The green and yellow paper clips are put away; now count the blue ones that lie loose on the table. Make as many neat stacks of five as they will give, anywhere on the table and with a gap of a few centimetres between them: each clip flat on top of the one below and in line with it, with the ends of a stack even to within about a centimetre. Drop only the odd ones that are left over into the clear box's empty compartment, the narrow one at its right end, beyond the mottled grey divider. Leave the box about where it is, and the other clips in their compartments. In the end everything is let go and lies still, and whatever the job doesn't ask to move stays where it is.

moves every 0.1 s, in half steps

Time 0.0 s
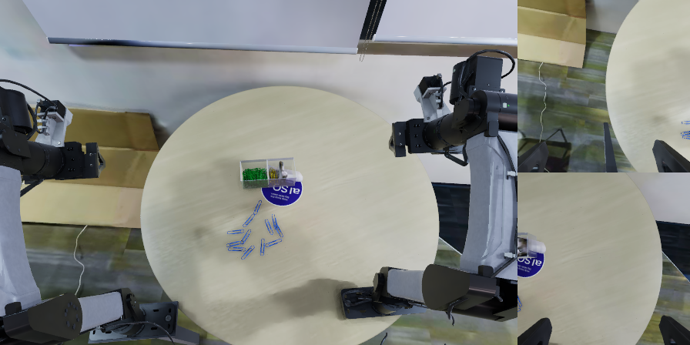C559 R580640350499589546600500504092 L403640336497588547600499509092

R473510492494494498460
R445518483491488496460
R451518483491490496460
R450520474491496496472
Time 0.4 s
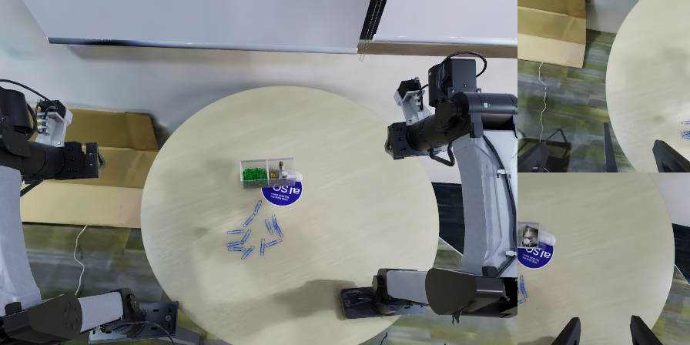C559 R572643349495590543599499513037 L403640336497588547600499509092

R449520467490500494482
R436522460490498494495
R431522458490498494500
R438524454490500494500
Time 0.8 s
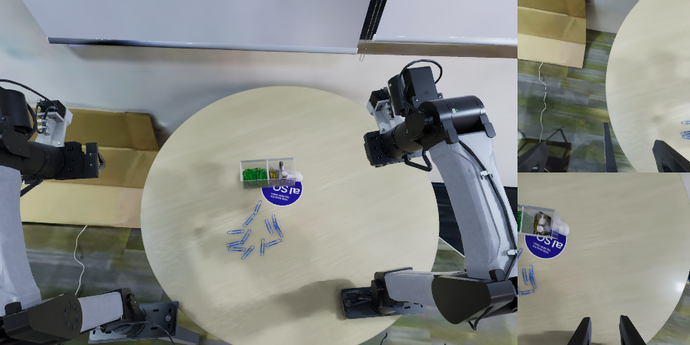C559 R559647346494593537598498521025 L403640336497588547600499509092

R442524456488502493500
R444526457488502493500
R443528458488502491500
R444534461485502490500
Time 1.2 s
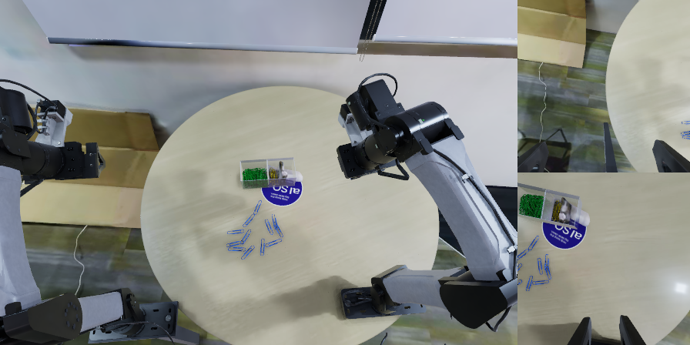C559 R546650340493594534596498528025 L403640336497588547600499509092

R443538465485502490500
R444540467484502487500
R447540466485502488500
R446538468485502488500
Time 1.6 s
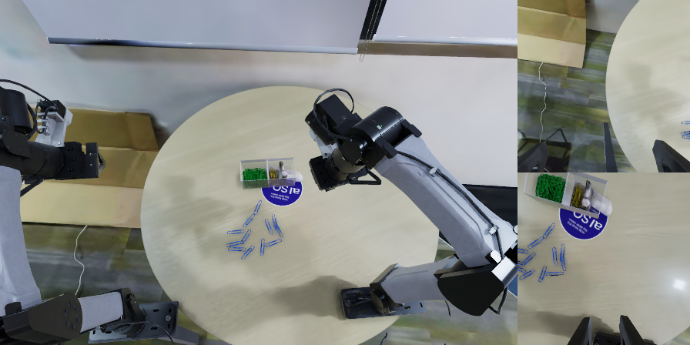C559 R535655336494596527594497533025 L403640336497588547600499509092

R445538470487500489500
R444538472488500487500
R440536472489498489500
R437534475491498490500
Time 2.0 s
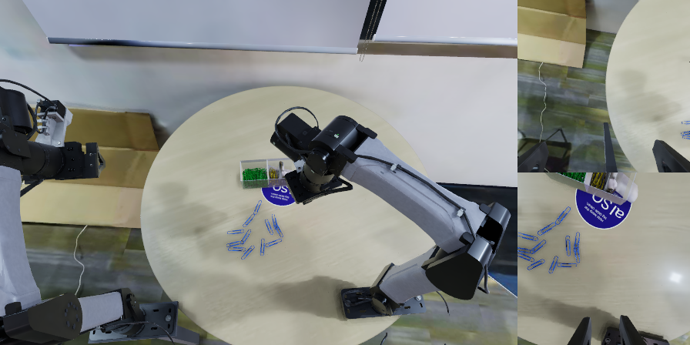C559 R522663330498598518592495539025 L403640336497588547600499509092

R435528479492498493500
R430526481493498495500
R427526482494496498500
R428526480493496497500
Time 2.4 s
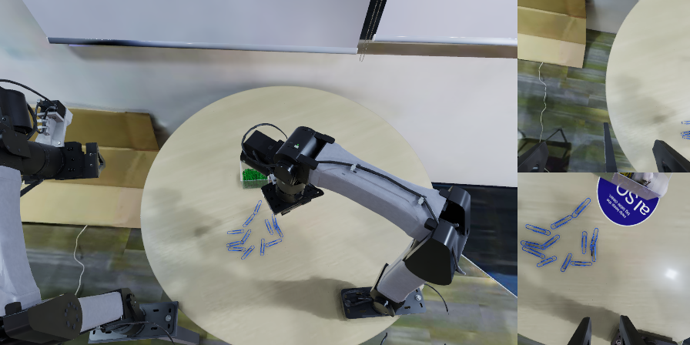C559 R513669327501599514590493544025 L403640336497588547600499509092

R427532478491494496500
R425536477490494498500
R429540474487494499500
R437546475486492499500
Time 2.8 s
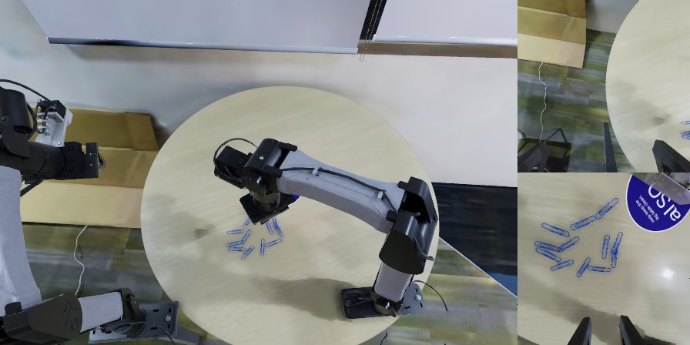C559 R500677324504599510586492550025 L403640336497588547600499509092

R448546480486492499500
R462538483487492499500
R475534488488490502500
R484530492488488504500
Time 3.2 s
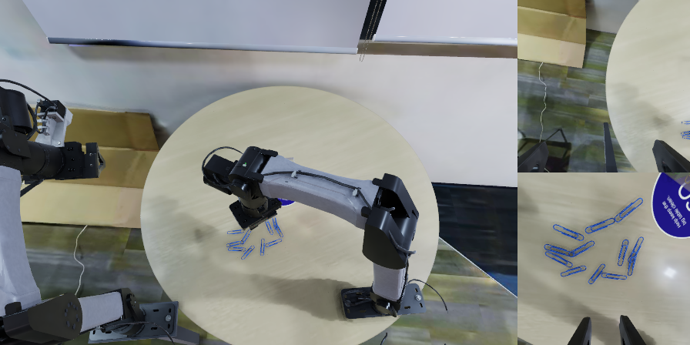C559 R494684323503600506585495553025 L403640336497588547600499509092

R490534492488484502500
R499538491487484499500
R502536490488486497500
R505532493491490496500
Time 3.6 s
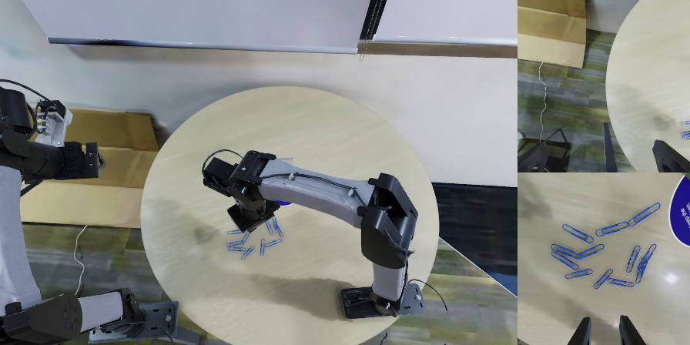C559 R493687322500600504581498558025 L403640336497588547600499509092

R507530494491492496500
R509532495491494496500
R509532495491496494500
R509526495491496494500
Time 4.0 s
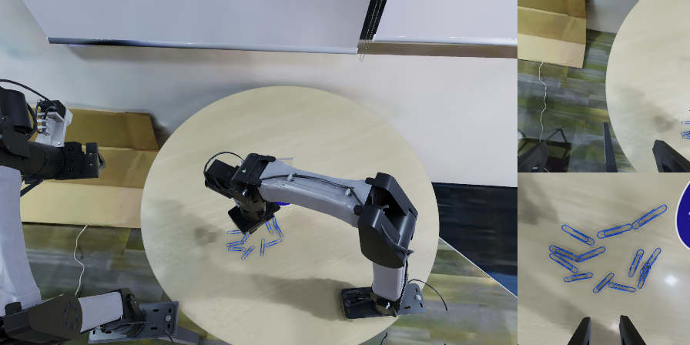C559 R493690322499600503580499560025 L403640336497588547600499509092

R507518492491498494500
R509514493491498494500
R512514492491498494500
R512514492491498494500
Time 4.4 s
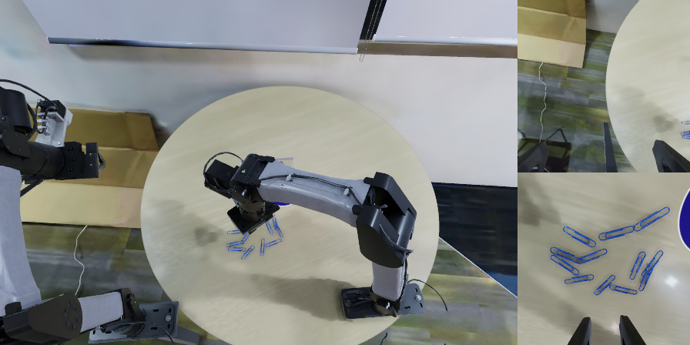C559 R492691323499600503580499560025 L403640336497588547600499509092

R512514492492498493500
R512512492492498493500
R512512492492498493500
R512512492492498493500
R512510492492498493500
R512510492492498493500
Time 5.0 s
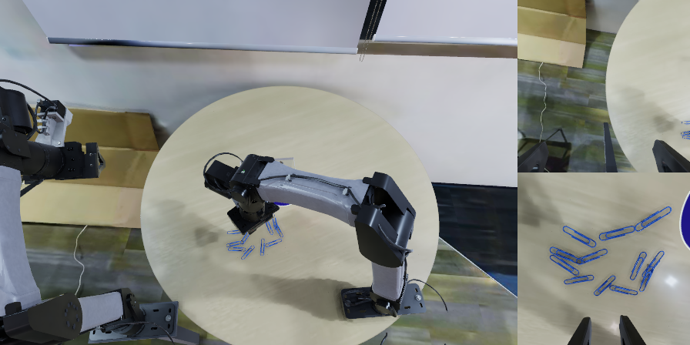C559 R492692322499600502579499561025 L403640336497588547600499509092

R512508492494500493500
R514506492493500495500
R514504492493500495500
R514504492493500495500
R512504492493500495500
R512504492495500496500
R512504492496500494500
R514504492496500494500
R513504494495500496500
R511504494495500496500
R511504494496500494500
R511504494495500496500
R511504494495500496500
R511504494495500496500
R504508495496484494505
R496512499497470492505
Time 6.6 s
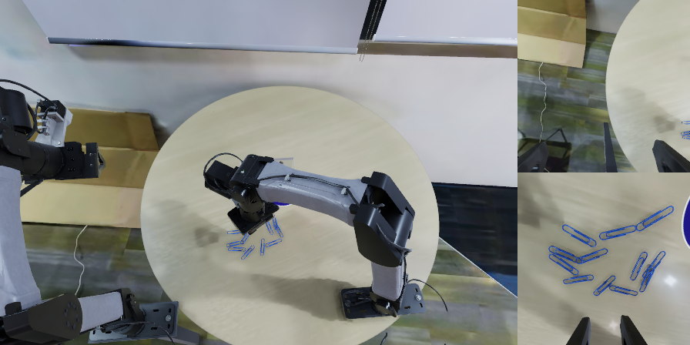C559 R492692322499600502579500562027 L403640336497588547600499509092

R485518500497456492500
R474518505498450493500
R467512507501446496500
R465510508503446499500
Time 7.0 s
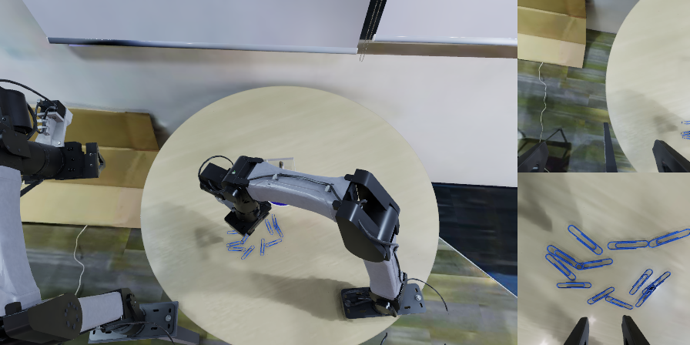C559 R490697324503600500563498578030 L403640336497588547600499509092

R463512507503444499500
R458514507503442499500
R456516508503442499500
R458516509504442500500
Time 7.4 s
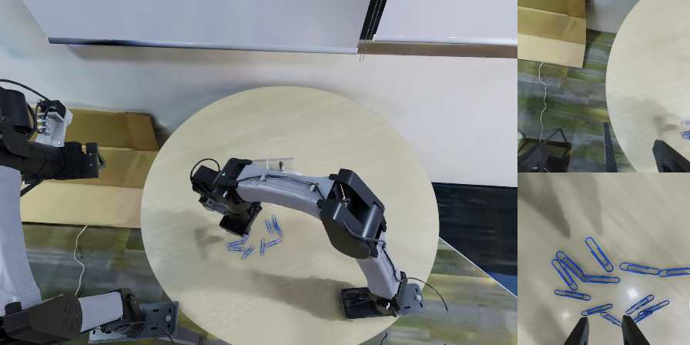C559 R485701324504600499541499591030 L403640336497588547600499509092

R460518508504442500500
R462520509506442500500
R468520509507442498500
R475520509507442498500
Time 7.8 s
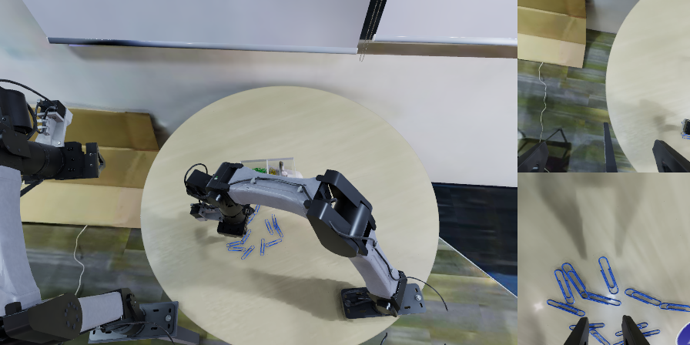C559 R482705325504600499516500599030 L403640336497588547600499509092

R479528511504448501500
R482536512500456504500
R487542512499464504500
R493534506497474501500
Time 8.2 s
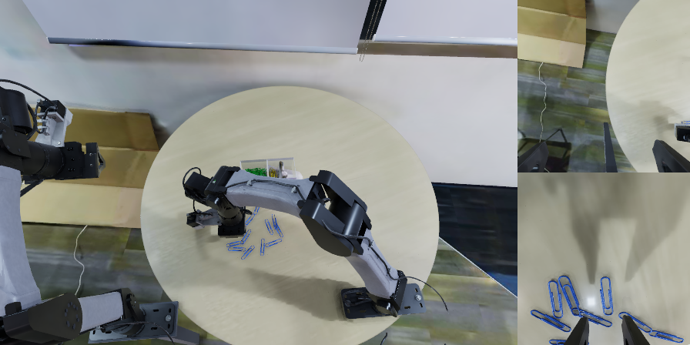C559 R479709326502600501495499600030 L403640336497588547600499509092

R499534502498482499500
R500532500498490499500
R503532499496494499500
R503532499
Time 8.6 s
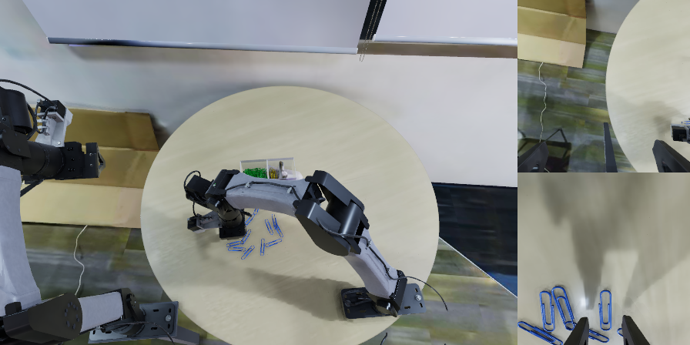C559 R479713326501600501490499599030 L403640336497588547600499509092

R503530499
R505530498496496499500
R503530497
R506526496
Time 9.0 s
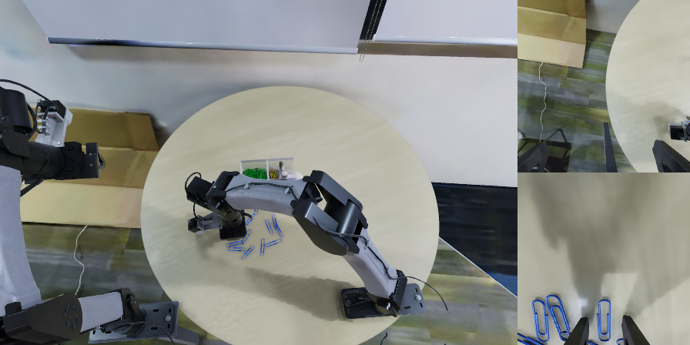C559 R479715327501600501488499599030 L403640336497588547600499509092

R508526497
R509526495
R509526495
R509526495
R509526495
R509526495
R509526495
R509526495
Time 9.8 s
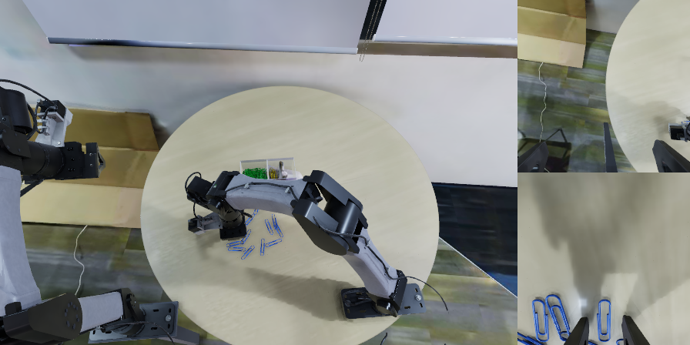C559 R479715327501600501488499599030 L403640336497588547600499509092

R509526495495500496478
R509526495495500496478
R509526493495500496489
R511526489494500493500
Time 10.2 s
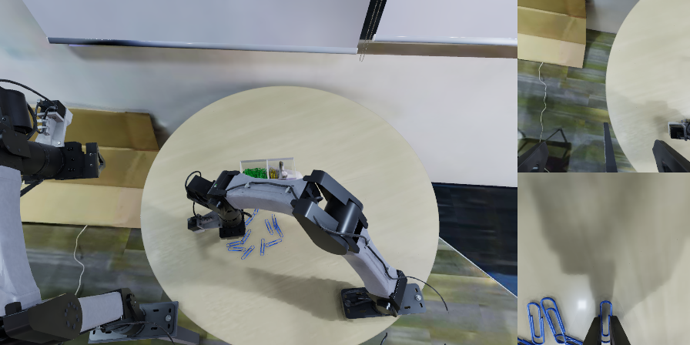C559 R478715327499600502488498599009 L403640336497588547600499509092

R511526489494500493500
R511526489494500493500
R511484489494500493500
R511444489494500493500
R518430464496504494500
R519420441497508497500
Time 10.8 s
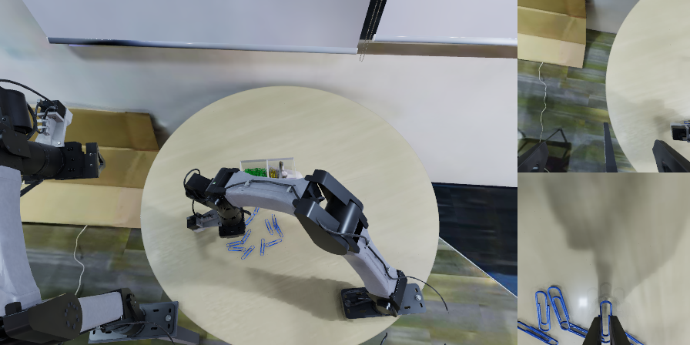C559 R479712327501600501489499599009 L403640336497588547600499509092

R528432417499510497500
R533440399501512498500
R535454395501512498500
R528466429501514498500
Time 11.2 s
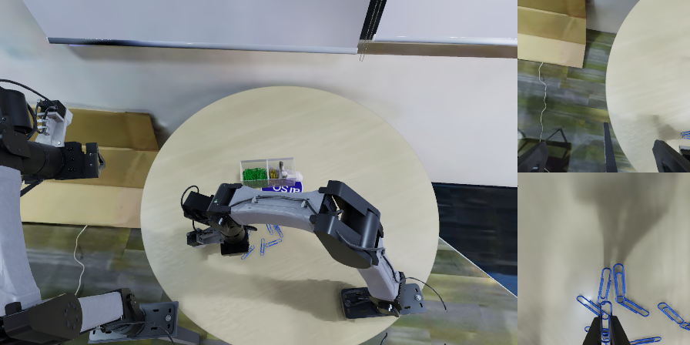C559 R481706314501600501489499599009 L403640336497588547600499509092

R525472437503516499500
R524474432504516501500
R530474417504516501500
R514470437505512504500
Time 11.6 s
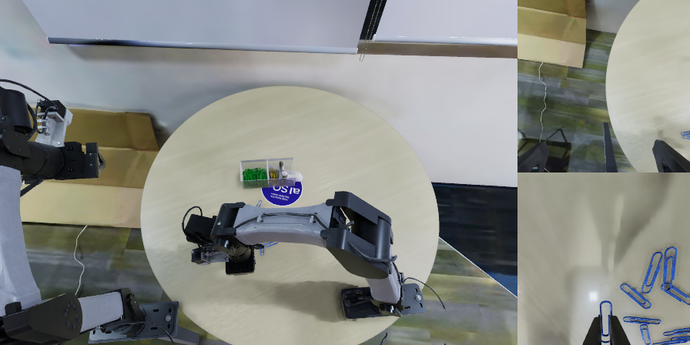C559 R486705301505600500493500600009 L403640336497588547600499509092

R509472439506514507500
R512480436506518507500
R524484423507518505500
R514480441506514507500
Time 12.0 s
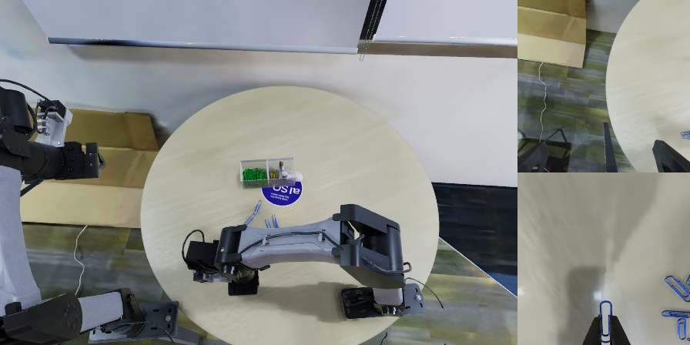C559 R488706291505600501496500600009 L403640336497588547600499509092

R510488448508516507500
R507496455508518507500
R510500459509518506500
R502506473506512507500
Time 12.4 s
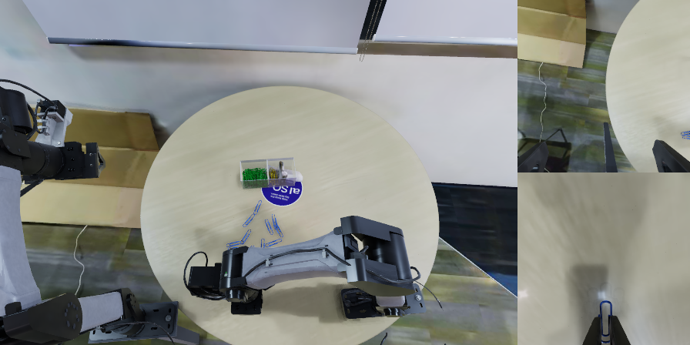C559 R491708281505600501500499600009 L403640336497588547600499509092

R497508492503508510500
R493512506501506509500
R493512508499504508500
R489508506498504506500
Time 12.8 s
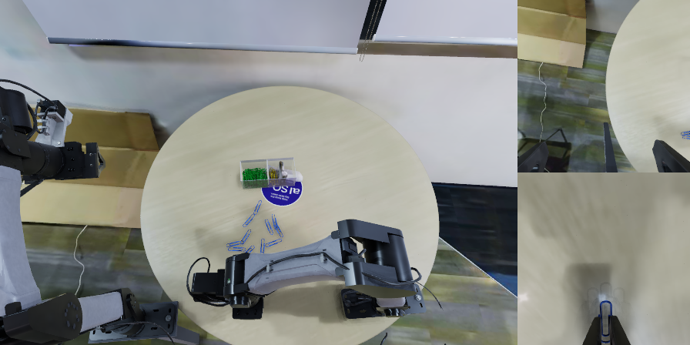C559 R491711280503600501501498600009 L403640336497588547600499509092

R493510506
R497512503
R500518500497500501500
R504522501
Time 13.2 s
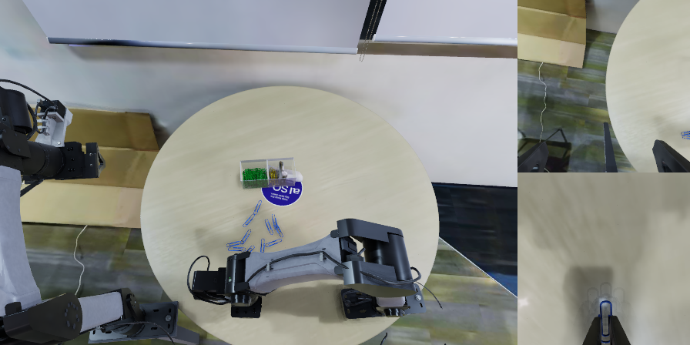C559 R489712281500600502502498600009 L403640336497588547600499509092

R504520500
R503514499
R501508498
R503506497
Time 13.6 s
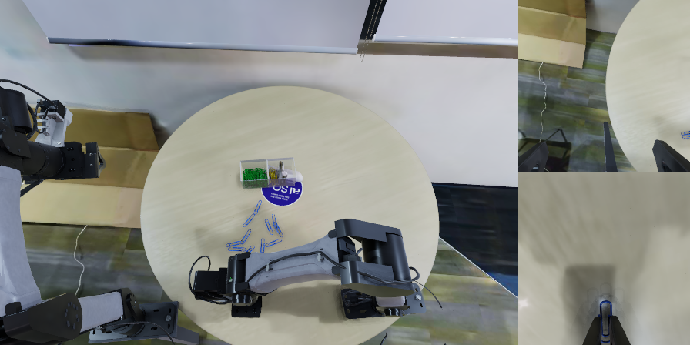C559 R489714281500600502502498600009 L403640336497588547600499509092

R505506498
R505506498
R505506498
R505506498
R505506498
R504504500
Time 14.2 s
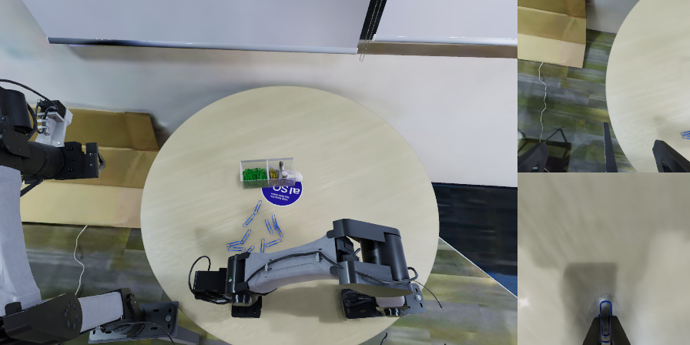C559 R489714281501600501502499600009 L403640336497588547600499509092

R504502500
hold
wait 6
R502498501501500498522
R502498501501500498522
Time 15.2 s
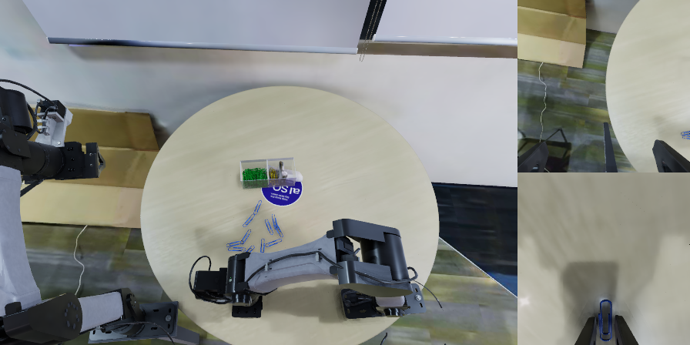C559 R490714281501600500502500600023 L403640336497588547600499509092

R502498501499500497513
hold
hold
hold
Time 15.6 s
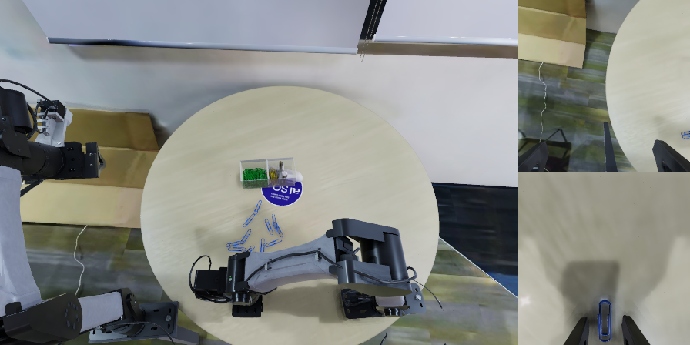C559 R490715281501600500502500600030 L403640336497588547600499509092

R501470498
R500442500
R498428523500484500500
R493424546501470503500
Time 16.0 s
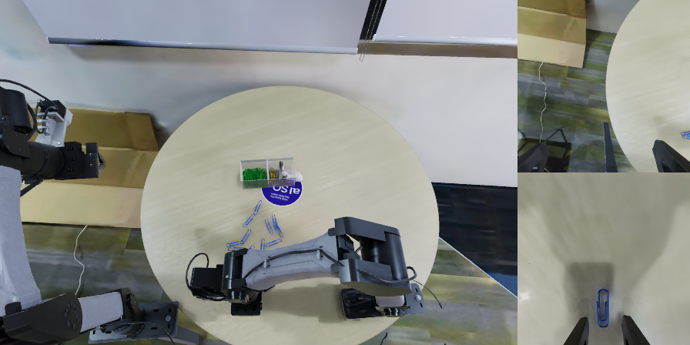C559 R490711282504600500499500600030 L403640336497588547600499509092

R498434572501462503500
R499442584503458503500
R497448578503458503500
R497456578503456503500
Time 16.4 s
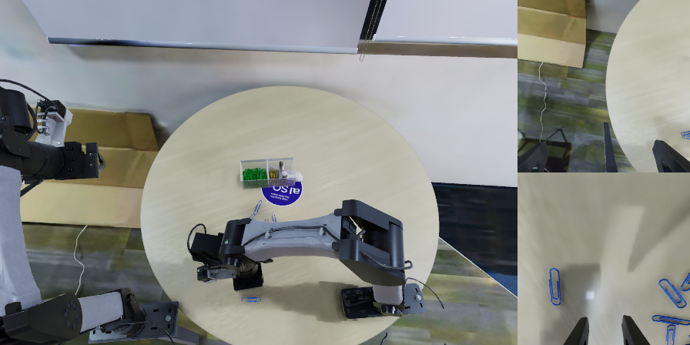C559 R490706295505600499484502599030 L403640336497588547600499509092

R494462581505456504500
R496472582506458502500
R497480585505458498500
R498488587506456496500
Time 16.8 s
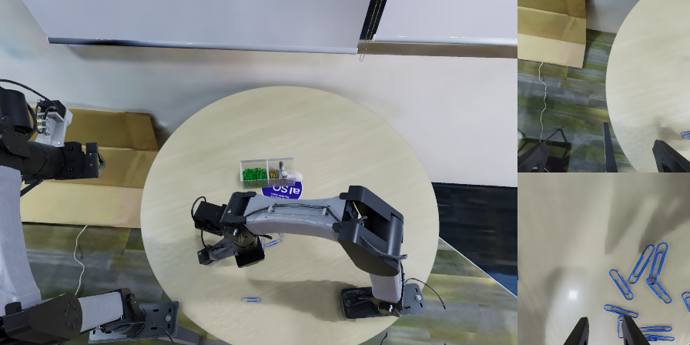C559 R489703308502600499467502594030 L403640336497588547600499509092

R499492584506458496500
R501494584506456496500
R500494588506456496500
R499496585508458497500
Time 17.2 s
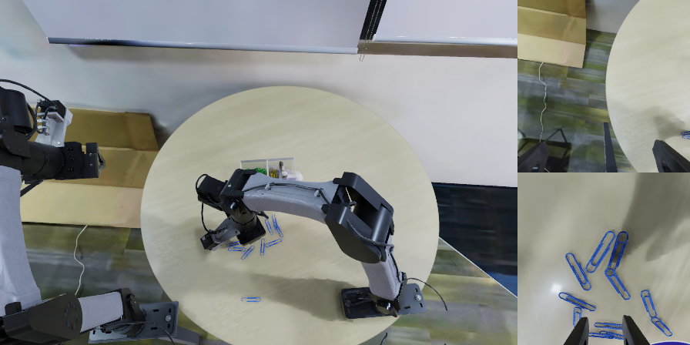C559 R489704320502600499453502588030 L403640336497588547600499509092

R501504584509454495500
R503512579509450495500
R501508556507458494500
R501520537503462497500
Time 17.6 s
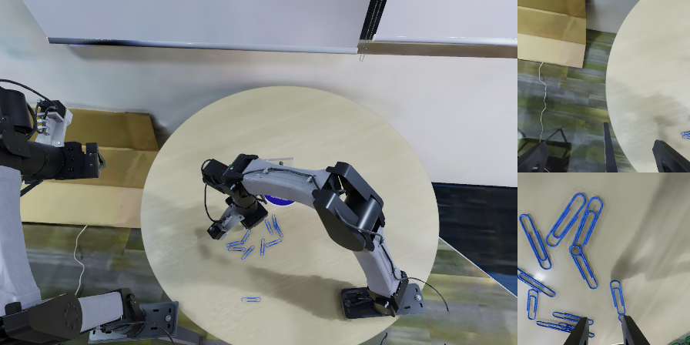C559 R489707331503600499437503577030 L403640336497588547600499509092

R496524522502466501500
R493530519502470505500
R492526516502478505500
R494528510501486503500
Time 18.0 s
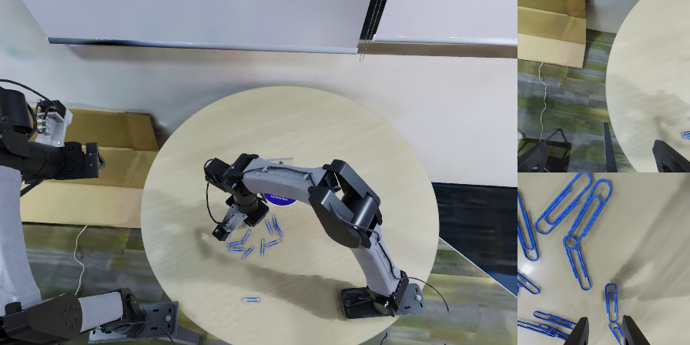C559 R490711334503600499426503567030 L403640336497588547600499509092

R493528506501490503500
R495528502501494503500
R497526501
R495524502
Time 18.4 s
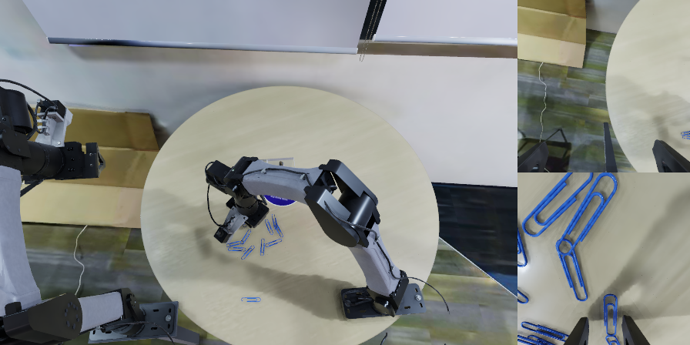C559 R490714335503600500424502564030 L403640336497588547600499509092

R495524502499498502500
R496524500
R497520501
R497520501
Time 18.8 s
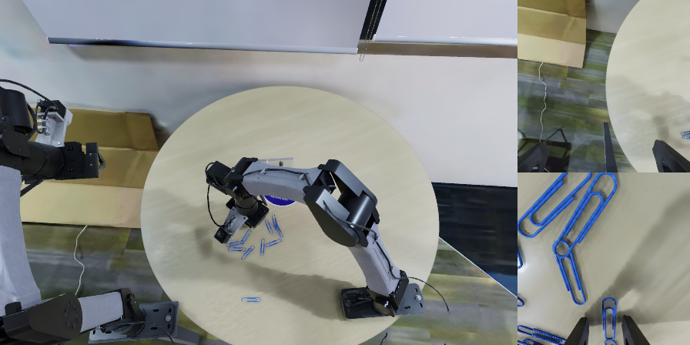C559 R489715335502600500423502564030 L403640336497588547600499509092

R497520501
R497520501
R497520501
R497520501
R497520501
R497520501
R497520501499500502478
R497520501499500502478
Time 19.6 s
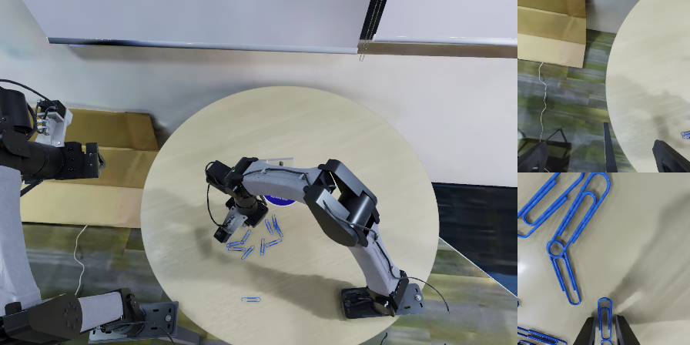C559 R489715336501600501423500564014 L403640336497588547600499509092

R501520496498500499489
R507520492
R507520492
R507520492
R507482492
R507444492
R507430472497514497500
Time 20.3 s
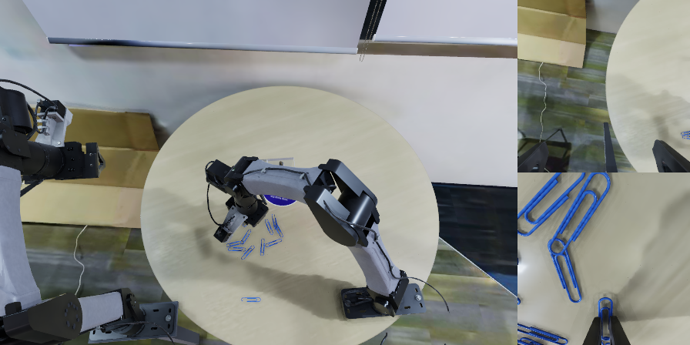C559 R489714335502600500423502564009 L403640336497588547600499509092

R502422456500530500500
R504430431501542503500
R503432411505548504500
R505446416503542503500
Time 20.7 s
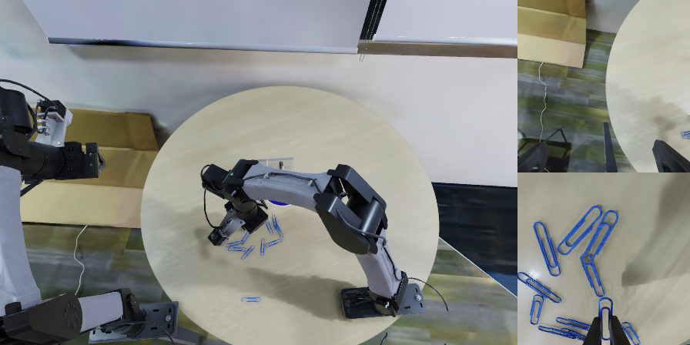C559 R489707327502600500433502575008 L403640336497588547600499509092

R508460415504544501500
R509468417504548501500
R509470428504544501500
R504466424507546505500
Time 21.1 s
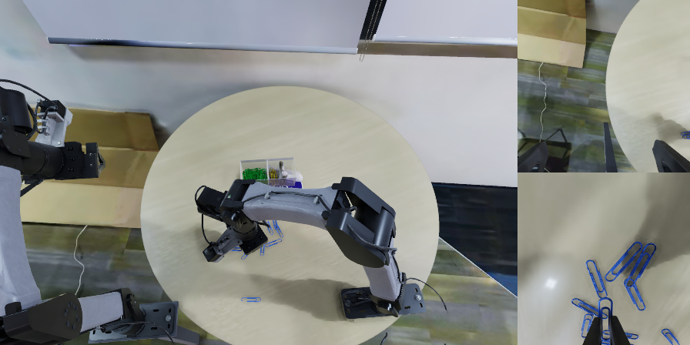C559 R490706314504600499447503585008 L403640336497588547600499509092

R505466422508548507500
R505470431508544507500
R500472429510546508500
R495476429510550508500
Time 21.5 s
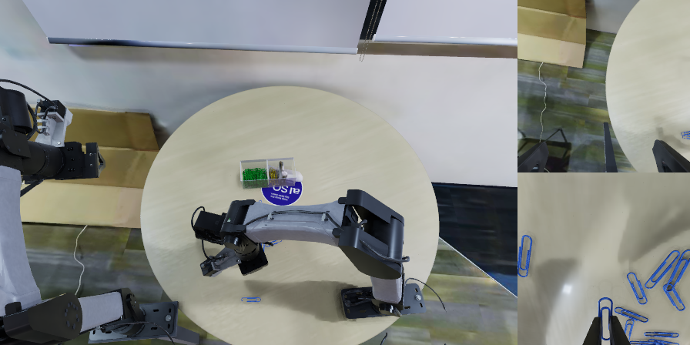C559 R491704303505600499460503592008 L403640336497588547600499509092

R496478438510546508500
R494478433511546511500
R495480431511550511500
R494480440510544513500
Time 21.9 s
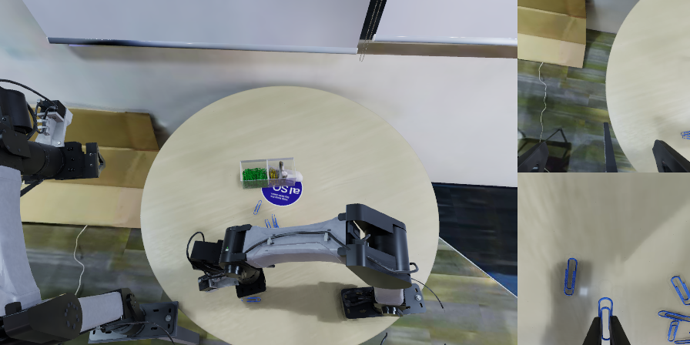C559 R492705290507600500477502597008 L403640336497588547600499509092

R492488443510550513500
R493494452512552513500
R492492467512546513500
R487500484508530514500
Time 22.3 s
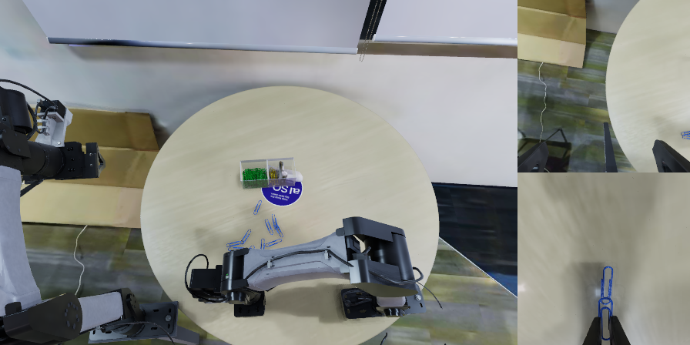C559 R492707280507600501497500600008 L403640336497588547600499509092

R482508502504518512500
R482514508502510512500
R484514509500506511500
R486518508501506509500
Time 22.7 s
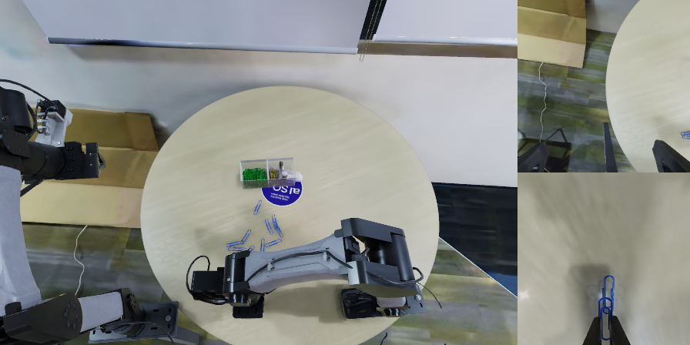C559 R491709280505600501500499600008 L403640336497588547600499509092

R489518506500504506500
R488520502500502506500
R488522502
R491522501
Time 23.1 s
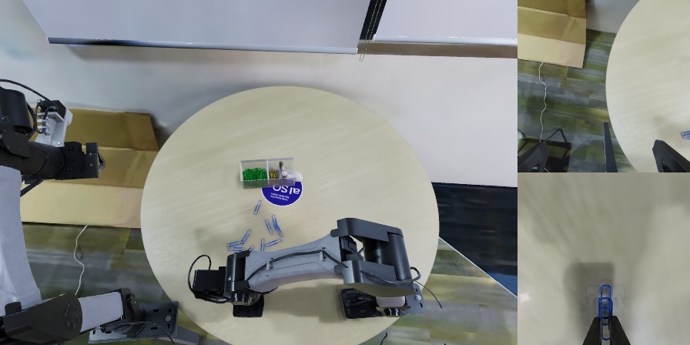C559 R491712281504600500501500600008 L403640336497588547600499509092

R491514501
R491508501
R491504501
R494504500
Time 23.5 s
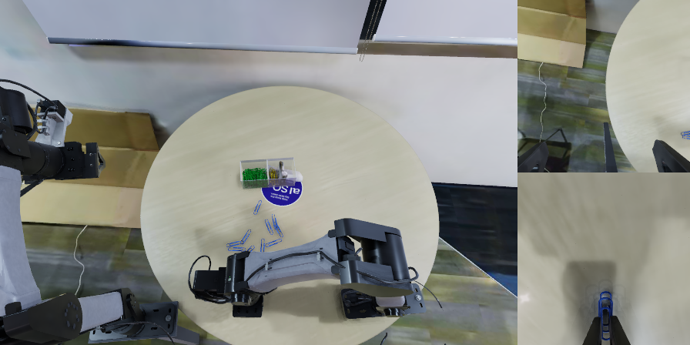C559 R491713281503600500501500600008 L403640336497588547600499509092

R496504500
R496504500
R496504500
R496502500
R496502500
R496502500
R496502500
R496504500
R496504500
hold
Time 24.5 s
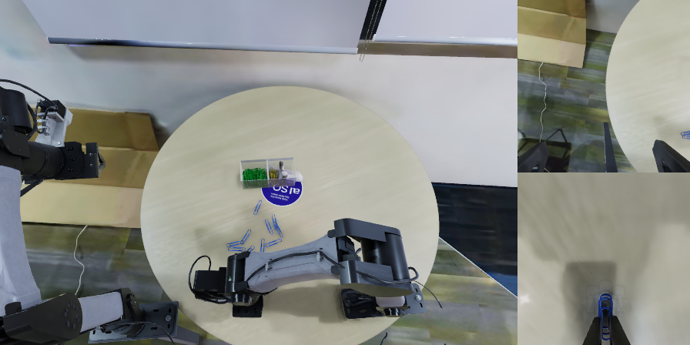C559 R490713281502600500501500600009 L403640336497588547600499509092

hold
hold
hold
hold
hold
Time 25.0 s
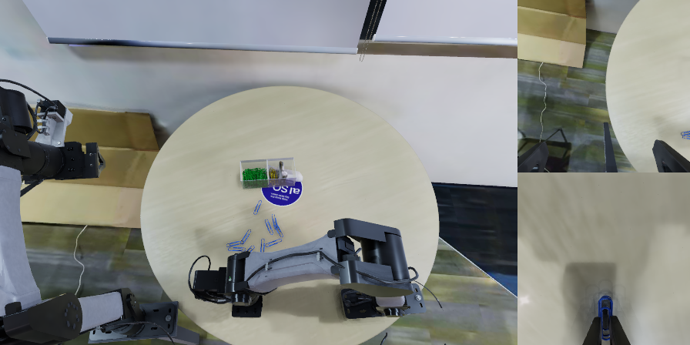C559 R490714281501600500501500600009 L403640336497588547600499509092

hold
R500500500500502500517
R500500500500502500517
R500500500500502500510
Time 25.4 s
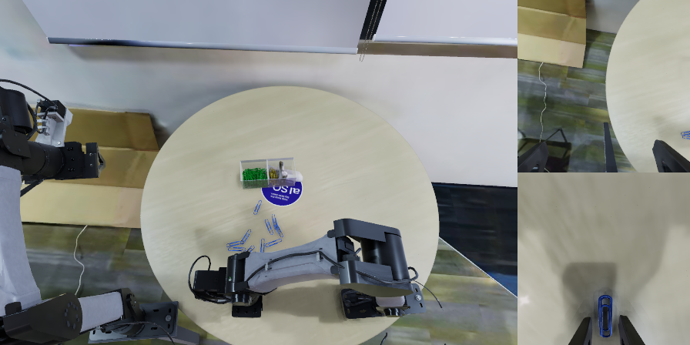C559 R490714281501600500501500600024 L403640336497588547600499509092

R502500501
hold
hold
R500470500
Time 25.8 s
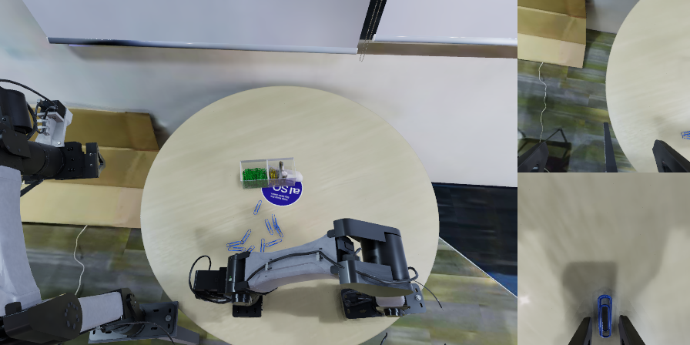C559 R490714281502600500501500600025 L403640336497588547600499509092

R498440499
R508426518500494500500
R513416537502486501500
R528426560502480501500
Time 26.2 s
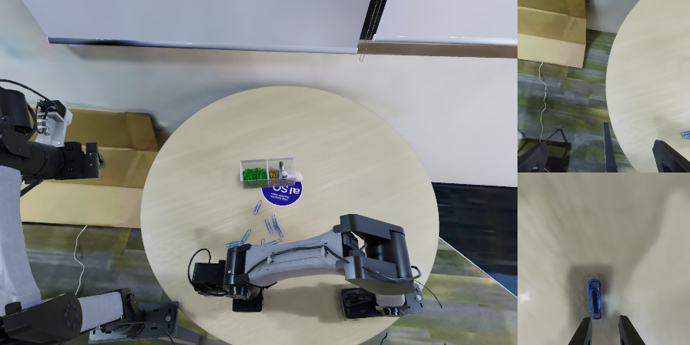C559 R491709284504600500501500600025 L403640336497588547600499509092

R534436573504476501500
R531448568504476501500
R536458568504474501500
R543468571504472500500
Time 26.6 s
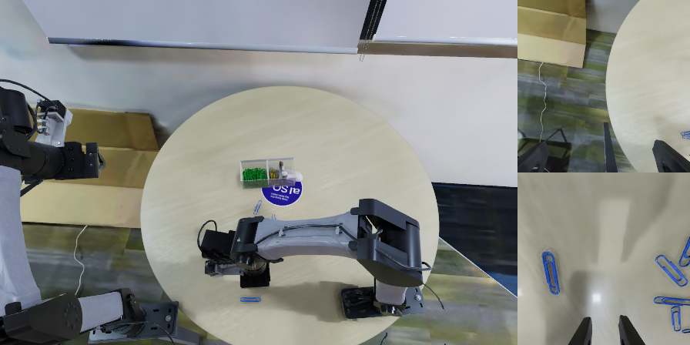C559 R494705295503600500495500600025 L403640336497588547600499509092

R543474566505472498500
R546478570505472498500
R545482571507470498500
R543484566507472498500
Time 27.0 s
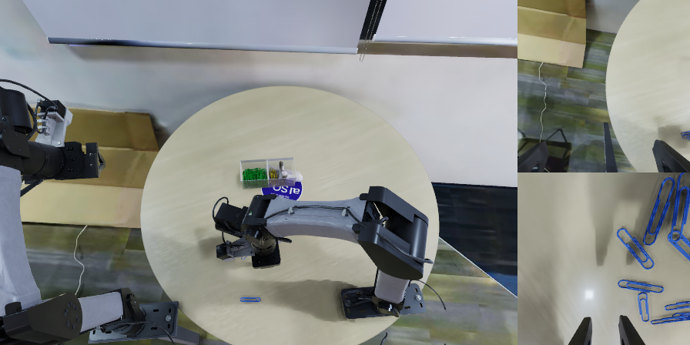C559 R501706307504600499487502599025 L403640336497588547600499509092

R535492563509470499500
R528498560510468502500
R519498546510472502500
R508508533509476506500
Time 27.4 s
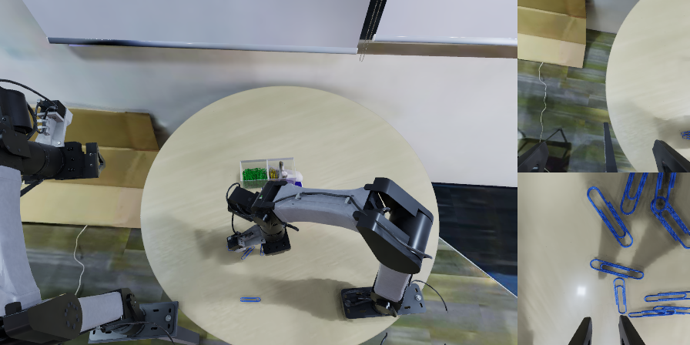C559 R506708314505600498478503598025 L403640336497588547600499509092

R496516520506478507500
R496522516504480506500
R494520515502484505500
R493522512502488505500
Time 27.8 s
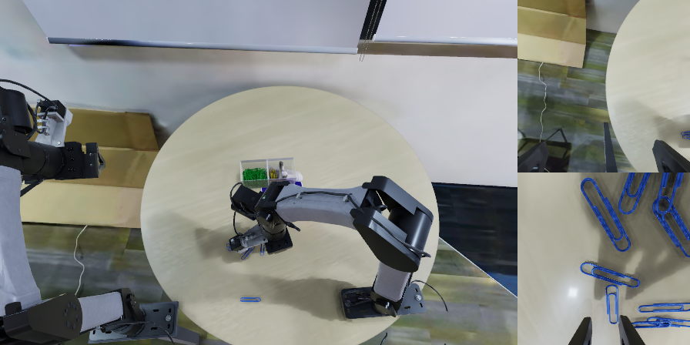C559 R507711317503600500470501596025 L403640336497588547600499509092

R495520507501490503500
R495518502501492503500
R495516502499494502500
R495516502
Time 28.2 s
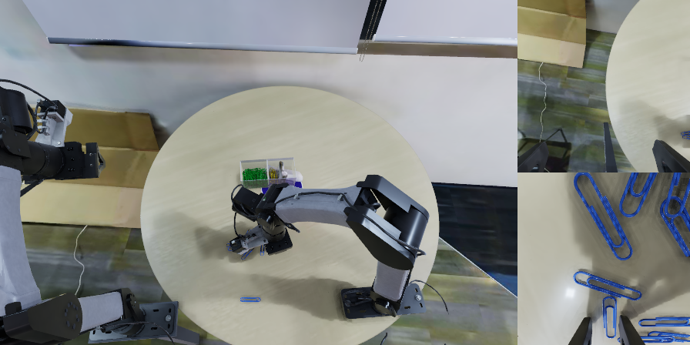C559 R507714317502600500469501595025 L403640336497588547600499509092

R496516500
R496512500
R498512499
R498512499
R498512499
R498512499
R498512499
R498512499
R498512499
R498512499499496502483
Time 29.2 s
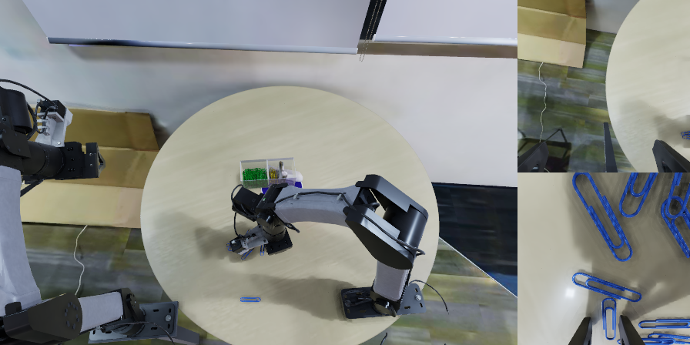C559 R506715317502600500468501595025 L403640336497588547600499509092

R498512499499496502483
R500512496498494499492
R504512489496494499500
R504512489496494499500
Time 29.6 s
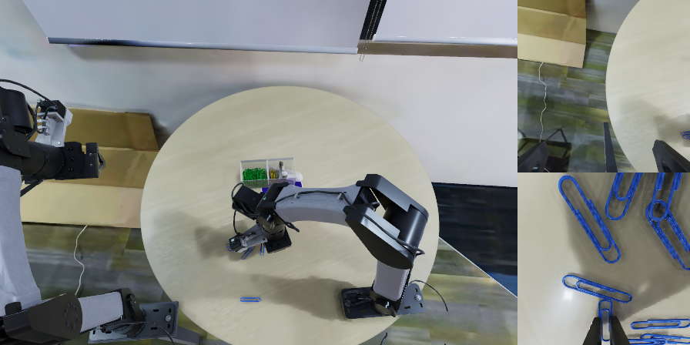C559 R506715319501600501469499595008 L403640336497588547600499509092

R504512491496494499500
R504478489496494499500
R504444489496494499500
R496428471496504499500
R483414455500514500500
R472420435503520503500
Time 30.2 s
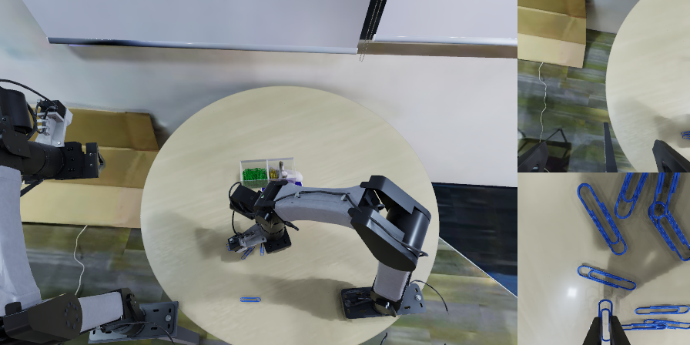C559 R506711317503600500470501595008 L403640336497588547600499509092

R466432416503524503500
R473446421504526501500
R474452425504528501500
R469454426505530504500
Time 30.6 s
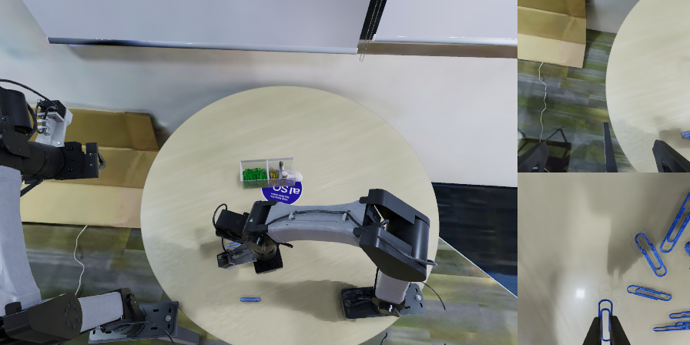C559 R500707302504600500478501598008 L403640336497588547600499509092

R469456432507530505500
R468462429507530505500
R468468427507532505500
R471472433507530503500
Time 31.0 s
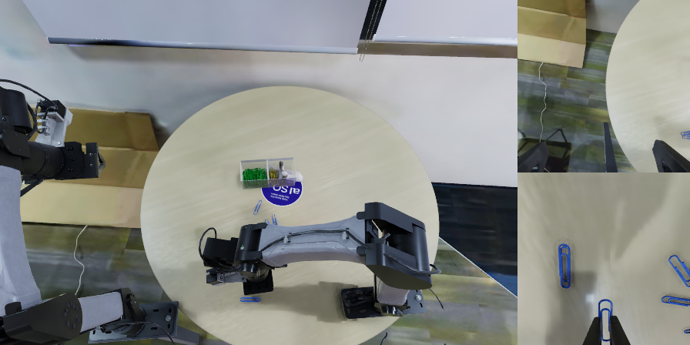C559 R495704290501600501489499599008 L403640336497588547600499509092

R471488437508532501500
R474500445509532499500
R483504461507528498500
R485508483506520502500
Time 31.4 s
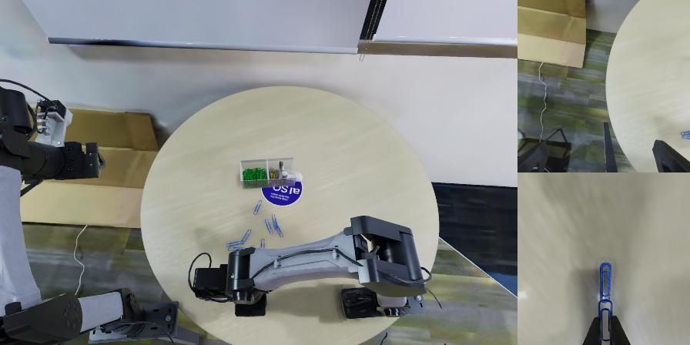C559 R493706280504600501500499600008 L403640336497588547600499509092

R482510502502512505500
R481516505502504505500
R483520504500500504500
R490520505
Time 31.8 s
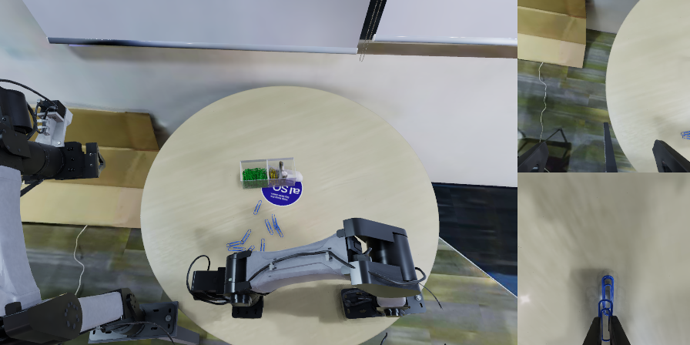C559 R491709280502600501502499600008 L403640336497588547600499509092

R493518506499500502500
R494516504
R495518502
R496518499
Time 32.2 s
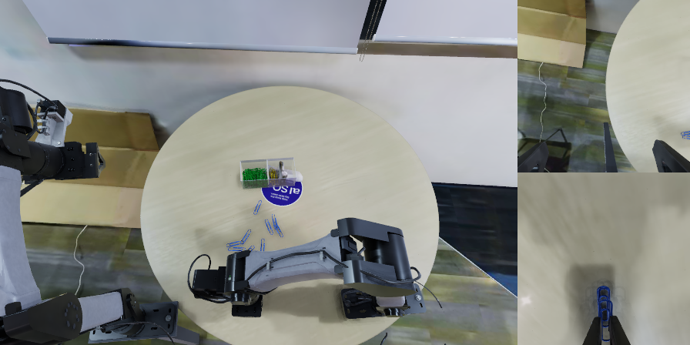C559 R490712281502600501503499600008 L403640336497588547600499509092

R496512499
R496506499
R496500499
hold
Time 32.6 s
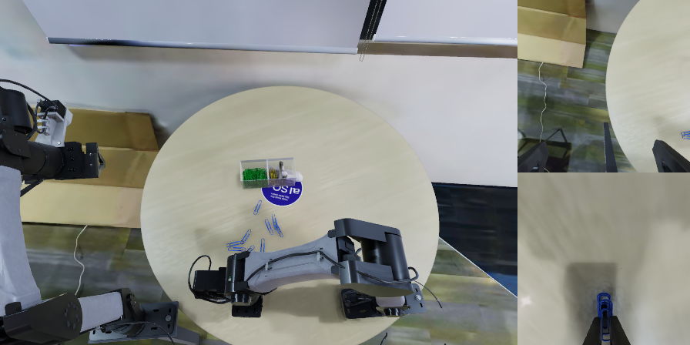C559 R490713281502600501503499600008 L403640336497588547600499509092

hold
hold
R498498499497496501517
R498498499497496501517
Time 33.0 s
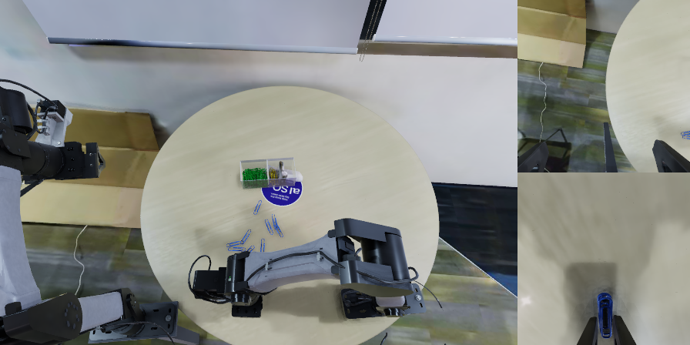C559 R490713281502600501503499600015 L403640336497588547600499509092

R498498499500498500510
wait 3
R500470500
R500442500
R499430513500484500500
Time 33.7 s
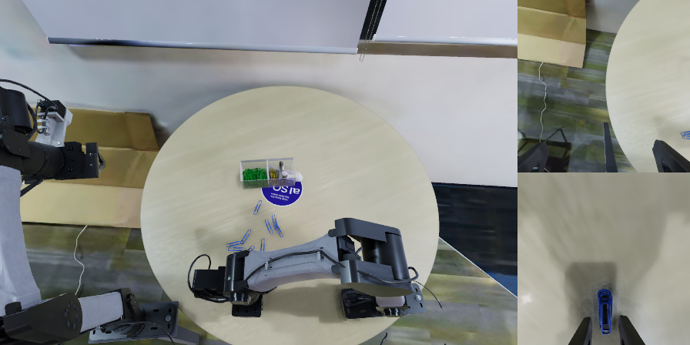C559 R490712281503600500502500600025 L403640336497588547600499509092

R497424525502470501500
R503432548502458501500
R506438567502452501500
R507446580504450501500
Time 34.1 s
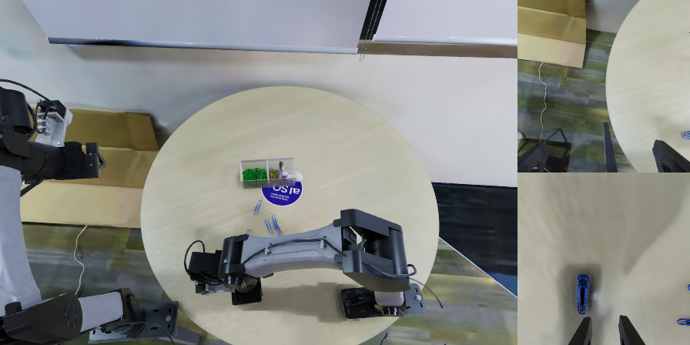C559 R490707288505600500486501599025 L403640337497588547600499509092

R504452583504446501500
R505460581506444502500
R502468582506442502500
R504480583506440500500
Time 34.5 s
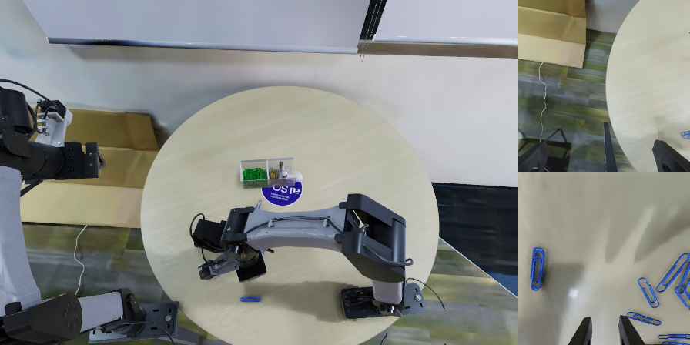C559 R490705301503600499464502593025 L403640337497588547600499509092

R503488585507440498500
R503502574508440497500
R503514563509442495500
R496526543504446500500
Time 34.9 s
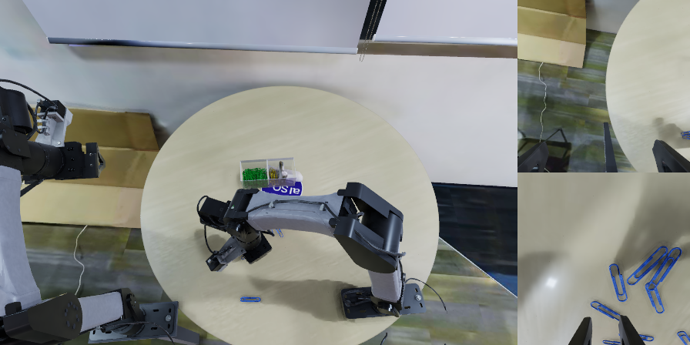C559 R492706310504600500445503583025 L403640337497588547600499509092

R488532530502454505500
R489534522500464506500
R495530513500474504500
R497526507499482502500
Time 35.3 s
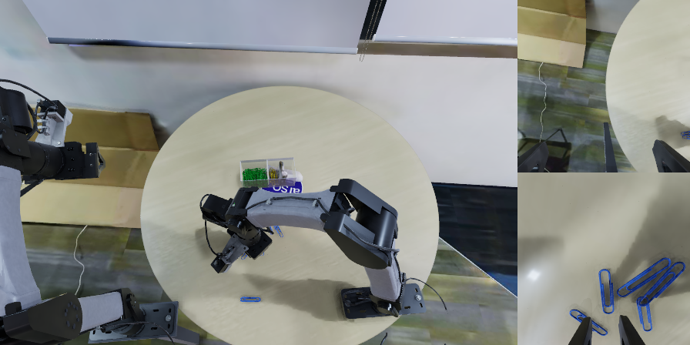C559 R491711314503600500430502572025 L403640337497588547600499509092

R497524503499488502500
R497522503499492502500
R499524502497494501500
R500522500
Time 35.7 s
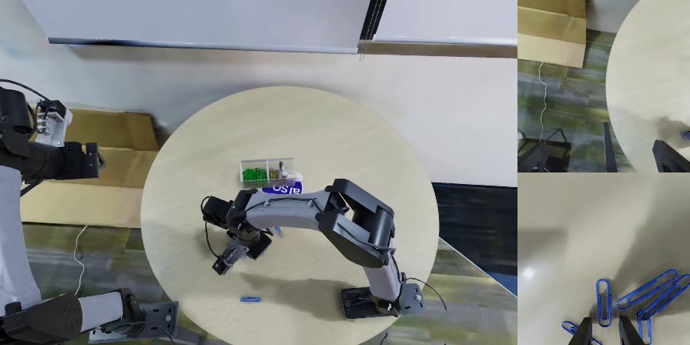C559 R491714315502600501427501568025 L403640337497588547600499509092

R500522500
R501520498
R501520498
R503520497
R503520497
R503520497
R503520497
R503520497
R503520497
R503520497
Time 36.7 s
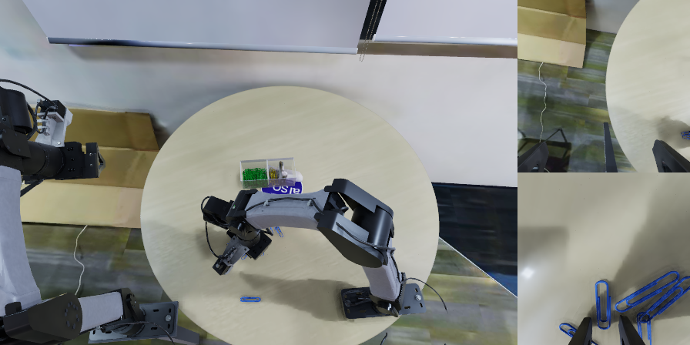C559 R491715315502600501426501568025 L403640337497588547600499509092

R503520497496498499483
R503520497496498499483
R507520494496498499492
R513520490495498496500
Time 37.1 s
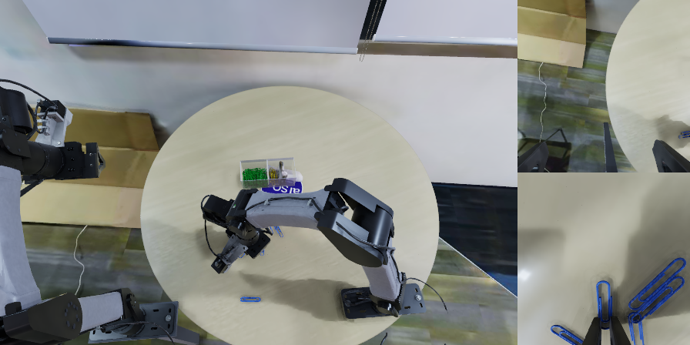C559 R489715316500600502427498568009 L403640337497588547600499509092

R513520490495498496500
R513520490495498496500
R513482490495498496500
R513444490495498496500
R512432481495512496500
R508422473496526499500
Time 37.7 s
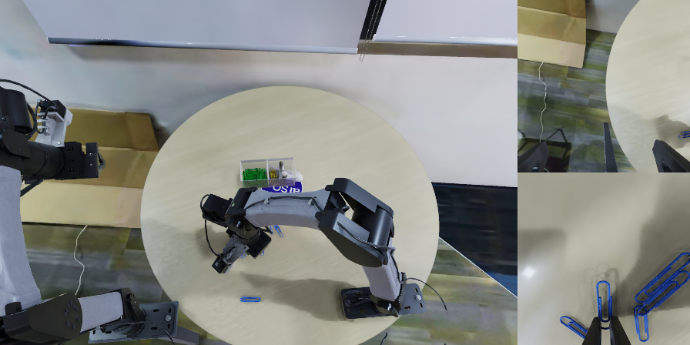C559 R491713315503600500427502568009 L403640337497588547600499509092

R507424455499540502500
R509428439500548504500
R508436424502552505500
R514448420503556503500
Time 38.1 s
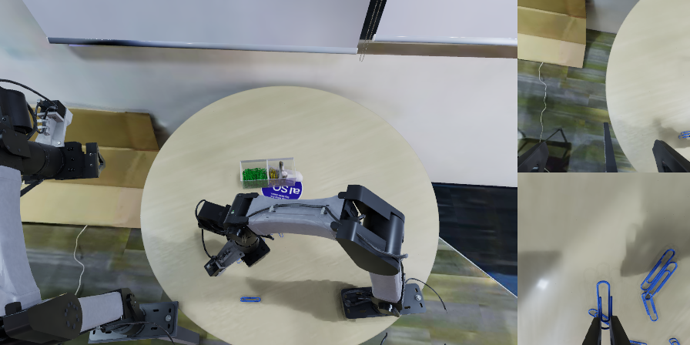C559 R490706307500600501442499582009 L403640337497588547600499509092

R522462421502558501500
R526470422503560499500
R525472426503562499500
R524474428504562501500
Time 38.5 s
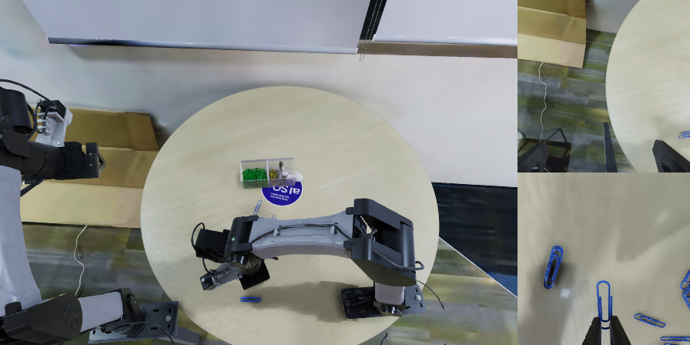C559 R491704295502600501460500592009 L403640337497588547600499509092

R523476432506562502500
R524482434506562502500
R517488445507562503500
R515496456507562503500
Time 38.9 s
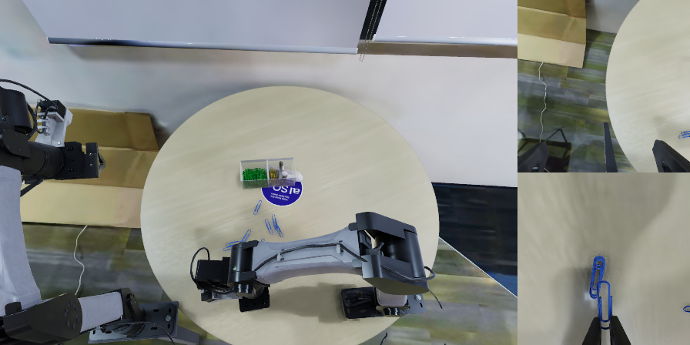C559 R493705283503600501484499599009 L403640337497588547600499509092

R508506480505546504500
R500514496502530507500
R494516504501516509500
R490516505499508508500
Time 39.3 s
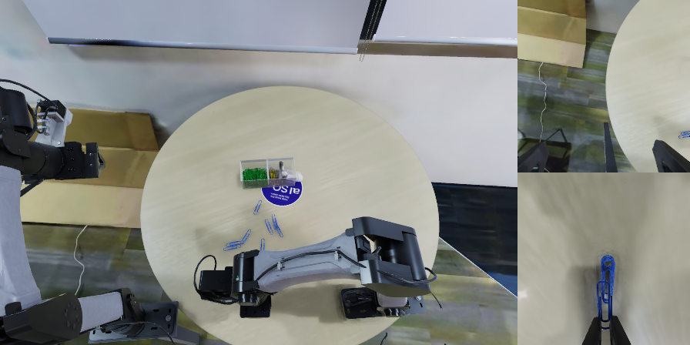C559 R495708280504600501500499600009 L403640337497588547600499509092

R488512504500504506500
R490514505498504506500
R495518502
R497520501
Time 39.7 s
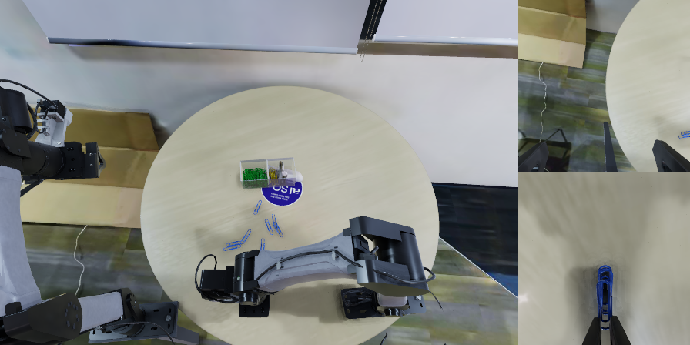C559 R494711281502600501501499600009 L403640337497588547600499509092

R497520501
R496514500
R497508501
R497502501
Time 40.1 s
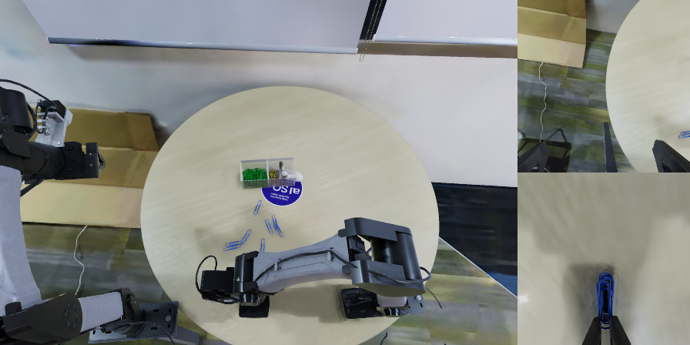C559 R494712281502600501501499600009 L403640337497588547600499509092

hold
hold
hold
R500502500498502499521
R500502500498502499521
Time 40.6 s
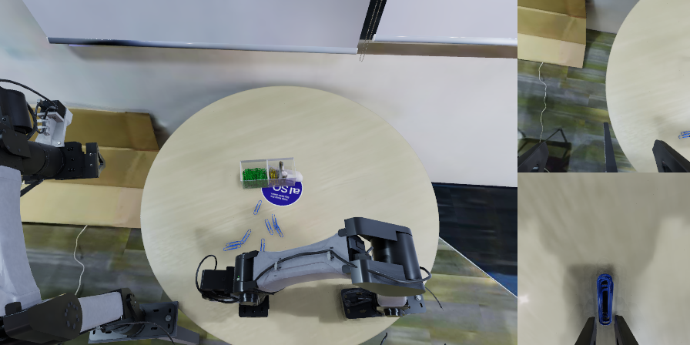C559 R494713281502600500501500600023 L403640337497588547600499509092

R500502500500500500512
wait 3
R502470501
R502442501
R502436505500516500500
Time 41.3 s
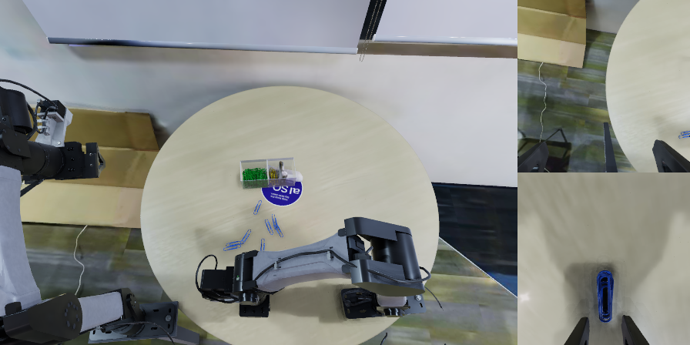C559 R494712281503600500501500600029 L403640337497588547600499509092

R496430509501532503500
R501436520502546505500
R504442529502554505500
R505448536502558505500
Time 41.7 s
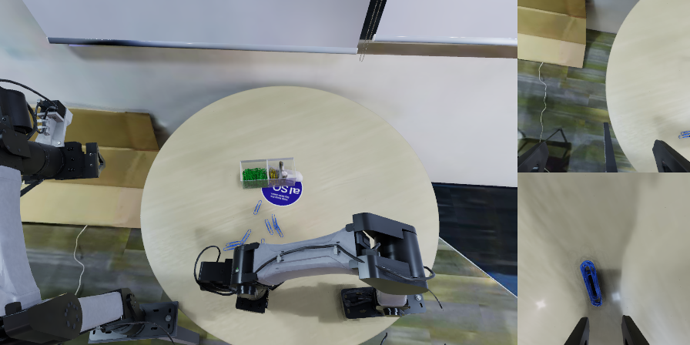C559 R494707284504600500520499598029 L403640337497588547600499509092

R502450539504560506500
R502452539504560506500
R501454541504560506500
R500456543506560507500
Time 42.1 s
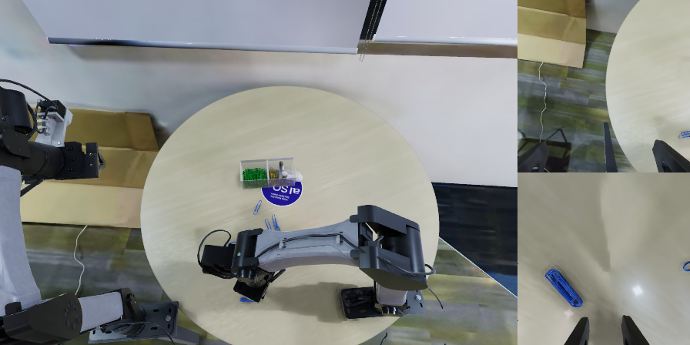C559 R495706290504600500547498588029 L403640337497588547600499509092

R500458545506558507500
R500460543506558507500
R500460543506558507500
R500462543508558507500
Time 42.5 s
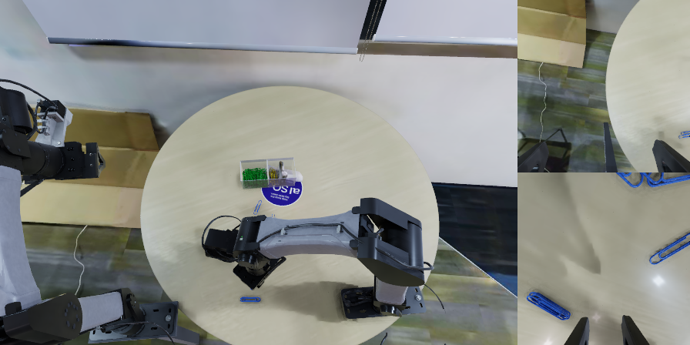C559 R496706296504600499569498572029 L403640337497588547600499509092

R500462545508558507500
R500464545509560506500
R498466549509560506500
R498470549509560506500
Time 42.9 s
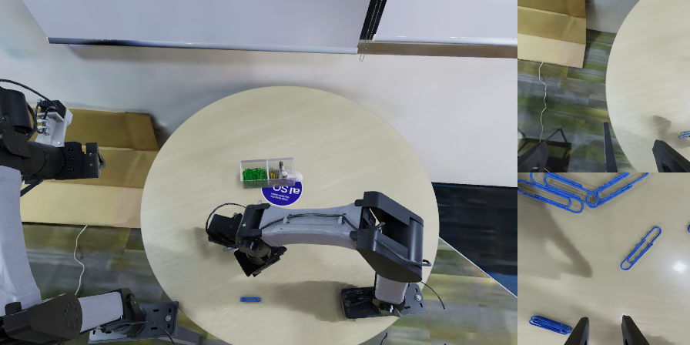C559 R497705302503600499587498550029 L403640337497588547600499509092

R503474548509558504500
R503480548510558502500
R500482549510558502500
R500488549510560502500
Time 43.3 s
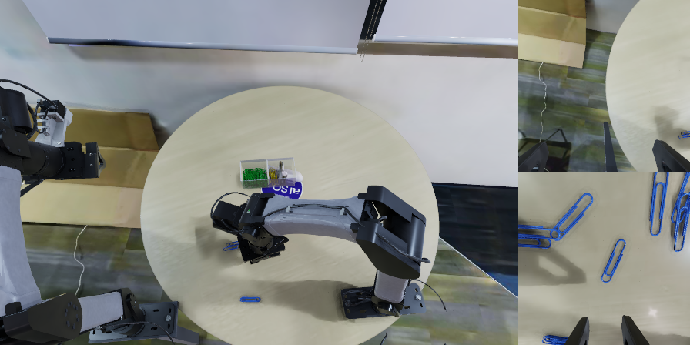C559 R498705307502600500596498528029 L403640337497588547600499509092

R501494552509560499500
R500502545509560499500
R495506539511558500500
R492518531507540503500
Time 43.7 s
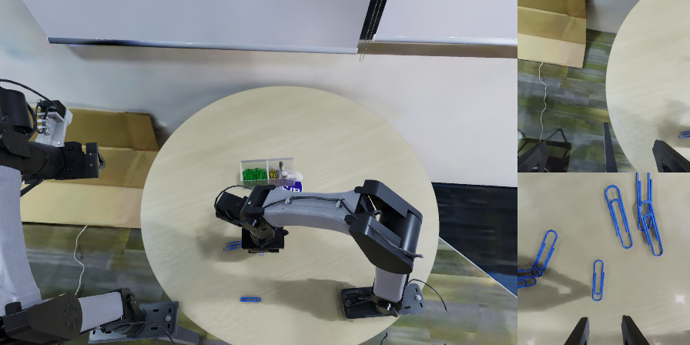C559 R499707313503600499600497498029 L403640337497588547600499509092

R489526528505524504500
R493534523503512503500
R497530514
R497526507500502500500
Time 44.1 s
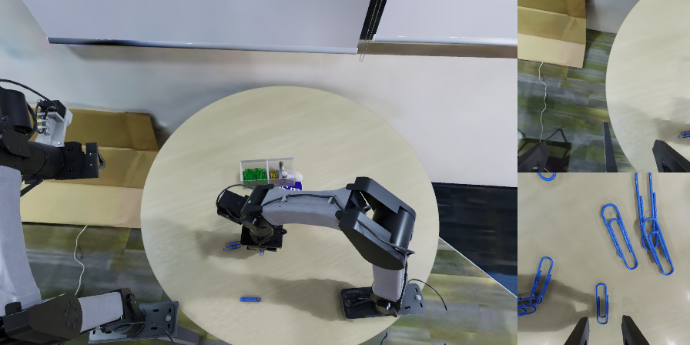C559 R498712316502600500600498492029 L403640337497588547600499509092

R496520505
R499520504
R501520503
R501520503
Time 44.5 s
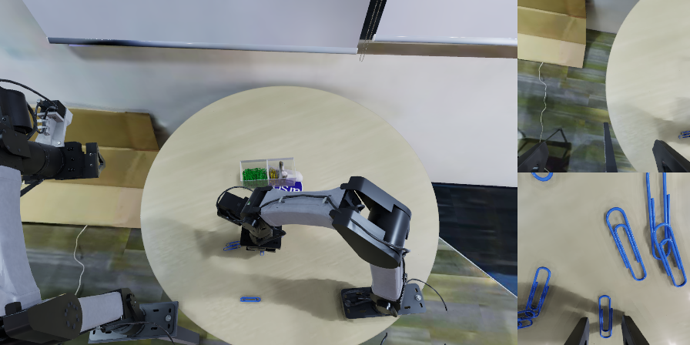C559 R497714316502600500600498492029 L403640337497588547600499509092

R501520503
R501518503
R503518503
R504518501
R504518501
R506518502
R504518501
R504518501
R504518501
R504518501
R506518502498500499478
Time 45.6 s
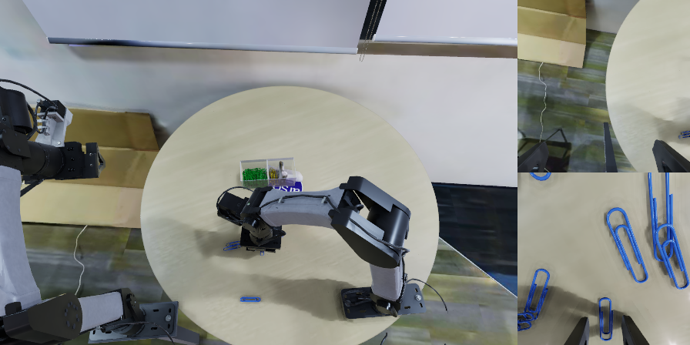C559 R497715316502600500600498491024 L403640337497588547600499509092

R506518502498500499478
R504518501500500500489
R497518501
R497518501
R497518501
R497480501
R497444501
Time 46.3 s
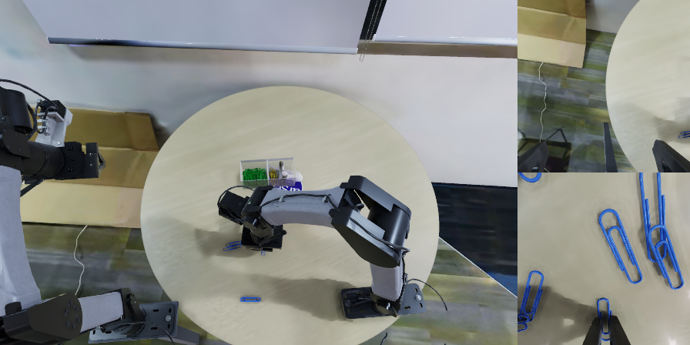C559 R498715316502600499600498491009 L403640337497588547600499509092

R496436499502484501500
R494430493502468501500
R494432478504454501500
R496436466504446501500
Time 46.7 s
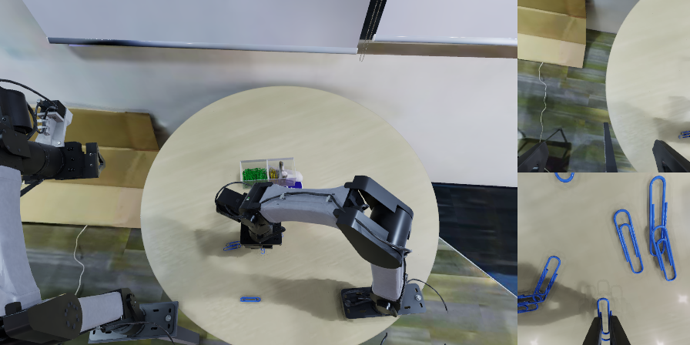C559 R497710315503600498600497502009 L403640337497588547600499509092

R493440457504442501500
R490444455504440501500
R490448455504440501500
R487450456506440502500
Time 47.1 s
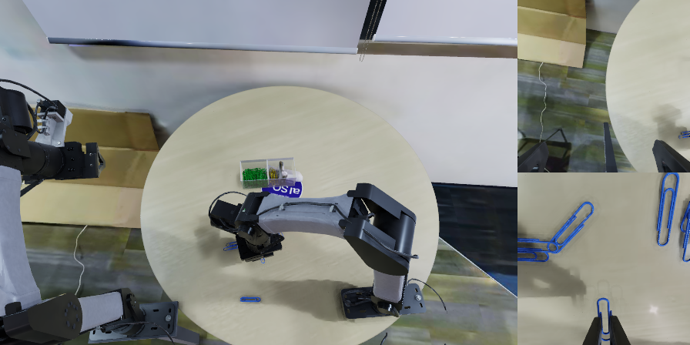C559 R496708308504600498595497530009 L403640337497588547600499509092

R489450457506440502500
R489450457506440502500
R488452459507440503500
R488454459507440505500
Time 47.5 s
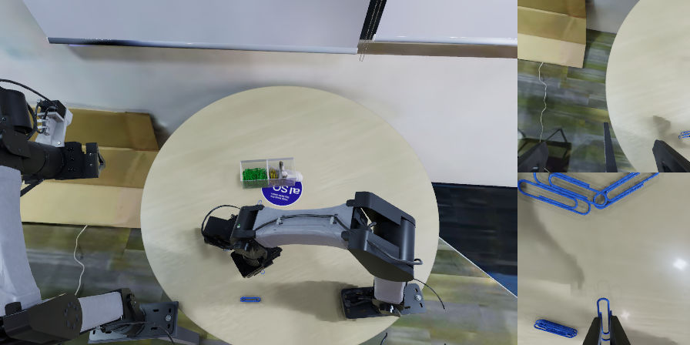C559 R495706300505600498583497555009 L403640337497588547600499509092

R487456461507440505500
R487456461507442505500
R487458461507442503500
R487458461509442504500
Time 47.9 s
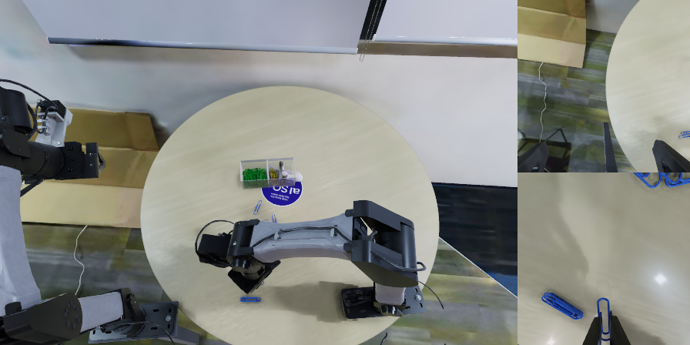C559 R493706292505600499565498576009 L403640337497588547600499509092

R487462463509440506500
R489466463509440504500
R488468465509442504500
R486470464509442504500
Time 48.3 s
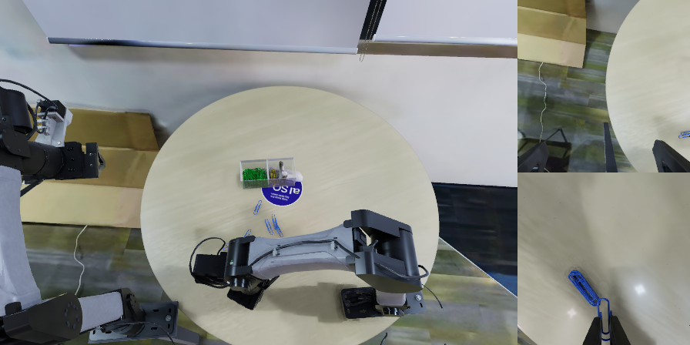C559 R492705284505600499542499591009 L403640337497588547600499509092

R487478473509440504500
R488486480511440504500
R489500496507450505500
R488512504504460506500
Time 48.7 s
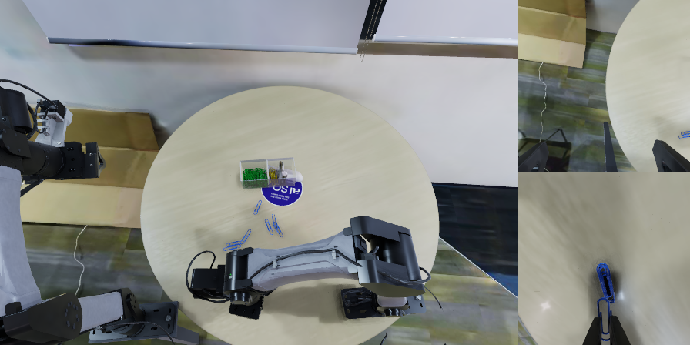C559 R491705280503600500518499598009 L403640337497588547600499509092

R488520508502468505500
R491524505501474503500
R491524505499478502500
R493516506501486503500
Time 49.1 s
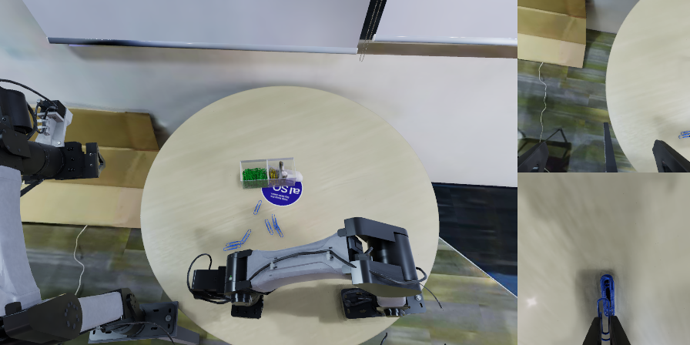C559 R491709280502600500507500600009 L403640337497588547600499509092

R495514507501490503500
R494514504501492503500
R495516502500492500500
R497518503500492500500
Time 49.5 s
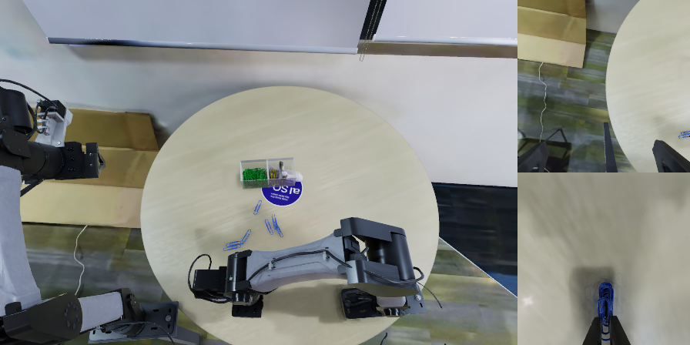C559 R490711280502600500504500600009 L403640337497588547600499509092

R497512503
R499506502
R497502501
hold
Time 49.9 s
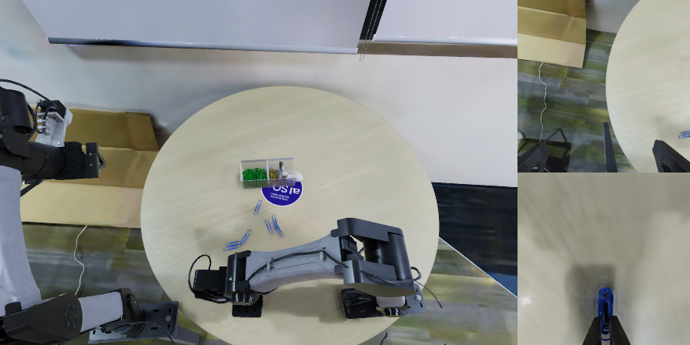C559 R490712281502600500503500600009 L403640337497588547600499509092

hold
hold
R499502502500498500517
R499502502500500500517
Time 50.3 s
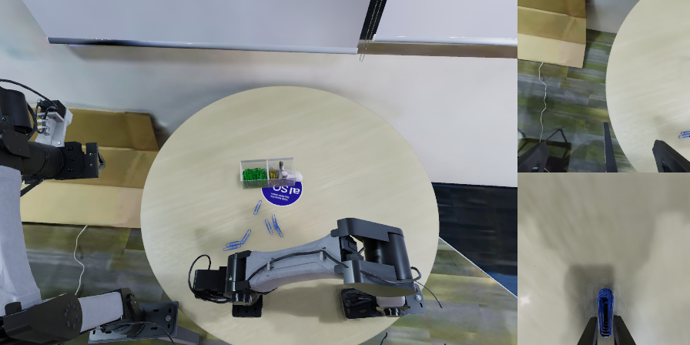C559 R490712281501600500502500600019 L403640337497588547600499509092

R499502502500500500510
R500500500
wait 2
R502472501
R502442501
R508432514500516500500
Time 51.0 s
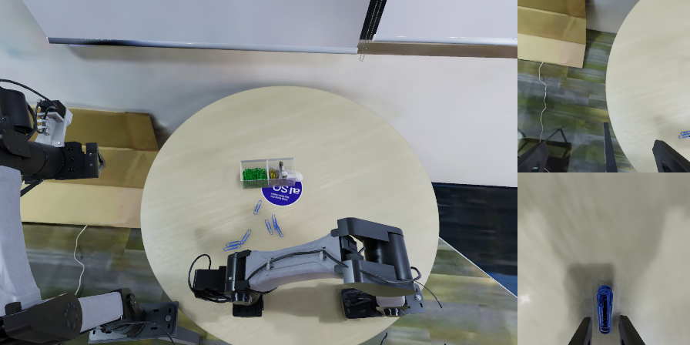C559 R491711281503600500502500600025 L403640337497588547600499509092

R509424525501532503500
R522432547503548503494
R529438563503556503494
R534448573505560504500
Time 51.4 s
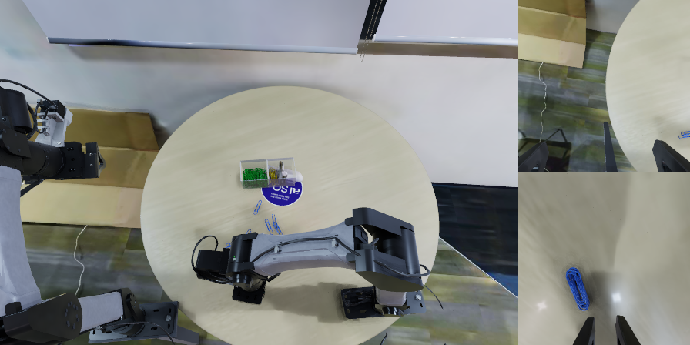C559 R493705289502600500522500598019 L403640337497588547600499509092

R539458576506560502500
R547468572504560500500
R550476569505558498500
R549480571505558498500
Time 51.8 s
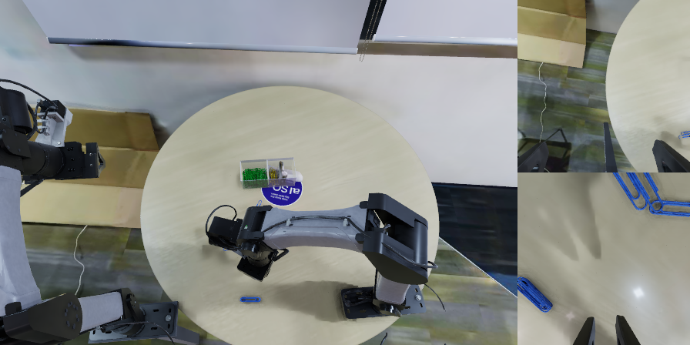C559 R498704301502600499549499587019 L403640337497588547600499509092

R549480573506558500500
R549482573506558500500
R546482574508558501500
R542486574510558502500
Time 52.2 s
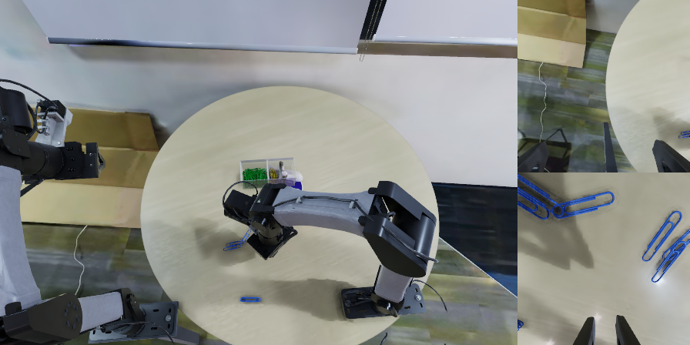C559 R504705312504600498569499572019 L403640337497588547600499509092

R539490576510558502500
R532498566513558501500
R523506561513558501500
R514522542508540501500
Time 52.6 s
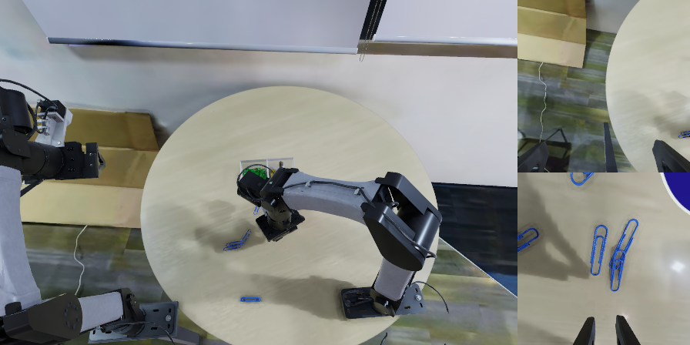C559 R509706322503600499587498549019 L403640337497588547600499509092

R506534528506524502500
R503540519501512503500
R497530512501506503500
R493522512503504503500
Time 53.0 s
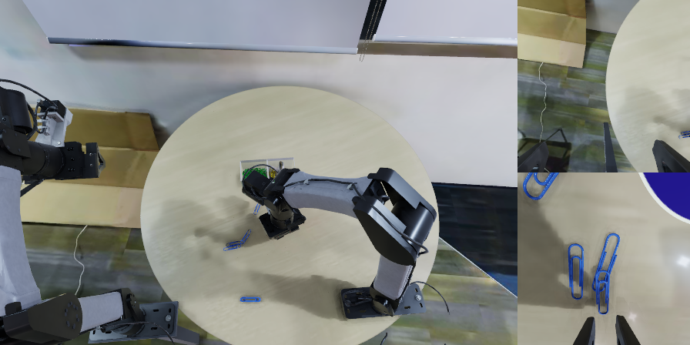C559 R511712325503600498590498543019 L403640337497588547600499509092

R493518508
R496518505
R497518503
R496516505
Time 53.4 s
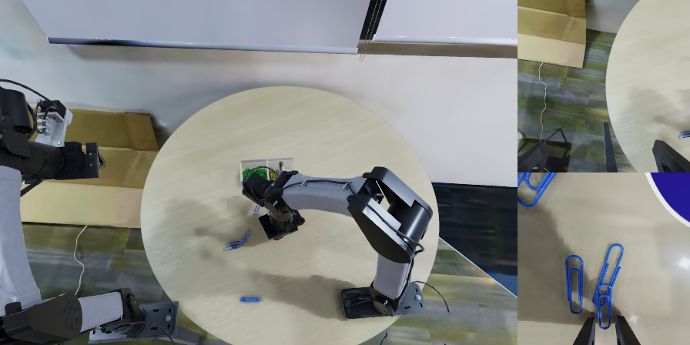C559 R510715325502600499590498543019 L403640337497588547600499509092

R497518503501502503500
R499516504
R499516502
R499516502
R499516502
R499516502
R499516502
R499516502
R499516502
R499516502
R499516502500500500488
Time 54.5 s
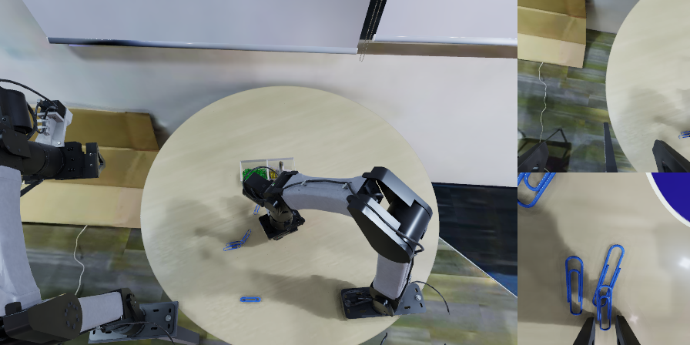C559 R511715325502600499590498543016 L403640337497588547600499509092

R499516502500500500488
R498516499499500502495
R494516498
R494516498
R494516498
R494480498
R494444498
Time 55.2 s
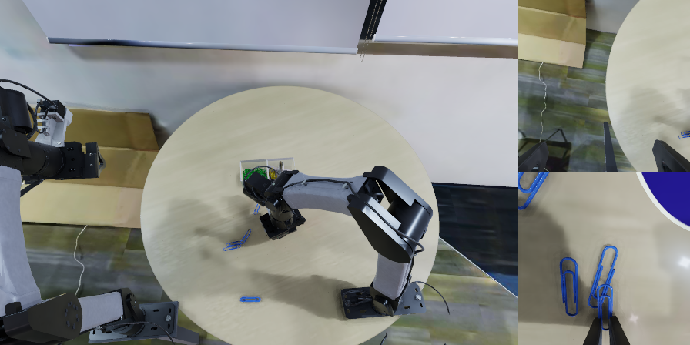C559 R511715326503600499591498542008 L403640337497588547600499509092

R488432487501484503500
R481420477504468501500
R473424453504454501500
R467432431504446501500
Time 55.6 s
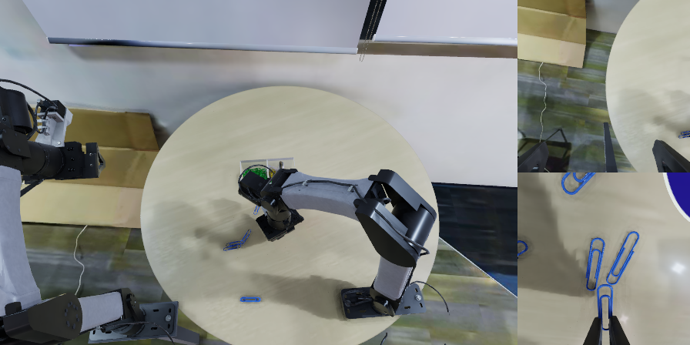C559 R508709322503600498584499554008 L403640337497588547600499509092

R465444420504444500500
R465450420506446500500
R463456423508448501500
R460458426507448503500
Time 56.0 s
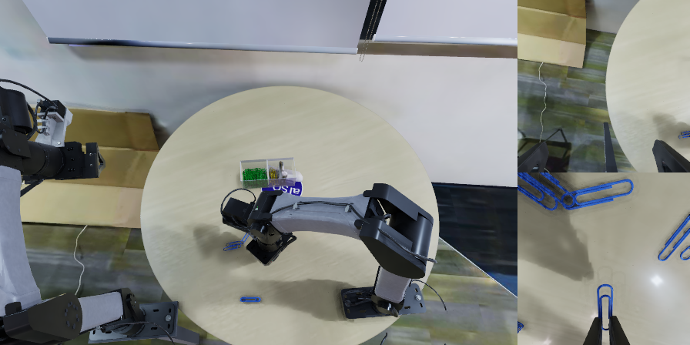C559 R503707307505600498565498576008 L403640337497588547600499509092

R459462428509448504500
R460468433509448504500
R474472457509464504500
R478484470510464502500
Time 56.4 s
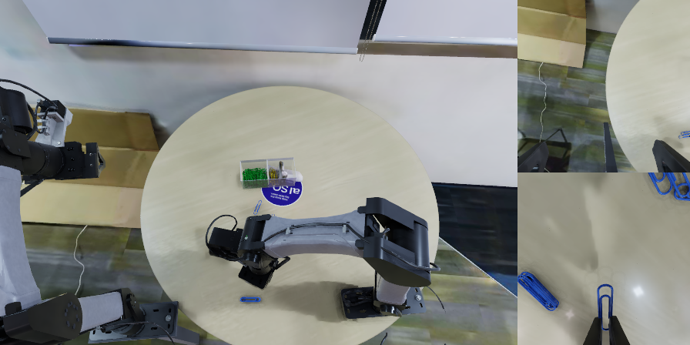C559 R498706295503600499544499590008 L403640337497588547600499509092

R480496475510462502500
R481496484510468502500
R481510493506470502500
R484518507503476503500
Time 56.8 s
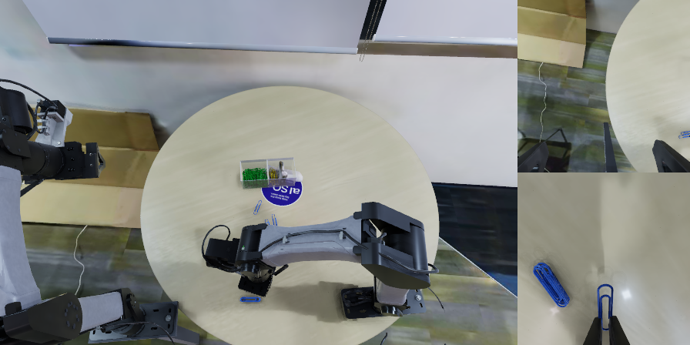C559 R496707292503600500530499595008 L403640337497588547600499509092

R485522511503478503500
R488524508500480504500
R493522508499484504500
R493518506501488503500
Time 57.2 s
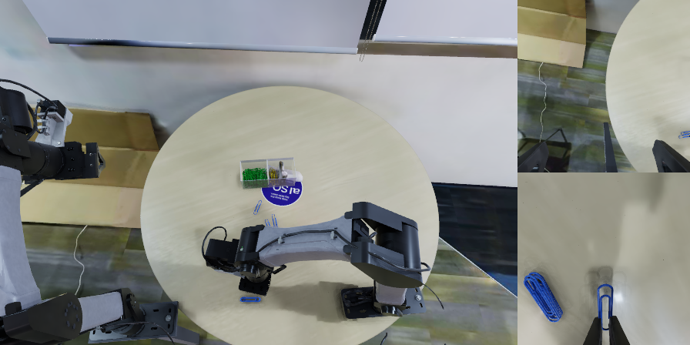C559 R496711292503600500522499598008 L403640337497588547600499509092

R492516503501492503500
R493516502499494502500
R496518500
R496512500
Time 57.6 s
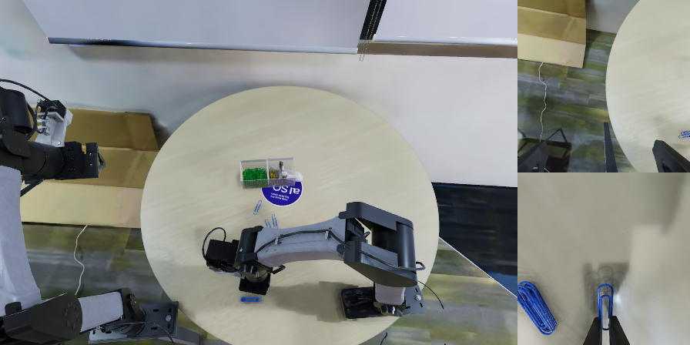C559 R495714293503600500518499598008 L403640337497588547600499509092

R496506500
hold
hold
hold
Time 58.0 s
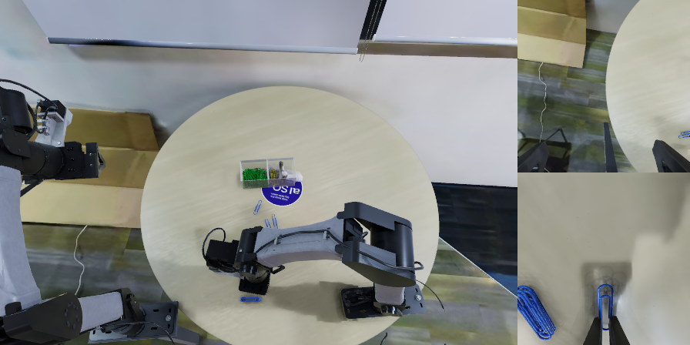C559 R495714293502600500518500598008 L403640337497588547600499509092

hold
hold
R500500500499498502522
R500500500500498500522
R500500500500498500513
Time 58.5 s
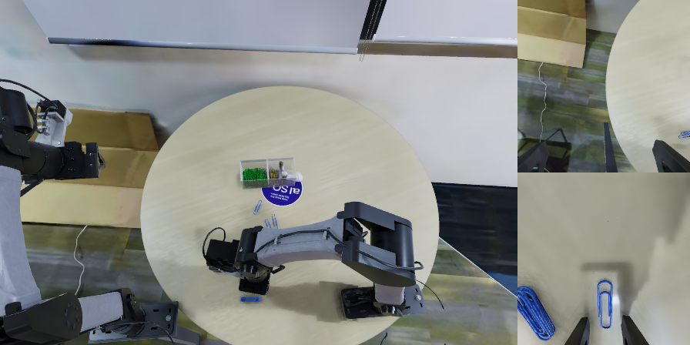C559 R495714293502600500517500598029 L403640337497588547600499509092

hold
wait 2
R501470498
R501442498
R500432511500484500500
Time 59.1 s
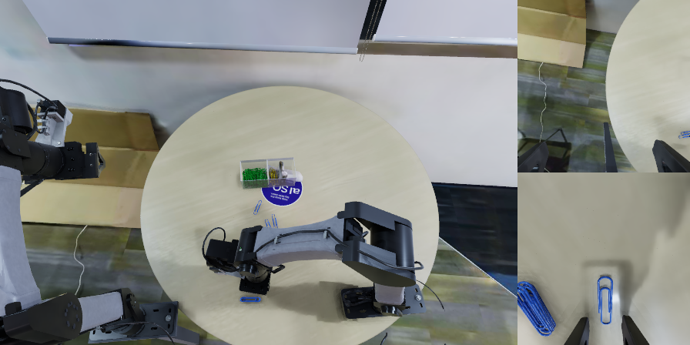C559 R495713293503600499516500599029 L403640337497588547600499509092

R497424525501468503500
R499432547501454503500
R503438563502446501500
R503448574502442501500
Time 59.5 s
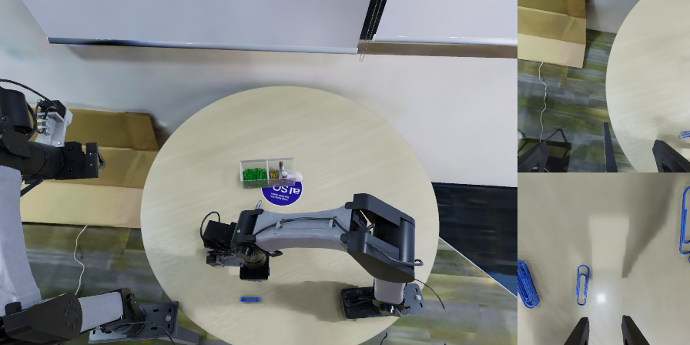C559 R494707301503600499498501600029 L403640337497588547600499509092

R503456574503438499500
R505466575501434496500
R506476573502434494500
R508486574501434492500
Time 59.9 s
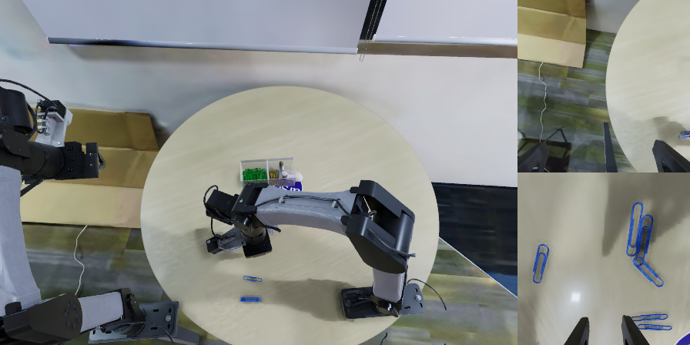C559 R494703314501600500471501596029 L403640337497588547600499509092

R509488575501434492500
R507488576503434493500
R506488578503434493500
R507490576503432493500
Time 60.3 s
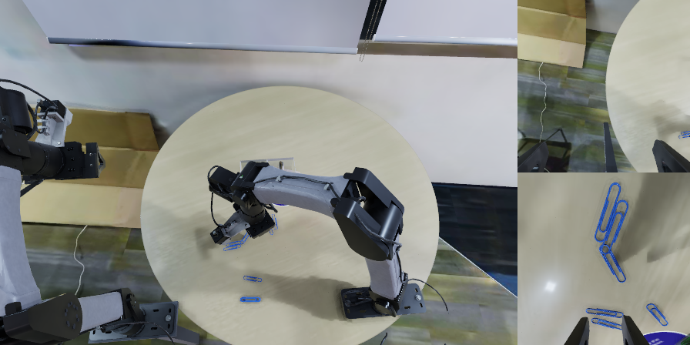C559 R494704326501600499445501583029 L403640337497588547600499509092

R509492576504434491500
R511496575504434491500
R511498577504434491500
R510504566504434491500
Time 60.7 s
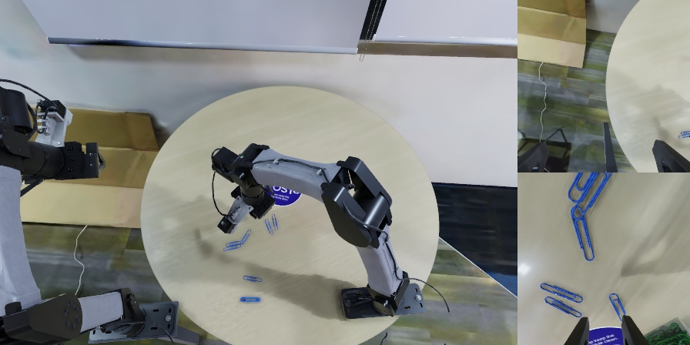C559 R493705339501600500423501564029 L403640337497588547600499509092

R510508556504434491500
R511524532500442494500
R509532521499452497500
R504534517500462500500
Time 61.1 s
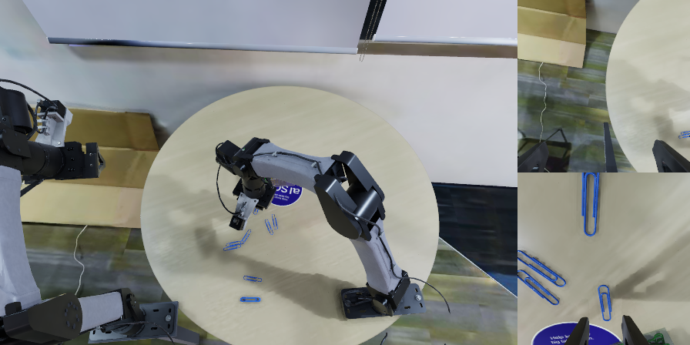C559 R494709345502600500409502542029 L403640337497588547600499509092

R503528510500474500500
R501528503498484499500
R503526499498490499500
R503526497498494499500
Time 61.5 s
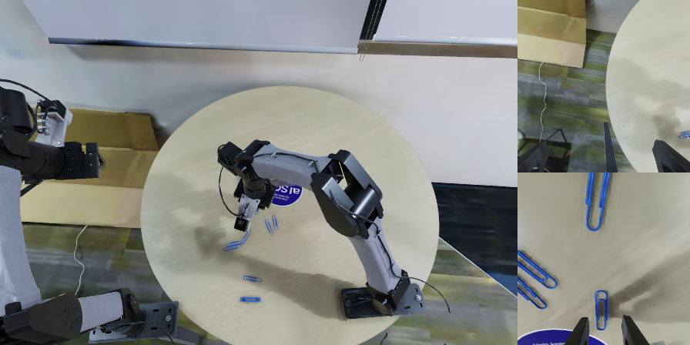C559 R494713346501600500406501534029 L403640337497588547600499509092

R503526497
R501526496
R501524496496498499500
R504524495
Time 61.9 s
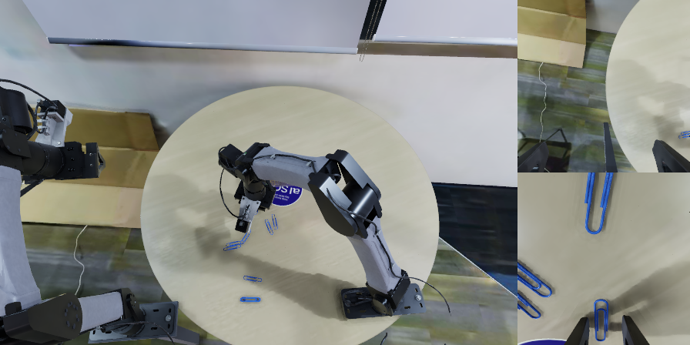C559 R494715346501600501406501533029 L403640337497588547600499509092

R504524495
R504524495
R504524495
R504524495
R504524495
R504524495
R504524495
R504524495
R504524495
R504526495
R504530495
R504532495
R504534495
R505534493
R507534494
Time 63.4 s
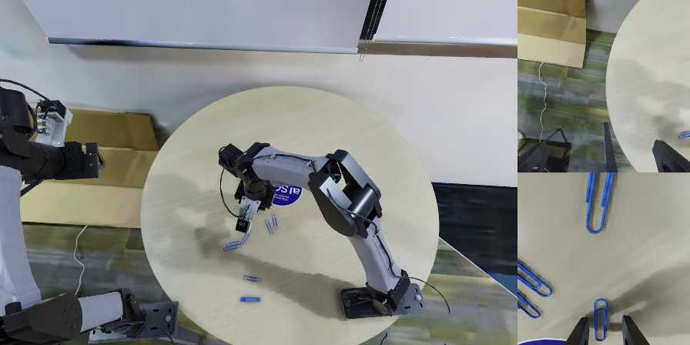C559 R494715346501600500405501532029 L403640337497588547600499509092

R507534494497500497478
R507534494497500497478
R512534492496500494489
R514534491494500493500
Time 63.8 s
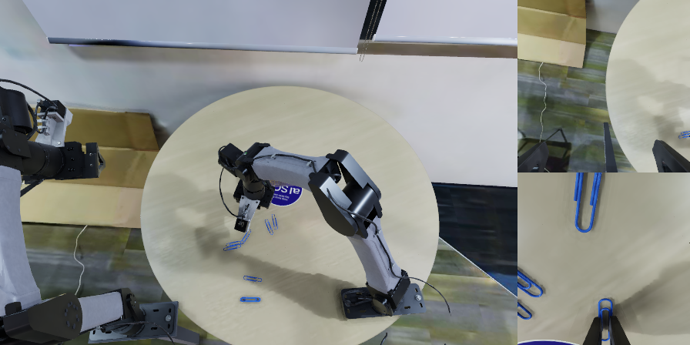C559 R493715347498600501405498532008 L403640337497588547600499509092

R514534491494500493500
R514534491494500493500
R514534491494500493500
R514534491494500493500
R514534491494500493500
R514534491494500493500
R514534491494500493500
R514534491494500493500
R514534491494500493500
R514534491494502493500
R514488491494502493500
R514444491494502493500
R512434479494518493500
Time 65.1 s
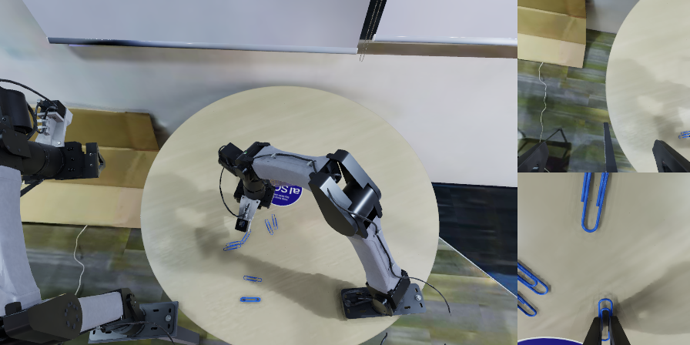C559 R494713346500600500405500532008 L403640337497588547600499509092

R510428469498534495500
R510438448499550497500
R508436435501558498500
R504440418503562499500
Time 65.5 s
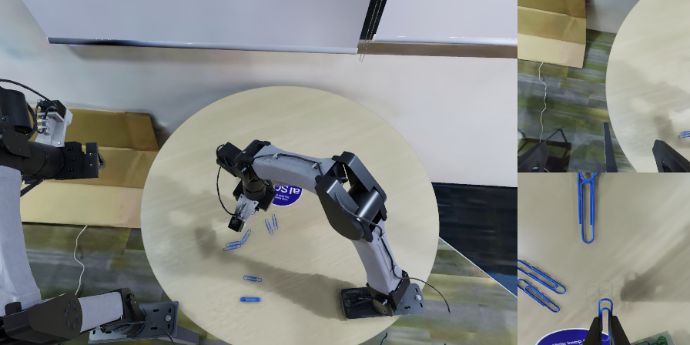C559 R494708341500600500413500550008 L403640337497588547600499509092

R504450413503564499500
R508460415503566499500
R510464420503568499500
R506464425504568500500
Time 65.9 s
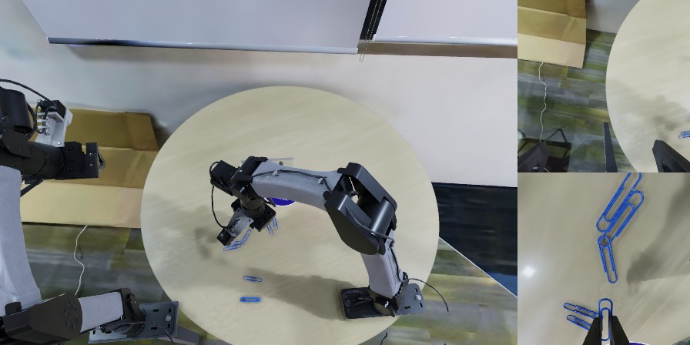C559 R494706328502600498430502571008 L403640337497588547600499509092

R502464428507570503500
R502466430507570503500
R501468432509570504500
R496470434511570504500
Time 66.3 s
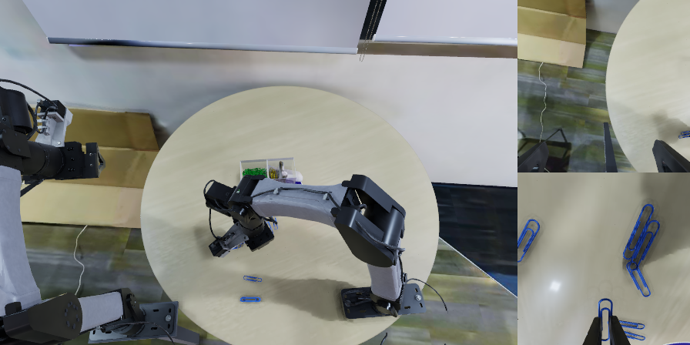C559 R494705315503600498453503588008 L403640337497588547600499509092

R496474434511570504500
R495476436511570504500
R496476438512570507500
R496478440512570507500
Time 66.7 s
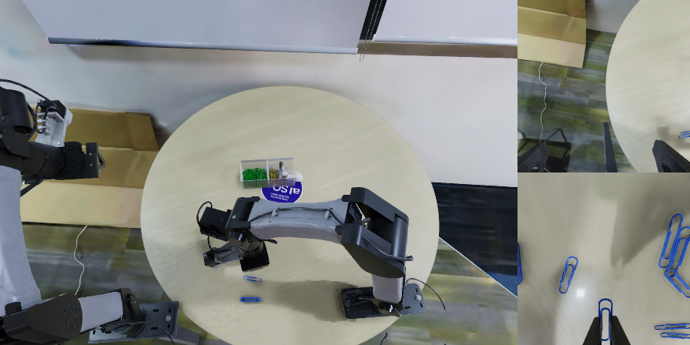C559 R493705303505600498479503598008 L403640337497588547600499509092

R496480440512570507500
R494488450512572507500
R495494459512572507500
R494504483510554508500
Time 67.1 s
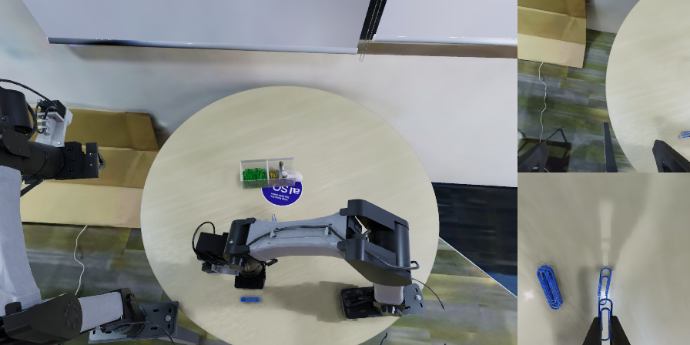C559 R493707293506600499508501600008 L403640337497588547600499509092

R492510499507534509500
R490512509505518509500
R488512508503510508500
R489512506502506507500
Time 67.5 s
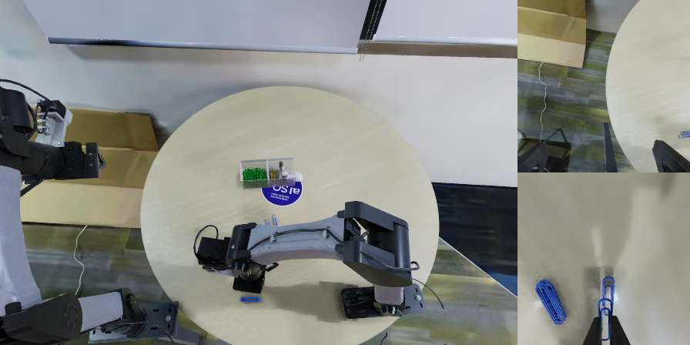C559 R492709293503600499515500599008 L403640337497588547600499509092

R493514506502506505500
R498518506
R499520504502504501500
R499520504
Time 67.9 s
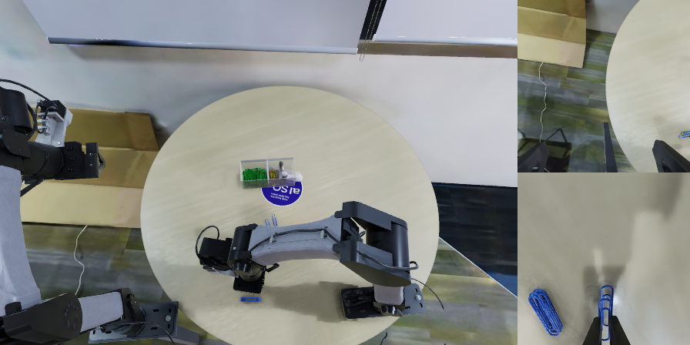C559 R492712293502600500516500599008 L403640337497588547600499509092

R497514503
R499508504
R499502504
hold
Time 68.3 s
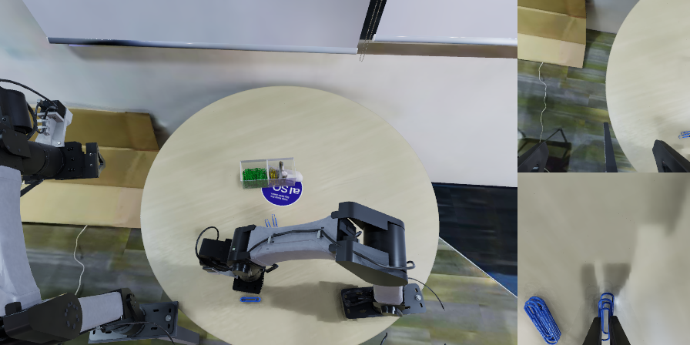C559 R491713293501600500516500599008 L403640337497588547600499509092

hold
hold
hold
hold
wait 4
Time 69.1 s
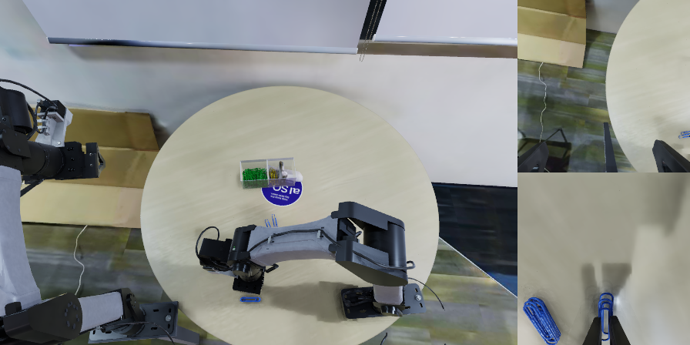C559 R491713293502600500517500599008 L403640337497588547600499509092

hold
R500500500500500500517
R500500500500500500517
R500500500500500500511
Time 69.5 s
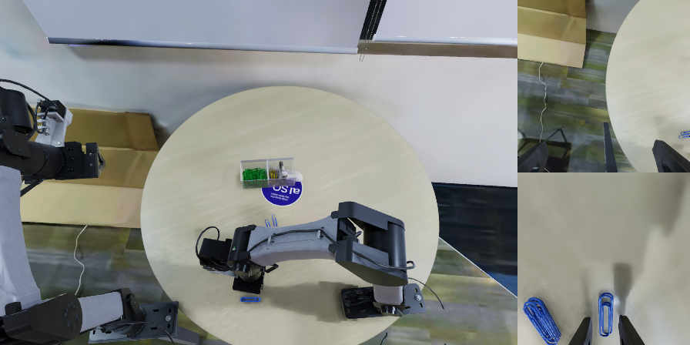C559 R491713293502600500517500598024 L403640337497588547600499509092

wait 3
R500472500
R500444500
R505434510500516500500
R504426523503532503500
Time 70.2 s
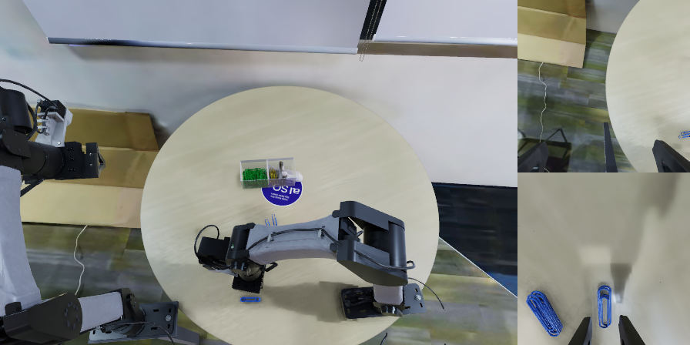C559 R492712294503600499519500598025 L403640337497588547600499509092

R512432541504544506494
R517436554504550506494
R520444564506552507500
R519450566509554506500
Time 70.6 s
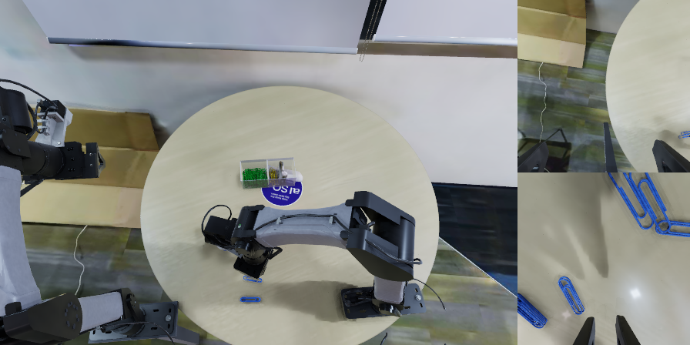C559 R494707301503600499542500591019 L403640337497588547600499509092

R519454566509552506500
R519456566510552506500
R520458570511552504500
R522460571513552505500
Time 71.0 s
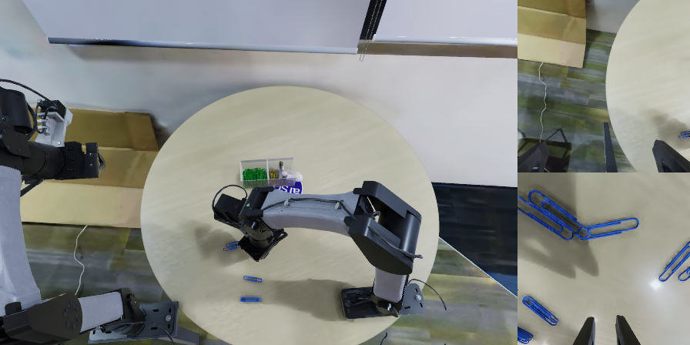C559 R499707313503600500568498573019 L403640337497588547600499509092

R521462573513552505500
R518464574513552505500
R516466575513552505500
R516470575513554505500
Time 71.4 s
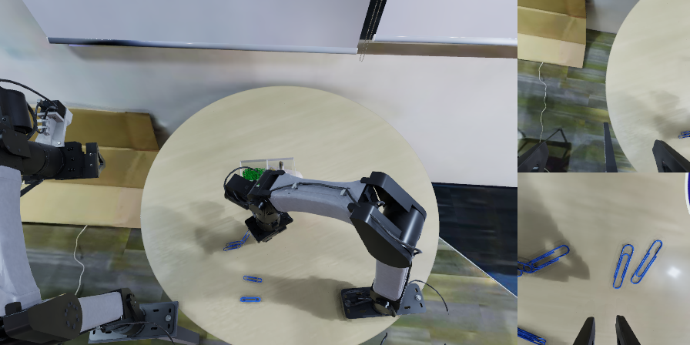C559 R503706323503600502586497551019 L403640337497588547600499509092

R516478575514552503500
R516486575512552503500
R510496566512552503500
R507506559513554501500
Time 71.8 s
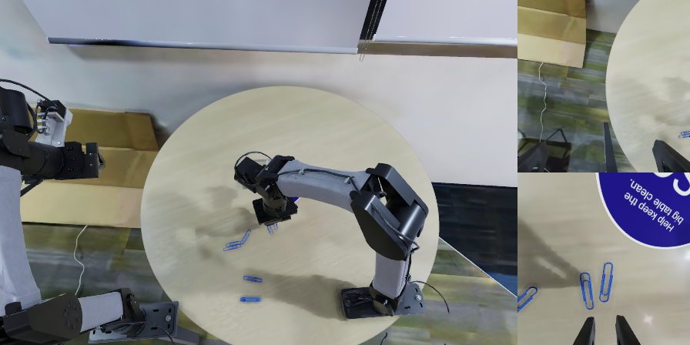C559 R507706333503600503597496525019 L403640337497588547600499509092

R498520544509536504500
R491526533506518507500
R490528526503504508500
R492526516502500505500
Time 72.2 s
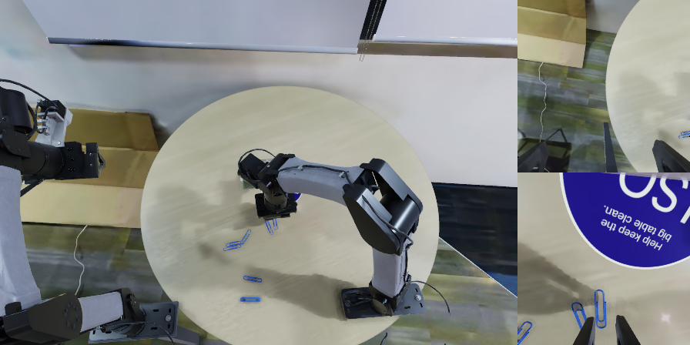C559 R507710337502600505599497514019 L403640337497588547600499509092

R493524508
R490522503
R493520502499496504500
R493520502499496504500
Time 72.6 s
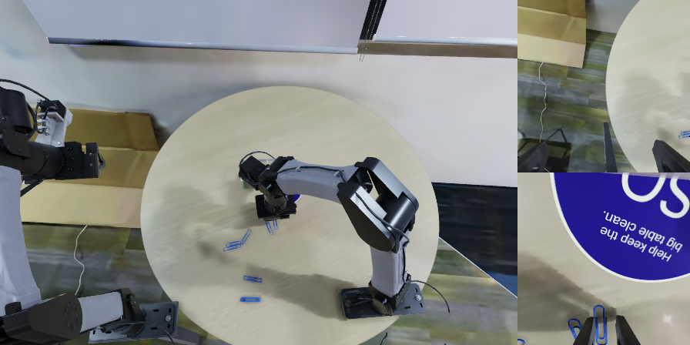C559 R507714338502600505599498513019 L403640337497588547600499509092

R494520500499496504500
R494520500499494504500
R494520498499494502500
R497520497497494501500
R496520499499494502500
R496520499499494502500
R496518499499494502500
R497520497497494501500
R497520497499494502500
R496520499499494502500
R496520499499494502500
R497482497497494501500
R497444497497494501500
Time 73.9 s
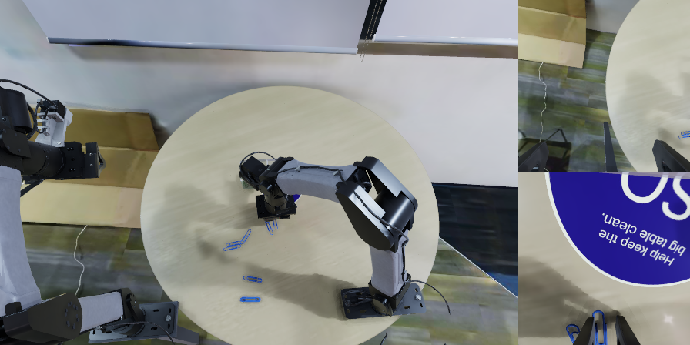C559 R507715338502600505599498513019 L403640337497588547600499509092

R494426498500496500500
R494410500504498500500
R493434495507498498500
R498462488508500497500
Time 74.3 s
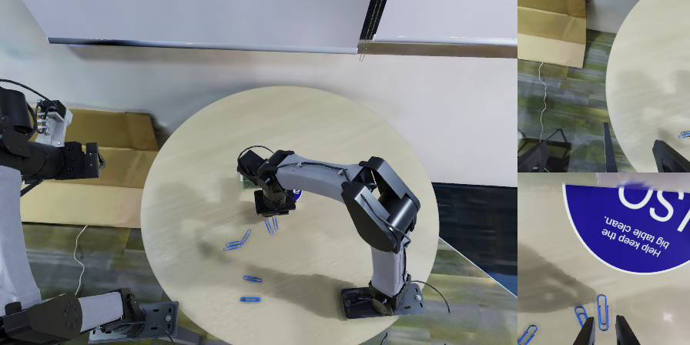C559 R506709339502600505599497512019 L403640337497588547600499509092

R500492494504498500500
R499508497504496501500
R499520502501494503500
R494516504502492505500
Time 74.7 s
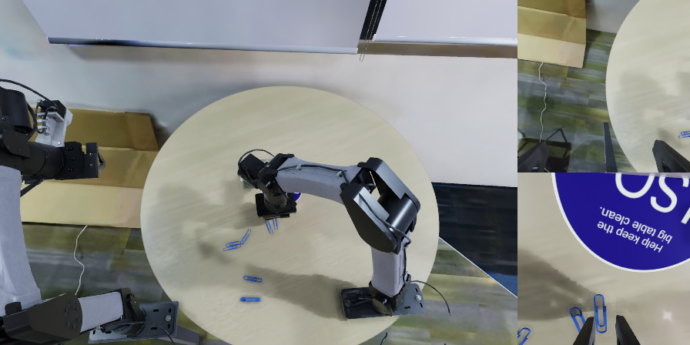C559 R507711338503600505599497512019 L403640337497588547600499509092

R490516505502492505500
R492518503500492504500
R493520502499492502500
R493520502499492502500
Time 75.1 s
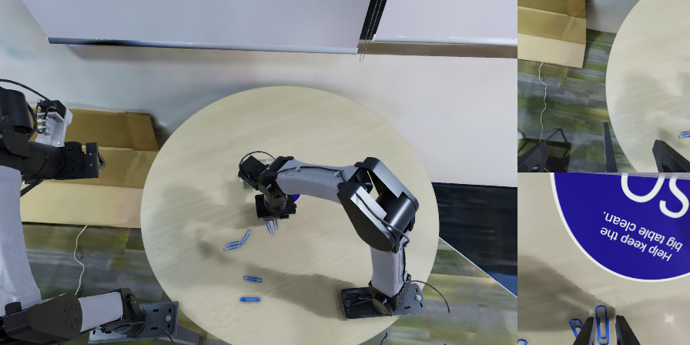C559 R507714338501600506599498512019 L403640337497588547600499509092

R494520500499492502500
R494520500499492504500
R496520499497492503500
R497520497497492501500
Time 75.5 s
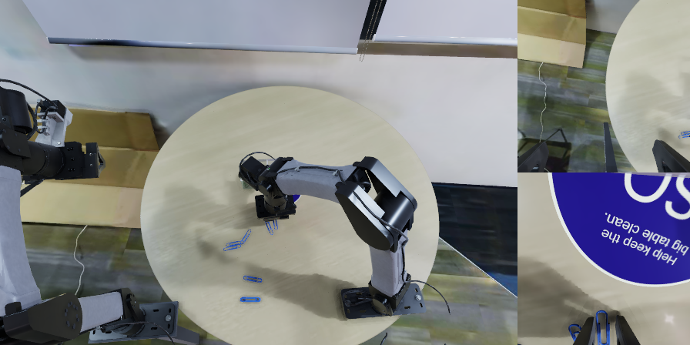C559 R507715338501600505599498512019 L403640337497588547600499509092

R497520497497492501500
R497520497497492501500
R497520497497492501500
R497520497497492501500
R497520497500492500500
R498518499500494500500
R498518499500494500500
R497520497497494501500
R497520497497494501488
R497520497497494501488
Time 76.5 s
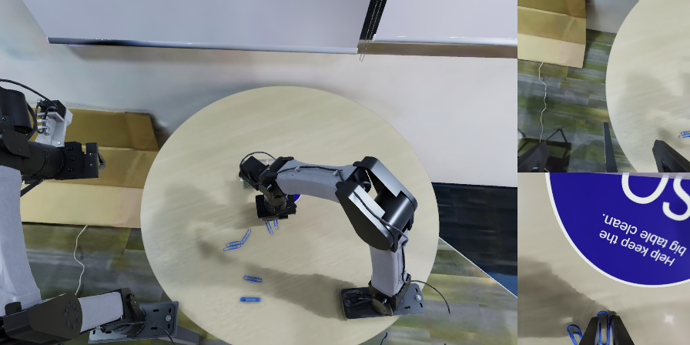C559 R507715338501600505599498512010 L403640337497588547600499509092

R497518497499492502495
R493518497499492502500
R493520497499492502500
R493520497499492502500
R493482497499492502500
R493444497499492502500
R487432484499476502500
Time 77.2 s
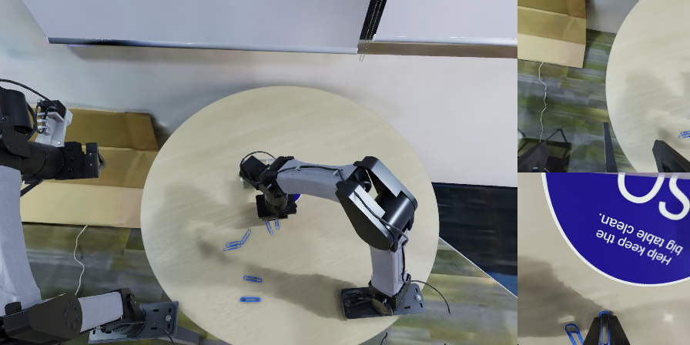C559 R507715338502600505599498512008 L403640337497588547600499509092

R480424475500460500500
R474426451500448500500
R467430431500440500500
R461438418499436502500
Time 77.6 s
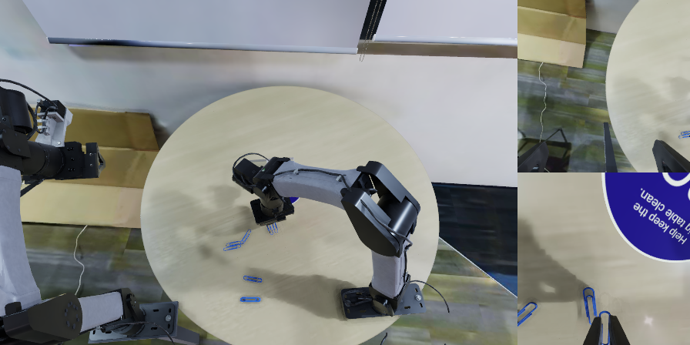C559 R504709332503600504595496532008 L403640337497588547600499509092

R461442418499436502500
R465450420499438502500
R466454418500438500500
R466458418500438500500
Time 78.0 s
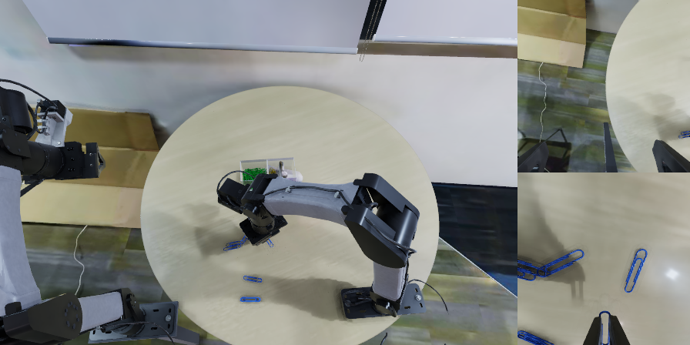C559 R498706319504600504582495558008 L403640337497588547600499509092

R466458416500438500500
R466460418499440502500
R464460422501440503500
R462464421500440504500
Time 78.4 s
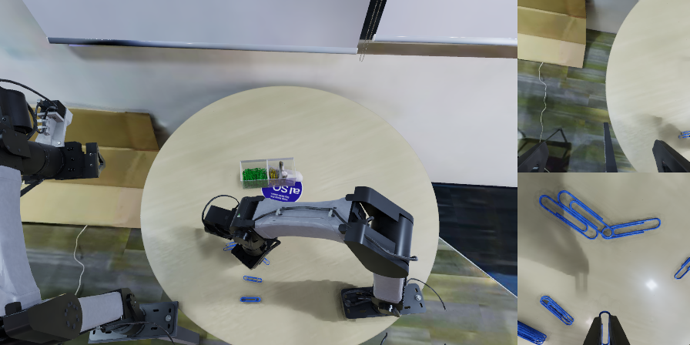C559 R494706306505600504562494578008 L403640337497588547600499509092

R462468423499440502500
R474470447499454502500
R476482456499454502500
R482496459499452497500
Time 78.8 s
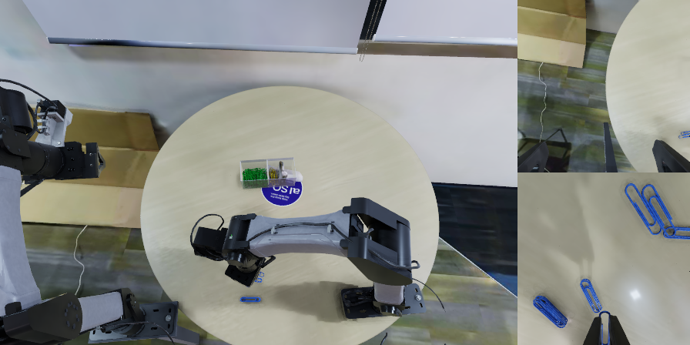C559 R490705298503600504544495590008 L403640337497588547600499509092

R485512468496452499500
R485522477494458500500
R485524490492466503500
R488524493492470503500
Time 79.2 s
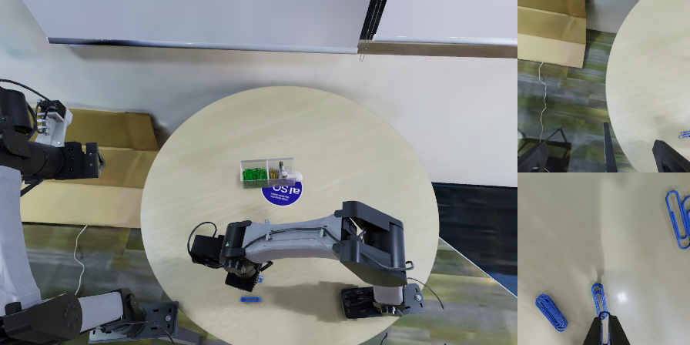C559 R489708295503600504529496596008 L403640337497588547600499509092

R490522492492474503500
R491520494492480503500
R491518494494484504500
R492518493495486502500
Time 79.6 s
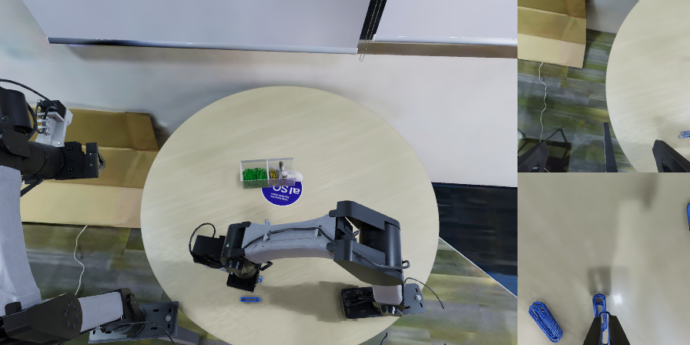C559 R489711295502600502522497597008 L403640337497588547600499509092

R494520493495488502500
R494514493495490502500
R497508492495490502500
R494502493495492502500
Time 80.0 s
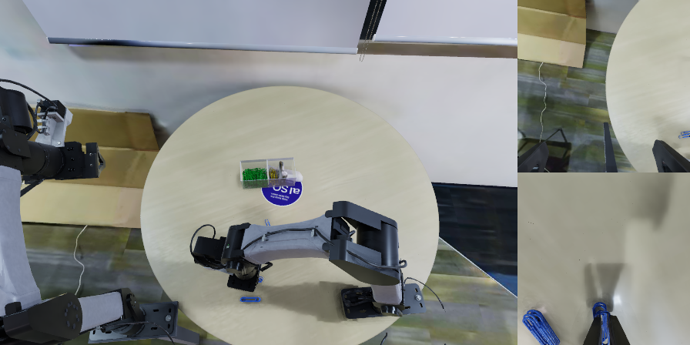C559 R488713295502600502521498598008 L403640337497588547600499509092

R496500494496492500500
R497500492496492500500
R496500494496492500500
R496500494496492500500
R496498494496492500500
R497498492496492500500
R497498492497494501500
R496498494497494501500
R496498494496494500500
R497498492496494500500
R497498492496494500500
R496498494497494501500
R496498494497494501500
R496498494496494500500
R497498492496494500500
R497498492496494500500
R496498494497494501500
R497498492497494501500
R496498494497494501500
R496498494496494500500
R496498494496494500500
R497498492497494501500
R496470494497494501500
R496442494497494501500
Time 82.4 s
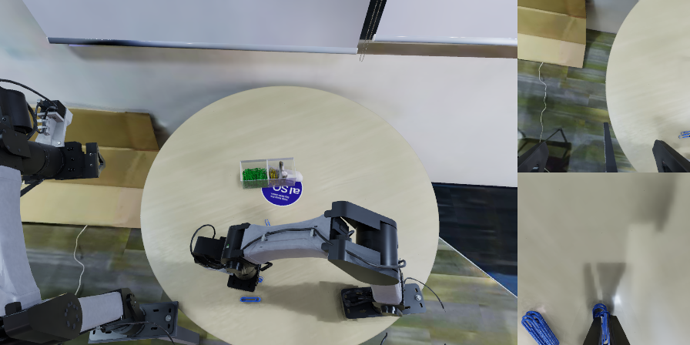C559 R489713295503600501520498598008 L403640337497588547600499509092

R497424492
R494410493501496503500
R500434489506498502500
R507460488508500501500
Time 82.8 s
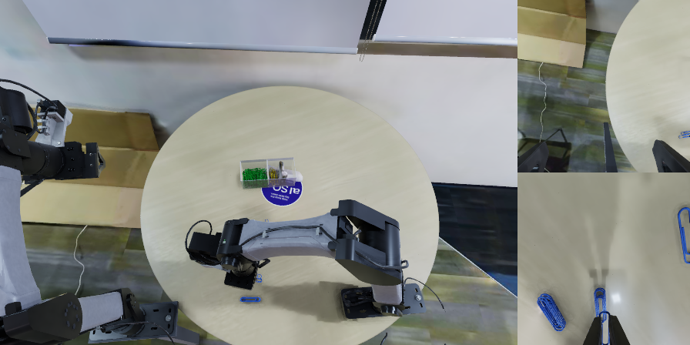C559 R488707295503600501521498598008 L403640337497588547600499509092

R506488491504500501500
R504502495501496503500
R503510499499494504500
R494510498498494506500
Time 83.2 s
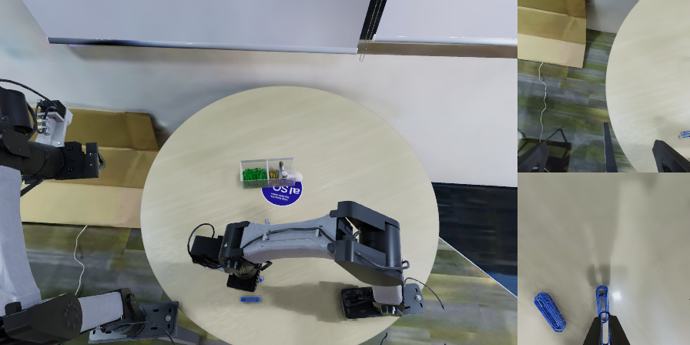C559 R489709294505600501521498598008 L403640337497588547600499509092

R488508497497492507500
R488510497498492506500
R492514499496492505500
R493516497497492503500
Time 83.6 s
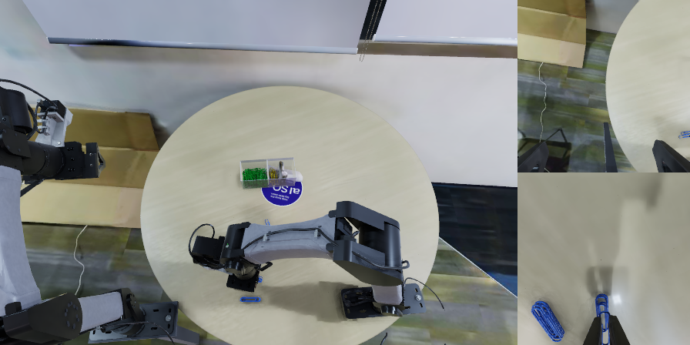C559 R488711295502600502521498598008 L403640337497588547600499509092

R495518496495492502500
R496514494495492502500
R496508494495492502500
R494502493497492501500
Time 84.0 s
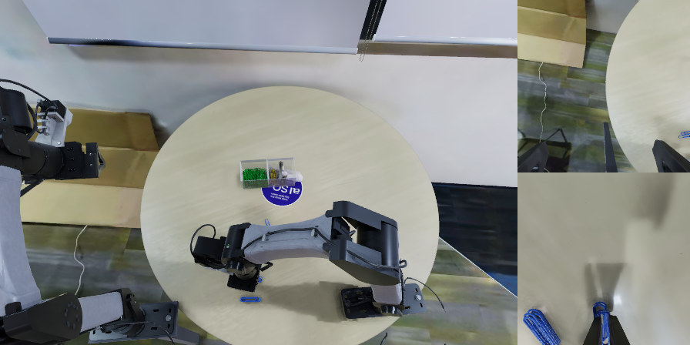C559 R489713295502600501521498598008 L403640337497588547600499509092

R494500493497492501500
R496500494497492501500
R496500494497492501500
R496500494497492501500
R496500494497492501500
R496500494497492501500
R496500494497494501500
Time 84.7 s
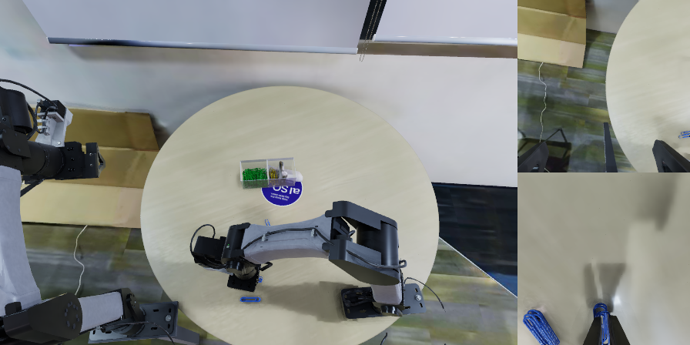C559 R488713295502600501519499598008 L403640337497588547600499509092

R496500494497494501500
R498500495
R498500495
R498500495
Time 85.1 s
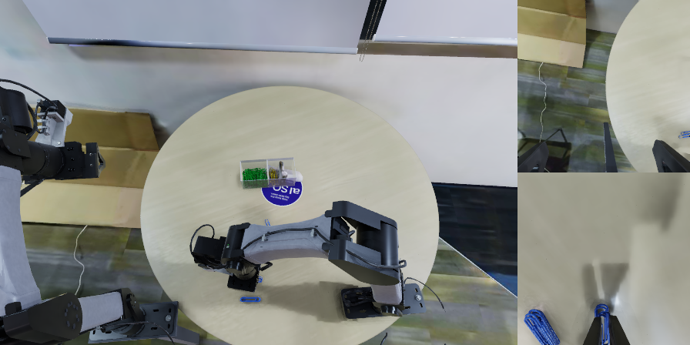C559 R488713295502600501518499598008 L403640337497588547600499509092

R498498495
R500500496
R500500496
R500500496
R500500496
R500498496
R500498496
hold
R499498497498500499517
R499500497498500499517
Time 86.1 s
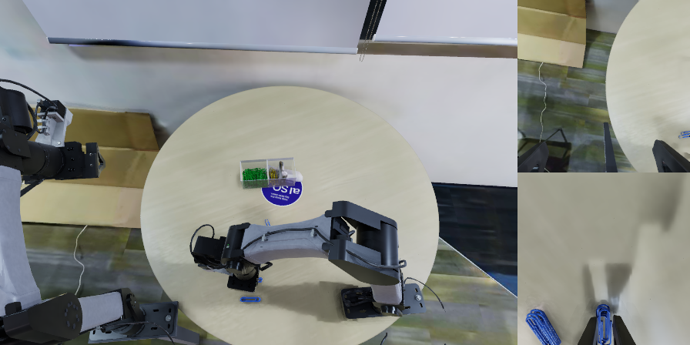C559 R488713295501600500517500598014 L403640337497588547600499509092

R501500498500500500511
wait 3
R500470500
R500442500
R503432510500516500500
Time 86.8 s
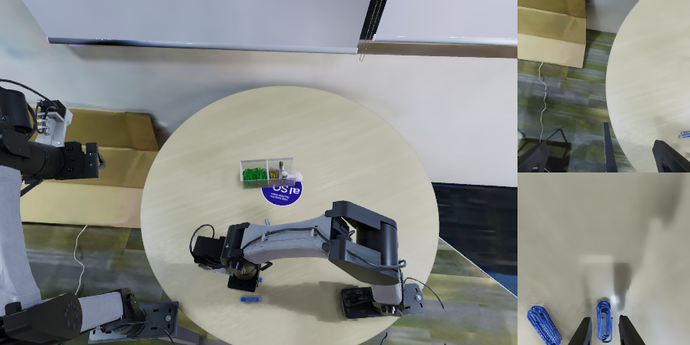C559 R488712294503600500518500598025 L403640337497588547600499509092

R503426520502532501500
R514432536503546503500
R524436553504556501500
R528444565505560504500
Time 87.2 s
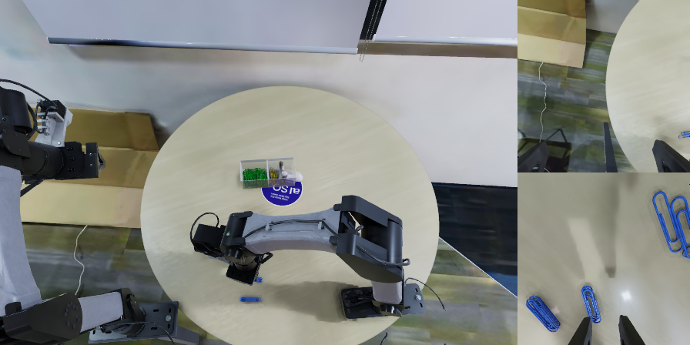C559 R490707299504600499535500594025 L403640337497588547600499509092

R529450567506560502500
R527456569507558503500
R529460567507558503500
R528464567507558503500
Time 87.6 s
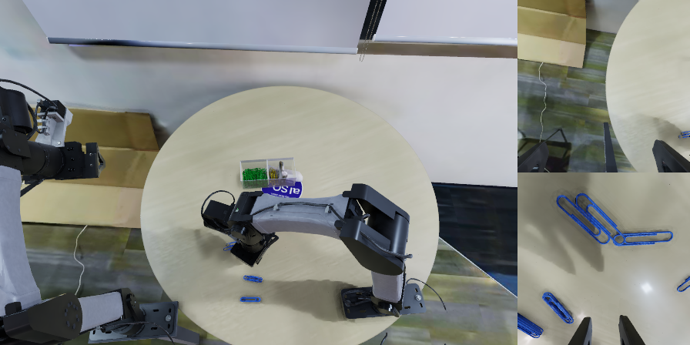C559 R494706309504600499559499581025 L403640337497588547600499509092

R529464569507560503500
R531468570510560502500
R531472570510558502500
R529476569510558502500
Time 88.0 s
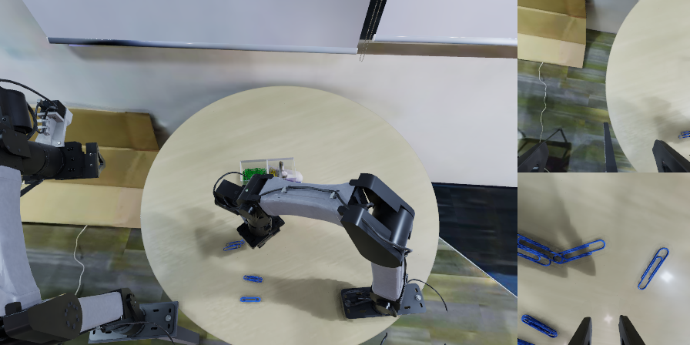C559 R498706319503600498578498562025 L403640337497588547600499509092

R528482571511558500500
R524490565511558500500
R519500557511560500500
R508516544508542501500
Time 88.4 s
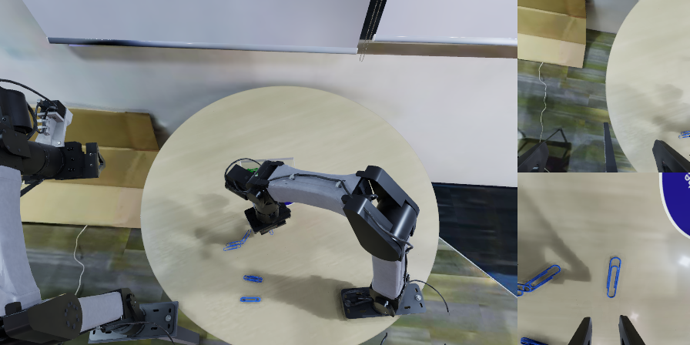C559 R502706327503600498592498540025 L403640337497588547600499509092

R500530532506526502500
R499538523504512501500
R502534516502508501500
R501528513502506501500
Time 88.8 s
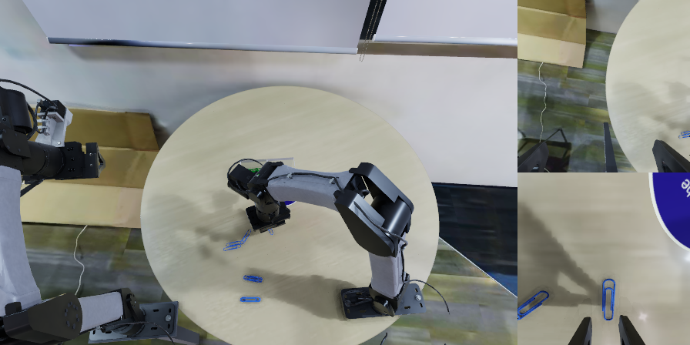C559 R502711329502600499594499535025 L403640337497588547600499509092

R499522513
R500520511
R503522510
R503522508500504500500
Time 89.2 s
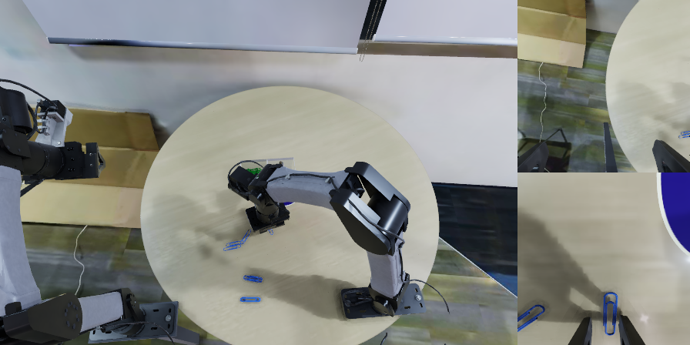C559 R502714330501600499594499535025 L403640337497588547600499509092

R505522509
R503518508
R505518509
R506516507
R506518507
R506518507
R506518507
R506516507
R506516507
R506518507
R506518507500504500483
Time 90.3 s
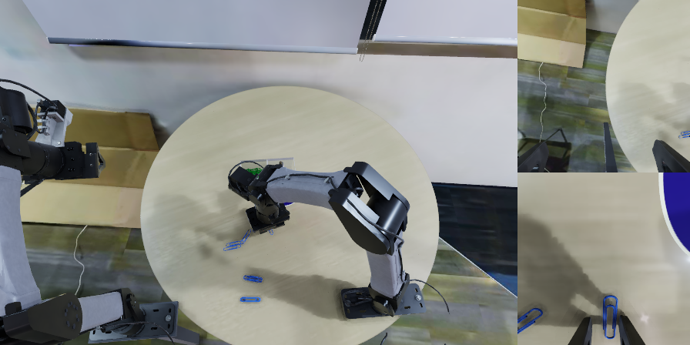C559 R502715330502600499594499535021 L403640337497588547600499509092

R506518507500504500483
R502516505500502500491
R499518502
R499518502
R499518502
R499480502
R499444502
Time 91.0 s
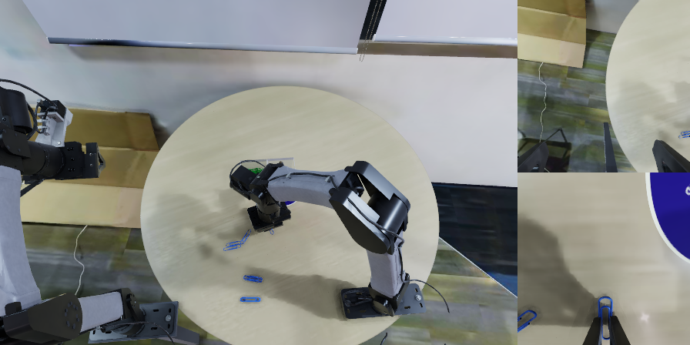C559 R503715330502600499594498534008 L403640337497588547600499509092

R495432491500486500500
R490422481502470501500
R486426458504458501500
R485430438504450501500
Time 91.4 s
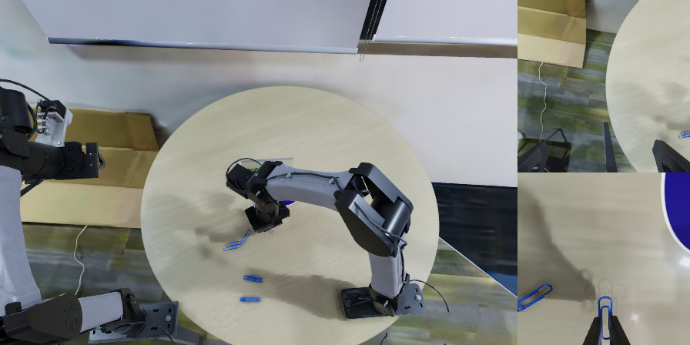C559 R501709327503600498589498545008 L403640337497588547600499509092

R482438426504448501500
R484446425504448500500
R489456425505448498500
R493462424505448498500
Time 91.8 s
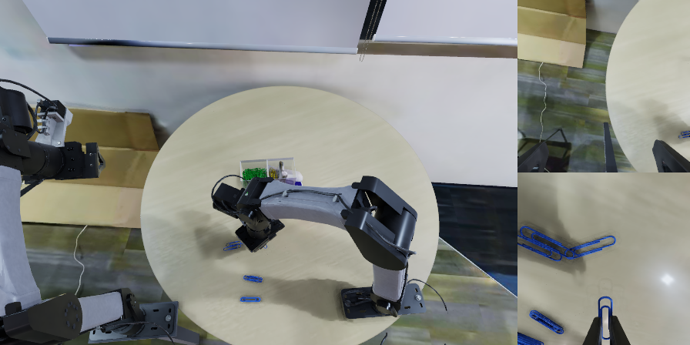C559 R496705314502600499573499568008 L403640337497588547600499509092

R495468425505450498500
R497472426506450496500
R497478426508450497500
R498482428508450497500
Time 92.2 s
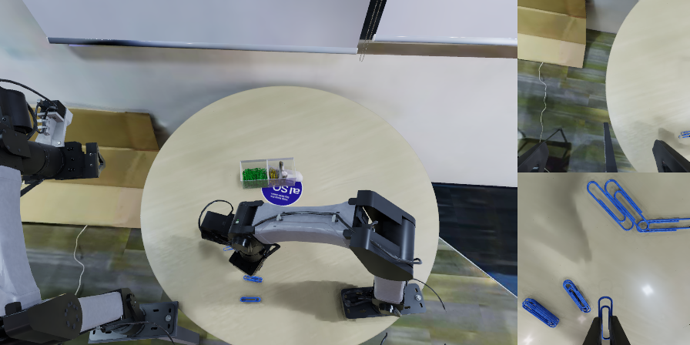C559 R492704301502600499552499585008 L403640337497588547600499509092

R501490442510450497500
R499494459509450499500
R500506483508460501500
R497514503505468504500
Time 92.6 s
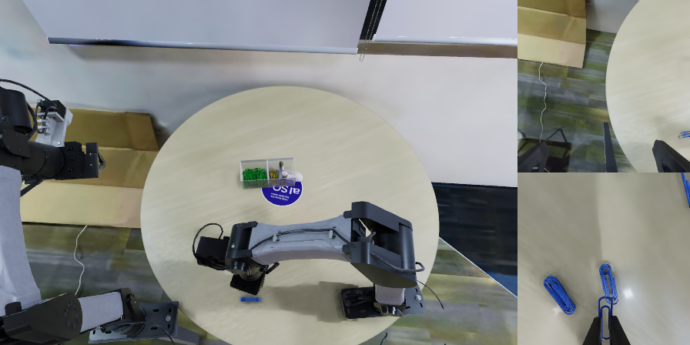C559 R493706292504600499533499594008 L403640337497588547600499509092

R495518513504476506500
R492518514502480505500
R491516512500482504500
R494518510500488504500
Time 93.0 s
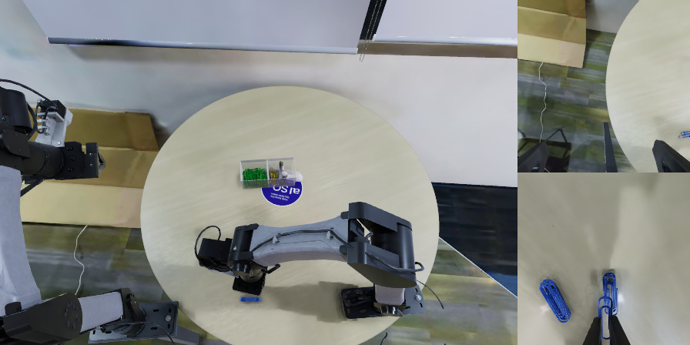C559 R492709292502600500521500598008 L403640337497588547600499509092

R497520512501492503500
R499520508
R495520507500496500500
R495514507
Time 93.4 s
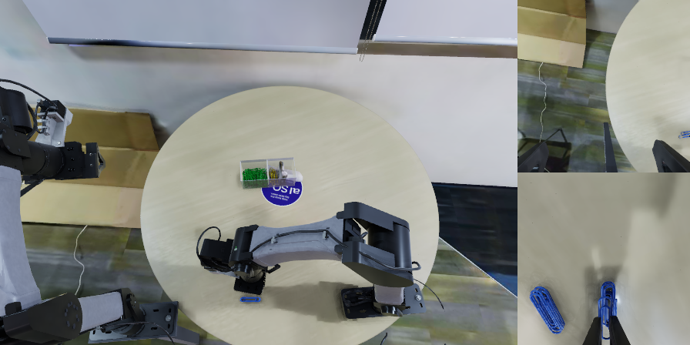C559 R492712293502600500518500598008 L403640337497588547600499509092

R497508507
R500502506
R500500506
R500500504
R500500504
R500500504
R500500504
R500500504
R500500504
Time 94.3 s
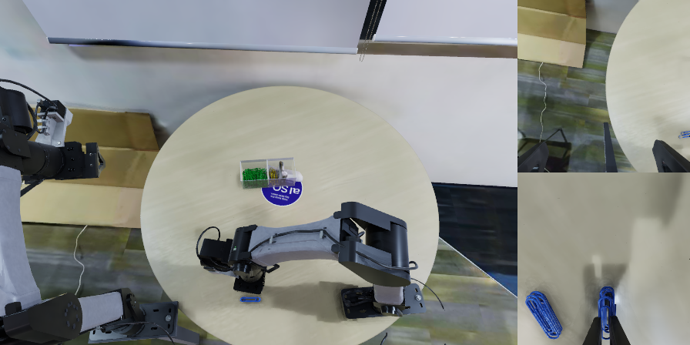C559 R492713293502600500517500598008 L403640337497588547600499509092

hold
hold
hold
hold
R500500500500500500522
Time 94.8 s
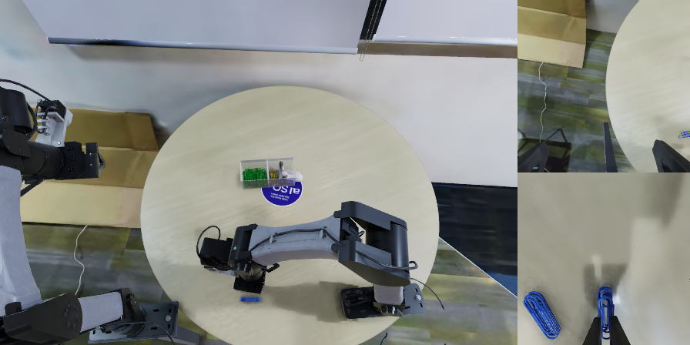C559 R492713293502600500517500598013 L403640337497588547600499509092

R500500500500500500522
R500500500500500500513
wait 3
R500472500
R500444500
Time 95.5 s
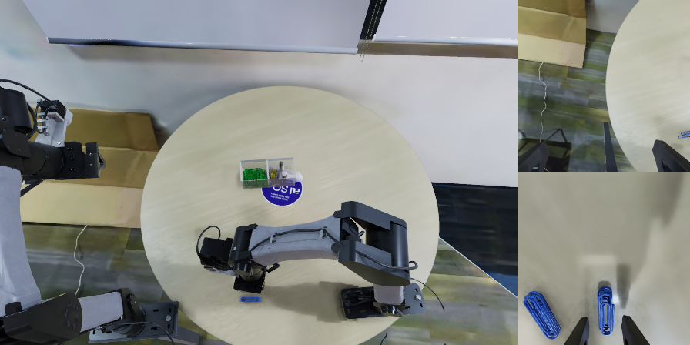C559 R492712293502600500517500598029 L403640337497588547600499509092

R500434506500484500500
R495430513501470503500
R496436526501456503500
R496440537502450501500
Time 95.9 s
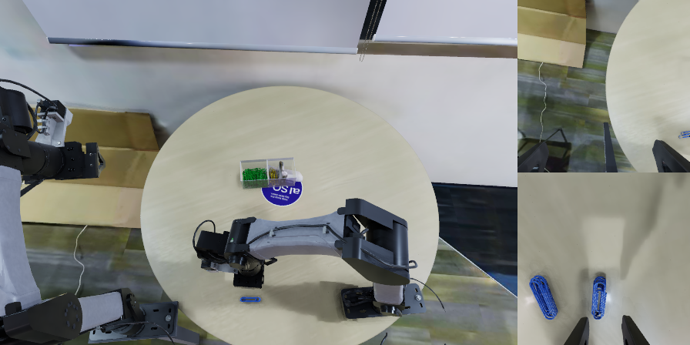C559 R491708295503600499507500600029 L403640337497588547600499509092

R493446546502446501500
R491454550502444501500
R496468550503442497500
R497480551502440494500
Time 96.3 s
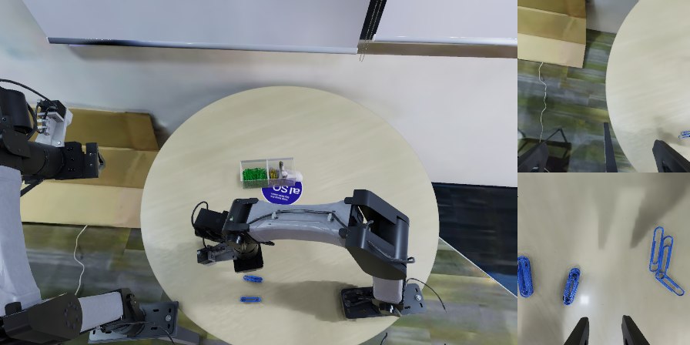C559 R489702304500600500480500598029 L403640337497588547600499509092

R497490551503440493500
R498494553503440493500
R497494552505440493500
R497494552505440493500
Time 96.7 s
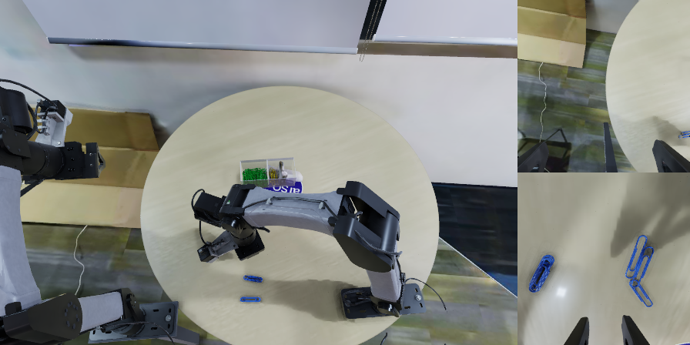C559 R488703311501600500458501591029 L403640337497588547600499509092

R495498552507440494500
R497502552505440493500
R497508546507440492500
R497512540507440494500
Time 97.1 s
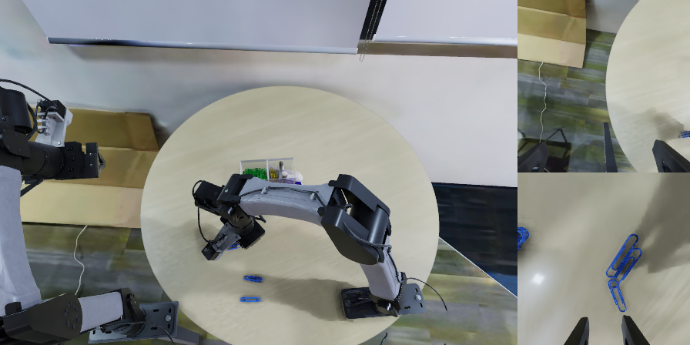C559 R487706319503600500432502574029 L403640337497588547600499509092

R497524529503446497500
R493530523502456501500
R492534520500466504500
R495528513499476502500
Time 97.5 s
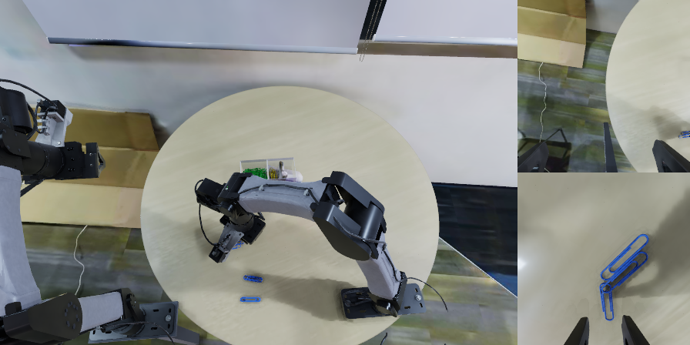C559 R487710323502600500419502558029 L403640337497588547600499509092

R499528504499484502500
R498526499499490502500
R499526497498492499500
R499522497
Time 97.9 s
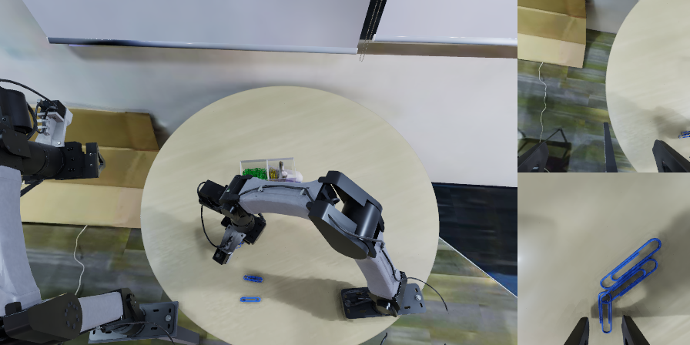C559 R487713323502600501416501554029 L403640337497588547600499509092

R499522497
R499522497
R501522496
R501522496
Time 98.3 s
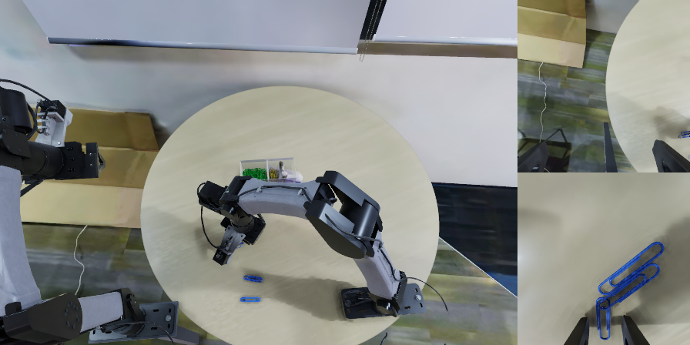C559 R487715323502600501415501553029 L403640337497588547600499509092

R501522496
R502522494
R504522495
R504522495
R504522495
R504522495
R504522495
R504522495496498499478
R502522494496498499478
R507522492495498496489
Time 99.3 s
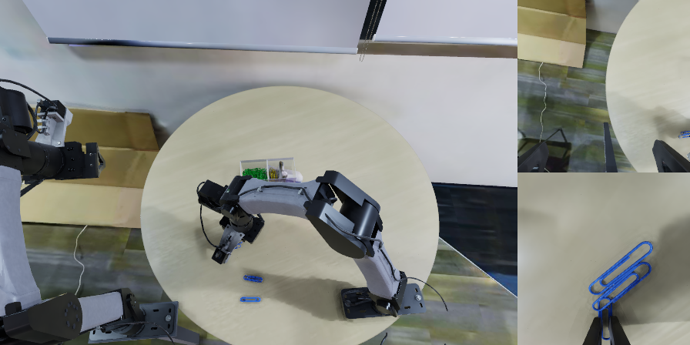C559 R485715324499600502415499553008 L403640337497588547600499509092

R511520489493500495500
R511520489496500494500
R511520489496500494500
R511482489496500494500
R511442489496500494500
R512434485495516496500
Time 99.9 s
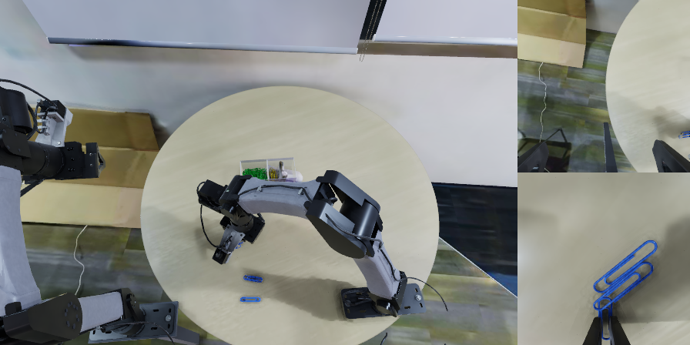C559 R486714324501600501415500553008 L403640337497588547600499509092

R509428482497532497500
R510434469498546499500
R510430459501554503500
R508432452502558505500
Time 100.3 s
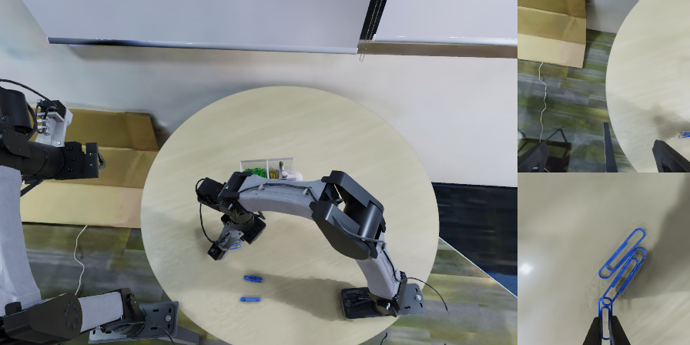C559 R487709322502600500426501568008 L403640337497588547600499509092

R510438442503558503500
R519452436502560501500
R523464436501562498500
R525466441501564498500
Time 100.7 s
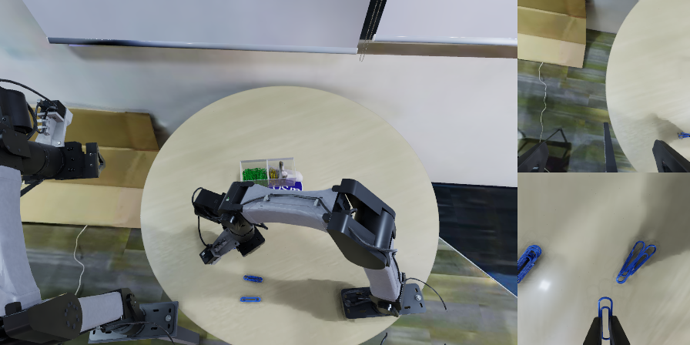C559 R487705313501600501445500584008 L403640337497588547600499509092

R522466444503564499500
R521466446504564501500
R522468444504564500500
R522472444506564500500
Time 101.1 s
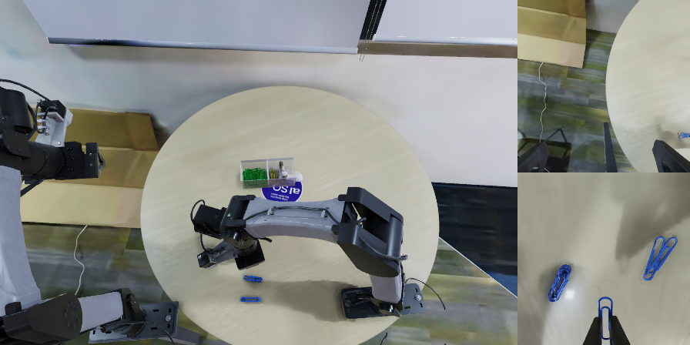C559 R489704306502600500467500594008 L403640337497588547600499509092

R520474448506564500500
R522478450508564501500
R518480453507564503500
R515486463509564504500
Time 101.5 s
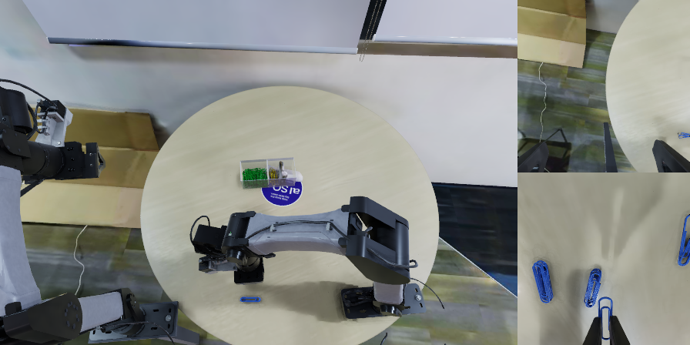C559 R491704296504600500496500600008 L403640337497588547600499509092

R509490471509564506500
R501502487508548507500
R494508498505530509500
R490510505503516510500
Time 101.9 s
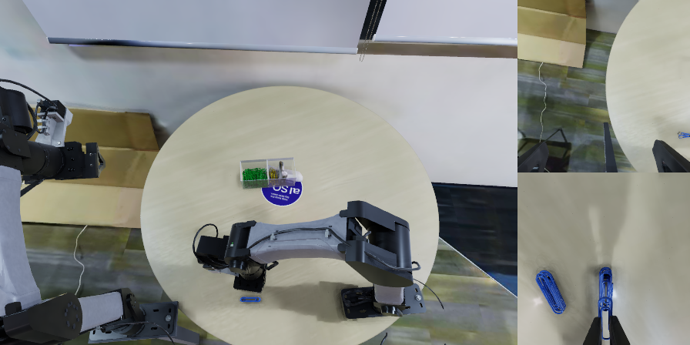C559 R493707293506600500515499599008 L403640337497588547600499509092

R487508506501508509500
R490508505501504509500
R492510503500504506500
R495514502
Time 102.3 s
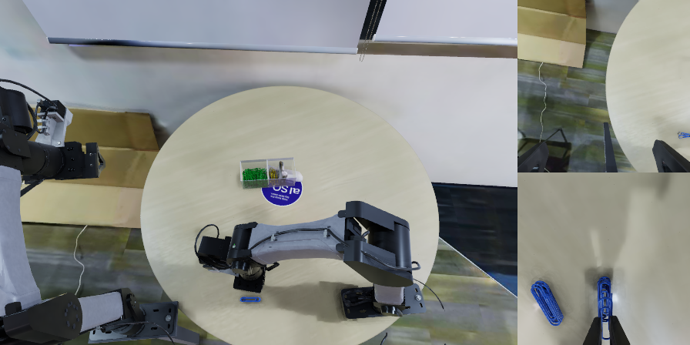C559 R492710294503600500516499599008 L403640337497588547600499509092

R494514500
R494516500
R496514499
R498510499
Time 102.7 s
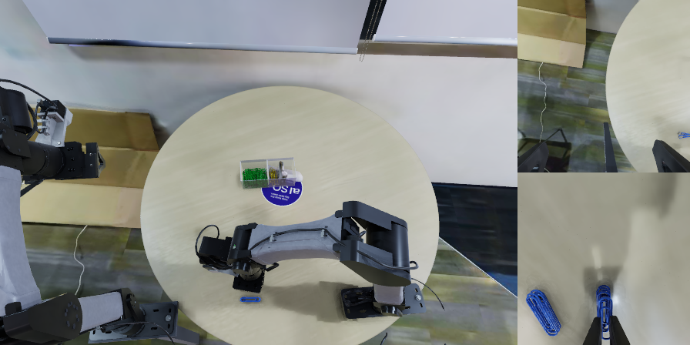C559 R491711294502600500517499599008 L403640337497588547600499509092

R499504497
hold
hold
hold
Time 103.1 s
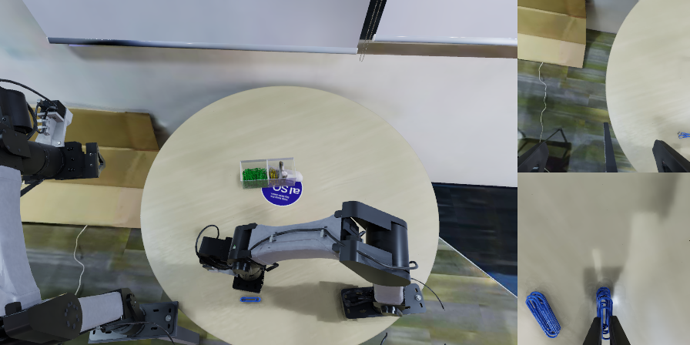C559 R491712294501600500517499599008 L403640337497588547600499509092

R501502498498502499517
R503502499498502499517
R503502499498502499510
hold
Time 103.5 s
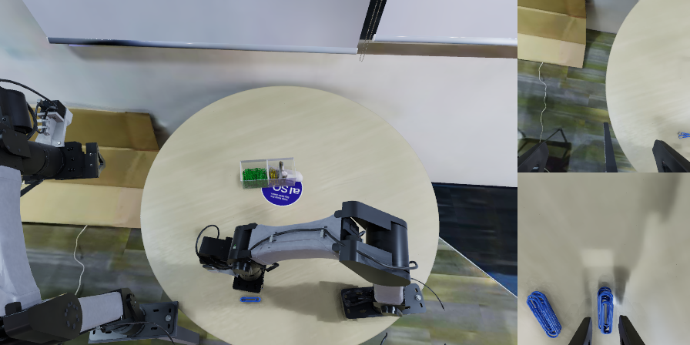C559 R491712294501600500517500599024 L403640337497588547600499509092

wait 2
R500472500
R500442500
R492428516503492499500
R481418531504482500500
R474432554504474500476
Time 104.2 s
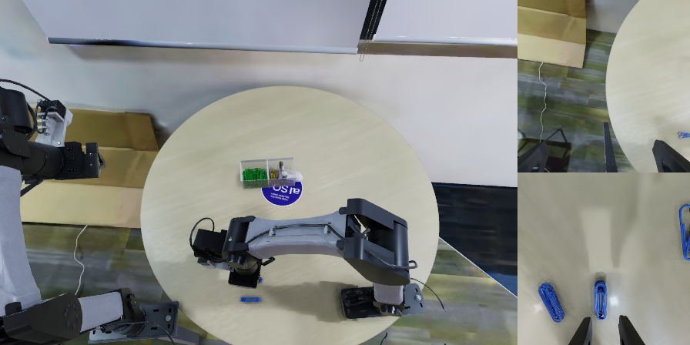C559 R488705296500600500514500599016 L403640337497588547600499509092

R475452570504468495476
R485476561506472491492
R484494563504468489500
R481498564506466490500
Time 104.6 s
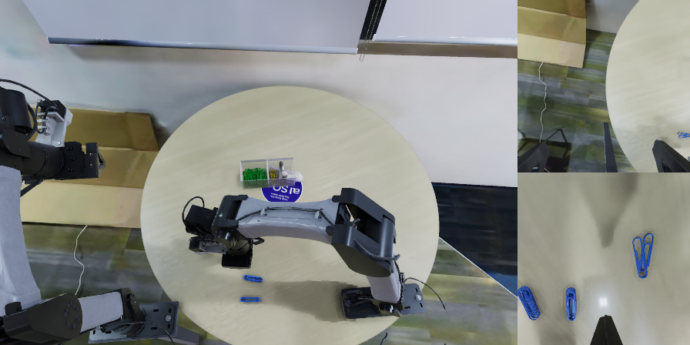C559 R484702305500600500505500600000 L403640337497588547600499509092

R478494560507470494500
R482504557509468495500
R486514552509464493500
R488528542506466496500
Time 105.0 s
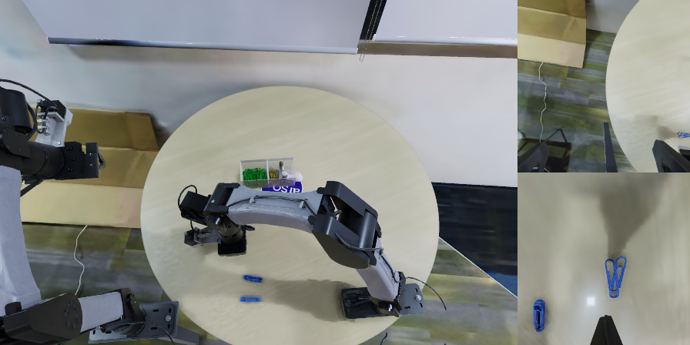C559 R480706314502600499491501600000 L403640337497588547600499509092

R491536533503472499500
R492532525501478503500
R492520516501484503500
R495524507502488501500
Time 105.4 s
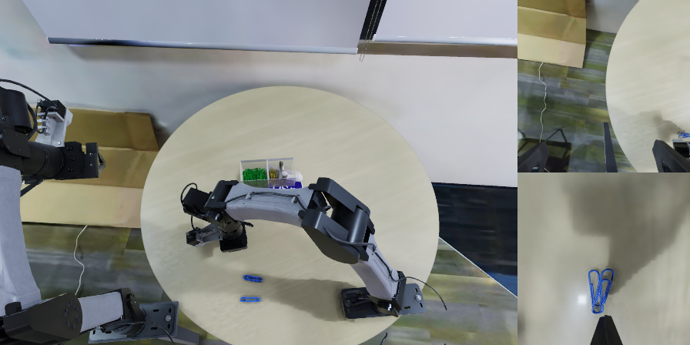C559 R480711318502600500483501598000 L403640337497588547600499509092

R495524502500490500500
R497526501500492500500
R497524501500494500500
R497522501
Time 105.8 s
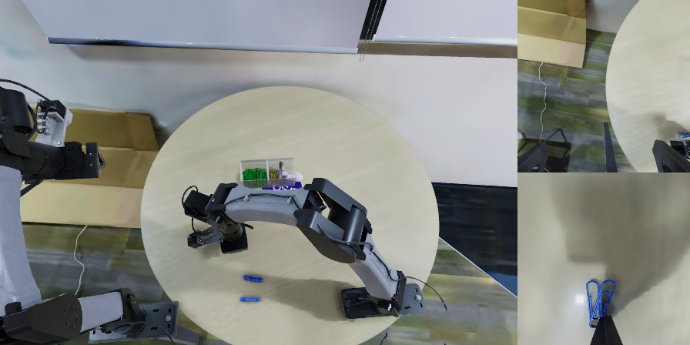C559 R480714318502600499480501598000 L403640337497588547600499509092

R497520501
R497524501
R500524500
R502524501
R503524499
R503524499
R503524499
R503524499
R503522499
R502522501
R503522499
R499524513
R495524528
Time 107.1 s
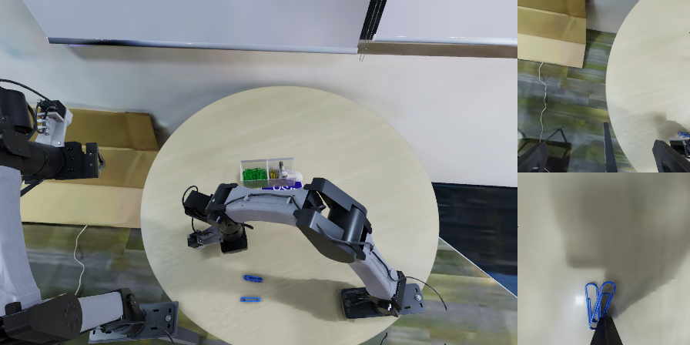C559 R479714318502600499480501598000 L403640337497588547600499509092

R492522542
R490522552
R494520538
R498520523501494496500
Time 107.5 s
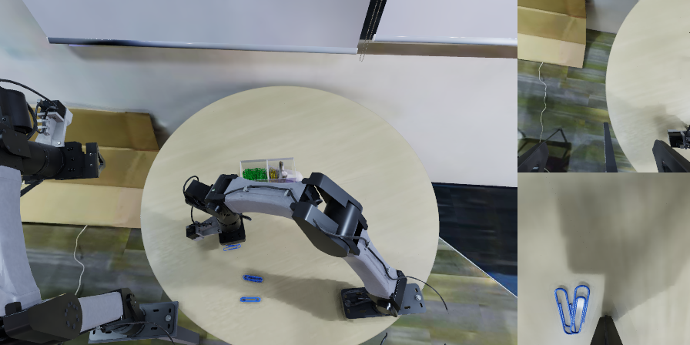C559 R477715323499600497481502598000 L403640337497588547600499509092

R501520513504494495500
R502520512504494495500
R501480513504496495500
R501440513504496495500
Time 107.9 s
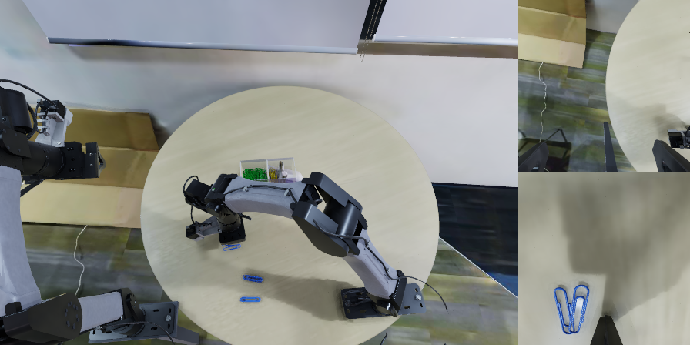C559 R477714323499600497480502598000 L403640337497588547600499509092

R505414510507498494525
R509396506509500493525
R523406496511502489517
R528412489513504490500
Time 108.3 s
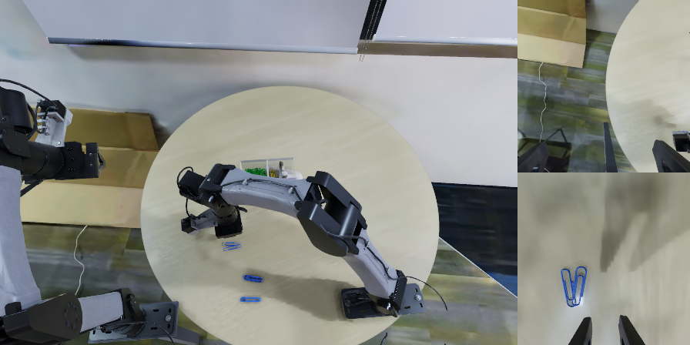C559 R477706325502600498480502598024 L403640337497588547600499509092

R523442496509502493500
R510460502507500498500
R500474506505498504500
R495482507505496504500
R493488506504496506500
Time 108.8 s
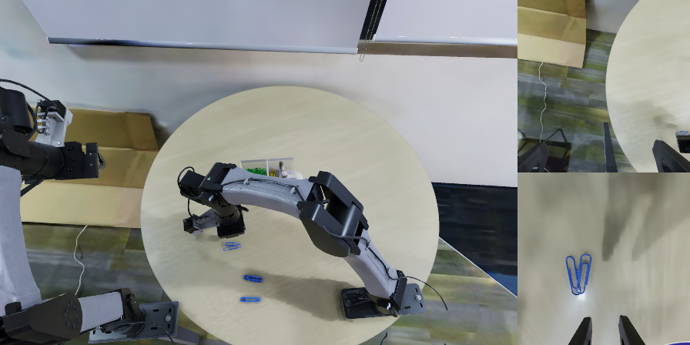C559 R479705324504600498481503598025 L403640337497588547600499509092

R493488506505494504500
R493494506505494504500
R496498505503494503500
R496504505503496503500
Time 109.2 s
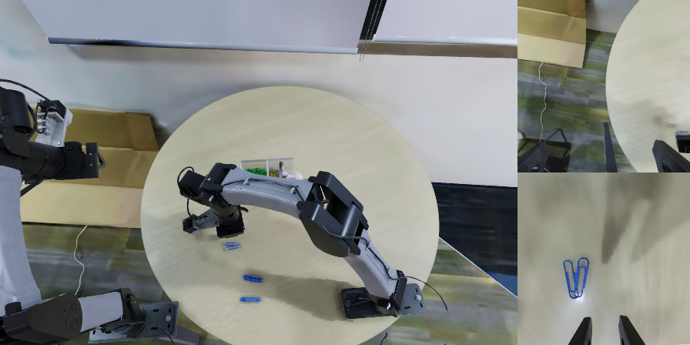C559 R478706324503600498480502598025 L403640337497588547600499509092

R497508503
R497504503
R499498504
R499496504
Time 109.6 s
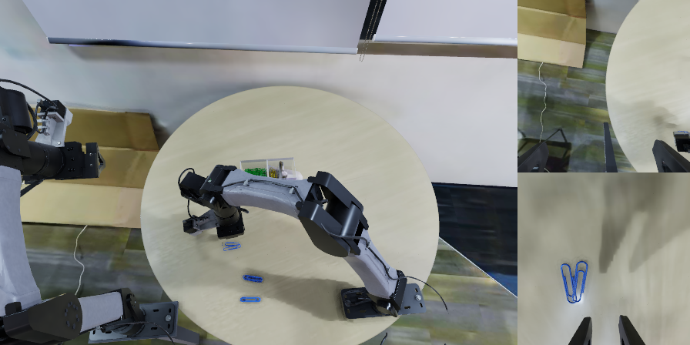C559 R478707324502600499480502598025 L403640337497588547600499509092

R499496504
R499494502
R501494503
R501494503
R501494503
R499494502
R501494503
R499494502
R499494502
R501494503
R499494502
R499494502
R499494502
R499494502
R499494502
R499494502
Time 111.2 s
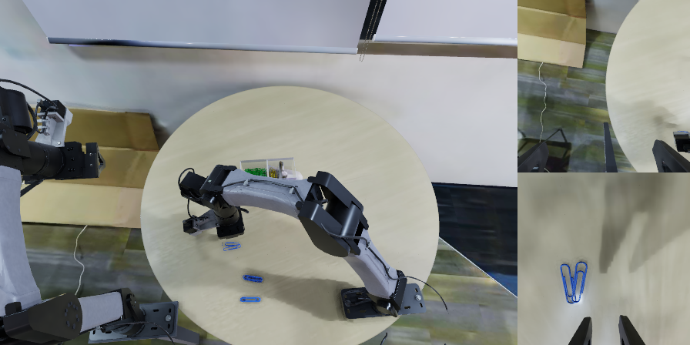C559 R477707325502600499479501598025 L403640337497588547600499509092

R499494502
R499496502
R501496503
R499496502
R499494502
R499496502
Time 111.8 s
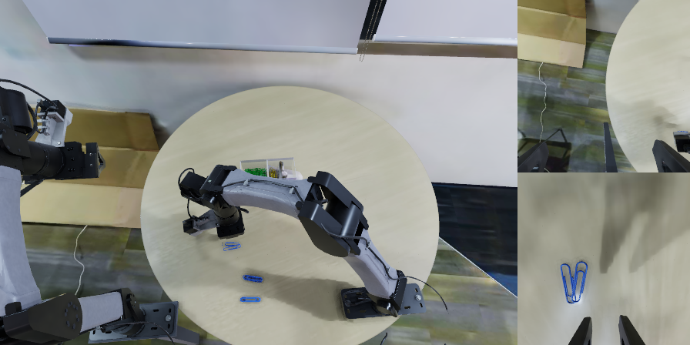C559 R477707325502600499479501598025 L403640337497588547600499509092

R498474488504514500475
R496454473507530498475
R493472457510544497492
R492490443512552498500
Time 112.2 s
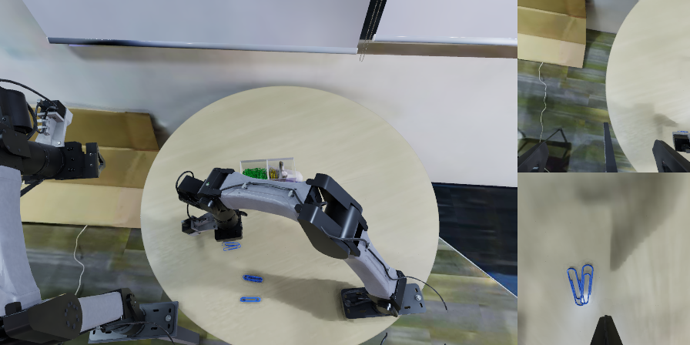C559 R477707321504600499490501599000 L403640337497588547600499509092

R493510458506538500500
R498524484503524503500
R493524506501514509500
R491524512501510509500
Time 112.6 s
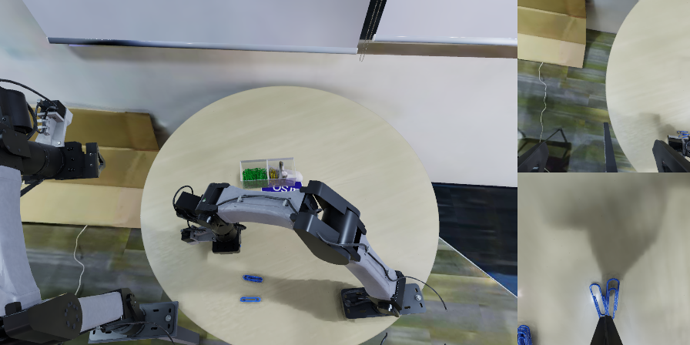C559 R477711316505600499498501600000 L403640337497588547600499509092

R492522510502508507500
R490520505500508506500
R491522501500506504500
R494524500499506504500
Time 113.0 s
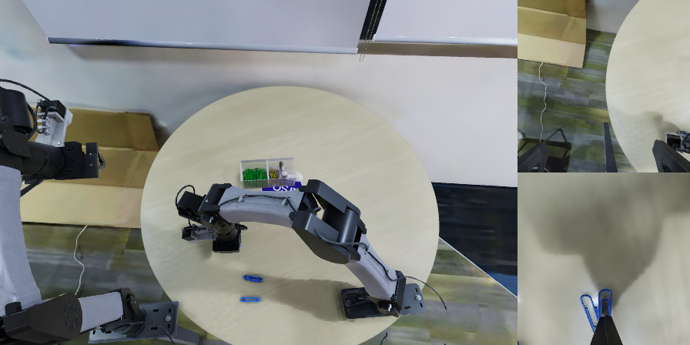C559 R476714318502600501499499600000 L403640337497588547600499509092

R496528499497506501500
R498530499497506501500
R499530497497506501500
R501528496496506499500
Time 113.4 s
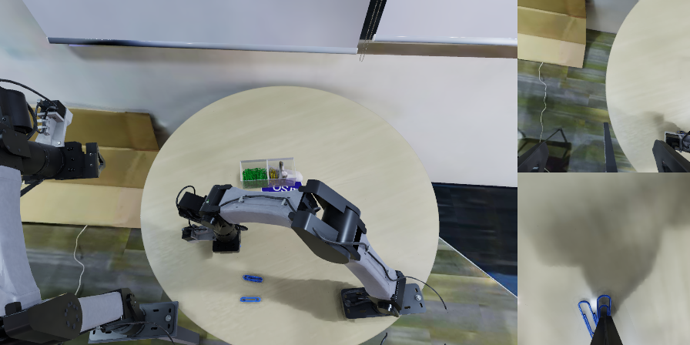C559 R476714318501600501499499600000 L403640337497588547600499509092

R504528495496506499500
R504528495496506499500
R504528495496506499500
R504526495496506499500
R504526495496506499500
R504526495496506499500
R504526495496506499500
R499526508496506499500
R493526523496506499500
R488526536496506499500
R482526545
R488526532
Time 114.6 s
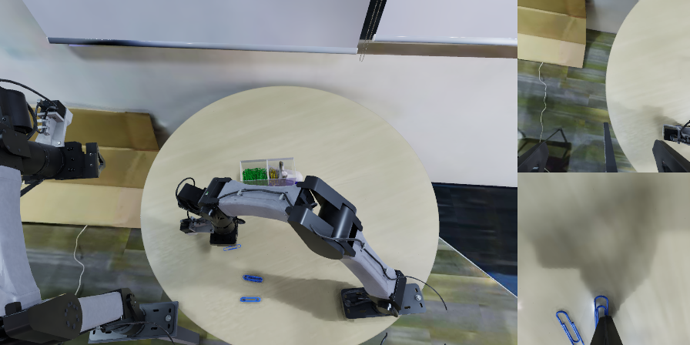C559 R473715323499600501502499600000 L403640337497588547600499509092

R499526514496500494500
R504526501497498492500
R507526498497498492500
R507484498497500492500
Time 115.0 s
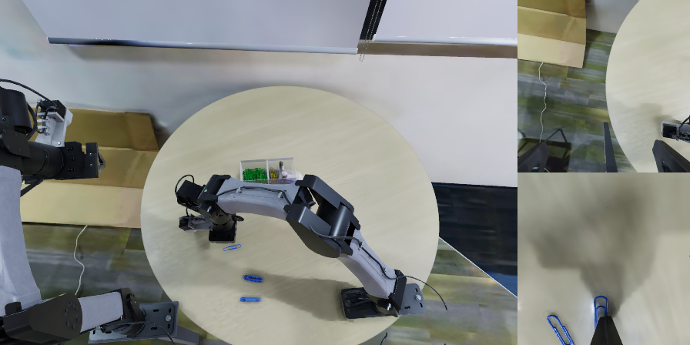C559 R472715324498600501501499600000 L403640337497588547600499509092

R507442498497500492500
R508418497498502493525
R510406495503504493525
R524420488504506489517
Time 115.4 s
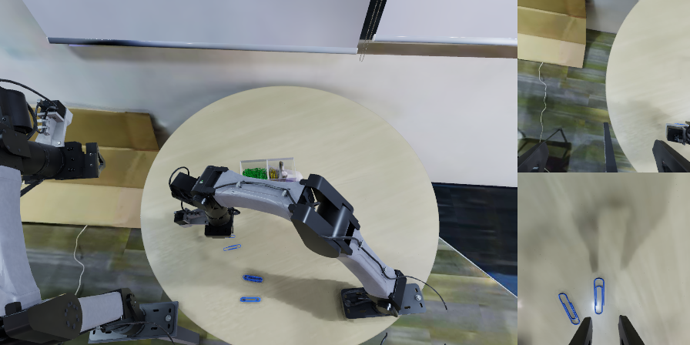C559 R471707325499600500501500600024 L403640337497588547600499509092

R529426481506508490500
R521454489505506493500
R510472495503504499500
R500486500
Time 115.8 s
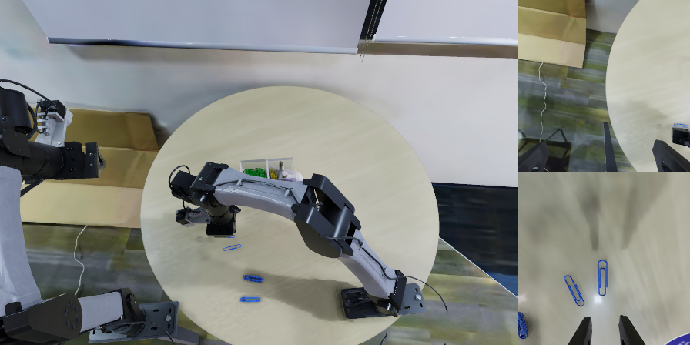C559 R474703324504600499502500600025 L403640337497588547600499509092

R497494503500500504500
R495500502
R494500500
R496504500
R496508500
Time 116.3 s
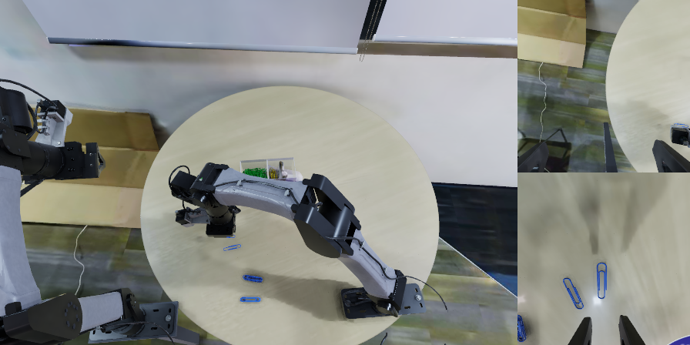C559 R474704324503600500502500600025 L403640337497588547600499509092

R496514499499498502500
R496516500
R496512500
R496510499
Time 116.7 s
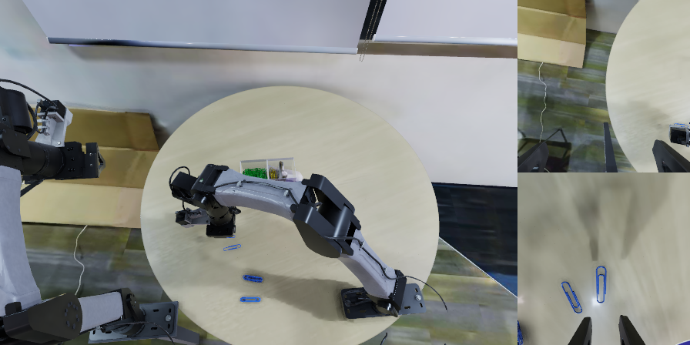C559 R473705324502600500501500600025 L403640337497588547600499509092

R499510497
R499510497
R501510498
R501508498
R501508498
R501508498
R501508498
R501508498
R501508498
R501508498
R501508498
R499506497
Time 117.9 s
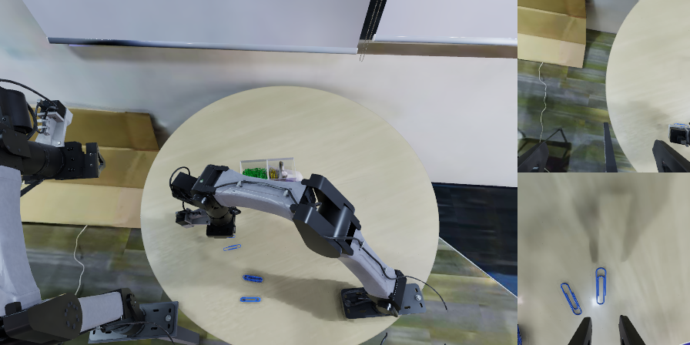C559 R473705324502600500501500600025 L403640337497588547600499509092

R499506497
R499506497
R499506497
R501506498
R501506498
R501504498
R499504497
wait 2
R499504497
hold
R504488491500494500500
R507470483501486498500
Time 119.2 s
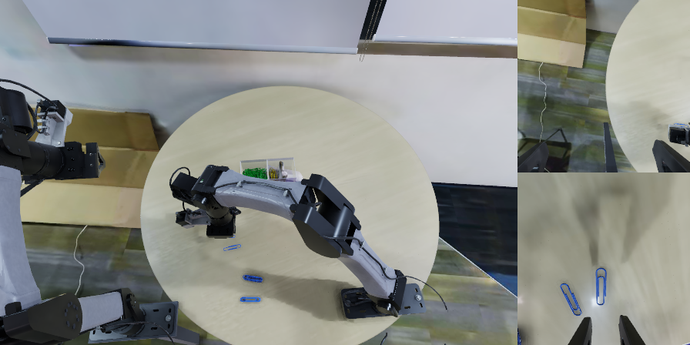C559 R473706324502600500501500600025 L403640337497588547600499509092

R517472462503480497500
R528472440505476498500
R529486438507474498500
R511490451511472504500
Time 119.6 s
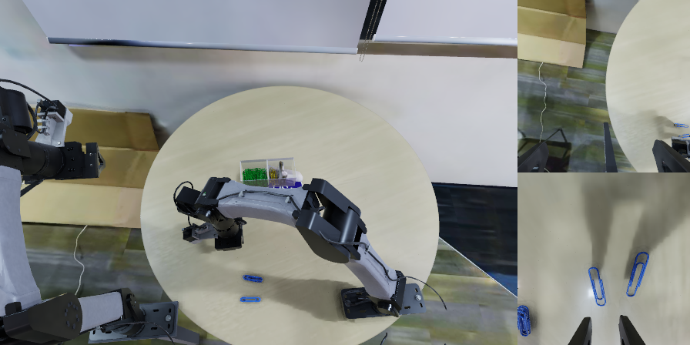C559 R479708316508600498490503599025 L403640337497588547600499509092

R491502484508478512500
R488512504506484513500
R482510512503488514500
R480502512504490512500
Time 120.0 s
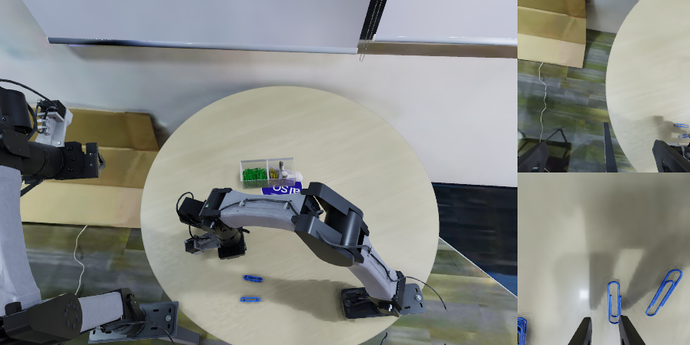C559 R479713314506600499482502598025 L403640337497588547600499509092

R485502511503494510500
R489506506502496507500
R495512502
R496514500
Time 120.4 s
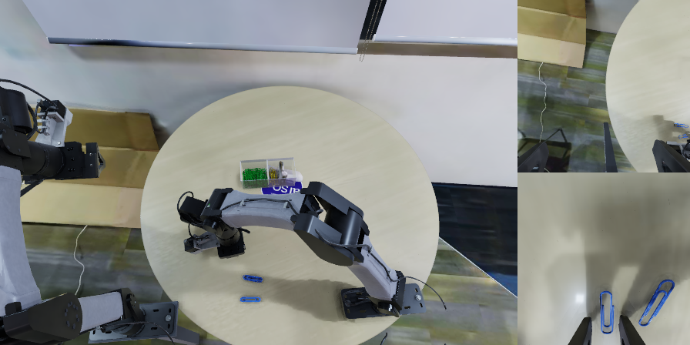C559 R478714315503600500480501598025 L403640337497588547600499509092

R496516500
R496516500
R497518501
R500518500
R500518500
R500518500
R500518500
R500518500
R500518500
R500518500
R500518500
R500518500497498501483
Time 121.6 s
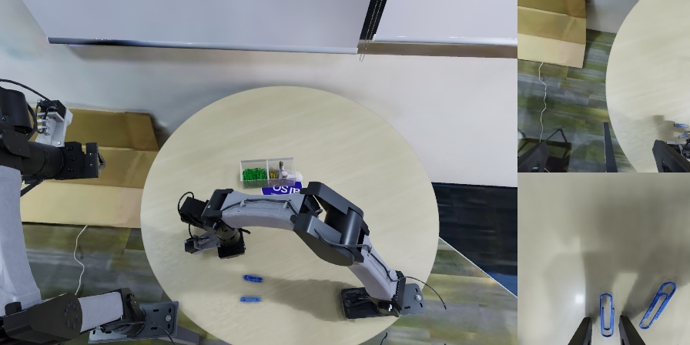C559 R478715315502600500480500598021 L403640337497588547600499509092

R500518500497498501483
R500518496497498501491
R502518490
R504518489
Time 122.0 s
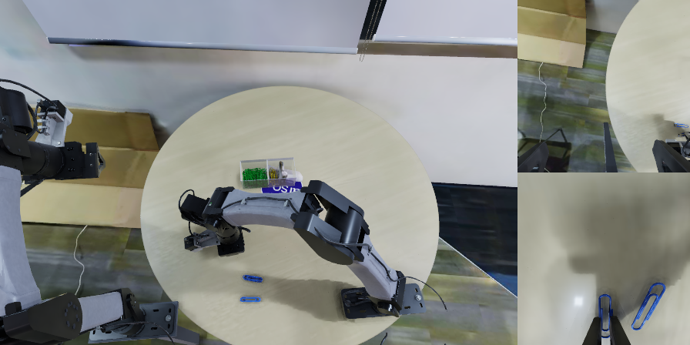C559 R477715316501600501480500598009 L403640337497588547600499509092

R504518489
R504480489
R504444489
R509432499498514499500
R513422510498532499500
R528422528500546500500
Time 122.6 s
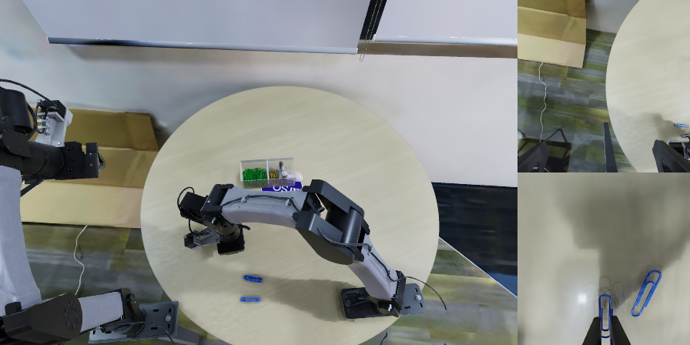C559 R478712316503600500483501599009 L403640337497588547600499509092

R539420543501556503500
R546420552505560504500
R545420554504562506500
R547428551505560504500
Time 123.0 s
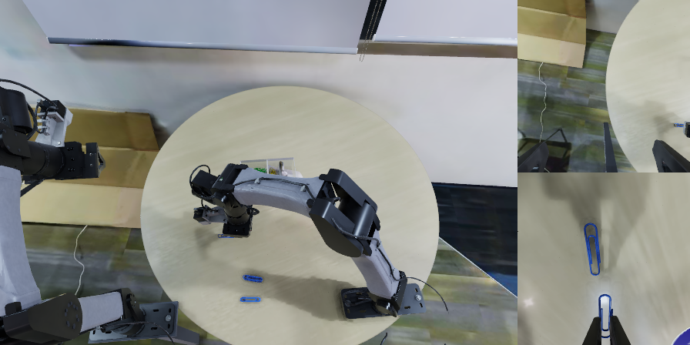C559 R484706325503600499510500600009 L403640337497588547600499509092

R551436550504560501500
R553440551504560501500
R553440551506562502500
R552438553506562500500
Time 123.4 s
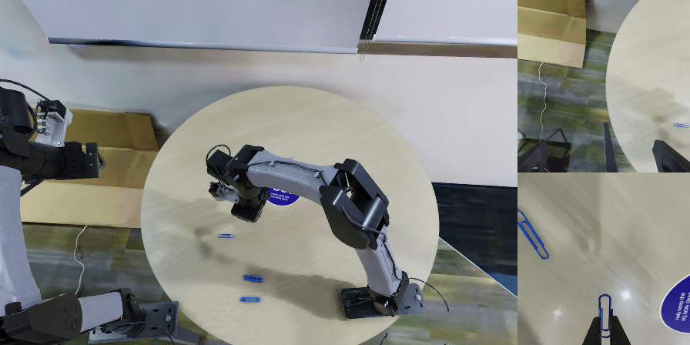C559 R492703335504600498541500591009 L403640337497588547600499509092

R552438553506560500500
R552438555508560501500
R550438558510560502500
R550436558510560502500
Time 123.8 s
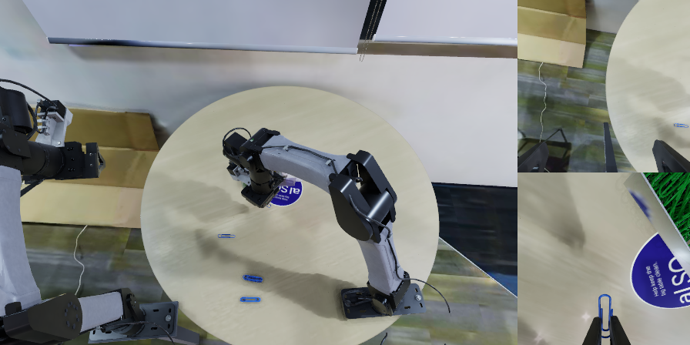C559 R500700344504600497565499576009 L403640337497588547600499509092

R548434559510560502500
R549436560510560502500
R553442557509560499500
R555450556508560497500
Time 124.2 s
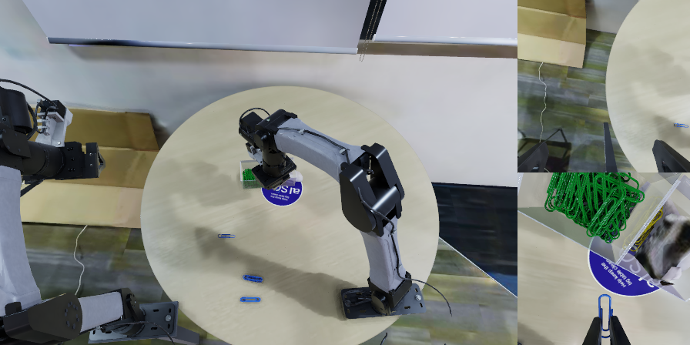C559 R507696354502600499584499555009 L403640337497588547600499509092

R555454556508560497500
R557464557506560496500
R560474556503560493500
R554488549501562492500
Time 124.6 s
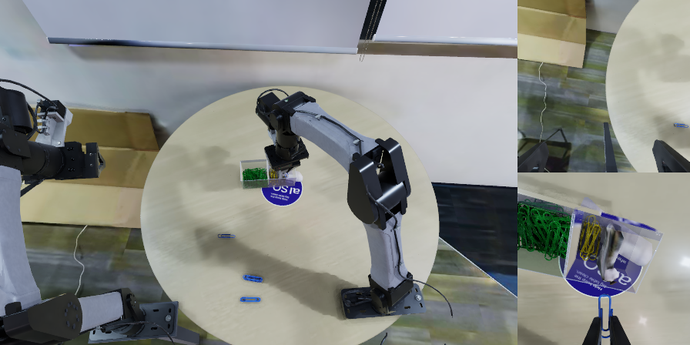C559 R515691365500600501596499529009 L403640337497588547600499509092

R546498542501562492500
R530512529498542493500
R515518521500524496500
R505520519499512497500
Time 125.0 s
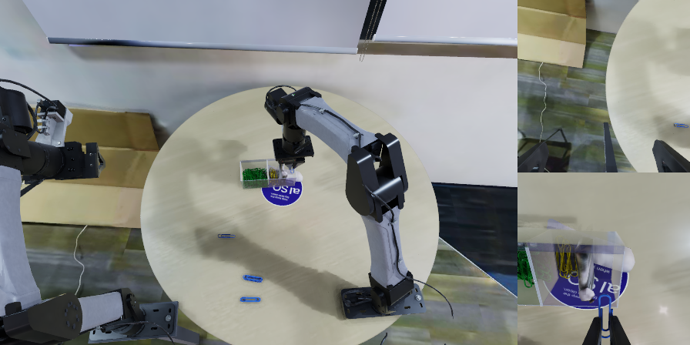C559 R519695369502600498599498511009 L403640337497588547600499509092

R499516519500506500500
R496514520
R496506520504504501500
R495502519505504504500
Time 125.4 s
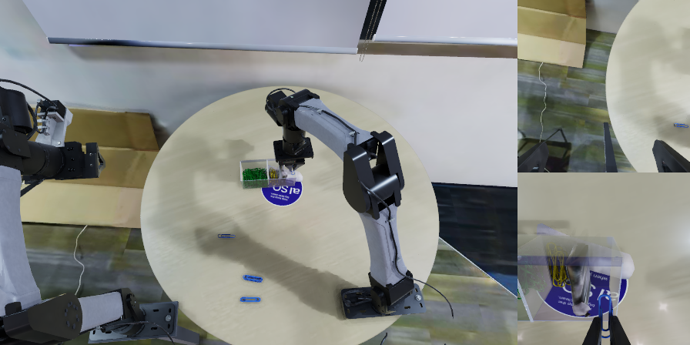C559 R520698370503600497599498510009 L403640337497588547600499509092

R493504517505502504500
R494510515
R496516511
R497516507
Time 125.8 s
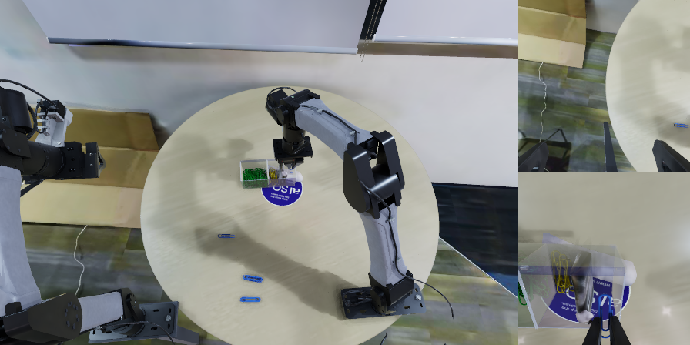C559 R519699372501600499600499509009 L403640337497588547600499509092

R499512504
R499508502
R500506500
R502504501
R502504501
R502504501
R502504501
R502504501
R500504500
R500504500
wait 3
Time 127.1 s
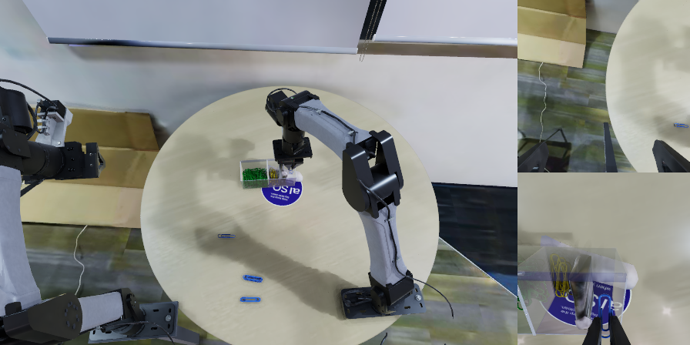C559 R519700372501600499600499509009 L403640337497588547600499509092

R500502500500500500522
R500500500500500500522
R500500500500500500513
hold
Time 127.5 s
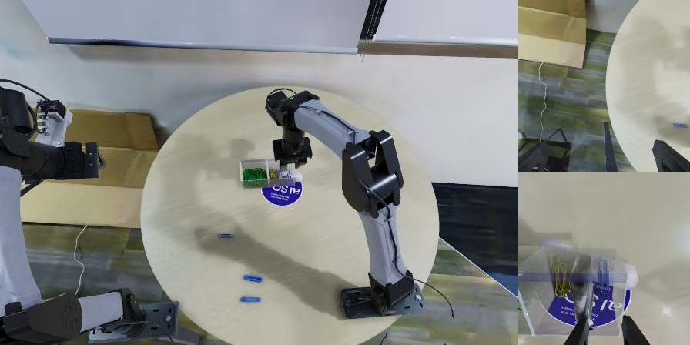C559 R519700372501600499600499509030 L403640337497588547600499509092

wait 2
R500472500
R500442500
R488436487500486500500
R478440470501470498500
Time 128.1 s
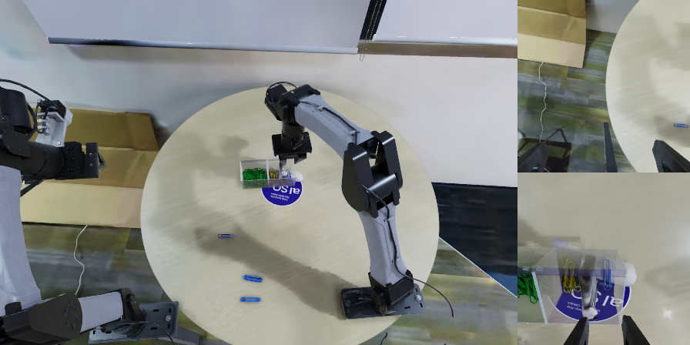C559 R518696373500600500599500511030 L403640337497588547600499509092

R462464442497456497500
R447468428497448497500
R457468440501460498500
R460472437501460498500
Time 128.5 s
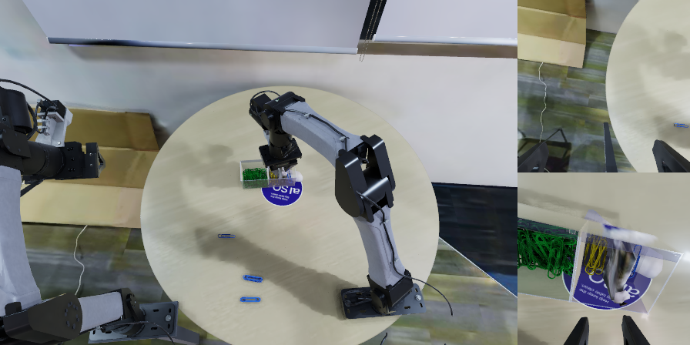C559 R510697365502600497595499531030 L403640337497588547600499509092

R463470436503458499500
R471464452506466500500
R460464448507462503500
R450466446509458504500
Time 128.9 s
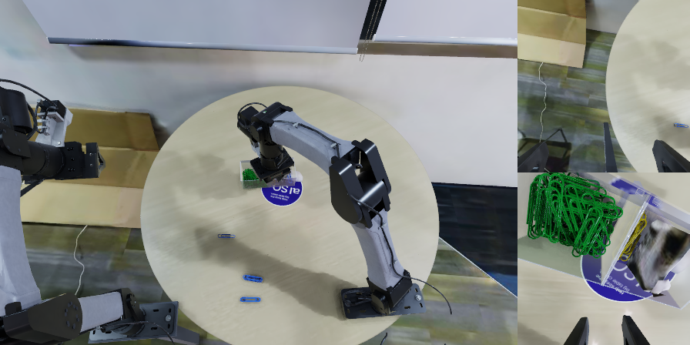C559 R506698358504600495589498545030 L403640337497588547600499509092

R462468459509466504500
R455470456511462504500
R450472452510458506500
R462470466510466506500
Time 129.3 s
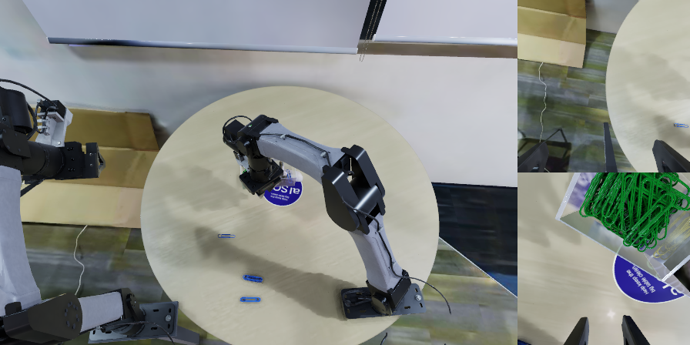C559 R498700349506600495578499562030 L403640337497588547600499509092

R454472458512460507500
R449474454512458507500
R462472466510466506500
R453474460510462506500
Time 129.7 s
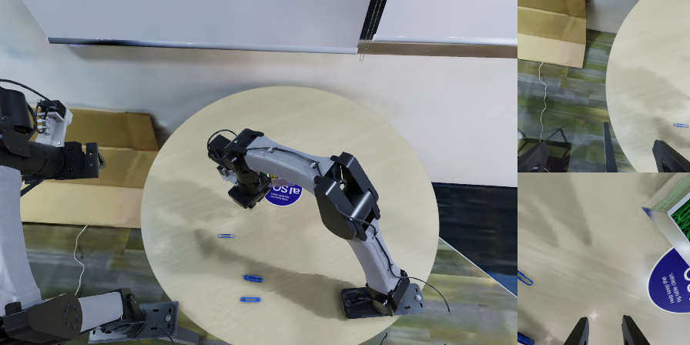C559 R492701342506600496567499574030 L403640337497588547600499509092

R450480457511458504500
R460480469511466504500
R453488460509462504500
R450496459510458502500
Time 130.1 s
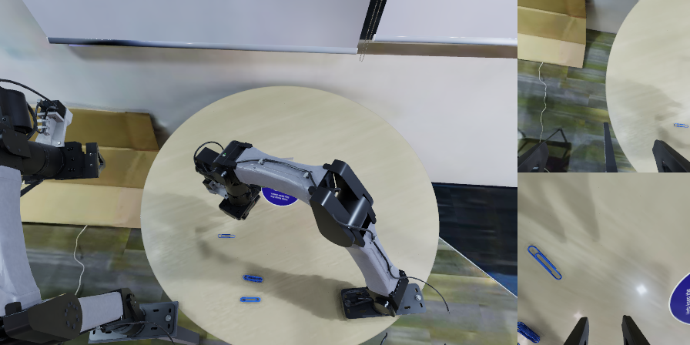C559 R485701334504600497552500585030 L403640337497588547600499509092

R460496471510466502500
R451504466510460502500
R446510464510458502500
R455506478510466502500
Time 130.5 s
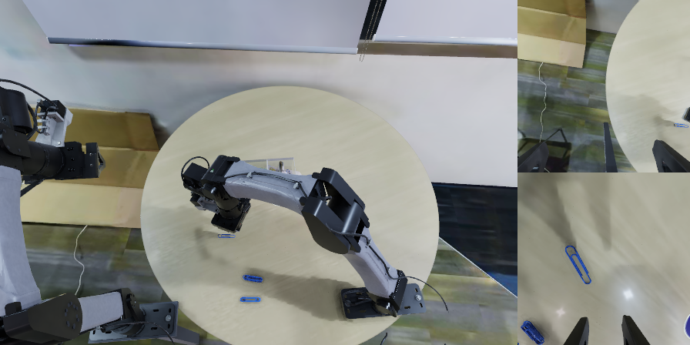C559 R480703327505600498538500592030 L403640337497588547600499509092

R455508478510462502500
R455510482510456502500
R464522494507456505500
R471530504503460508500
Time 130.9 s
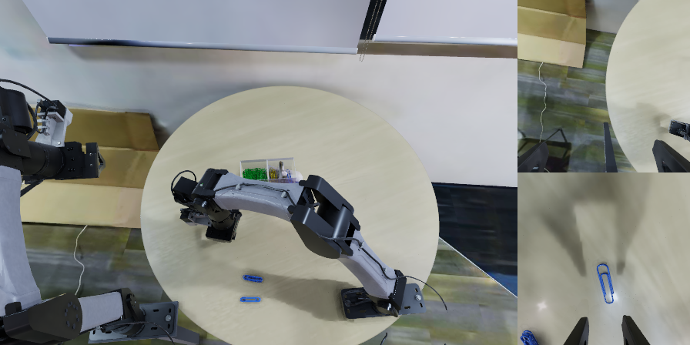C559 R475708323505600499518500598030 L403640337497588547600499509092

R479530509501466509500
R487524506502474507500
R492526503501482503500
R495524502501488503500
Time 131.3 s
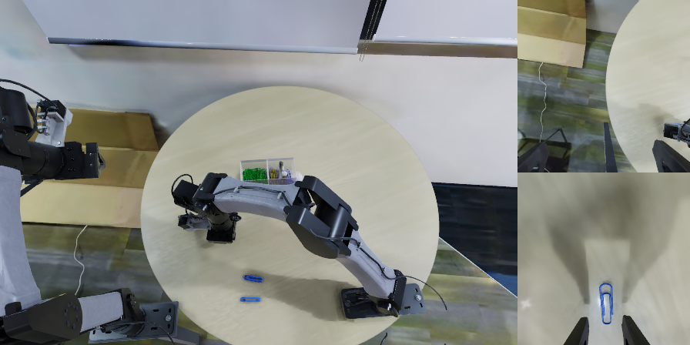C559 R473712323503600500507500600030 L403640337497588547600499508092

R495524502499492502500
R497522501499494502500
R495520502
R497520501
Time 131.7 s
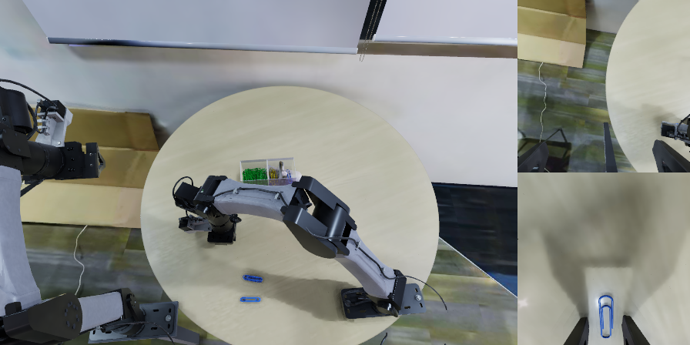C559 R473715323503600500505500600030 L403640337497588547600499508092

R497522501499494502500
R500522500
R500522500
R500522500
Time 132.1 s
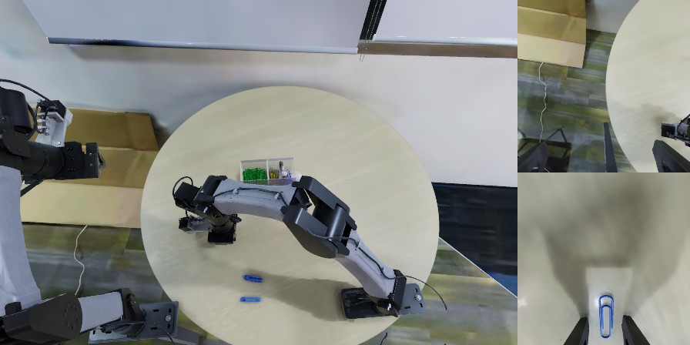C559 R473715323503600500504500600030 L403640337497588547600499508092

R500522500
R500522500
R500522500
R500522500
R500522500
R500522500497498501478
R500522500497498501478
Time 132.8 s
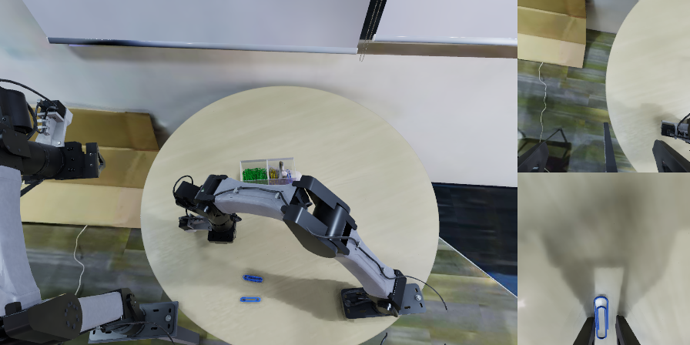C559 R473715325501600501504499600014 L403640337497588547600499508092

R500522494498498499489
R501522487
R503522486497496497500
R504522489
R504484489
R504444489
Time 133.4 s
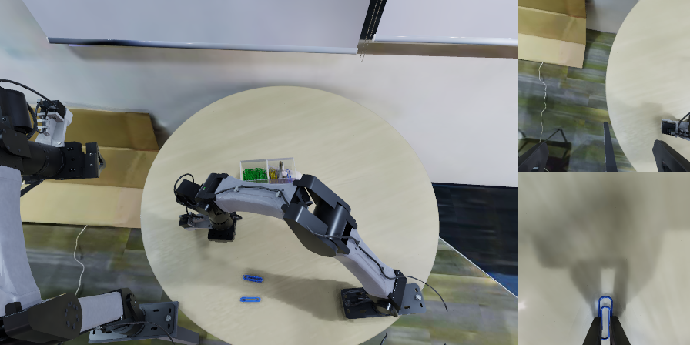C559 R473715325501600501505499600009 L403640337497588547600499508092

R510430497496512499500
R515420506498528499500
R534424518500542500500
R550420532500552500500
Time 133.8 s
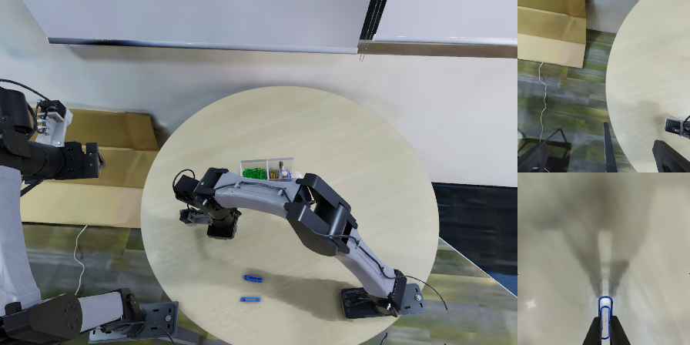C559 R475711326504600499515500599009 L403640337497588547600499508092

R556414548503556503500
R561412552505558504500
R563418546505556504500
R568430542504556501500
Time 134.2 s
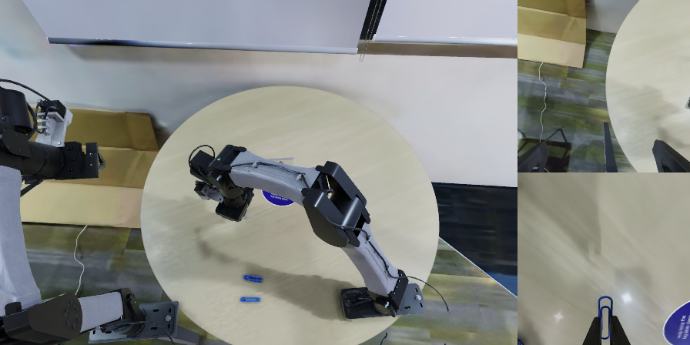C559 R483703336502600499541499591009 L403640337497588547600499508092

R570438540504556500500
R571440543504556500500
R571442543504556500500
R572440546504556500500
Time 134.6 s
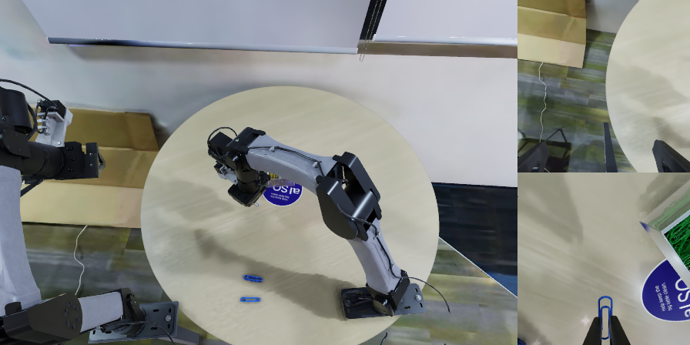C559 R491700344503600499562499579008 L403640337497588547600499508092

R573442544504556500500
R571442543507556498500
R570442545507556498500
R569442544507554498500
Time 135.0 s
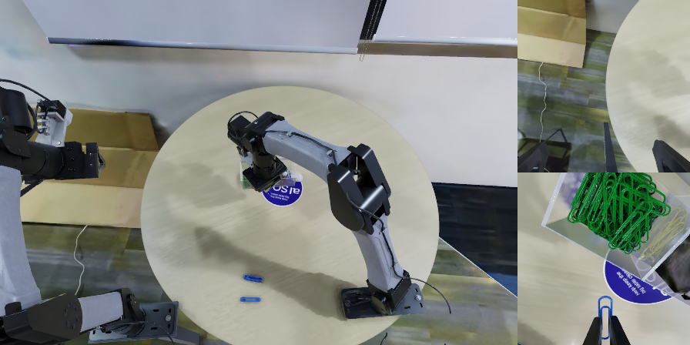C559 R501698352504600498581499559008 L403640337497588547600499508092

R569440549509554499500
R567438554511556500500
R564440555513556501500
R564444555512556498500
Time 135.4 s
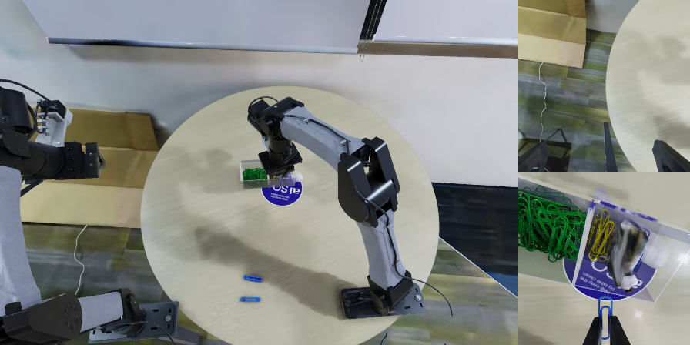C559 R512696362503600497595498532008 L403640337497588547600499508092

R559456547510554497500
R553468540510554495500
R534492528505538498500
R517506522503522499500
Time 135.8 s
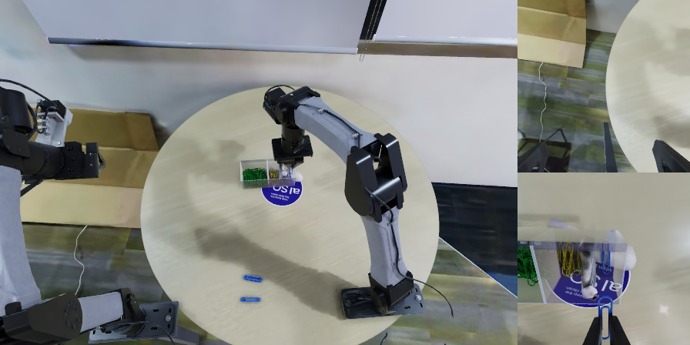C559 R518694368502600499599498511008 L403640337497588547600499508092

R505514519503510499500
R497518518502504501500
R495516517
R496508516
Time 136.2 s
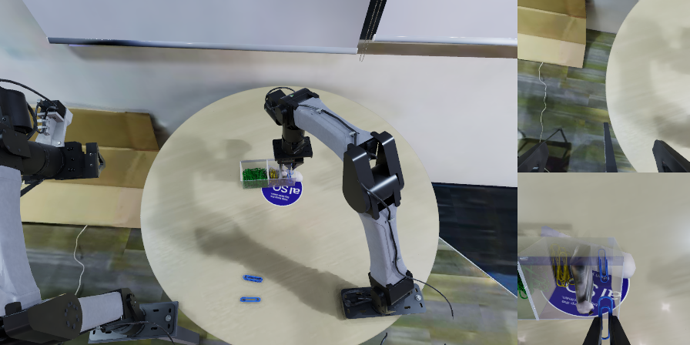C559 R519697370503600497600498508008 L403640337497588547600499508092

R499506514503502503500
R497508512
R498512510
R497516507
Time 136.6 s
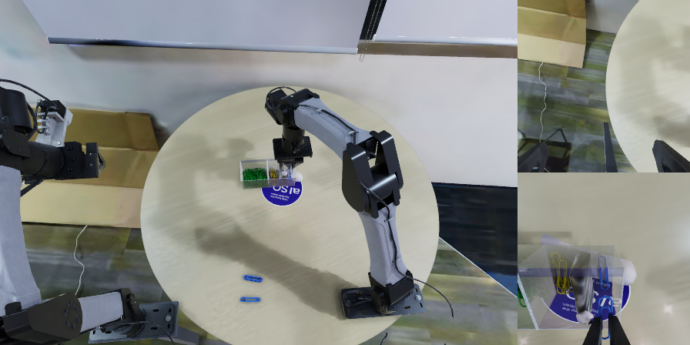C559 R519699372502600498600499507008 L403640337497588547600499508092

R499512504
R499508502
R499504502
hold
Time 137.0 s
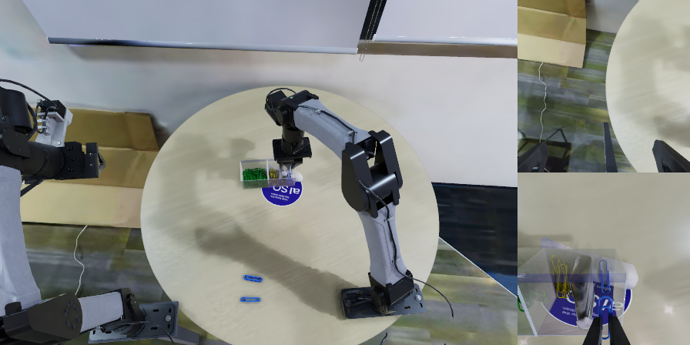C559 R519700372501600499600499507008 L403640337497588547600499508092

hold
hold
R500502500500498500517
R501502498500498500517
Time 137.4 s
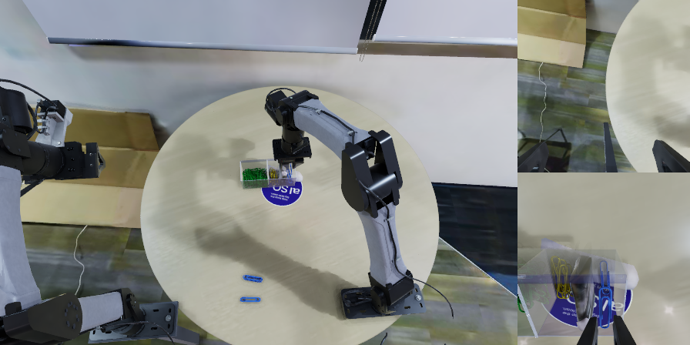C559 R518700372501600499600499507020 L403640337497588547600499508092

R501502498500498500510
hold
hold
hold
R500468500
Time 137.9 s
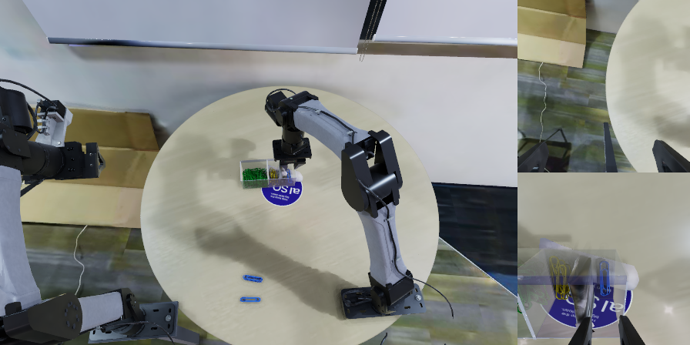C559 R519701372501600499600499507025 L403640337497588547600499508092

R500436500
R496420488500484500500
R491416473500468500500
R485434438494458498500
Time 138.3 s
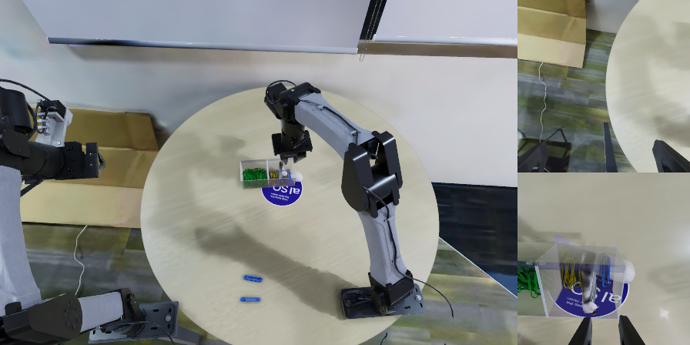C559 R518694373500600500599500512025 L403640337497588547600499508092

R478432418496456499500
R469426415501458503500
R468428406503458503500
R473436405501460503500
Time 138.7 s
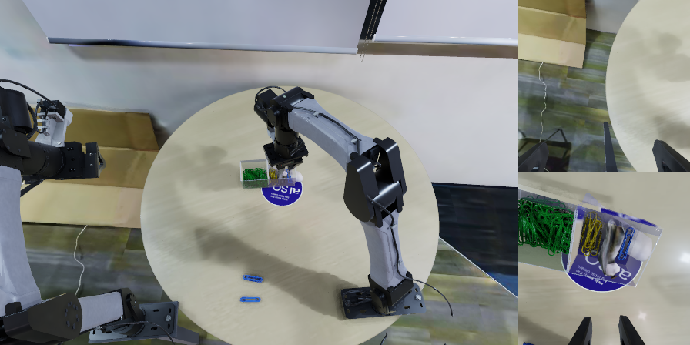C559 R513689361501600498594499534025 L403640337497588547600499508092

R477450411502464501500
R475456411502464501500
R474458406502462501500
R475456415503464503500
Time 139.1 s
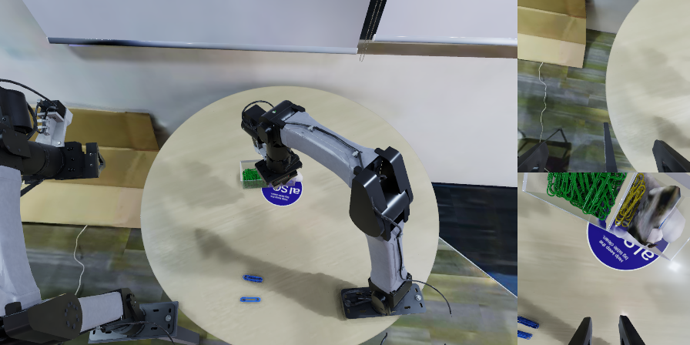C559 R508687348503600497586499551025 L403640337497588547600499508092

R473456416505464504500
R473458414505462504500
R476462420505466504500
R475464417504464506500
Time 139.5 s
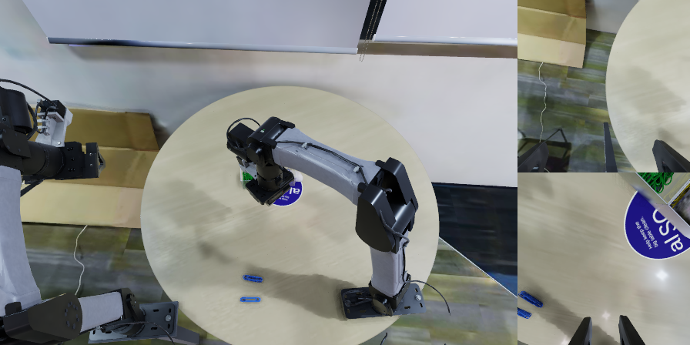C559 R503685335504600497575499566025 L403640337497588547600499508092

R473464416504464506500
R475466421504466506500
R471466420504464506500
R472468418504464506500
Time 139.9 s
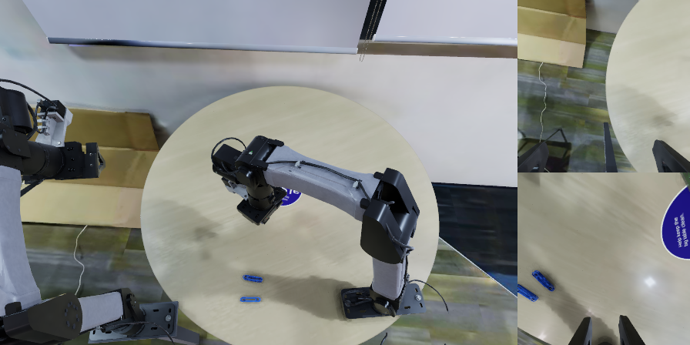C559 R499684325504600497563499578025 L403640337497588547600499508092

R475468421504466506500
R478468425503468508500
R483468433503472508500
R487470441503474508500
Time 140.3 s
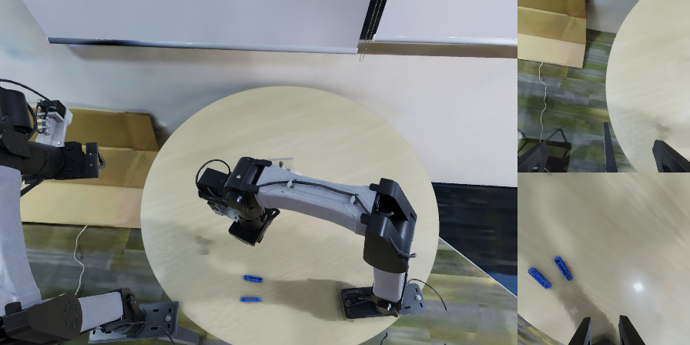C559 R494684313505600498549500587025 L403640337497588547600499508092

R486470447503478508500
R489470457502482507500
R492470465502482507500
R494470472502482507500
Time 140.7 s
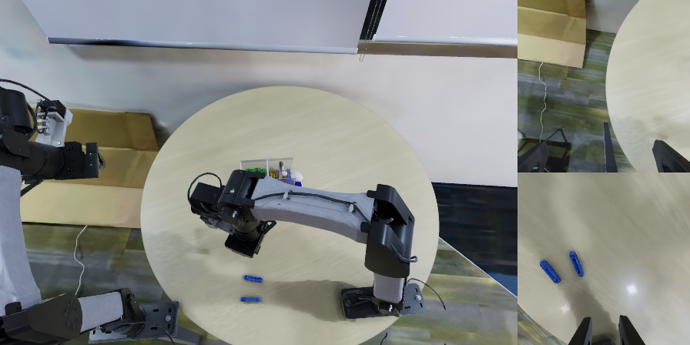C559 R492684307505600498539500592025 L403640337497588547600499508092

R494470472502480507500
R494470472502480507500
R493470474502480507500
R493470474502480507500
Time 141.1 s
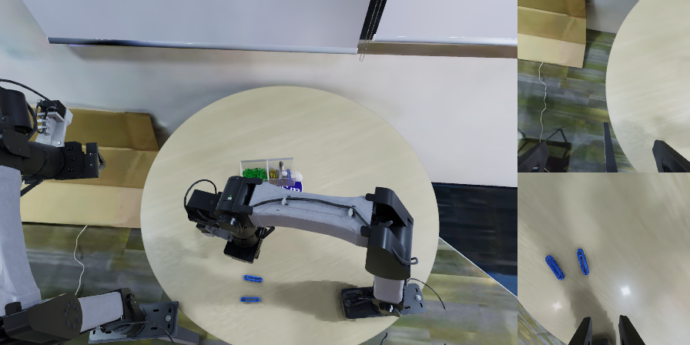C559 R491684304505600498531500595025 L403640337497588547600499508092

R494470478502484507500
R496470483502488507500
R496470488502492507500
R497470490502496507500
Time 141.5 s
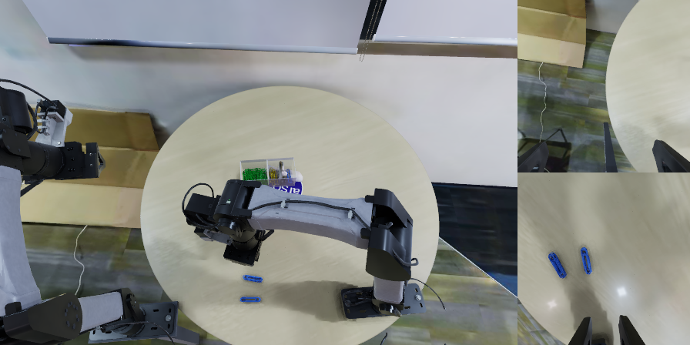C559 R491684302505600499527500596025 L403640337497588547600499508092

R497470490502496507500
R497470490502496507500
R497470490502496507500
R497470490502496507500
R497470490502496507500
R497470490502498507500
R500474494502498507500
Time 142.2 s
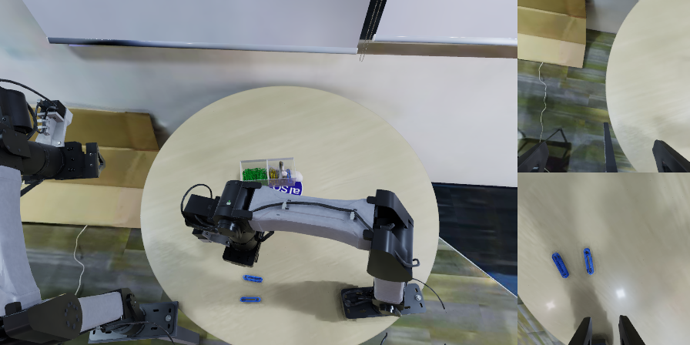C559 R490682302503600499526500597025 L403640337497588547600499508092

R503480497
R504488500
R504492500
R504492500
R504492500
R505492498
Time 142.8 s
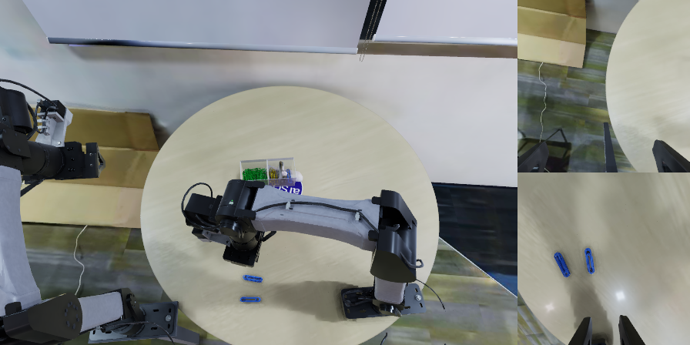C559 R490681301502600499525500597025 L403640337497588547600499508092

R503492499
R503494499
R500496500
R500496500
R500496500
R500496500
R500496500
R500496500
R500496500
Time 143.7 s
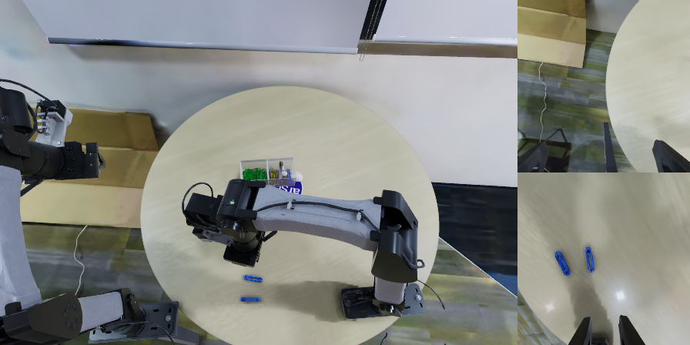C559 R490681301502600499525500597025 L403640337497588547600499508092

hold
hold
hold
hold
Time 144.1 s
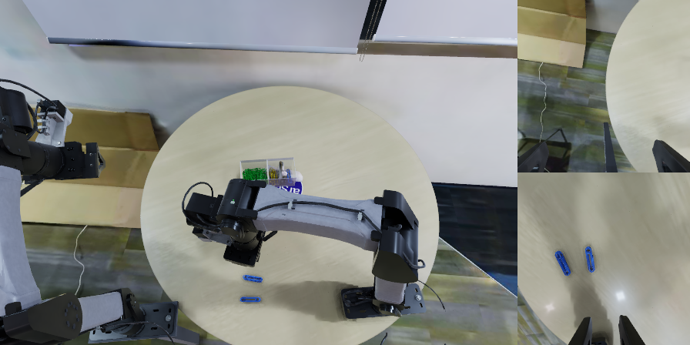C559 R490680301501600499525500597025 L403640337497588547600499508092

hold
hold
hold
hold
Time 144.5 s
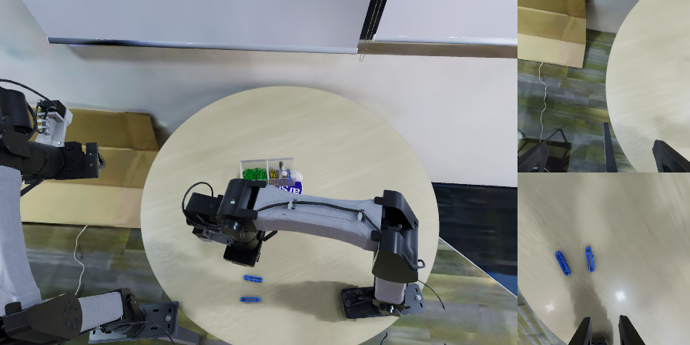C559 R490680301501600499525500597025 L403640337497588547600499508092

hold
hold
hold
hold
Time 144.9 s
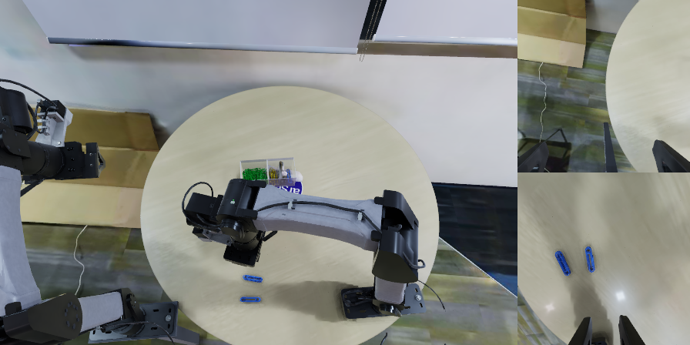C559 R490680301501600499525500597025 L403640337497588547600499508092

done
